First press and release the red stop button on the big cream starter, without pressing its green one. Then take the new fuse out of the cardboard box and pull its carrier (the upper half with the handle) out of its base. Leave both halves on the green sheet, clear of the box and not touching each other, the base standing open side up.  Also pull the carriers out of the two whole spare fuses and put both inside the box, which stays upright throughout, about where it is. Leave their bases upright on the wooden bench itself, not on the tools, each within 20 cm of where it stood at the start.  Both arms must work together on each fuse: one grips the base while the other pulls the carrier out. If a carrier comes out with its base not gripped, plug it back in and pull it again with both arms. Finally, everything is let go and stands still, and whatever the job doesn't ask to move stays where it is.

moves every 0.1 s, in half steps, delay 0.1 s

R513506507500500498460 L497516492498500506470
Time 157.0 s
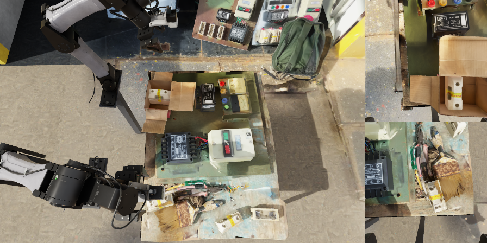C571 R475665252547588499498500400092 L482663390550587499495501400092

R527510516500500498460 L495530482497500512470
R563524537500498494460 L485572463496502528485
R598532552499500490460 L477606442495502543500
R629542562499502486460 L470638426498500556500
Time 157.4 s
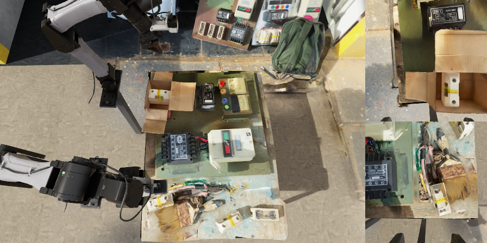C571 R478668257546589502502501400032 L481669386543590496493499400063

R648542564499506482477 L466652424503498564500
R660540567498508476500 L467648434507494558500
R668536573498508472500 L470638446510492549500
R673536577500508472500 L481616467511492531500
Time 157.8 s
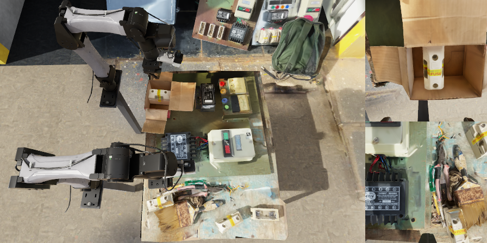C571 R498677270548587503507500400000 L476693372512599495489496401063

R677534578504508470500 L492602479510492519500
R681526580505506465500 L499574492509494509500
R681518582507506461500 L504552498506494504500
R666520575507506465500 L502528500506496500500
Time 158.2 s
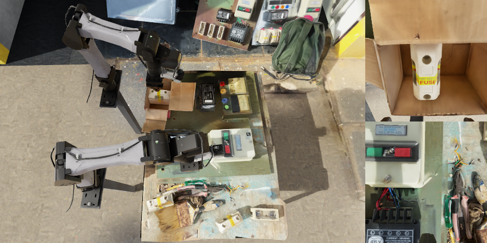C571 R522690284553585504508500400000 L474708368500600497491497400063

R650526568508504469500 L498516502
R616532551506504477500 L494510502
R591536537503504484500 L492506503504500504500
R562524523501506488500 L488506503504500506500
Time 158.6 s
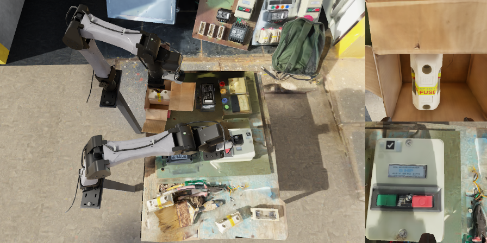C571 R541700294559581507509502400000 L476710368503600498493498400063

R545512514501506490500 L488506503504500506500
R531494508501506490500 L488506503504500506500
R527484506501504488500 L488506503504500506500
R527482506501504488500 L490504503
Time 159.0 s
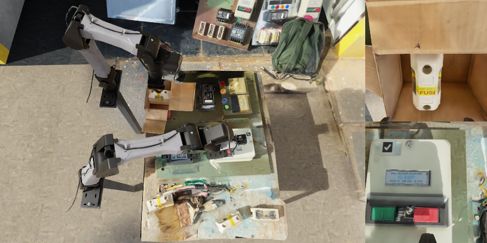C571 R544705296558581506508502400000 L476711368502600499492499400063

R525484506501504490500 L492502503
R523484506501504490500 L492502503
R523484506501504490500 L492502503
R518488505499502492500 L492500501
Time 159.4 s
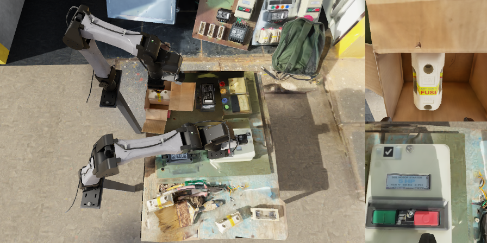C571 R545704296560580506507502400000 L475711368502600500492500400063

R512496505 L494500500
R506502502
hold
hold
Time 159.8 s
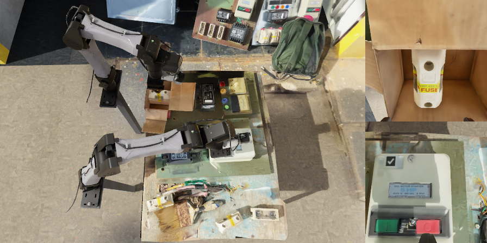C571 R547703296562578506507502400000 L474711368500600500493500400063

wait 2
R500506500 L500508500
R500512500500500502500 L500516500
R500530500498500506500 L500534498
R498548500499500510500 L504546498
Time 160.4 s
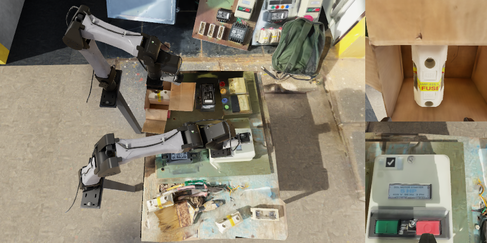C571 R548704296562578505507502400000 L473713369498600501493500400063

R498560500497500512500 L512558495497502492500
R496564500497500514500 L521560492497502490500
R496558500497500512500 L529554492495502486500
R494552500497500512500 L533548491495500486500
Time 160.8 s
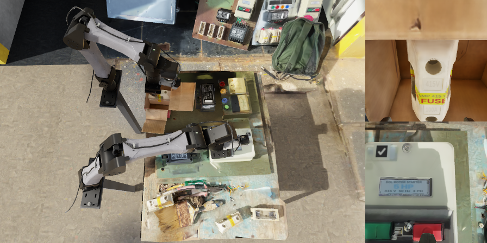C571 R548712297558581504506501400000 L469723369494600502492501400063

R494542498499500510500 L533540491495500484500
R494536500499500508500 L533538491495500486500
R494530500499500508500 L531528491495500486500
R492532499499500508500 L529520492495500488500
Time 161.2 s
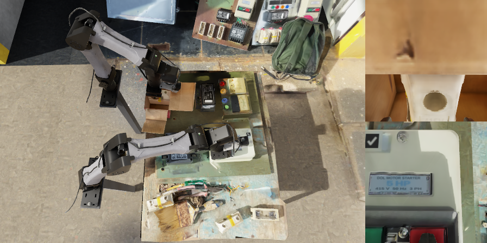C571 R548716297556583504506500400000 L470730369494600501492501400063

R490534499499500510500 L529510492495500488500
R488532497499500510500 L525504492497500488500
R486532499499500510500 L521502492497500490500
R486530499499500510500 L520502494497500492500
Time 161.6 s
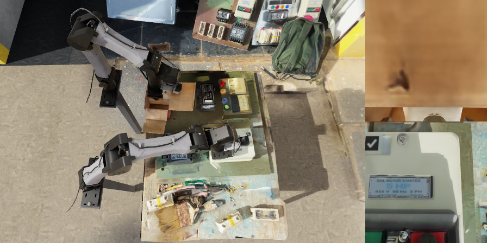C571 R549717297556583504506500400000 L471731369496600501492501400063

R486530497499500510500 L520500494497500492500
R486530497499500510500 L520500494497500492500
R486528497499500510500 L518500495497500492500
R486526499499500510500 L514500497498500494500
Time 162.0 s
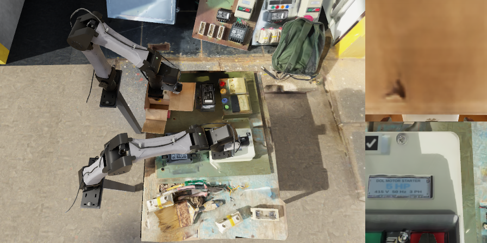C571 R549717297556583504506500400000 L472732369498600501492500400063

R486526499499500510500 L508500497
R486526497499498508500
R486526497497498508500
R486526499497498508500
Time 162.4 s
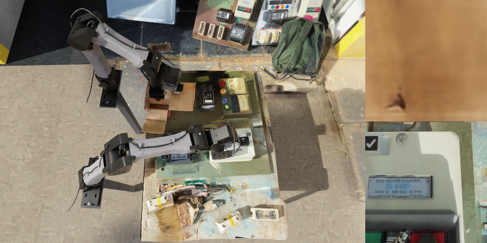C571 R549717297556583504506501400000 L473732368500600500492500400063

R488524499499498508500
R486526499497498508500
R488526499497498508500
R486526499499498508500
R486526499497498508500
R486512499498498506500
R486498497498498504500
R486454497502498494500 L498500502500500500460
R484410497503498486500 L498500500500500500460
R463380493504494476540 L498500500500500500460
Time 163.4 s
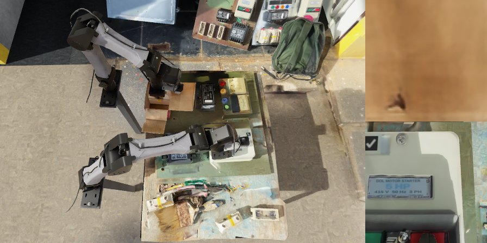C571 R549717297556583504506501400000 L473732368500600500492500400037

R445348490505490467540 L498500502500500500471
R406342483504480454540 L498500502500500500471
R390338483507470437539 L498500502500500500471
R372348480504462427531
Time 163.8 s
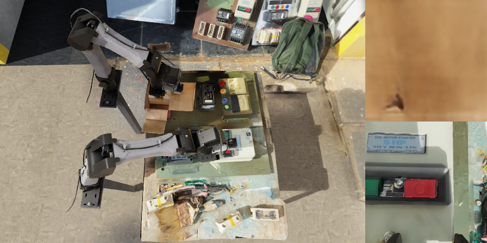C571 R533715293555584504510499400056 L473732368500600500492500400031

R378352486504456419511
R384362483499454414500 L498494500
R382374479495454412500 L496488500
R372384480491452410500 L492472501
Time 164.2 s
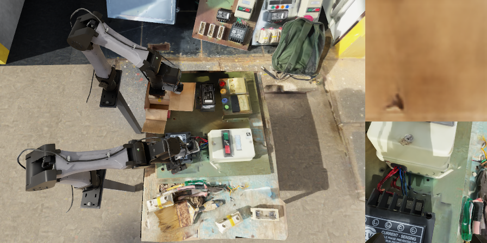C571 R503712288566573515528495404077 L473732368500600500492500400031

R364392481487452409500 L490456503
R389402489485456415500 L488430503
R414416499484460423500 L484404503
R469432515485468439500 L492376503
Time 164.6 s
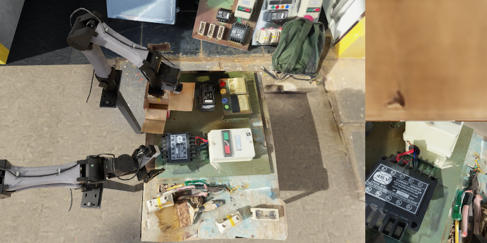C571 R479709283581553526542480411077 L472730369497600500492500400031

R502450524488476453500 L502358500497500492490
R528448526493484460500 L506342500497500490490
R536440521499488462500 L498334500497502492490
R531422518501492460500 L497328490495498490490
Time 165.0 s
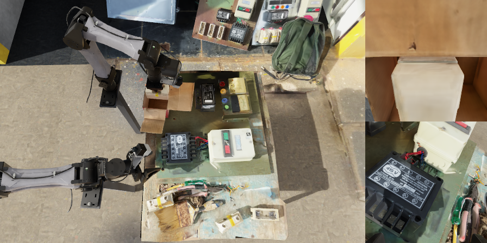C571 R476712284582549530548472417077 L472715368497600500492500400031

R525414512503494458500 L494324478493494487490
R519414511503494460500 L506330447484484479490
R517416509503494462500 L514338419478476472490
R515422507503496464500 L528366379470466474490
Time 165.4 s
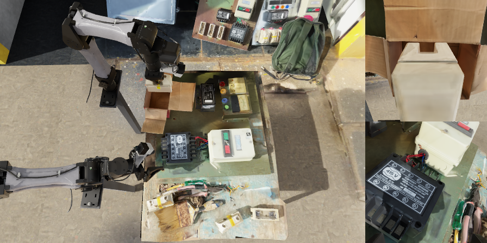C571 R478712285582548531549471418077 L476692365507600498496498400031

R513424507503494466500 L545390354462458477490
R511430507501496468500 L563426334459452487490
R508444505502496476500 L576446325457450491490
R506464504501498484500 L577472333457450495490
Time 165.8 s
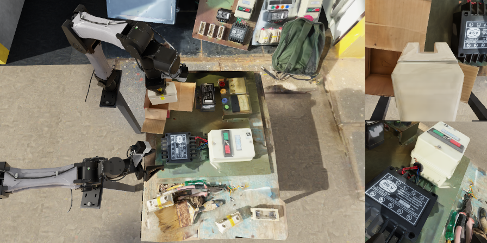C571 R479706286586539532546466418077 L482680344514598489510488401031

R504482504501498492500 L574488344457450495490
R502490502 L565516358458452497490
R500496502 L563534361457456495490
L557536361459464493490
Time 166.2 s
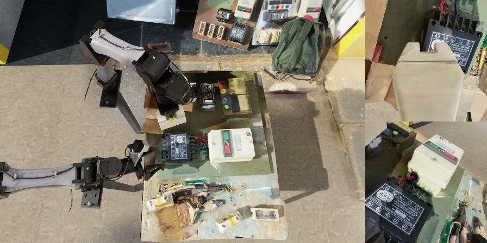C571 R480703286588534533545464418077 L490688323510598484533481408031

L549536360463472491490
L538512375467482489490
L531486391469488486490
L528460422473494484490
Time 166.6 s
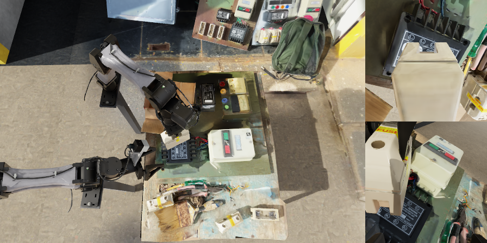C571 R480702286588534533545464418077 L493702309509598480545478414031

L528446444474496482490
L528438454474498482490
L531434455474498480490
L529434456474500480490
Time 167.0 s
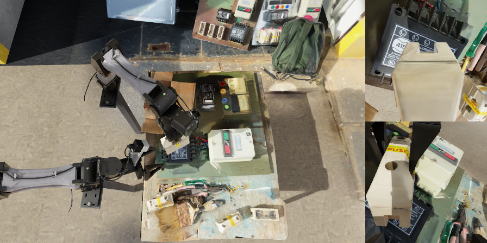C571 R480702286588534534545464418077 L493704306508598479548478415031

L529434458474500480490
L527438460476502482490
L519446466481502483490
L510460477487502489490
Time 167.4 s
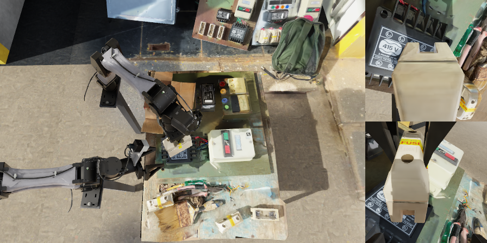C571 R480702286588534534545464418077 L496700303513596474547470417031

L503478490494502494490
L498484498
L500486502
L500488502
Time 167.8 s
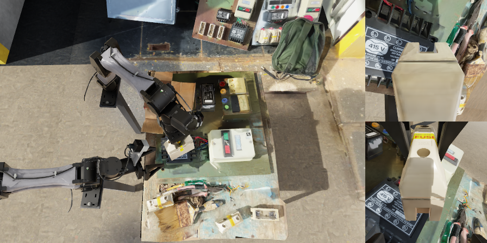C571 R480702286588534534545464418077 L497698300515594470546466418031

L500488502
L498490502
L498492504
L496494504
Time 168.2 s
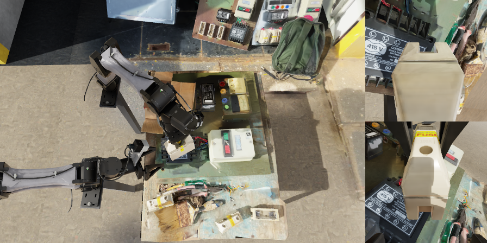C571 R480702286588534534545464418077 L497697300516594469546466418031

L496494504
L496494504
L496496504
L498496504
L498498504
L498502504
L498504502
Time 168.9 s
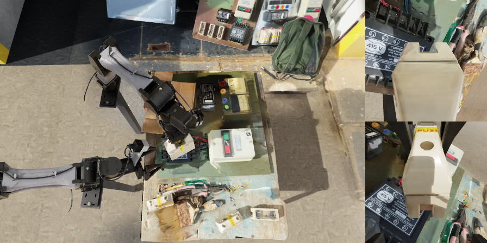C571 R480702286588534534545464418077 L497696300517594469546465418031

L498504502
L500504502
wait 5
R504502502
R510504505
R525508512
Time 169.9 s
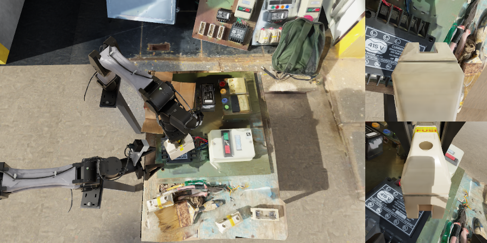C571 R480702287588534534546464419077 L497696300516594469546465418031

R539506517502500500500
R556504522
R568488523505504492500
R568466521507504483500
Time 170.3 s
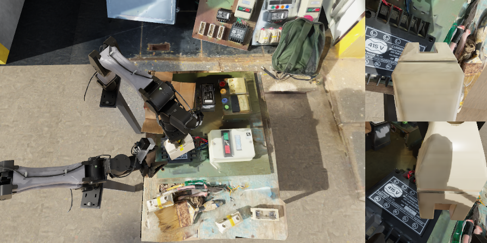C571 R482711290583543536551467420077 L497696300516594469546465418031

R565450515508506477500
R555444508506506475500
R549442506506504475500 L496502496
R543440505506504477500 L494502494
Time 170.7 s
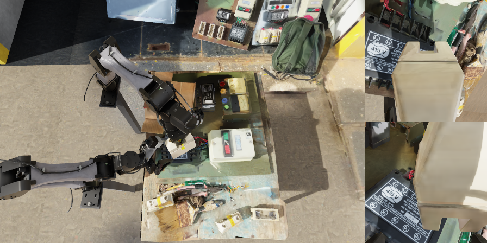C571 R487714292582544535551469420077 L498696301518594471546466418031

R537440505506504477500 L491502493
R535440505506502477500 L491502493
R533442505506502477500 L491502493
R528452504505502482500 L496502498
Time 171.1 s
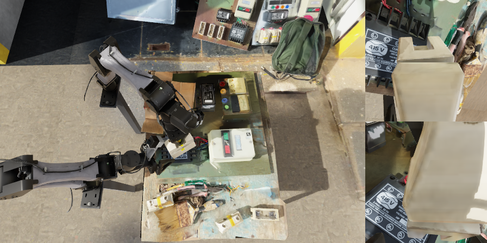C571 R489712292584541535549467419077 L497696300516594469546465418031

R524464502503502486500 L500504502
R518472501503502490500 L502504506
R510484501 L505504508
R504494500 L505504508
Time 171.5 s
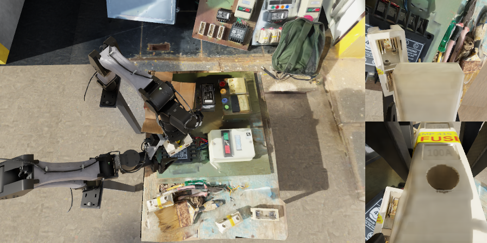C571 R492707293587535535547466419077 L496696300515593468545464418031

L504504506
L504504506
L502504506
L502504506
L502504506
L502504504
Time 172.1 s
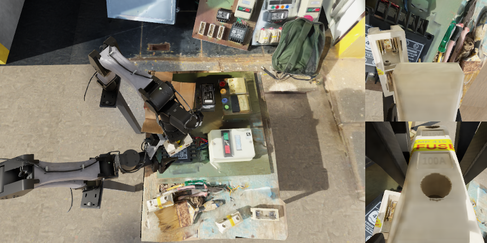C571 R492706293587534535546466418077 L497696300516593468545464418031

L500504504
L500504502
hold
hold
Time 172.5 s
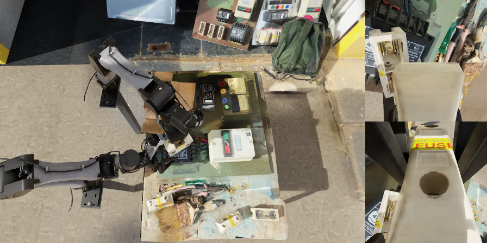C571 R492706293587534535546466418077 L497696300516594469545465418031

R498502500498500502460
R498502500498500502460
R498504500498500502460
R498504502500498502460
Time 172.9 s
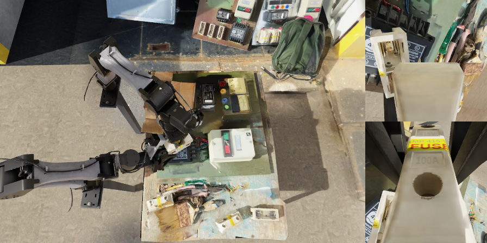C571 R493706293588534534546465418044 L497696300516594469545465418031

R496504502500498502460
R496504502500498502460
R498506500
R498504500
R498506500 L498498502
R498508498 L498494504
R498516496 L497480508
R500522494 L495468512
R499528492 L496452520
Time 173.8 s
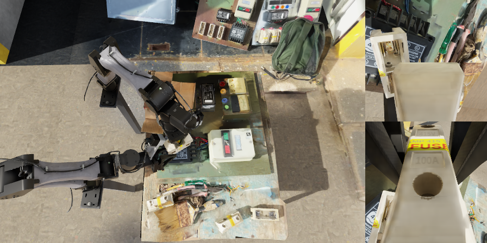C571 R493706293588533535545465418044 L497696300517594469545465418031

R497536490 L496440526
R493546487497500508490 L501436540
R486566481493502517490 L506438552498504506490
R482582477490504523490 L521458593503508510490
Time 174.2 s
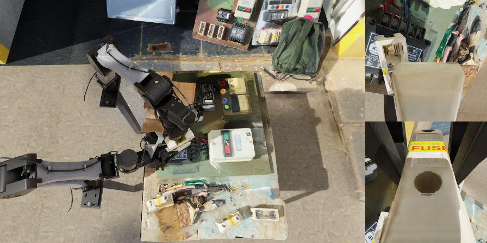C571 R495698295590521539544464418045 L498688302521593470544464418031

R480600472488506531490 L539476633511512509490
R477616468487510539490 L549498681520518504490
R477622460487514541461 L562512726534520497490
R482572471492510523500 L541530715534524499490
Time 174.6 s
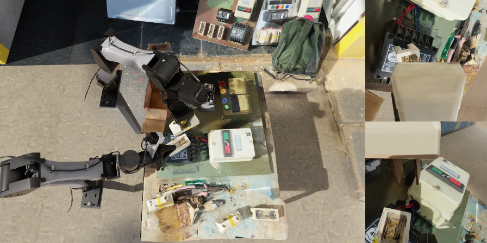C571 R494704295587528539548465420001 L505683319519594470542465417031

R493526485496506506500 L517534687532534503490
R500500500500500500500 L500500500500500500490
R500500500500500500500 L500500500500500500490
L494498476
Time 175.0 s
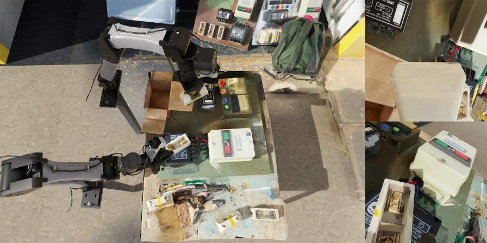C571 R492711292586536536548467419000 L511686344519596482539475411031

L502498500
R502494502 L507498511
R502494502 L507498509
R502494502 L507500507
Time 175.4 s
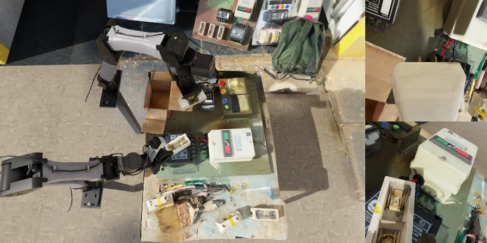C571 R492712292586537535548467419000 L510686340519596481538475411031

R502494502 L507500507
R502494502 L505500508
R502494502 L504498504
R502494502 L502500498
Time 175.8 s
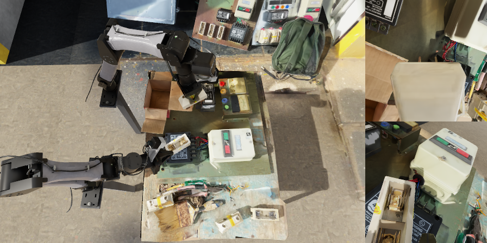C571 R492712292586537535548467419000 L510686342519596481539475412031

R502494502 L500500494
R502494502 L500500494
R502494500 L500500494
R502494500 L498500496
R502494500
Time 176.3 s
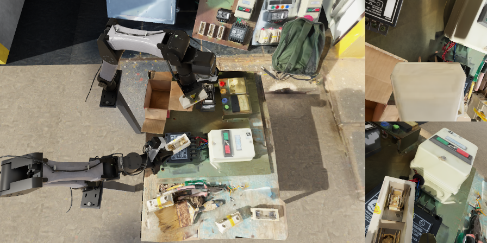C571 R492712292586537535548467419000 L511686342519596480539474412031

R502494502
hold
hold
hold
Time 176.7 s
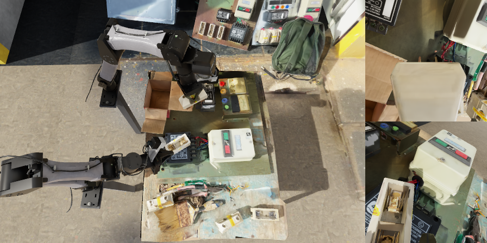C571 R492711292586536535547466419000 L511686341519596480539474412031

hold
R498500502504500502540
R494502504506498504540
R491504509515498507540 L498502494
R485506513521496510540 L495506486
R478510520531494516536 L491512469502496504490
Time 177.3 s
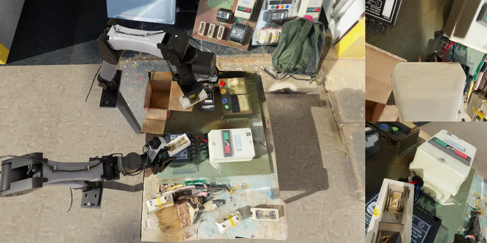C571 R492711292586536536547468418057 L511686341519596480539473412031

R472514524536494519517 L484520451504492506490
R470516526538494519500 L481526433504490506490
R472514526538492519500 L480534427509488507490
R478520526533492515500 L485542433511484509490
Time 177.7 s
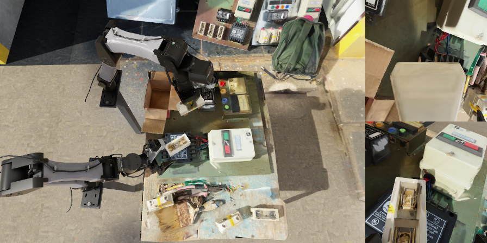C571 R489714294583538541550484415083 L507686333518596478538472412031

R486528525529492512500 L489550439513480511490
R496546522521494508500 L495560438515478511490
R502550520516496505500 L497564432517478511490
R508534519512496497500 L495564434517478511490
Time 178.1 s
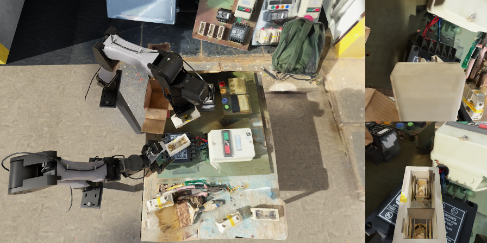C571 R488722296579541546551497414083 L503689321516597479542475413031

R512516521511496491500 L493560438517480511490
R512498519509496487500 L488562453517480511490
R506494520507494489500 L483564465519482513490
R501488518507494491500 L478570480521484514490
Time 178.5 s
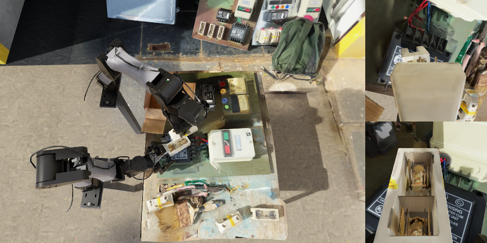C571 R490728297580540546550499414083 L501693309514597481546476414031

R497490514506494496500 L479572486523486514490
R493496515504494500500 L479572494523488514490
R491500515504494502500 L480574498523490514490
R491502515504494502460 L482576503523492514490
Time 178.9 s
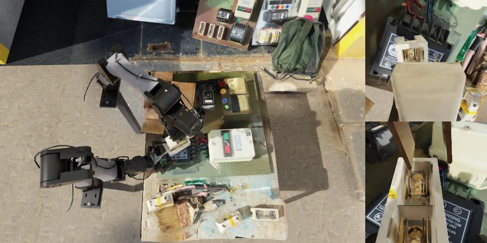C571 R491727297581536546550498414083 L497697305511598483549479415031

R491500515504494502460 L484578503523492514490
R491500513504496502460 L486574501523494514490
R495500508502496502460 L486568499521496512490
R494500506502496502460 L486564499519496513490
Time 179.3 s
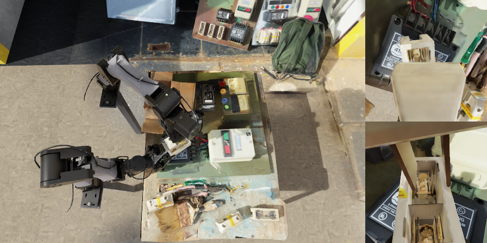C571 R490727298580536547551499414048 L497700305510598486550483415031

R496500506502496502460 L486556501517496511490
R496500506 L486554503517496511490
R496500506 L486554503517496511490
R496500506 L486550503517496511490
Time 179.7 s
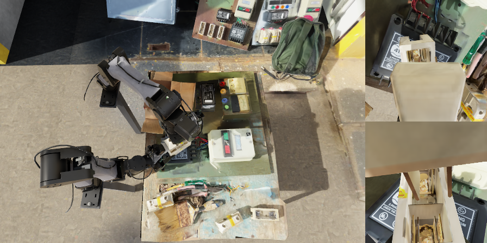C571 R490727298580536547551499414047 L497701304510599487551484416031

R496500506 L486548505515498511490
R498500504 L489536507513498509490
L495516510508498503490
L503498514
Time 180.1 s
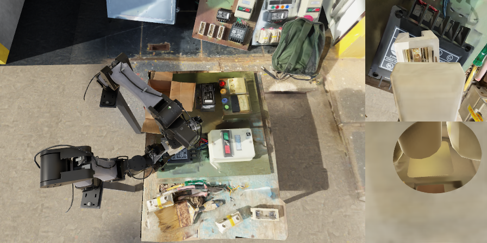C571 R490727299579536549552500415047 L495708303506600492551490415031

L505492514
L503492512
L503492512
L503492508
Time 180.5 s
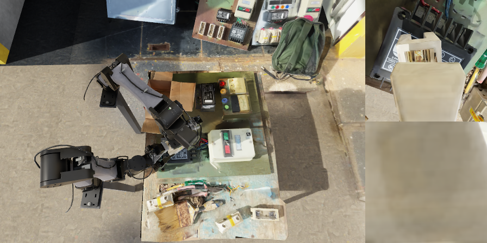C571 R490727299579536549553500415047 L495708303506600493552491415031

L502492504
L502492500
L502492498
L502492498
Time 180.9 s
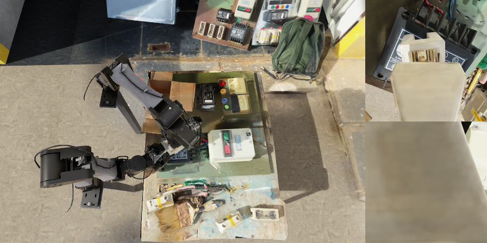C571 R490727299579536549553500415047 L494708304505600495552493415031

L504492498
L502494498
L502494498
L502496498
L502496498
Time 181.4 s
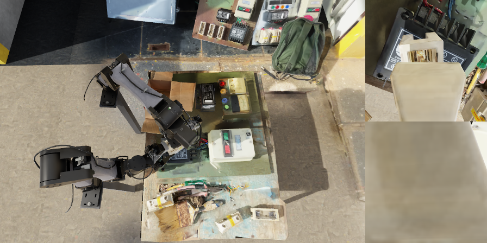C571 R489727299579536549553500415047 L494708304505600494552492415031

L502496498
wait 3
L500500500
L500500502498498500490
L500500502498494500490
L500502504498492502490
L502502506498488502490
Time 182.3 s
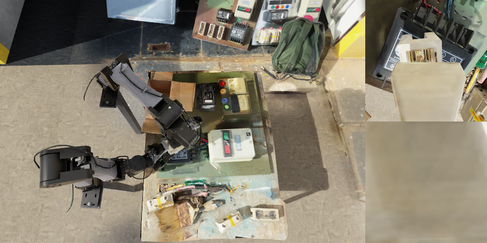C571 R490727299579536550553500415047 L495707304506600494552492415031

L503504508498486502490
L503504508500488502490
L501504508500490502490
L500504506500494502490
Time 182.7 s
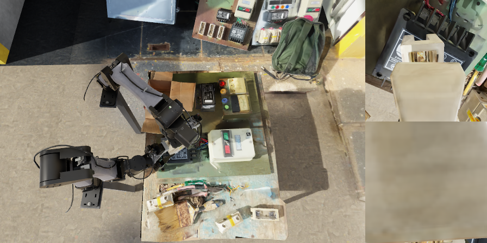C571 R490727299579536550553500415047 L495707304506600494556492418031

L500504506
L500504506
L500504506
L498504504
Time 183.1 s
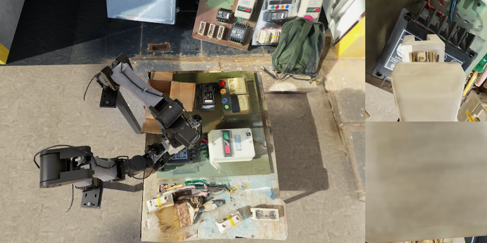C571 R490727299579536550553500415047 L495707304506600494557492418031

L498504502
L496504502
L496504502
L496502500
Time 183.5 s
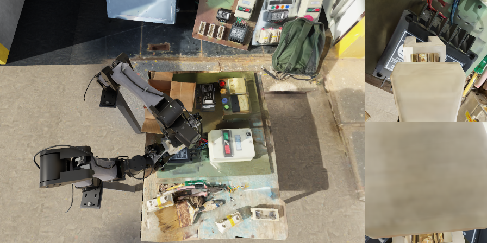C571 R490727299579536550553500415047 L495708305506600494558492419031

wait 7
L500498498
L500500498
L502504498
L502508498500500502490
L502514498
L504520498502500504490
L504528498504500506490
L504534496504500506490
L504540496505500508490
L506546496507500509490
L506552496507500509490
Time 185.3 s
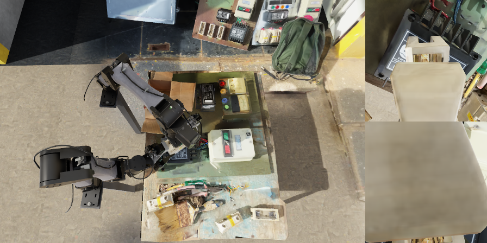C571 R490727299579536550553500415047 L495708305505600495558493419031

L506556496507500509490
L504554496507500509490
L506556496507500507490
L506558496507500507490
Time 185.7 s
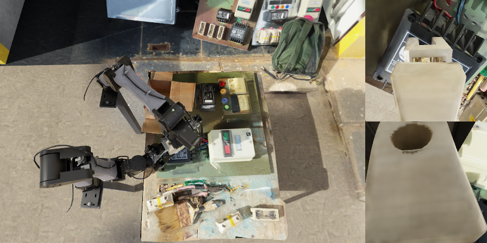C571 R490727299579536550553500415047 L495711305503600496558495419031

L506558498504500506490
L504556498504500506490
L504552498504500506490
L504540500506500506490
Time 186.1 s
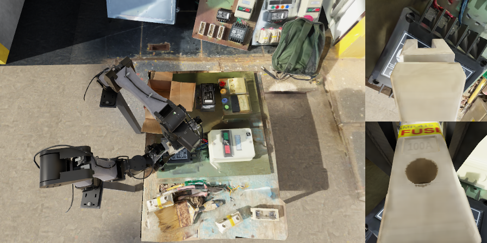C571 R490727299579536550553500415047 L495714304502600496558496419031

L504538500506500506490
L504538500506500506490
L504538500506500506490
L504538500506500506490
L504536500504500504490
L504530502
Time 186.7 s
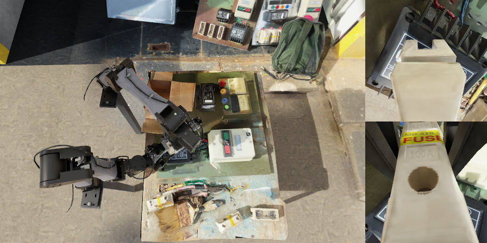C571 R490727299579536550553500415047 L495715304501600497558497419031

L504528502
L502526502
L500524504
L500524504
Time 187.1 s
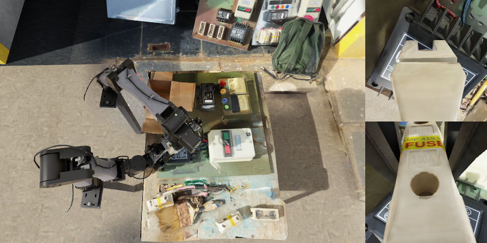C571 R490727299579536550553500415047 L495716304501600497558497419031

L500522504
L500522504
L500522504
L500522504
L500522504
L500522504
L500522504
L500522504
L500524504
L502526506
L503528508
L505532510
L505534510
L507534509
L505534510506500502490
L505534510506500502490
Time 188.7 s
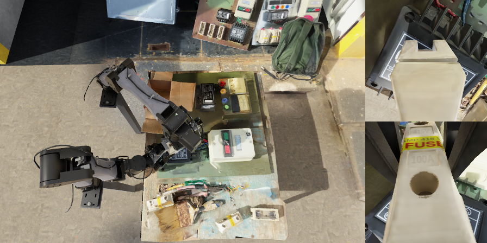C571 R490727299579536550553500415047 L495716304500600496558497419031

L507534509506500502490
L505534510506500502490
L505534510506500502490
L505534510508500501490
L505534510508500501490
L505534510508500501490
L505534510508500501490
L505532510508500501490
L505534510508500501490
L507534509508500501490
L505532510508500501490
L505530510508500501490
L505528510508500501490
L505522510506500500490
L505514508506500500490
L503508508506500500490
L503500508
L502494506
L502486506
L500486506
L500484506
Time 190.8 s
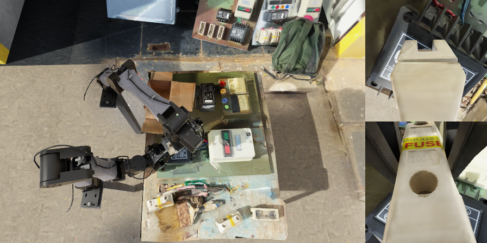C571 R490727299579536549553501415047 L496716304499600496558498418031

L502484506
L502484506
L502484506502498494490
L502484506502498494490
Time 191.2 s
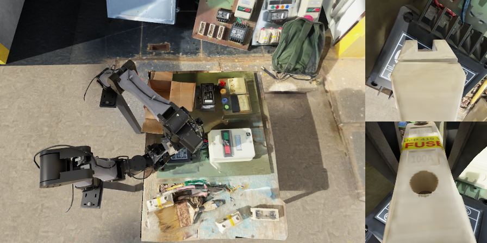C571 R490727299579536549553501415047 L496716304499600497558498418031

L502484506502498494490
L500484506
L502484506
L502484506
L502486506
L502486506
L502486506
L502486504
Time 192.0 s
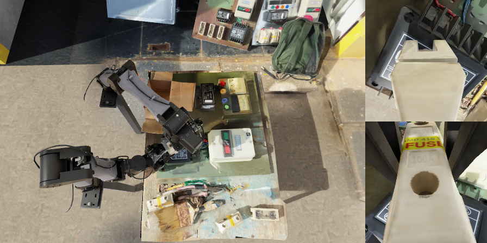C571 R490727299579536549553501415047 L495716304499600498558498418031

L502486504
L502486504
L502488504
L502488504
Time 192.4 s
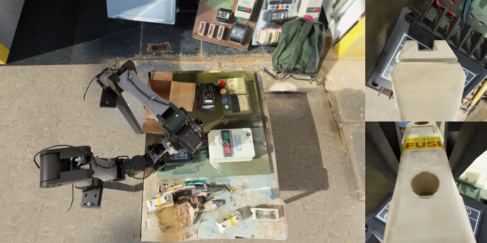C571 R490727299579536549553500415047 L495716304500600498558498419031

L502488504
L502488502
L502488502
L502488502
L502488502
L502490502
L502490502
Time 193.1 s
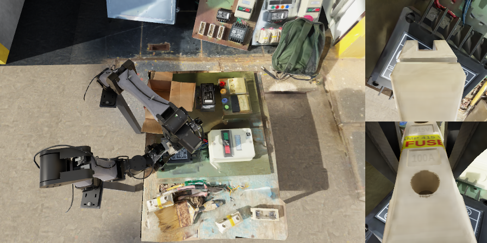C571 R490727299579536550553500415047 L495716304500600498559498419031

L502494502
hold
hold
L502504500
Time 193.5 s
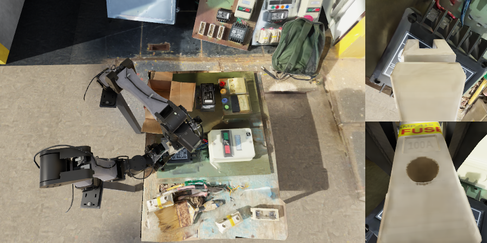C571 R490727299579536550553501415047 L495714304502600498559497420031

L502506498
L502506498
L502506498
L502506498
L502506498
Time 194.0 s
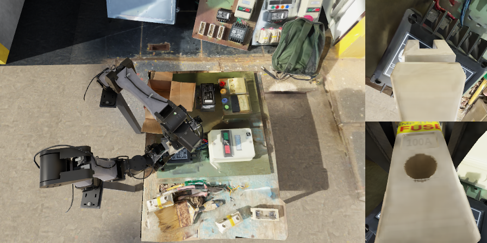C571 R490727299579536550553501415047 L495714305502600498559497419031

L502506498
L502508498
L502510498
L502514498500498504490
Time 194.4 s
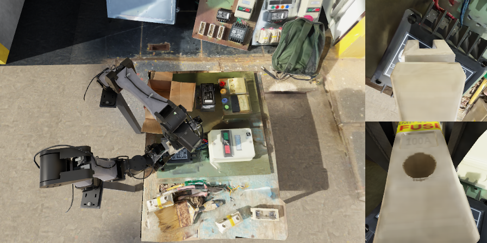C571 R490727299579536550553501415047 L495714305502600498558497419031

L502520500
L502528500
L502536500
L502542500
L500548500502498506490
L500546502504498506490
L500544502504498504490
L498544502504498504490
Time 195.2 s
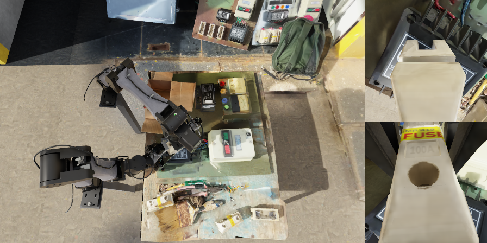C571 R490727299579536550553500416047 L495715304501600497558497419031

L498544502504498504490
L500542504504498504490
L500538504504498504490
L500536504504498504490
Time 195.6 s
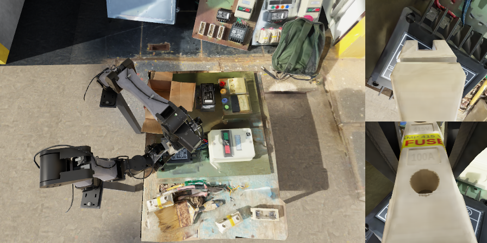C571 R490727299579536550554500416047 L495716304501600497558497419031

L500532504
L500532504504498504490
L500532504504498504490
L500532504504498504490
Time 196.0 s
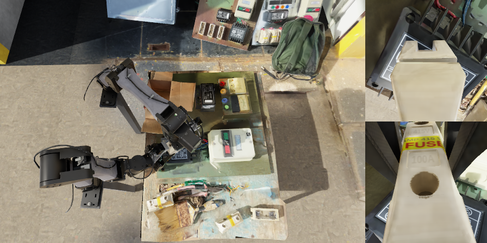C571 R490727299579536550554500416047 L495716304501600497558497419031

L500532504504498504490
L500532504504498504490
L500532504504498504490
L498532504504498504490
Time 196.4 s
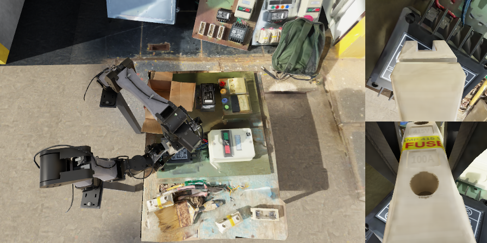C571 R490727299579536550554500416047 L495716304501600497558497419031

L500532504506498504490
L500532504506498506490
R500500500500502500533 L500530504506498506490
R500500500500502500533 L500526504504498504490
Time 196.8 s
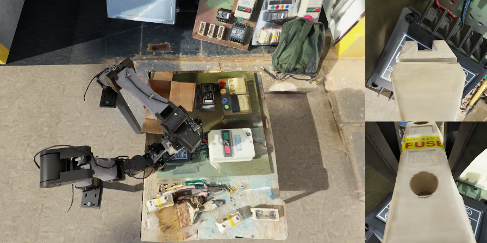C571 R490727299579536550553500415049 L495716304501600496558496419031

R500500500500502500528 L498520504504498504490
L498512504
L498504504
R498498502496496496500 L498494504502498502490
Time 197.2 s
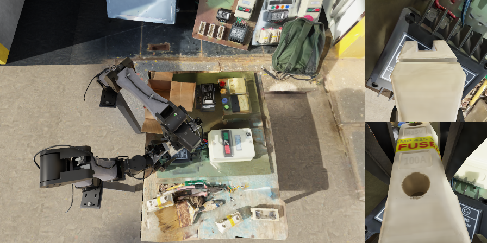C571 R490727299579536549552502415079 L495716304501600496558496419031

R500494504494492496500 L500488504
R500492506494488496500 L500482502
R502488506494488496500 L500478502
R505484510494484496500 L498476500
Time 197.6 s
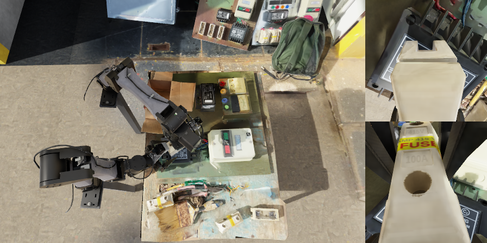C571 R490727299579536549553500415079 L496716305501600497559497419031

R505486508496486498500 L498476500
R506488506496488500500 L494476496
R506492504498490500500 L492478495
R506492504498492500500 L489478493
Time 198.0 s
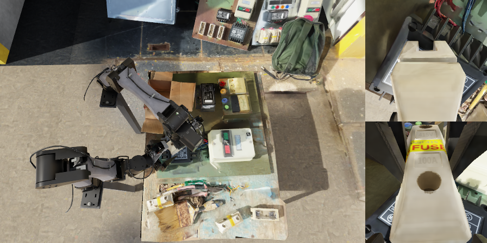C571 R490725300578536552556497417079 L497716306502600498559497420031

R506492504498492500500 L487478491
R506492504500494500500 L485482491
R506492502 L481488491496502504490
R502498502 L483492489496502504490
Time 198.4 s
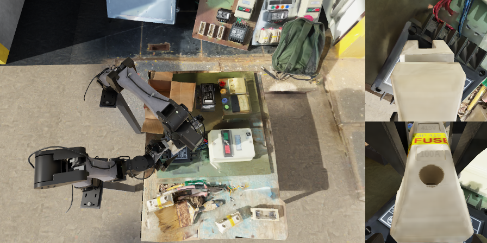C571 R490725300577536553558497419079 L498714306504600499559497420031

L483494489496502504490
L485494491496500504490
L488494495496500504490
L488494495
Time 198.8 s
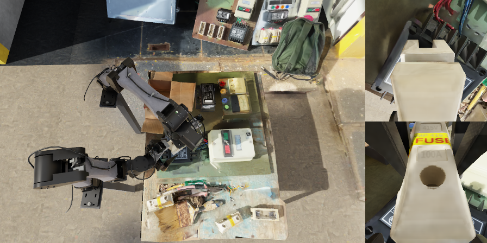C571 R490725300576536554559497419079 L498714306504600499559497420031

L490494495
L490494497
L490494497
L492494497
L494494496
L496494496
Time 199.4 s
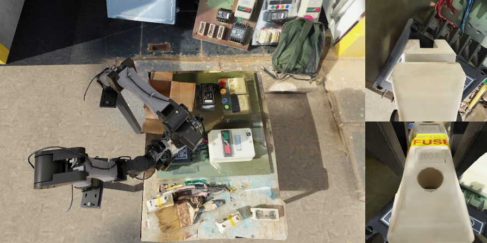C571 R490725300576536554559497419079 L497714306503600499560497420031

L496494496
L498494496
L498494498
L500494498
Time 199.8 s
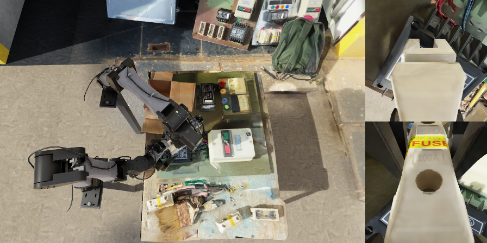C571 R490725300576536554559497419079 L496714306502600498560498420031

L500494498
L500494498
L500496498
L500496498
L500496498
L500496498
L500496498
L500496500
L500496500
R500500500 L500496500
R500502500
R502508500500500502500 L504500504
R502514500 L504500504
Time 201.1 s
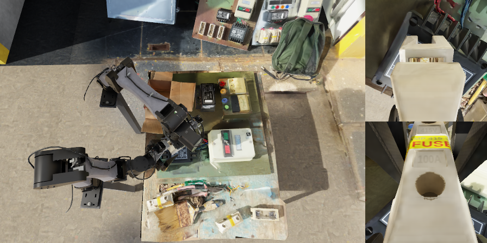C571 R490724300576536554559497419079 L496713305502600497559497419031

R500520500 L504500504
R500524502502500506500 L504500504
R498524502502500506500 L504500504
R498520502 L504500504
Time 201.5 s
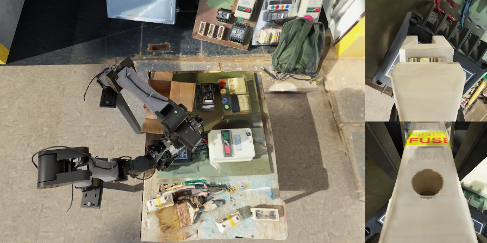C571 R491726300576536554559497419079 L496713305502600497559497419031

R498514502502500504460 L504500504
R496512502502500504460 L502500502
R496514502502500506460
R496514500502502506460
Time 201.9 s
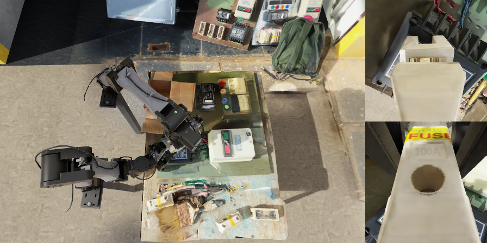C571 R491726300576536555559497419047 L496713305502600497559497419031

R496514500500502506460
R496514500500502506460
R496514500
R494514500
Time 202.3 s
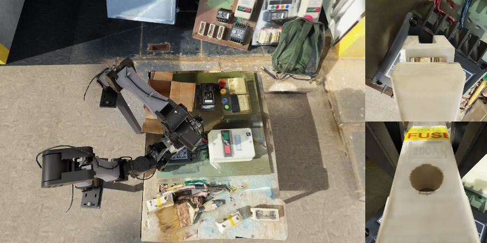C571 R491726300576535555559498419047 L496713305502600497559497420031

R494514500 L500498502
R494512498 L500494502498500500490
R494512498 L500484502496500496490
R494512498 L500474502496500494490
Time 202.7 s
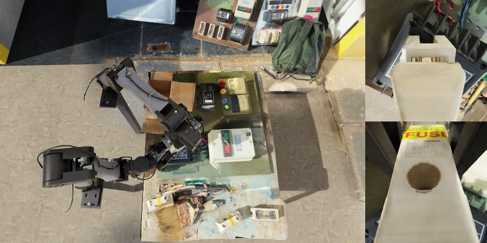C571 R491726300576535555559498419047 L496713306502600497559497420031

R494512498 L500466504493502493490
R494512498 L504462504491502493490
R494512498 L506462506491502493490
R494512498 L511466507493502493490
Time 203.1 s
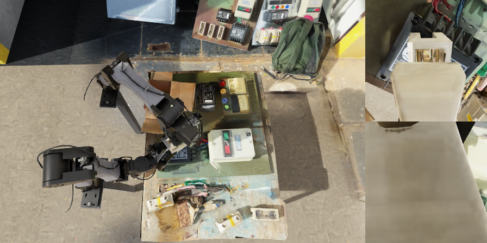C571 R491726300576535555559498419047 L495707306506600495559492420031

R494512498 L513474509496502494490
R494512498 L515480509496502494490
R494512498 L510492501498504496490
R494512498 L507500493
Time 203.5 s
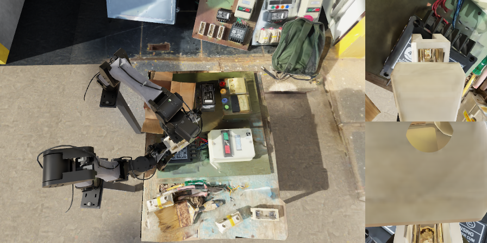C571 R491726300576535555559498419047 L496704308507600493560490421031

R494512498 L503510490500504500490
R496512498 L501518486
R496510498 L501522486500504502490
R496508498 L501526488
R496508498 L503526488502504504490
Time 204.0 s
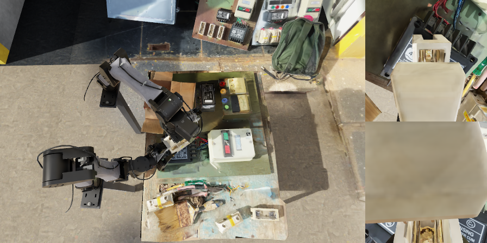C571 R491726300576535555559498419047 L496704308507600494560491421031

R496508498 L503526488
R496508498 L505524486
R496508498 L505524486
R496508498 L505524486
R496508498 L505524486
R496508498 L505524486
R496508498 L505522486
R496508498 L505522486
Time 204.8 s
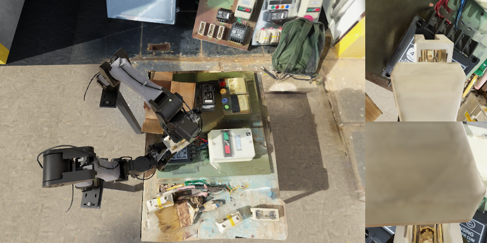C571 R491726300576535555559498419047 L496705308506600494560491421031

R496508498 L505518488
R496508498 L505510492
R496508498 L506500496
R496508498 L508494495
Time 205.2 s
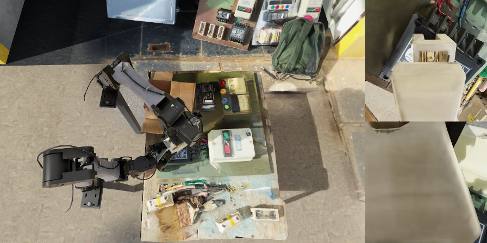C571 R491726300576535555559498419047 L495708307504600496560494420031

R496508498 L506494498
R496508498 L506496498
R496508498
R496508498
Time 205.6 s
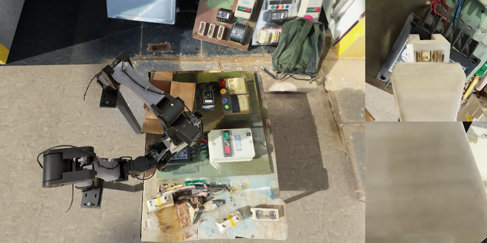C571 R491726300576535555559498419047 L496708306506600495559492420031

R496508498
R496508498
R496508498 L502502502
R496508498 L504502504500498500490
R496508498 L506502504
R496508498 L506504506500496500490
R496508498 L506504504
R496508498 L504504504
R496508498 L502504504
R496508498 L502504504
R496508498 L502504504
R496508498 L500504504
R496508498 L500504504
R496508498 L500504502
R496508498 L500504504
R496508498 L500504504
R496508498 L500504504
R496508498 L500504504
R496508498 L500504504
R496508498 L500504502
R496508498 L498504502
R496508498 L498504502
R496508498
R496508498
R496508498
R496508498
R496508498
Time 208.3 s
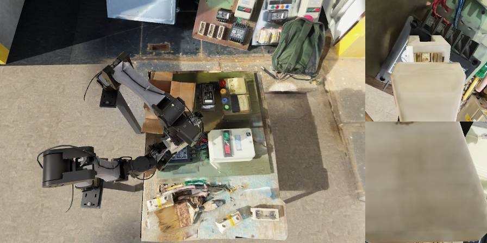C571 R491726300576535555559498419047 L496708306506600495559492420031

R496508498
R496508498
R496508498
R496508498
R496508498 L502498502
R496508498 L502500504
R496508498 L502500504
R496508498 L502504504500500502490
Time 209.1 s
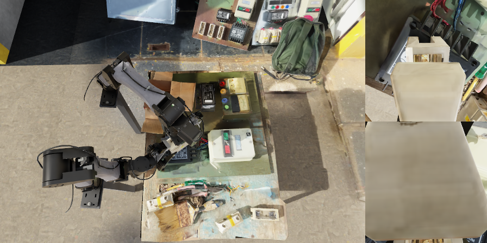C571 R491726300576535555559498419047 L497708307506600495560492420031

R496508498 L502506502
R496508498 L502510500502500502490
R496508498 L502518498502500504490
R496508498 L500524496504500506490
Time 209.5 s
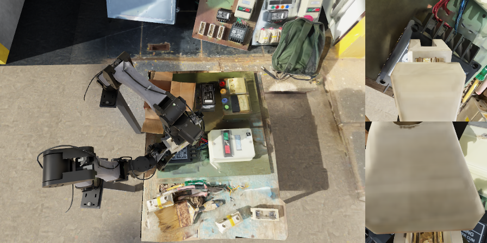C571 R491726300576535555559498419047 L497709307505600495560493421031

R496508498 L502524496504500506490
R496508498 L502530496504500506490
R496508498 L502536496507502507490
R496506498 L502544496507502507490
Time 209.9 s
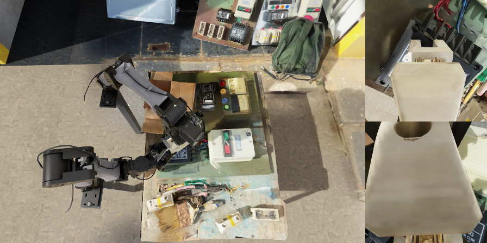C571 R491726300576535555559498419047 L497710307505600495561494421031

R496506498 L502550496507502509490
R496506498 L502558496509502509490
R498506498 L500566496509502509490
R496506498 L500572496509502509490
R496506498 L500578496509502511490
R496508498 L500580496509502511490
R498506498 L500582496509502509490
R498506498 L500582498509502509490
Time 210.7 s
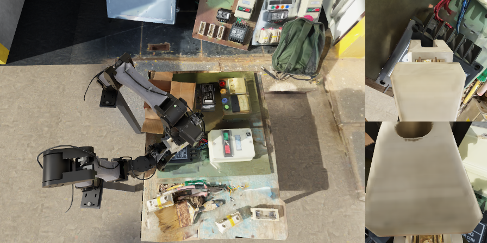C571 R491726300576535555559498419047 L497710307504600496561494421031

R496506498 L500582498509502511490
R496506498 L500582496509502511490
R496508498 L500582496509502511490
R498506498 L500582498509502511490
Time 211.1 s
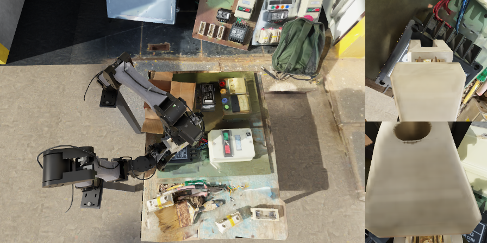C571 R491726300576535555559498419047 L497710307505600495561493421031

R498506498 L500582498509502511490
R496506498 L500582498509502511490
R496506498 L502580498511502511490
R496508498 L502580498511502511490
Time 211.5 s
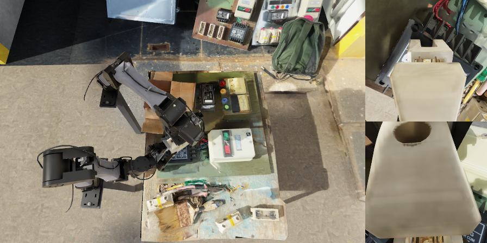C571 R491726300576535555559499419047 L497710307505600495560493421031

R498506498 L502580498511502511490
R498506498 L500580498509502511490
R496506498 L500580496509502513490
R496506498 L500580498509502511490
R496506498 L500500500500500500490
R496506498
R496506498
R498506498
R498506498
R496506498 L500502500
R496506498 L500498500498502504490
R496508498 L500496498496502504490
R496506498 L502492498494502506490
R498506498 L500490496494504506490
R498506498 L498488496494504506490
R496508498 L494488496495506508490
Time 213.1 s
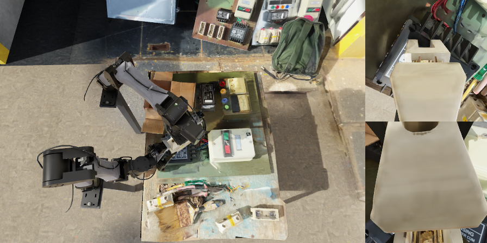C571 R491726300576535555559499419047 L498710307504600492562492422031

R496508498 L492488497497506508490
R496506498 L490488497498508506490
R498506498 L488490499500508504490
R498506498 L488490501500508504490
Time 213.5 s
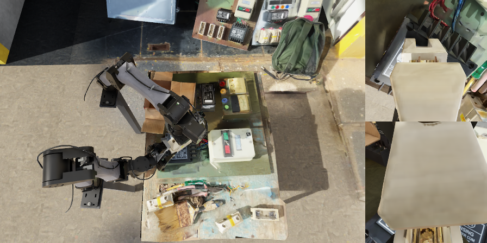C571 R491726300576535555559499419047 L499709306502600491562491422031

R496508498 L488490501500508504490
R496508498 L490490499500506504490
R496506498 L494494498
R498506498 L496498500
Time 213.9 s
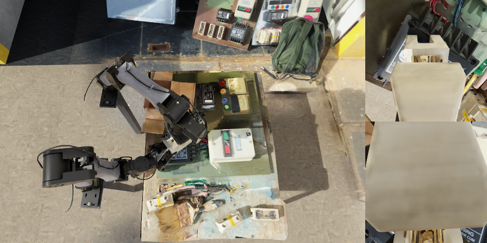C571 R491726300576535555559499419047 L498708307500600490560492421031

R498506498 L496502500
R496506498
R496506498
R496508498
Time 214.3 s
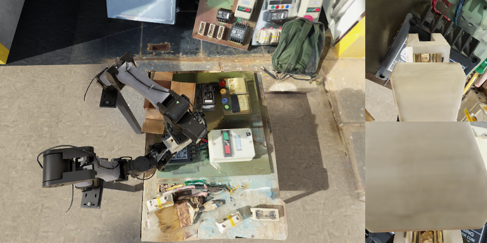C571 R491726300576535555559499419047 L497708307500600491560493420031

R496506498
R496506498
R498506498
R498506498
R496506498 L500504500
R496508498 L500508500
R496508498 L500512500
R498506498 L500516498502498502490
R498506498 L504518496
R496506498 L506520496502498500490
R496508498 L508522495
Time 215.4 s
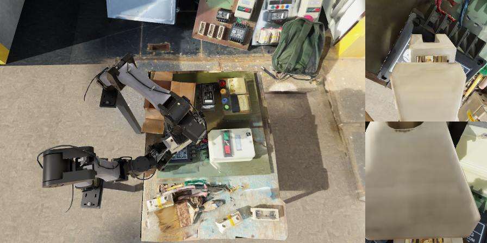C571 R491726300576535555559499419047 L497710307498600492560495420031

R496508498 L508526495502498502490
R498506498 L508528497
R498506498 L508530495504498502490
R496506498 L508528495
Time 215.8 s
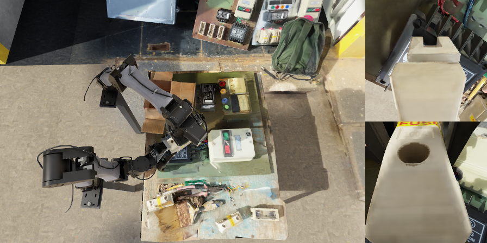C571 R491726300576535555559499419047 L497713307496600493560497420031

R496506498 L506530498504498502490
R496506498 L504532502
R498506498 L504536504506498502490
R496506498 L504538506506498500490
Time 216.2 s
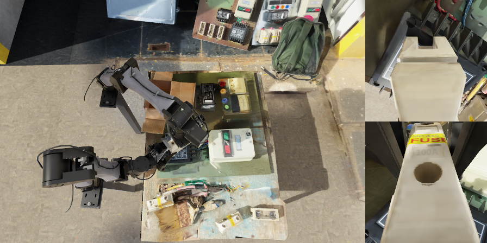C571 R491726300576535555559499419047 L497715306495600492560497420031

R496506498 L506538506506498500490
R496508498 L504538506506498500490
R498506498 L506534506506496500490
R498506498 L506530506506496500490
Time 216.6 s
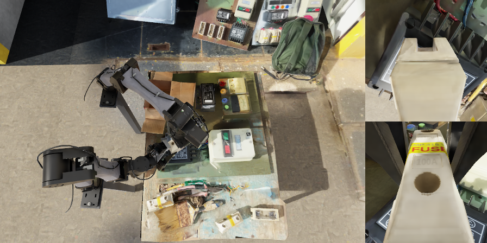C571 R491726300576535555559499419047 L497716306494600492559497419031

R498506498 L504530506506496500490
R496506498 L504530506506496500490
R496506498 L506530506506496500490
R496506498 L505530508506496500490
R498506498 L503530508506496502490
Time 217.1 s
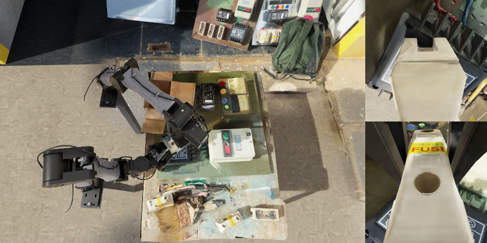C571 R491726300576535555559499419047 L497716306495600492559497419031

R498506498 L503530508506496502490
R498506498 L503530508506496502490
R498506498 L503530508506496502490
R498506498 L503530508506496502490
R496506498 L500530506506496502490
R496506498 L500530506508496501490
R496506498500500502530 L500528506506496502490
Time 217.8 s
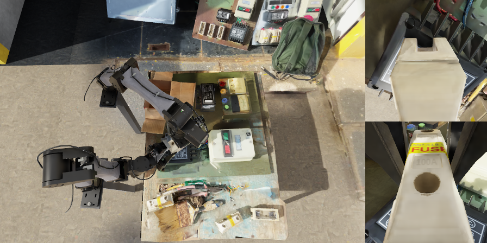C571 R491726300576535555559499419047 L497716306495600492559497419031

R498506498500500502530 L503526508506496502490
R500504500500498500525 L502518506506496500490
R519466507503496484500 L502512504506496500490
R519466509503496484500 L502504502506496500490
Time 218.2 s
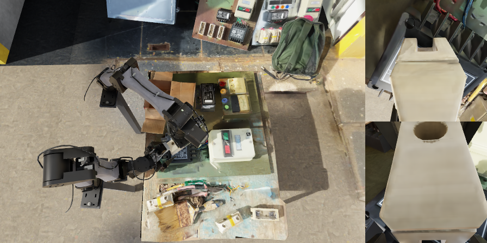C571 R488731299574542553558502418075 L497716306495600492559497419031

R517468509503496486500 L506496500504496498490
R517464509503496486500 L506488498504496498490
R517462507503496486500 L504482498502496496490
R517458507503496486500 L504480498502496496490
R517454507503496486500 L504478498502498494490
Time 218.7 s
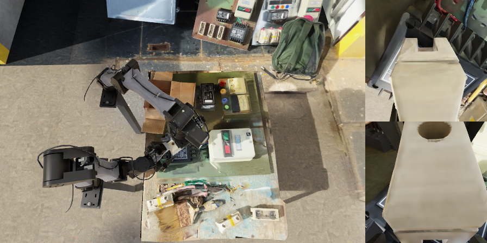C571 R489731299574542553558502418075 L497716306494600493560498420031

R517454507503498486500 L504478498500498494490
R517452507503498486500 L504478498500498494490
R519452507503498484500 L504478498500498494490
R521452506503498482500 L504478498500498494490
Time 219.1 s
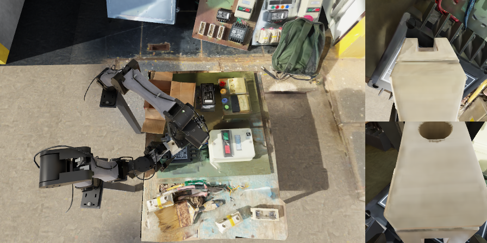C571 R488731299573543553558503418075 L497716306494600493560498420031

R521452506505498482500 L504478498500498494490
R521452506505496482500 L504478496500498494490
R521452506505496482500 L502480498
R521454506505498482500 L498484498
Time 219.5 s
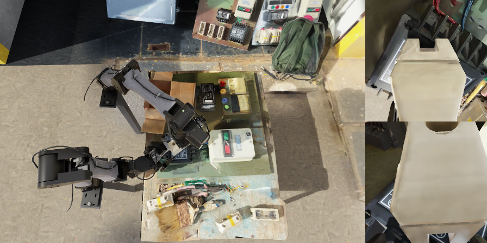C571 R488731299573544553558503418075 L498715305495600493561497421031

R519456507505498482500 L494490500
R517464507503498484500 L494490500
R512470505503498486500 L496490502
R510474505503498488500 L500490502
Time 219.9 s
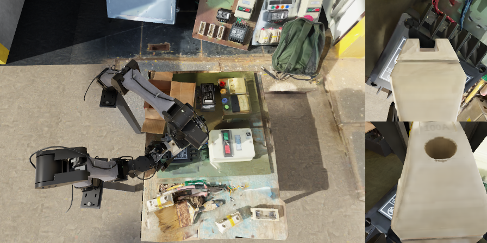C571 R490728300574541553558501418075 L498715305496600494561497421031

R506480504501498490500 L500490502
R502488504502498494500 L500490502
R500494504 L502490502
L502490500
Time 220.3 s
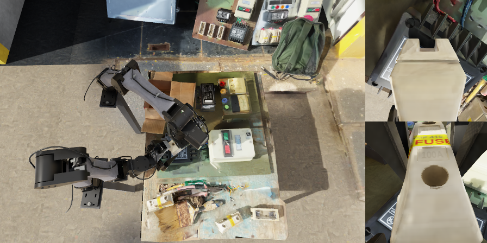C571 R491725300576537554558499418075 L498715305496600494561498421031

L500492500
R498504500 L502492500
R498504500 L502492500
R498504500 L502492500
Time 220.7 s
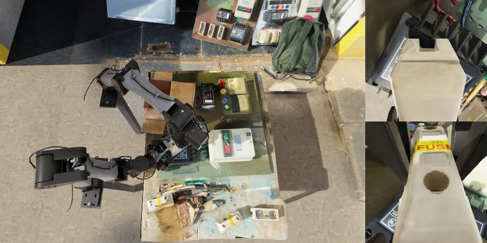C571 R491725300576536554558499419075 L498715305496600494561498421031

R498504500 L502492500
R498504500 L502492500
R498504500 L502492500
R498504498 L502492500
R500504498 L502492500
R500504498 L502492500
R502504498 L502492500
R504506498500498502500 L500494500
R504506496 L500494502
R506508494
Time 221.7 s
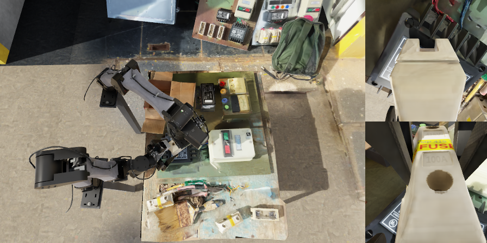C571 R491724301576536555559499419075 L498714305496600493561497421031

R503510492498498502500
R504512494
R502514494 L500506502
R500516496 L500506502
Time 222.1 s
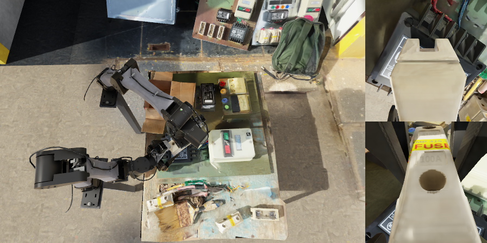C571 R492723300575535556560499420075 L498713305497600493561496421031

R500516496 L498506500
R500516496496500506500 L498506500
R500516496 L498506500
R500514496 L500506502
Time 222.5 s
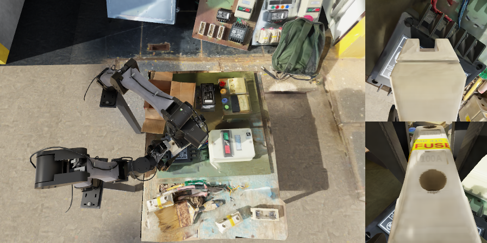C571 R492724300575535556560499420075 L498713305497600493561496421031

R498514498 L500506500
R496510498 L498506500
R498506500 L498506500
L500506502
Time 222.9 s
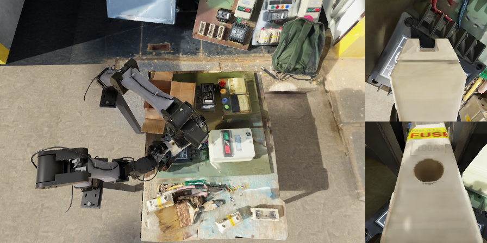C571 R492725300575537555560499420075 L498713305497600493561496421031

L500504500
hold
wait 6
R500498500502500498460
R500498500502500498460
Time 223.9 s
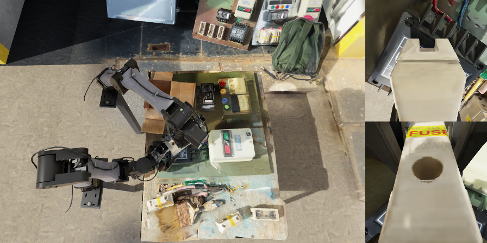C571 R492726300574538555560500420065 L498713305497600493561497421031

R500498500502500498460
R500496502500500498460
R500496500500500498460
R500496500500500498460
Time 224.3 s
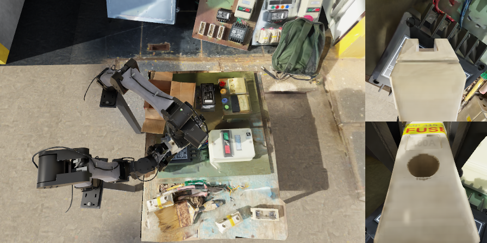C571 R492726299574538555560500420046 L498713305496600493561497421031

R500496500
R500496500
L502498500
R500498500 L500494500498502498490
R500502500 L500482502496502496490
R500504500 L498470502494500494490
R500506500 L498454504491500491490
R500506500 L496436504489502487490
R498508500 L501422510487502485490
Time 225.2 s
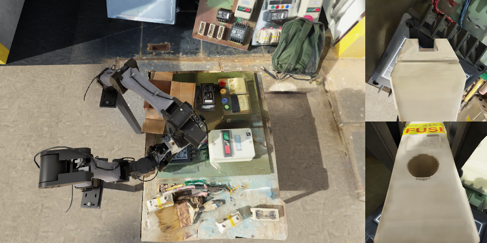C571 R492726300575537556560499420046 L498713305498600493561496421031

R494514498 L505414516487502485490
R490524499499502508490 L515404541487506483490
R488532497499502512490 L527396566486510479490
R494514498 L541406607492516479490
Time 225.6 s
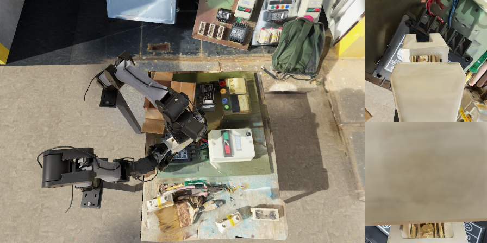C571 R492727300574537556560499420046 L499703308504599487560487421031

R502494498 L547428639500522480490
R504486500 L539466661511530487490
R504480498 L532492670517538493490
R504466496 L532508672522544496490
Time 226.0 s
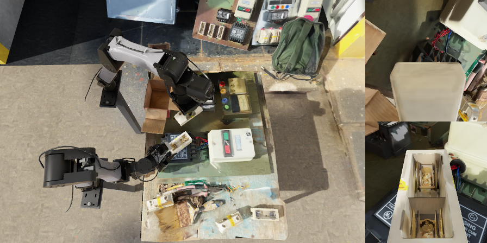C571 R491729300573539556560501420046 L507690330515598484554479419031

R506452494500504496490 L534510674522546496490
R520434470500512494490 L534508674524548494490
R536420447501520492490 L532508676526550494490
R559432413501532492490 L532506676526550494490
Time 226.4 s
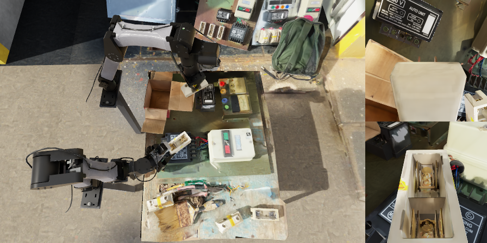C571 R490725298574540554559501419046 L513690360516598491542485410031

R576446392499542492490 L532506674526550494490
R578480391499542492490 L532532650522550500490
R572508400501540490490 L536562628519550509490
R559530429501530490490 L531618584512550525490
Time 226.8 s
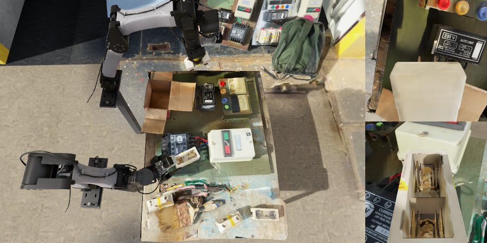C571 R498724282582542538542501409046 L516688388519598499527494404031

R550522454501522482490 L530660554507548536490
R540516475498516480490 L524682526501544540490
R529534482499512486490 L519688517499538536490
R517546487498512494490 L515670511500528528490
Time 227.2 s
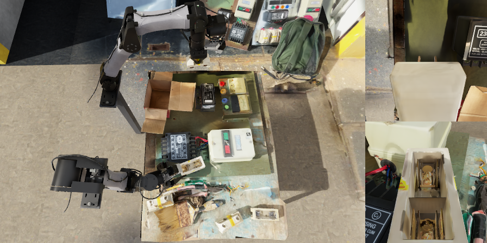C571 R503730277587537533535501406046 L518706397504600499508499400031

R507558491498508502490 L513650509502520520490
R507536493498506500490 L511612507501514512490
R520488496499504482490 L511588507501510508490
R528462498498502476490 L506568506500508506490
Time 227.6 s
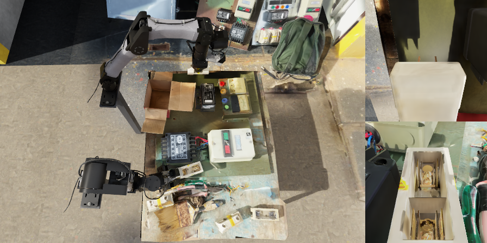C571 R501744276584545529531503405046 L520722398496600499500499400031

R526462500498502478490 L502562504501506508490
R524460500498502480490 L496558502501504510490
R524460500498502480490 L494552502501504510490
R524462502498500480490 L494552502499504512490
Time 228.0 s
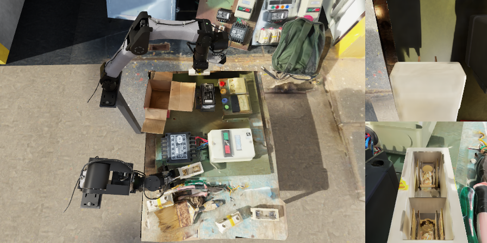C571 R502744275585544528530502405046 L521724398498600500499499400031

R524462502500500480490 L494550502499504512490
R522466502501500482490 L494544500499504510490
R518472501501500486490 L496530500501502508490
R514480501499500490490 L498512500
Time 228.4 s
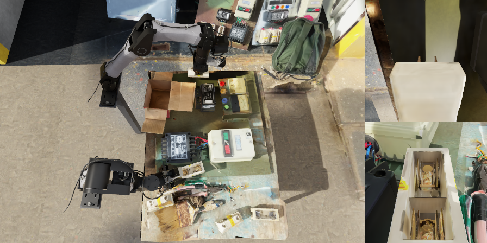C571 R503741275587540528530500405046 L520730398494600499497499400031

R510486499 L498500500
R504494500
hold
hold
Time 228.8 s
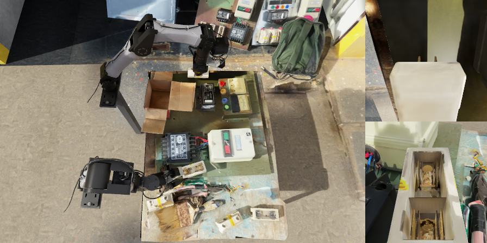C571 R505739275589537528530499405046 L520731398493600500497500400031

hold
R500506500 L500504500
R500512500 L500508500
R500522500 L500520500
R500530500 L500534498
R500532500 L500546498498500500490
R500526502 L500550498
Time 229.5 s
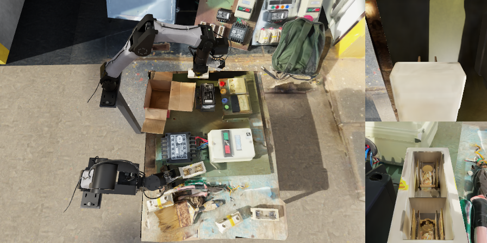C571 R505743275588538527530500405046 L520732399493600500497500400031

R502514502 L504542498
R500512502 L506532498
R496512500 L506518498
R494512498 L504514498
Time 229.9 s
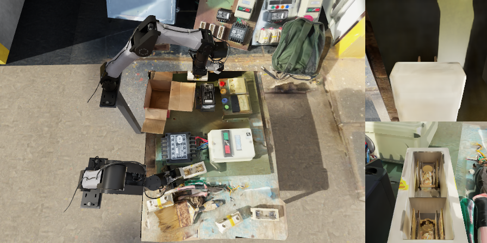C571 R506745276589536528530499405046 L520737399492600500497499400031

R492512499498500502514 L504514498500500498529
R492512499498500502511 L504514498500500498529
R492512501498500502510 L504516500498500498523
R488518501498500506500 L498512500
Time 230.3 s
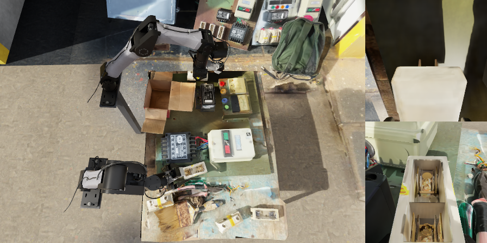C571 R507744276590534527530498405057 L521738399494600500497500400058

R486522499499500508500 L498508498
R488518499501500508500 L496508494
R488516501500500506500 L496506496
R490514499500500506500 L496506498
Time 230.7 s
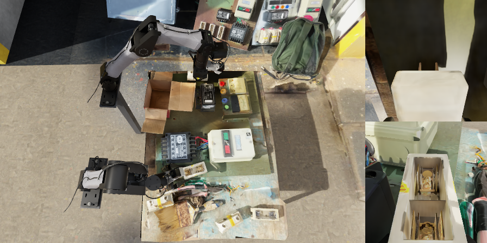C571 R507745276590534528530499405057 L521738399494600500497500400059

R490512499 L498504498
R492506499 L498504498
R492496499 L496494496
R494486498 L496482498
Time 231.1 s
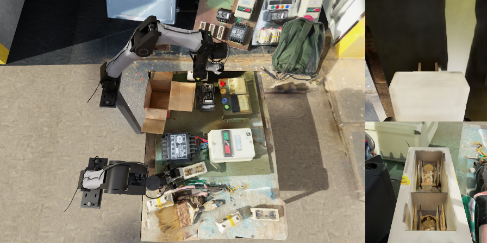C571 R505746276589536528530499405057 L521739399494600500497500400059

R490462497 L492452497
R490436495 L488424497
R487406493 L487380493498496494512
R482404495501498510500 L487344493497492486512
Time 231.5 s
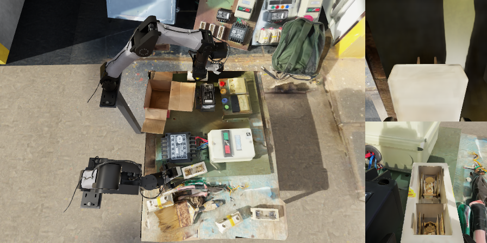C571 R504737276591531528530497405057 L520737398492600500497499400061

R484422479500498520518 L485306487494484474507
R487450463499496532519 L487274483491476465500
R508500427499494542510 L481278463485468463500
R530522403500488544500 L471300444481462467500
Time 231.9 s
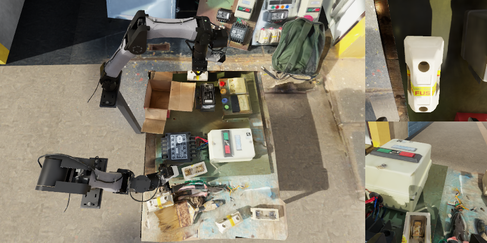C571 R506713271594522525528492404075 L520716397501600498501498400070

R544544378500484544500 L450358400475460484500
R550556372503478542500 L437402367471458494500
R552562371507474536500 L430434327468462503500
R550556376512472529500 L423454312464462505500
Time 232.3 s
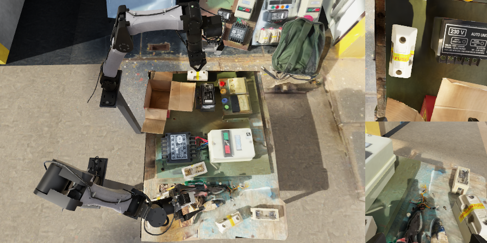C571 R519712245592532522527489404075 L515699385511599491516489402070

R551548386516472523500 L427458315464458503500
R556544395518474519500 L436456323464454499500
R547550436519476517500 L453450335463456491500
R538558473522480518500 L464448344465458489500
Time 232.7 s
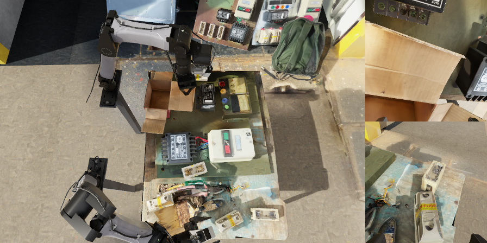C571 R533716220590534527533487407075 L502699356503598480530480407070

R517556511522484518500 L476448381469462488500
R508548523520488519500 L487450411473468488500
R498530524517490517500 L496452450479476488500
R496518524517490515500 L502454472483482489500
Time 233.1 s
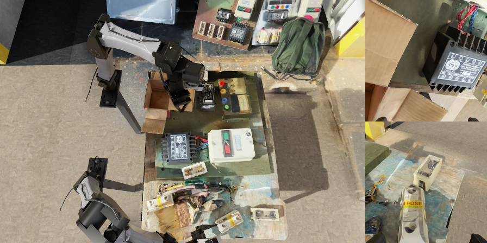C571 R538723216588535531537490407075 L497698338506596472542472414070

R494512523517490513500 L503454482487488487500
R492514523517492515500 L501454486487492487500
R492516523517492515500 L499454486489496487500
R492516521517492515500 L497454486489496487500
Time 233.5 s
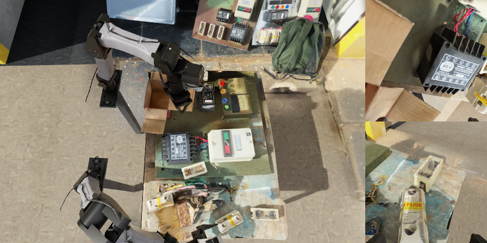C571 R538723217588535532537490408075 L497698337508595470546470417070

R490518521515492515500 L497460488491498489500
R487522519515494517500 L497472490493500493500
R485526517513498515500 L500490494
R489522513509498513500
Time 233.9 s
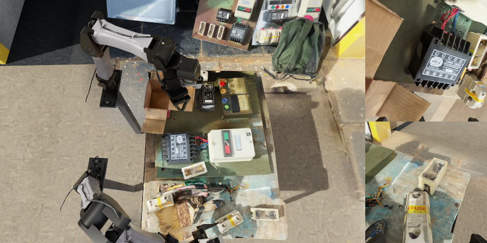C571 R539722218587535536540494409075 L496692336513593466546464419070

R491518507507500509500 L504504500
R492514505505500508500 L504504500
R496508500 L502504500
L502504500
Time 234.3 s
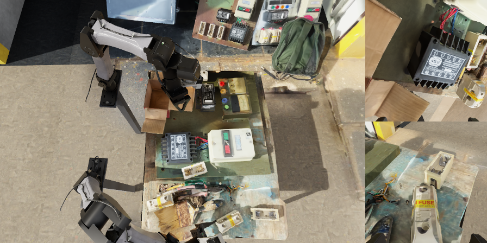C571 R537725220585538538541499409075 L496692336513593466546464419070

hold
L502504500
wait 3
R504504500
R508508501
R520522504498496498500
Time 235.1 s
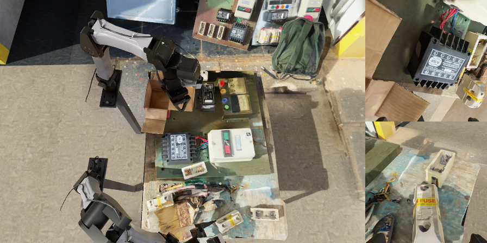C571 R537726220584538538541500409075 L496692336513593466546464419070

R533530509498494498500
R541534515498494496500
R542534519496494496500
R539524515496496494500
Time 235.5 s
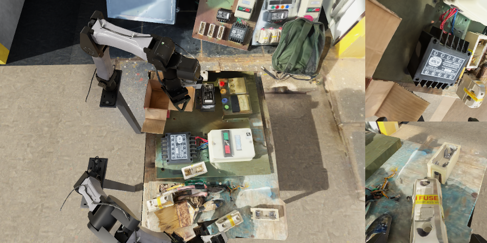C571 R541733222582540541544503410075 L497692336513593466546464419070

R539512507493498493500
R532500499493500491500
R526492494493502491500
R519488492493504491500
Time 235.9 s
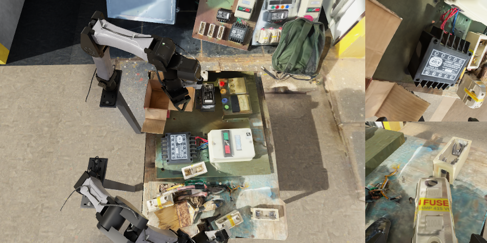C571 R545738225581540544547503412075 L497692335513593466546464419070

R515488491495504492500
R513488491495504492500
R513490493496504494500
R513490493496504494500
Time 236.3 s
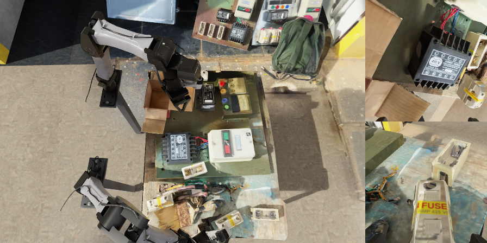C571 R545737225581539543547502411075 L497692335513593466546464419070

R511492493496504496500
R507494493
R504498494
R502500496
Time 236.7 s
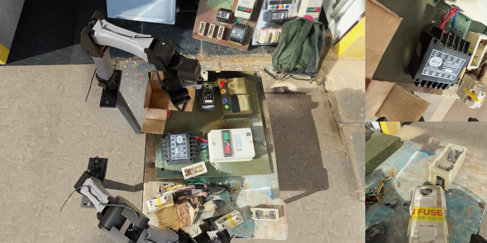C571 R547736224582538542546499411075 L497692335513593466546464419070

hold
hold
hold
hold
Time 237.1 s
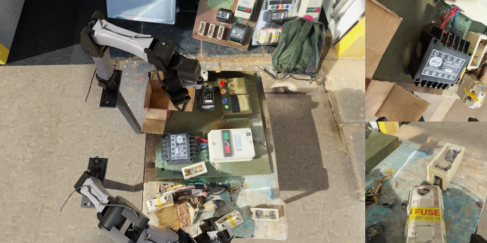C571 R547736224583538541545499411075 L497692335513593466546464419070

R500500500500500500460
R500500500502500500460
R498500500502500500460
R500500500500500500463
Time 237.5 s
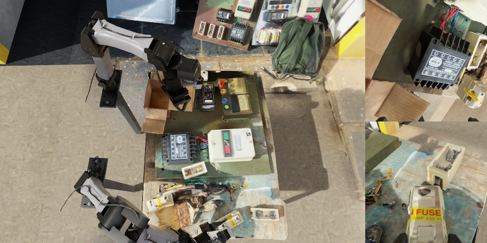C571 R547736224583538541545499411035 L497692335513593466546464419070

R500500500500500500467
R498500500500500500467
R498500500500500500467
hold
R498492500
R498484500
R498460500
R498438500
R496400502
R496362504
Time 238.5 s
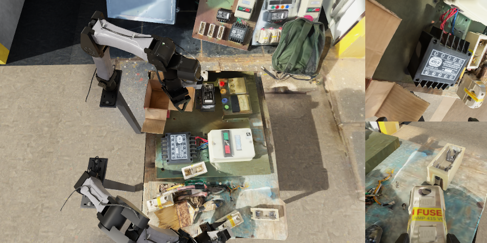C571 R547736224582539541545500411034 L497692335513593466546464419070

R484326521496498496490
R479292540489496489490
R462266573480490480490
R442258607474486474490
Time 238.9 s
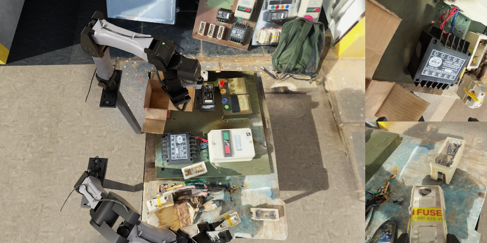C571 R543728225579548538541506409034 L497692335513593466546464419070

R422284635472482472490
R413316645470482472490
R405362646470486472490
R401394640472490472490
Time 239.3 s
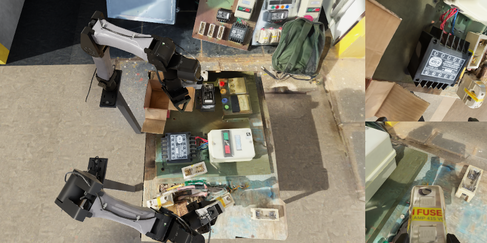C571 R531706246578549538546495411034 L497692335513593466546464419070

R401412638471492468490 L503494490
R408412634473496460490 L506488479
R413404637476498452490 L514474453
R419394639479502443490 L515468437
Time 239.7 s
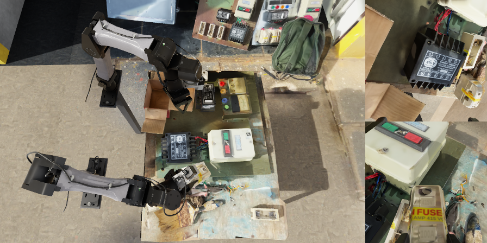C571 R510707272573557538553487416034 L499690333514593465543462418070

R434388624485504439490 L516464420503494508500
R448386604491508439490 L509468417505490510500
R477388562497514442490 L501484432507488513500
R497388532504518446490 L492500446509488515500
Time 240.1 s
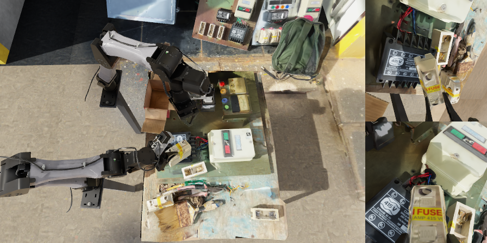C571 R492708296573556538560474424034 L505682316517590461538457418070

R518388505508520449490 L486514473511486515500
R529386490510518449490 L483520491511486515500
R531384487512514451490 L483520507511488513500
R530384494514510453490 L489514513509490509500
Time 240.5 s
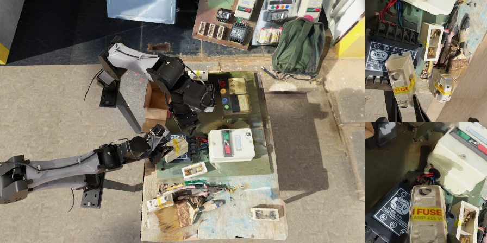C571 R490708299576556533556469423034 L504682308515591462541459418070

R526384498514506453490 L493512515507490507500
R526386500514506453490 L495512514507492507500
R524390502514504455490 L493512515507492507500
R524406504513502461490 L493512513507492507500
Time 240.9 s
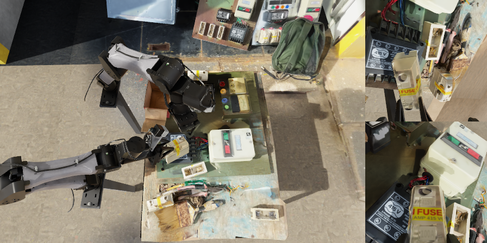C571 R491704298580551531552467421034 L504682308514592463542460418070

R521428506510500469490 L495510512506492506500
R517452507506500479490 L497508508504494504500
R512466505505500486490 L498508506
R510472505503500488490 L498506504
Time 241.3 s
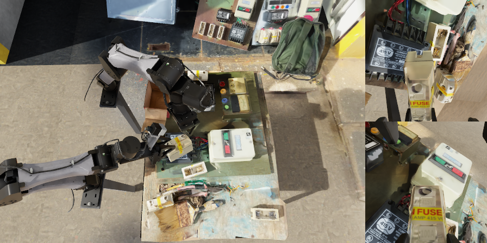C571 R493697298585541532547464419034 L504682309514593465545463419070

R508478503503500490490 L498506502
R506484504502500494490
R502492502
hold
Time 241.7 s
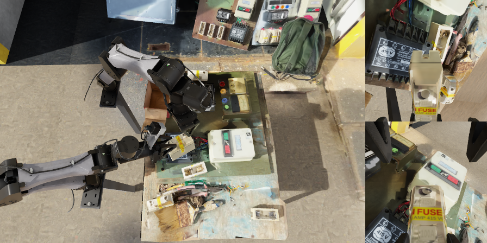C571 R494694298587537532546463419034 L503683309513593466546464419070

hold
L500496500
L500496500
L502494500
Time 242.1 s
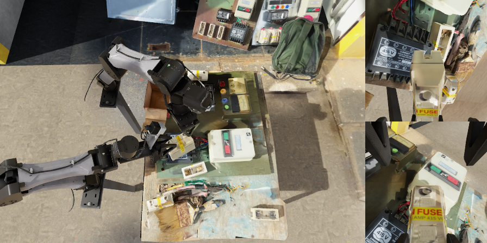C571 R494694299587537532545463419034 L503684309512593466546465419070

L502490498
L502490498
L502490498
L502496496
L499500492
L495516484
L488526477
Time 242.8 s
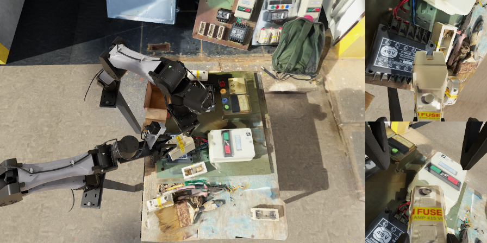C571 R494694299587537532545463419034 L503686309511594467547466418070

L485524467495500492500
L489516461493500489500
L495504464491500487500
L497500468491498487500
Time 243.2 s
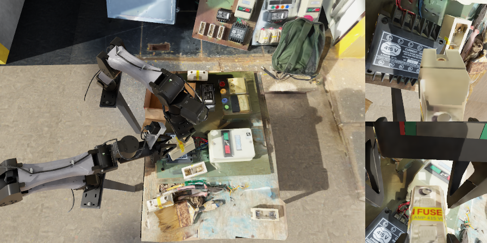C571 R494694299587537532545463419034 L499695306507595469547469417070

L500492478493498489500
L501486482493498489500
L503478488493498489500
L502478494495498490500
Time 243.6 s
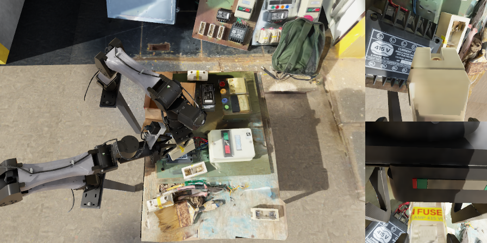C571 R494694299587537532546463419034 L499698303509594468547468418070

L502476496495498492500
L500476496495500492500
R502496500 L498478496495500492500
L498480496496500494500
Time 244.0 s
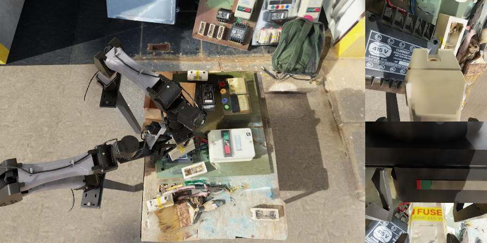C571 R494694299587537532546463419034 L499697303511594468547466418070

L498486498
hold
L502504500
L502504500
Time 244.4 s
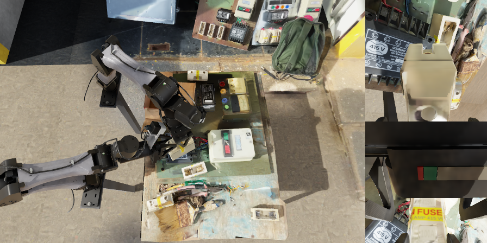C571 R494694299587537532546463419034 L499695302514593466546464419070

L502504500
L502504500
L502504500
L502504500
L500504500
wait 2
L502504500500500500460
L500504500500500500460
L500504500500500500460
L500504500500500502469
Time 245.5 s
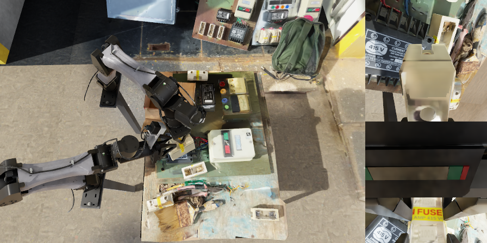C571 R494694299587537532546463419034 L499695302514593466546463419031

L500504500502500502471
L500504500502500502471
L500504500500500502471
hold
R500500500502500500540
R500500500502500500540
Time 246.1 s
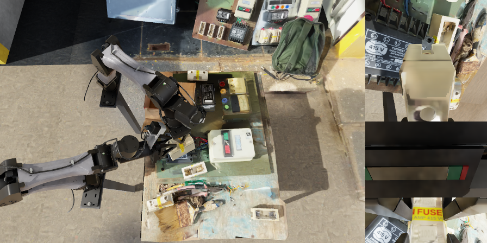C571 R494693299587536532545463419037 L499695302514593466546463419031

R498504500500498500540
R490542499495498512520 L498496496
R490554499495498516516 L495492490494502500490
R490554501495498516506 L495490488494504500490
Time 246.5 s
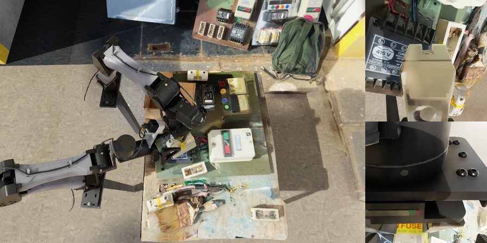C571 R495687299590529532542461418088 L500696304514594470547467418031

R490554501495498516500 L495490486494504500490
R488552501495498516500 L495490486494504500490
R490550499495498516500 L495490488494502500490
R492542499497498514500 L499490492
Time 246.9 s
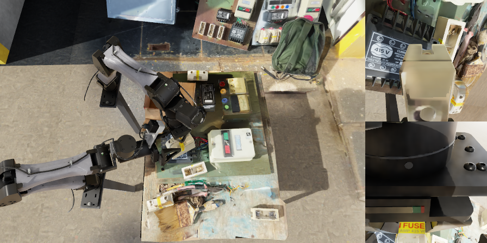C571 R495689299589531533543462418091 L499696303512594468547466418031

R494532498497500512500 L502492496
R492528495497500508500 L506492500
R491526491498500506500 L506492500
R489532483 L506492502
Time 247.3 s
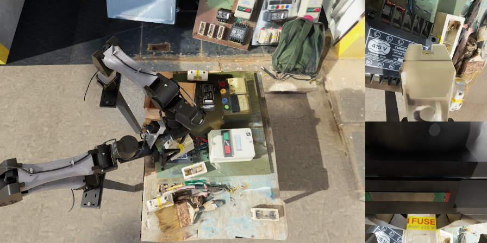C571 R494693299588535533545463419091 L498696302512594467546465418031

R488532477500502500500 L506492502
R490530471502502494500 L506492500
R494520472501502486500 L506492500
R506504475503500482500 L506492502
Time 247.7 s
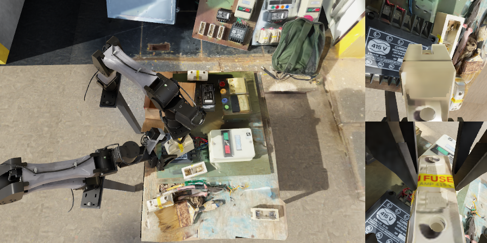C571 R490705295585542532547465419091 L498696302512594467546465419031

R515494483502498478500 L504496502
R525488492502498480500
R528494496501498482500
R526484500501498482500
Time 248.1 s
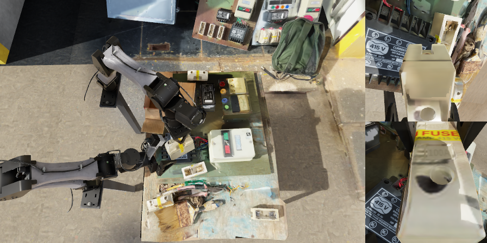C571 R490711292585541532547466419091 L498695302512593466546465419031

R524480496501498482500
R518470497501500482500
R516470497501500484500
R512472497499500486500
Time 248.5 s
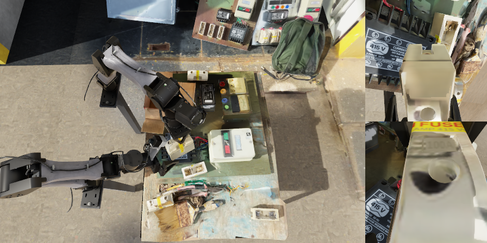C571 R492712292586539532546465419091 L498695302512593466546465419031

R510476497499500486500
R510478497499500488500
R510480497499500488500
R508482497499500490500
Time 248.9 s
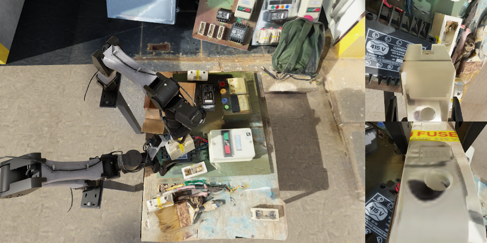C571 R493711292587537533546464419091 L499695302513593467546465419031

R506488498500500494500
R502494500
R500498500
hold
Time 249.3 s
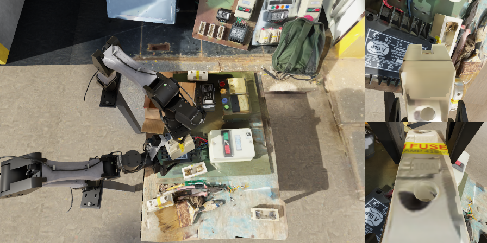C571 R494709292588534532544462419091 L499695302513593467546465419031

hold
hold
R500500500500500500460
R500500500500500500460
R500500500500500500460
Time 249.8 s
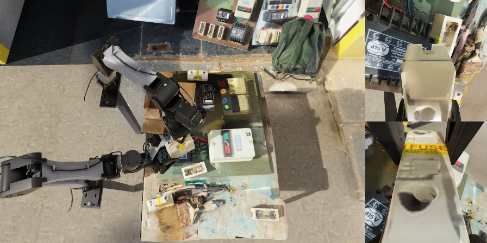C571 R494709292588534533544462419062 L499695302513593467546465419031

R500500500500500500460
R502500498500502500460
R502500498500502500460
R502500498500502500460
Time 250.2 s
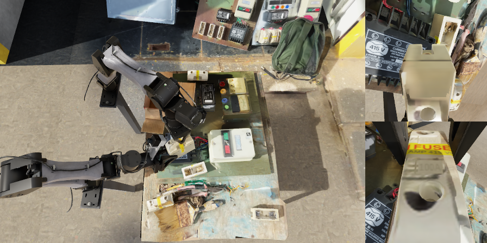C571 R494709292588534533545462419046 L499695302513593466547464419031

hold
R502502498 L498496502
R502504496 L498492504
R502510494 L497480508
R501516492 L495470512
R501522488 L491456517
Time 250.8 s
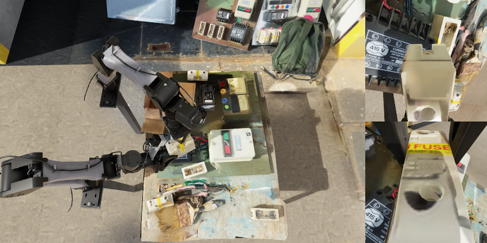C571 R494708292588533534545462419046 L499695302514593467546464419031

R497534486 L487448519
R493544485497502510490 L493444533
R491556483495504516490 L500444544500500504490
R493534491497502510490 L496472575505488510490
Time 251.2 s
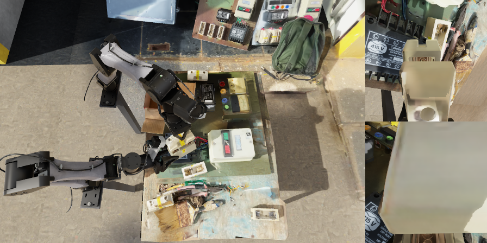C571 R494712291588533534545463419046 L500685304518592465545460420031

R506486498 L482506602512476521490
R514464499501502488490 L447540635519454535490
R514464499501502486490 L422548657521436538490
R514464499501502486490 L403552670525420538490
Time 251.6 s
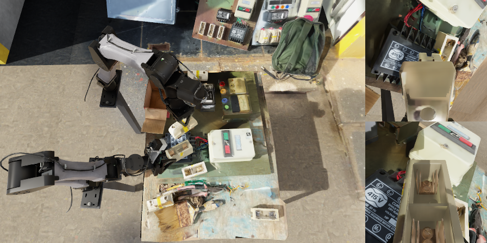C571 R492718290586539533547465419046 L500685318517594470559466427031

R514464501501500488490 L408552674527412534490
R512464501501500488490 L411562672529408532490
R512464501503500488490 L413574671531408532490
R523470488503500490490 L425582644528420530490
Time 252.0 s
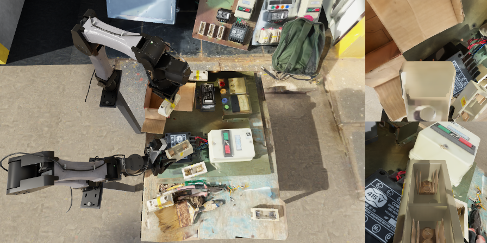C571 R492717290586539533547464419046 L486691344512598485588483456031

R532480473503500492490 L437582619526432526490
R556494441506500498490 L456580582522454518490
R572514426508496505490 L466580557517468515490
R585526411511490509490 L477564536513482511490
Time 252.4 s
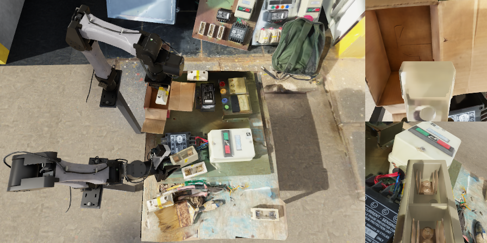C571 R498715281589536527541464416046 L480703360505600497599494485031

R589524411515486509490 L480548526511488509490
R591522408517480509490 L482528522509492509490
R591524408521478510490 L478522522509494509490
R587538409523478516490 L472518522511496513490
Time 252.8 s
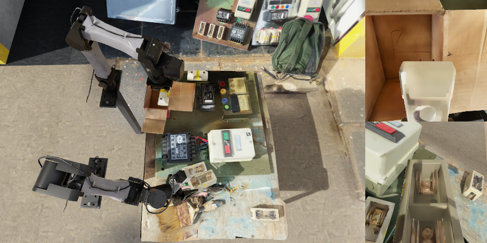C571 R517715259590536524536467413046 L481708360507600497599493489031

R581556409528480522490 L468518523511496515490
R576580416532480524490 L466516525511496515490
R572596418536480525490 L466516523511496515490
R564616425540482523490 L468514521509496515490
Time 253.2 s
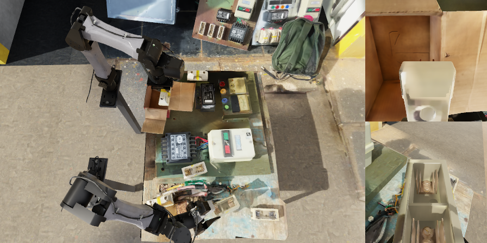C571 R536716235590533527537472411046 L481709361507600498599492490031

R559626431542484523490 L471510516507498513490
R543626454540484521490 L477506512505498510490
R530622476538484521490 L483504507503500508490
R508612505534484519490 L490502505
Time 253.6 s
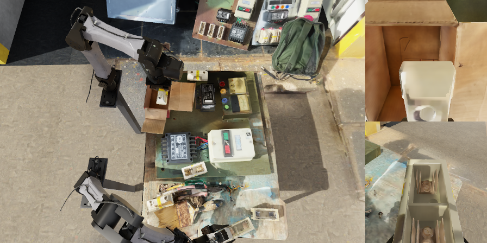C571 R549729217590533530537480409046 L478710363503600501600497491031

R496604522531486518490 L496500502
R485590533528486518490
R483576533525486514490
R486554531521488510490
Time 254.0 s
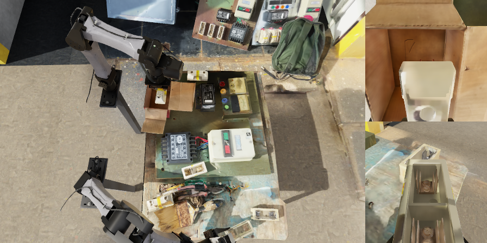C571 R551739215588534533539486409046 L477710364501600502600499492031

R486542529519488509490
R488536527519488509490
R488536527517488509490
R488536527517488509490
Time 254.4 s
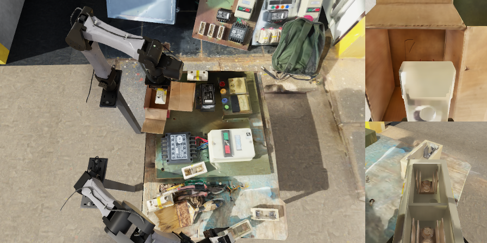C571 R551740215588534533539487409046 L477710364501600502600499492031

R484540529519488511490
R484540527517490511490
R486532523515492509490
R489518515511494507490
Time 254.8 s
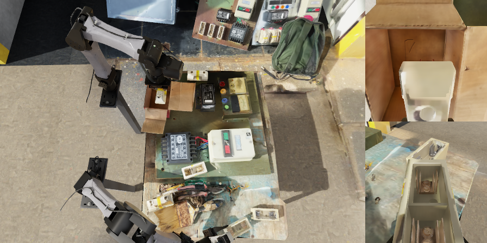C571 R550743217586534537542492410046 L477710364501600502600499492031

R495506510506496506490
R496502504
hold
hold
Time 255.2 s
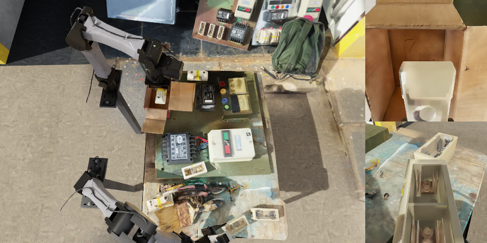C571 R549745219585535541544497410046 L477710364501600502600499491031

R502496498
R502496498
R502496498
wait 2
R500502500 L502504498
R500508500 L502508498
R500518500500500502490 L502520498
R498530500 L502534498
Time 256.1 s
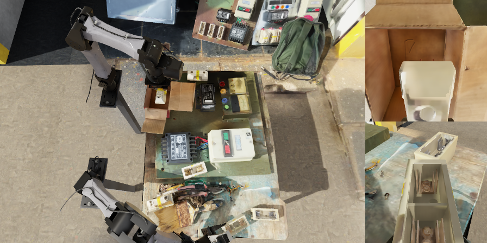C571 R549745219584535541544497410046 L477711364501600502600499491031

R498540502502498504490 L508548497500500496490
R494550504502496506490 L516552495499500492490
R494542504502496506490 L522558494499500486490
R494532504 L527562492498500480490
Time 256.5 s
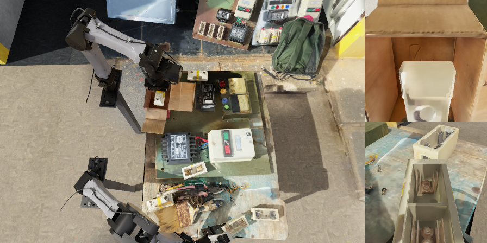C571 R549750219584536541545499411046 L475718364499600502600501491031

R494520504 L529560492498498478490
R496512502 L533554491498498476490
R496512502500498500531 L540542493498498478490
R496512502500498500531 L540536493498498480490
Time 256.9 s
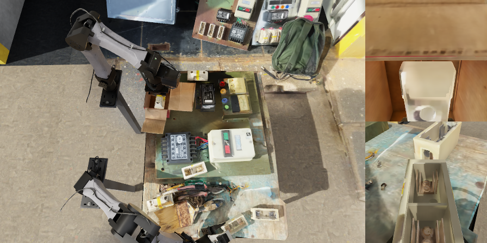C571 R549751219583536542545500411047 L474728364502600502600498491031

R494514502500498500526 L538526493501498484490
R490524503 L530524496501498488490
R490528501500502506500 L522520496501498492490
R490528501500502506500 L516518499504496496490
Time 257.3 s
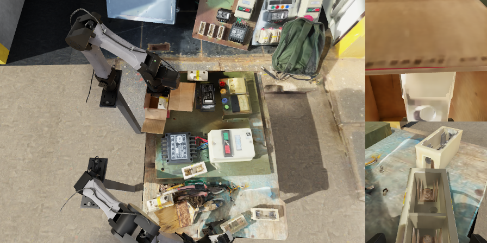C571 R550749219583534544547498412075 L477730364508600500599492491031

R488520499500502506500 L514516499
R486510499500502506500 L514516499
R478482496502502506500 L514516501
R469456494503502508500 L514516501
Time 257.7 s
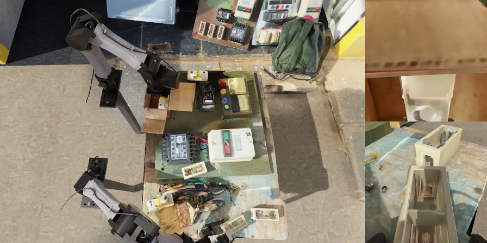C571 R549750219583535543547497412075 L478731364509600500599491491031

R455418492503504510500 L512512499
R447376490499504510500 L508506499
R424354504496508522495 L504502498
R399360520495512537495
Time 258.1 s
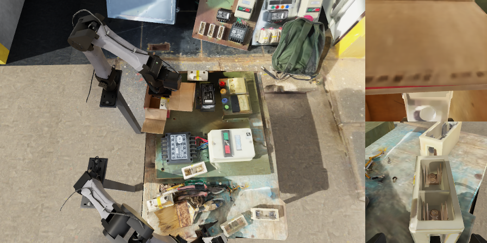C571 R542745217582539542545502411074 L479732364509600501599491492031

R360394553491518567500
R331426576489524591500
R313454589482524606500
R303470598479522614500
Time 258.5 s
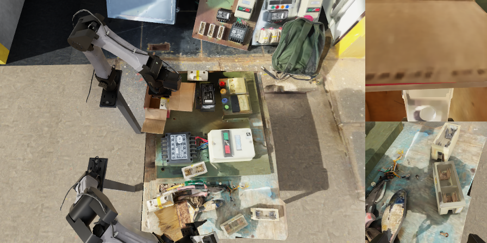C571 R525723222574559532536505407071 L479732364509600502599491493031

R296484603473516617500
R285488597469514619500
R290490581465512609500
R303482566460508600500
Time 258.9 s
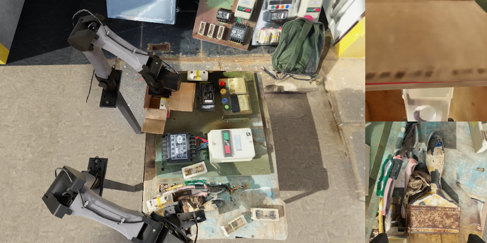C571 R502718237540590519529508405071 L479732364509600502599491493031

R341494541464506577500
R371510522469506559500
R406518505477508540500
R426522502484506527500
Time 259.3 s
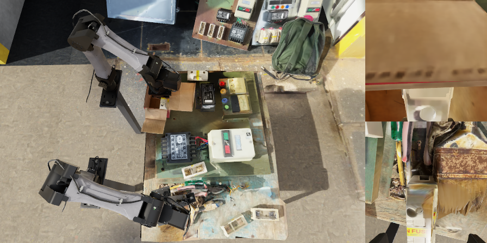C571 R486720244509599507528504404071 L479732364509600502599491493031

R446506500487504519500
R458496501489504513500
R466488501491502511500
R468488503491502509500
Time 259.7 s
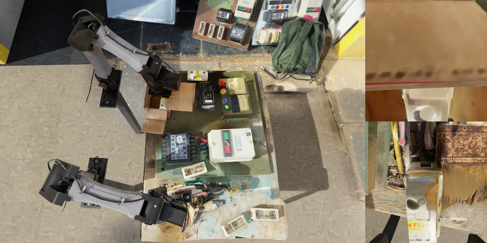C571 R482723244504600504526503403071 L479732364509600502599491493031

R468488505491502509500
R468488505491502509500
R470488504493502509500
R476488502496502506500
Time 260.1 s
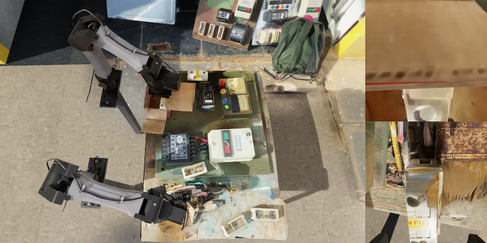C571 R481723244503600501525501403071 L479732364509600502599491493031

R480494502498500506500
R486500503
R492502503
hold
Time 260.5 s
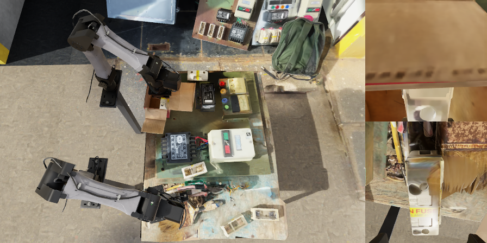C571 R478722244500600500525500403071 L479732364509600502599491493031

hold
hold
hold
R502508502 L500502500500502500514
R502516500 L500502500500502500511
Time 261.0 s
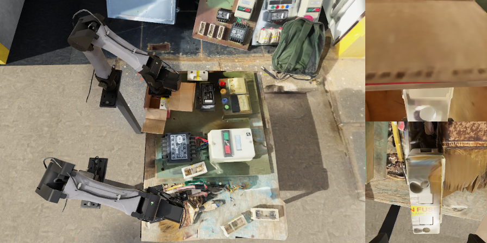C571 R478722244499600500525500403071 L479732364509600502599491493031

R504534500 L500502500500502500509
R510550499
R520564496 L496498500
R528576494497498492500 L496498500
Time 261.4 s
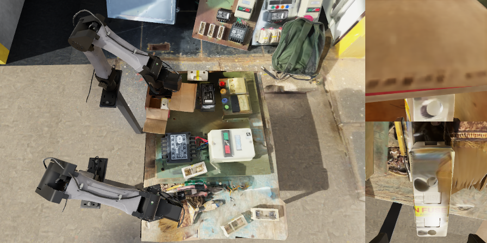C571 R475726245496600501525502403071 L480733364511599502599490492041

R531574491497498492500 L494492502
R531568491498498494500 L492488503
R531550489497498492500 L488472503
R529540490497498492500 L482456505
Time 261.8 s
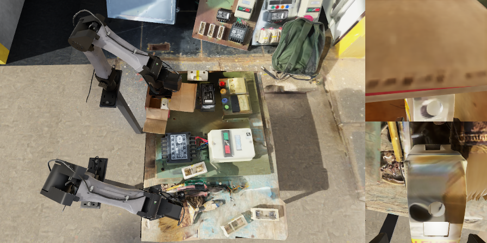C571 R475735246496600501525502403071 L480733364511599502599490492041

R523530492498498494460 L478428506
R519524492500498494460 L480402506
R517522493500498496460 L480382496498508494500
R514522497500498498467 L467378489499516492500
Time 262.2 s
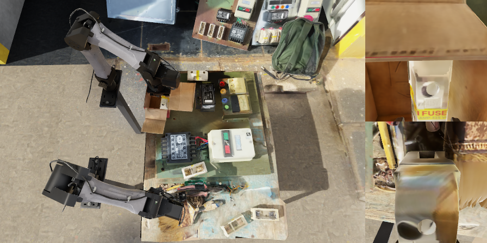C571 R476736245498600499525500403033 L479726364511599502599489492041

R514522497500498498468 L433382467503540488530
R514522497500498498468 L412386451506562479530
R512520497 L392390430508586469515
R512520497 L386398423509598461500
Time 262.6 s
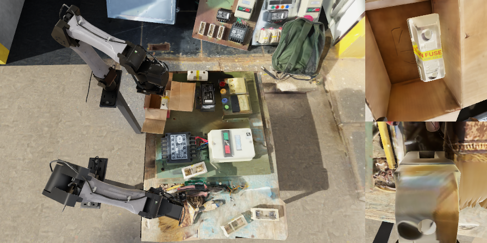C571 R476736245498600499525500403033 L471709355522597497593478471070

R510514499 L389424413513602457500
R506508500 L400446406516602453500
R500488502 L425472392518596448500
R492468505 L446480376515592441500
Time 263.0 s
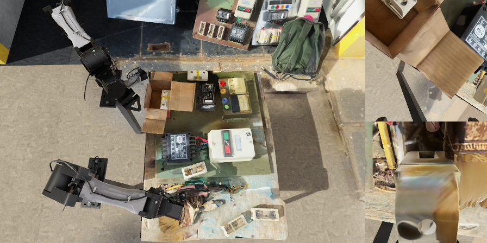C571 R476736245498600499525500403033 L451697336537591481553462424070

R488438505 L473496364509588431500
R485408507 L490510350502588426500
R481390508500514496490 L511538361496582422500
R488374505499526492490 L523548364490578423500
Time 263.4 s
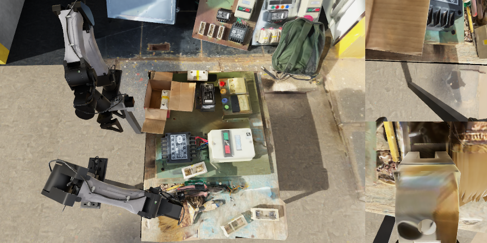C571 R473734245494600500525501403033 L442703317547582467498463407070

R492390505497560486490 L530548373484572425500
R487412507497586488490 L530538371478570428500
R471440514497620490490 L528524371473568432500
R461456517499642492490 L528516373469564434500
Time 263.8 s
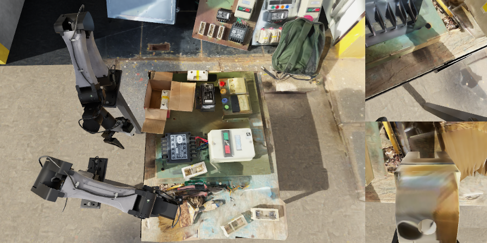C571 R471725246496600500499500400033 L444724305553570452454476414070

R457470519497652492490 L526510372465564439500
R455478520499656492490 L524508372463566441500
R469492515497632492490 L525508366463566443500
R481502512497610490490 L527508359461564443500
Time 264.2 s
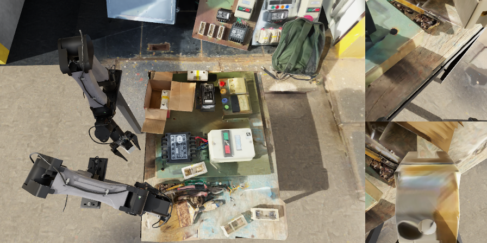C571 R464725249495600500436497424033 L447741294551559438427491432070

R498514504497574486490 L529482361460552455500
R514522501497546482490 L531448359455538463500
R526514496496526480490 L527420382456526473500
R532504495496516480490 L519436414467518483500
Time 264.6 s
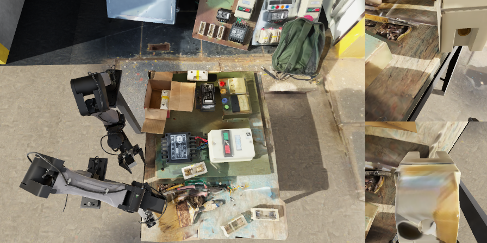C571 R458732251492600501413493451033 L451751280545548425414501449070

R534492493497510482490 L512456453479512490500
R530486496497506484490 L511466467483508493500
R522484496499504488490 L510466473484508495500
R518484499499504490490 L510466473484506495500
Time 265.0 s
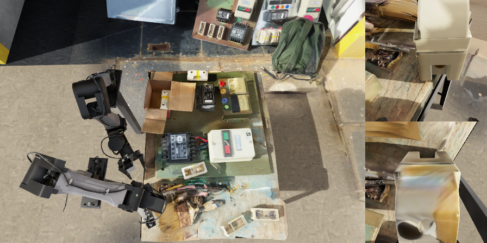C571 R460734251496600500411496454033 L452748275544542421412502452070

R516482499499504492490 L510466473484506495500
R516482499499504492490 L510466473484506495500
R516482499499502492490 L508470477486506495500
R516482499499502492490 L505478486490504497500
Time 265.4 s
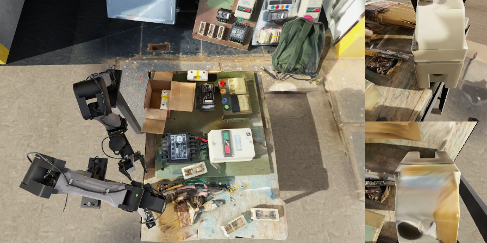C571 R460734251496600500411497455033 L453746273543539419412501453070

R514484497499500492490 L499488492
R514484497499500492490 L498496496
R514484497497500492490
R512488497
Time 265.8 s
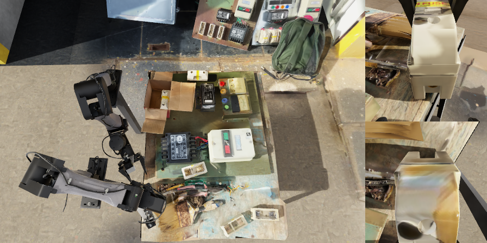C571 R461733251498600501410499456033 L453744271542535417411500455070

R506494498
hold
hold
hold
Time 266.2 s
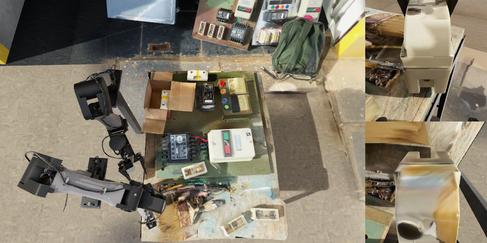C571 R462732250500600500410500456033 L453744271542535416411500455070

R498504500 L504506496
R498506500 L507508489
R496512502 L514516477
R496518504502502502490 L522522468
R496522504 L527528460
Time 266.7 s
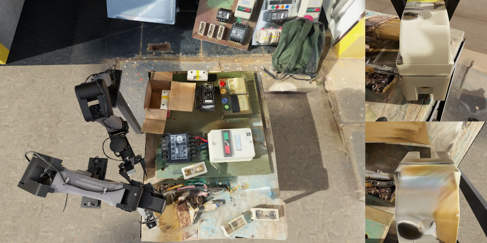C571 R462732251500600500410500456033 L454744268543533416411500455070

R494528506 L531536457508500501500
R493530507 L525536464510500501500
R489532509 L520536472510500503500
R489528507502500506490 L511534487512500503500
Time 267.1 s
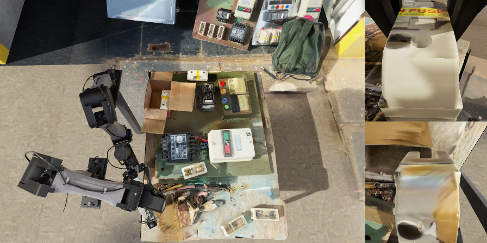C571 R463732251502600500410502456033 L459746259543531415411500454070

R489526507502500506490 L508532495512500503500
R486526505502500506490 L504528504510500503500
R486526505502500506490 L502526506510500503500
R488522505502500506490 L503524508510500503500
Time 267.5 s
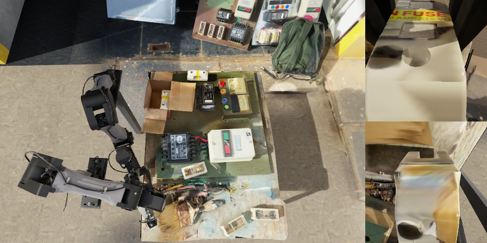C571 R463734251502600500410501456033 L460748257543532416411500454070

R492516503502500506490 L502520506508500503500
R496510502 L502518506508500503500
R498504502 L502518506508500503500
L502516506506500502500
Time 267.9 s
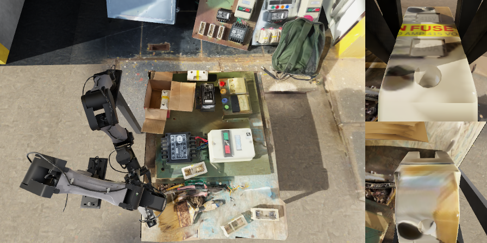C571 R462736251500600500410500456033 L460748257543533416411500454070

L500510504
L500506502
R496500500
hold
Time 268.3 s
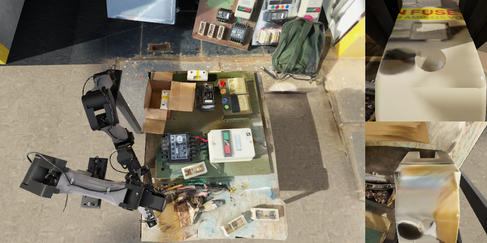C571 R462736251500600500410500456033 L460750258543536417411501454070

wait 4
L500496500
L500494500
L502492498
L502490498498500498500
L502490498
L502490498
L502490498
L502490498
L500490498
L500492498
L500492498
L500492498
L500492498
L500492498
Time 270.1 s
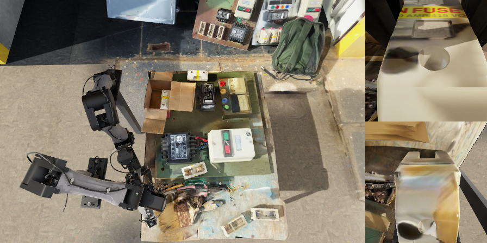C571 R462736251500600500410500456033 L461750258543536417411501455070

L500492498
L500492498
L500492498
L498492498
L498492498498500500500
L496492498
L496492498498500502500
L496492498
L498494498
L498492498
L498492500
L500494500
L500494500
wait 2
L498504502
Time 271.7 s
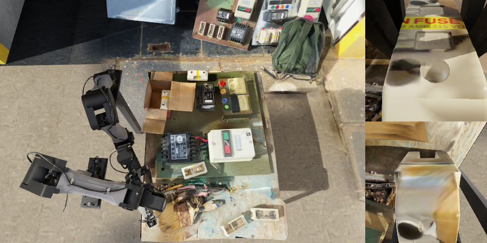C571 R462736251499600500410500456033 L461749258543535417411501454070

L498506502
L500506504
L500506504
L500506504
L498506502502500500460
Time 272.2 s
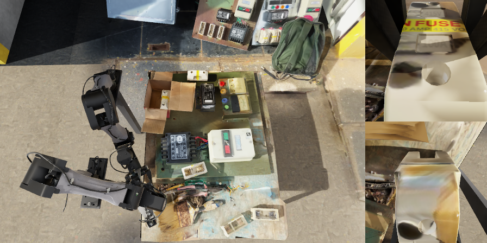C571 R462736251499600500410500456033 L461749258543535417411500454070

L498506502502500500460
L498504502502500500460
L502504504502500500460
L502504504502500500460
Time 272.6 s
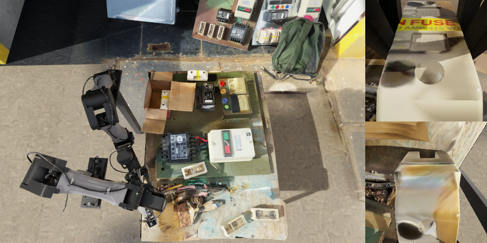C571 R462736252500600501410500456033 L460749257542535416411500455049

L502504504502500500460
L498504502
L498504502
R500496500 L498506502
R500492500 L500510502
R500480498 L500516502
R500470498 L500520500
R502454496 L500524500
R502438496 L500526500
R505428490 L498526502
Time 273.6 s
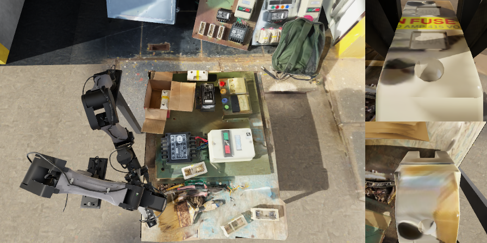C571 R462735252499600501410499456033 L460748257542533416411500455049

R507422485 L498532504
R512420477 L498532504506500502490
R514430469 L500510500
R512436471 L500510500
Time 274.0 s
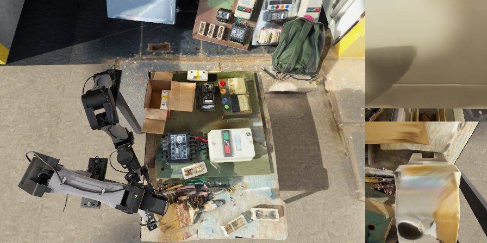C571 R464725249499600501410499456033 L460749258542535416411500455049

R510438473 L500508500
R507440483 L500508500500500500522
R503442488 L500508500500500500522
R500444494 L500508500500500500520
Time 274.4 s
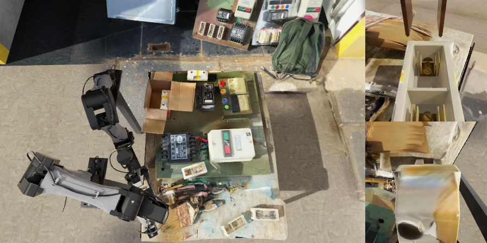C571 R465716246500600500410500456033 L460749258542535416411500455060

R500444494 L500508500
R500448494 L496500504
R502452494 L493492511
R502464494 L488472523
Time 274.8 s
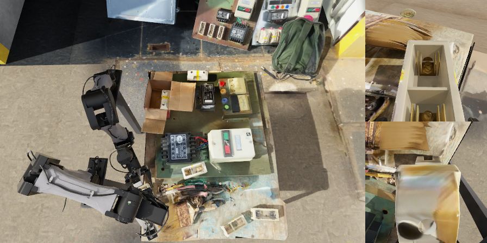C571 R466709245499600500410500456033 L460750258542536417411500455070

R502472494 L484446531
R502482494 L487404535496494498500
R504486494 L489382537498490498500
R507488493 L492366549506480502500
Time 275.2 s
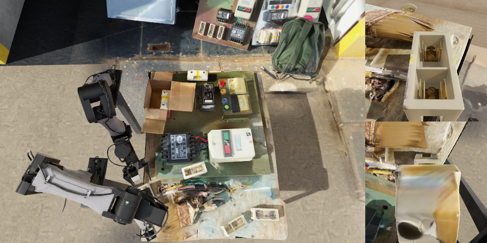C571 R465706245498600501410499456033 L458744265542538418411501454070

R509490493 L493366563517470507500
R509490491 L496376577527462510500
R509490491 L501390588535456513500
R509492493 L506412600543452517500
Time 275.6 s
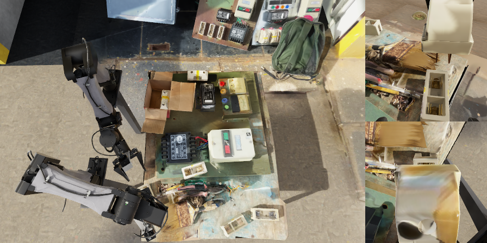C571 R465705245498600501410499456033 L456716272551537422416500445070

R508496497 L510414602547450516500
L509420616548448518500
L506428630548448518500
R501494516500490500490 L504454656546448522500
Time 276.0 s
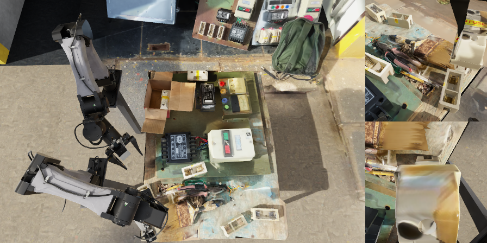C571 R466705244499600500410500456033 L457696283562551440430502429070

R500486530500480498490 L504472676542450523500
R502466578500450496490 L504490698538450525500
R504448622499422492490 L507494710532448526500
R502430656499398488490 L511494716528446526500
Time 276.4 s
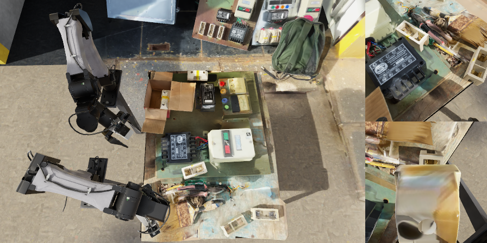C571 R467703251498600501417499444033 L457691305564567462445506417070

R495420667499390486490 L507494714526448528500
R491430669499388488490 L498498707524452530500
R489446669499388492490 L490502699523456532500
R490470673498386496490 L483502692519460535500
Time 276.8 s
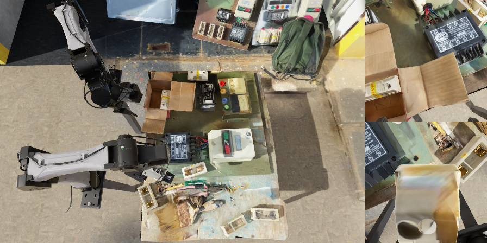C571 R469692279505600501464503407033 L461689336563576487470508405070

R496492679496384498490 L481502686515464535500
R502506680494384498490 L476502678511470535500
R504508676496384494490 L473500669505476536500
R506516676499382490490 L472498653499484534500
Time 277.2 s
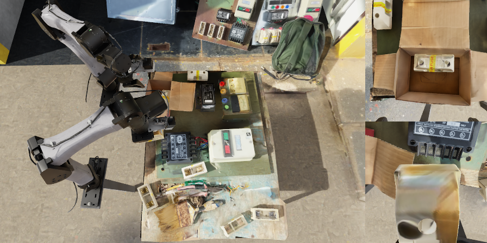C571 R468690309504600503526502404033 L462689368553585508500509400070

R506524680501376490490 L475494638493492533500
R506538680503376488490 L480492630486498531500
R510550682503376488490 L488492625484500531500
R509558662503388490490 L498498621480500532500
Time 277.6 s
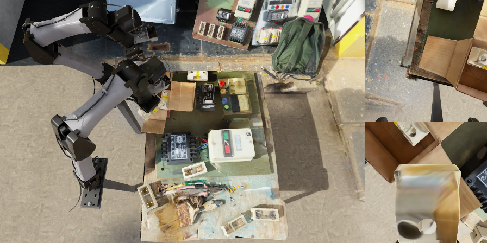C571 R469695337503600504578500437033 L459688398538591518525508404070

R510560648505400492490 L499496616480498528500
R504562606502426496490 L499490610480496522500
R502562576500448500490 L494480605481490518500
R498548544500468502490 L494482575483494513500
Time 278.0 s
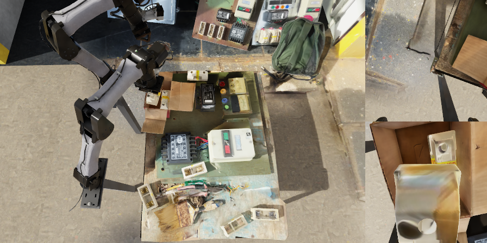C571 R471707357502600503598499479033 L461688423522596514536505407070

R494534531500482502490 L492488545481496514500
R494514523504488500490 L488494505483502509500
R494506523506492500490 L489494489485504507500
R494502523506494500490 L488498477486506505500
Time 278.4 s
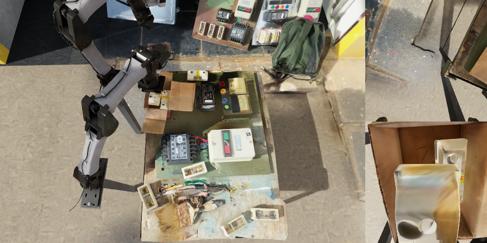C571 R471712359500600500599500488033 L461686434518598513541505409070

R494502523506496500490 L490496479486504505500
R494502523506496500490 L493498483488504503500
R492504521506498500490 L495496482488504503500
R491506519 L495500484490504503500
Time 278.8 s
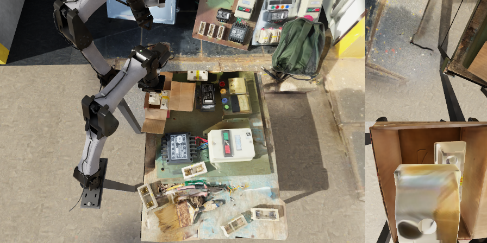C571 R471712359500600501599500488033 L461686433518598511540503408070

R493504517 L495502488492502503500
R497504510 L495502492
R500504504
R502504500
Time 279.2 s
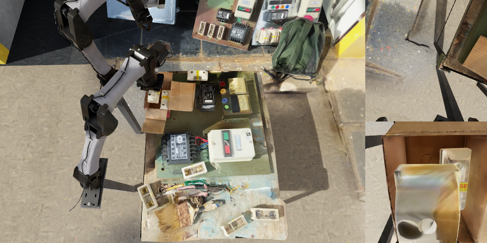C571 R470712362500600503599500490033 L460686432516598507539500408070

R502504498
hold
hold
R502498498
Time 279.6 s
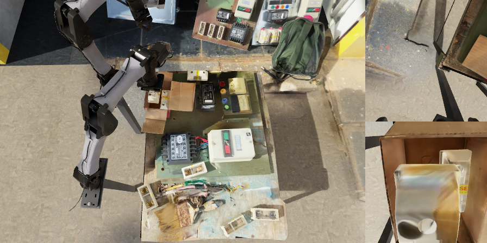C571 R470713362500600503599500490033 L460686432516598507539500408070

R500496498
R502496498
R502496498
R500496498
R500500498
R500506498
R502516498
R502522500
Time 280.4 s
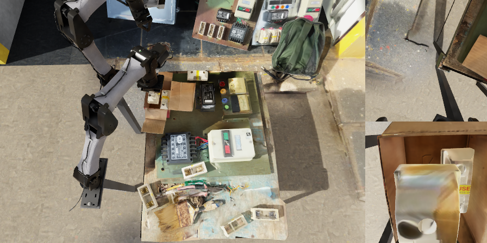C571 R469715361499600501599501489033 L460686432516598507539500408070

R504530504504500498490
R504532506506500500490
R507532509508500499490
R507534511510498501490
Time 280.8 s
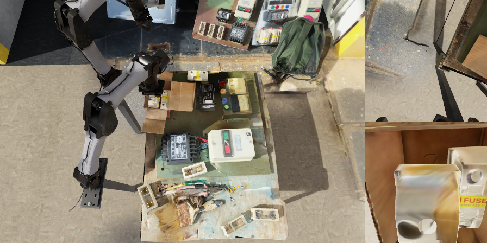C571 R469724360497600499599503489033 L460686432516598507539500408070

R507536511510498501490
R507538509510498501490
R509532507510498501490
R511526507508498499490
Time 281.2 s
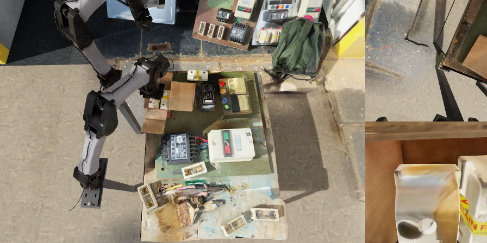C571 R468732361495600500599505489033 L460686432516598507539500408070

R513516507508498497490
R513510507506498498490
R510510503
R510510503
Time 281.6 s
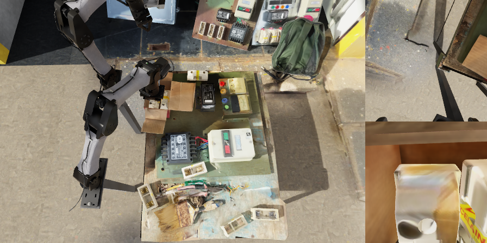C571 R467734361494600501599506489033 L460686432516598507539500408070

R510508503506498500514
R510508503506498500509
R510508503504498500507
R506504500
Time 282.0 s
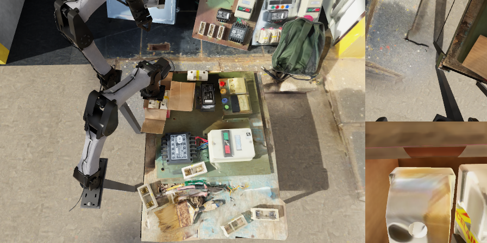C571 R468735362495600503599505489042 L460686432516598507539500408070

hold
R500502496
R500502496
R500502496
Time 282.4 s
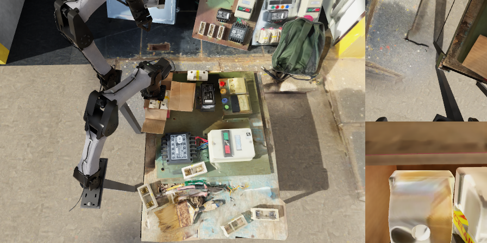C571 R469735362495600504599505490041 L460686432516598507539500408070

R500502496
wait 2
R500496498
R500488498
R500468496
R500448496
R495418490
R491398485498500500500
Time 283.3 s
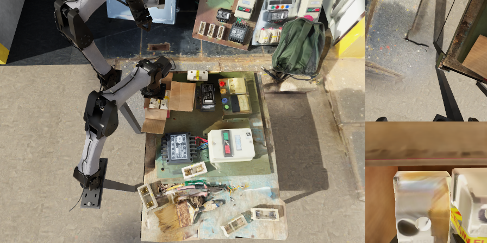C571 R470731363496600505599505490041 L460686432516598507539500408070

R479378468498500500539
R470362454500500500539
R461352443502500498519
R461346441507500493500
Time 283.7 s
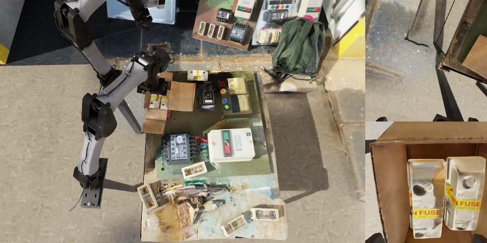C571 R469718362497600506599504490079 L460686432516598507539500408070

R464376447506502496500
R470408454504502498500
R479452468
R486476477
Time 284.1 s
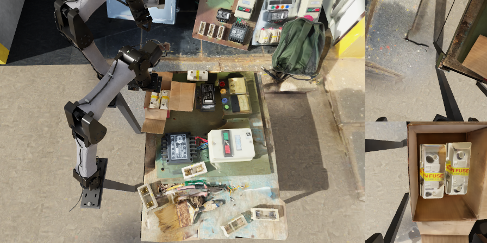C571 R465701356500599511600501491079 L460686432516598507539500408070

R489480483
R489480487
R491480487
R491480487
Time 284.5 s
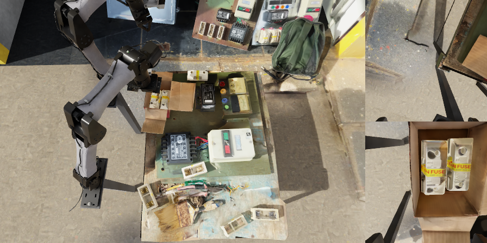C571 R465700355499599510600502491079 L460686432516598507539500408070

R491480489
R495480492
R498482496
R498490500
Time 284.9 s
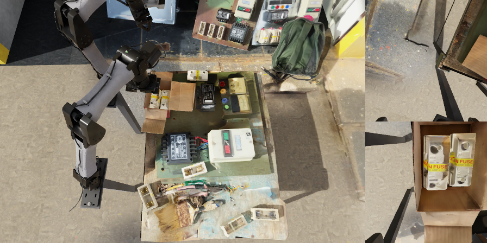C571 R464699354499600510600502491079 L460686432516598507539500408070

hold
hold
R500504502
R500504502
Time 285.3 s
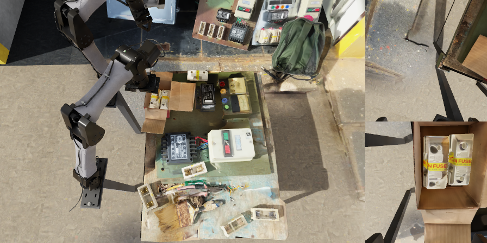C571 R464697354499599510600502490079 L460686432516598507539500408070

R500504502
R500504502
hold
hold
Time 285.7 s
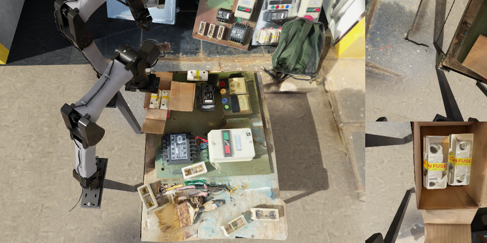C571 R464697354499599510599502490079 L460686432516598507539500408070

hold
hold
hold
hold
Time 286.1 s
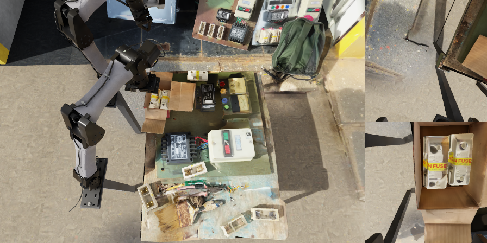C571 R464697354499599510599502490079 L460686432516598507539500408070

hold
hold
hold
hold
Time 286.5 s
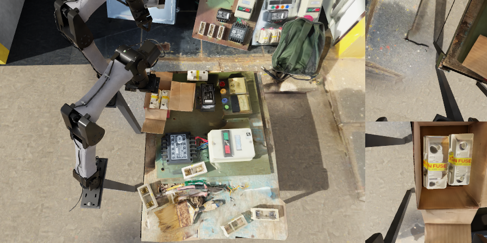C571 R464697354499599510599502490079 L460686432516598507539500408070

done
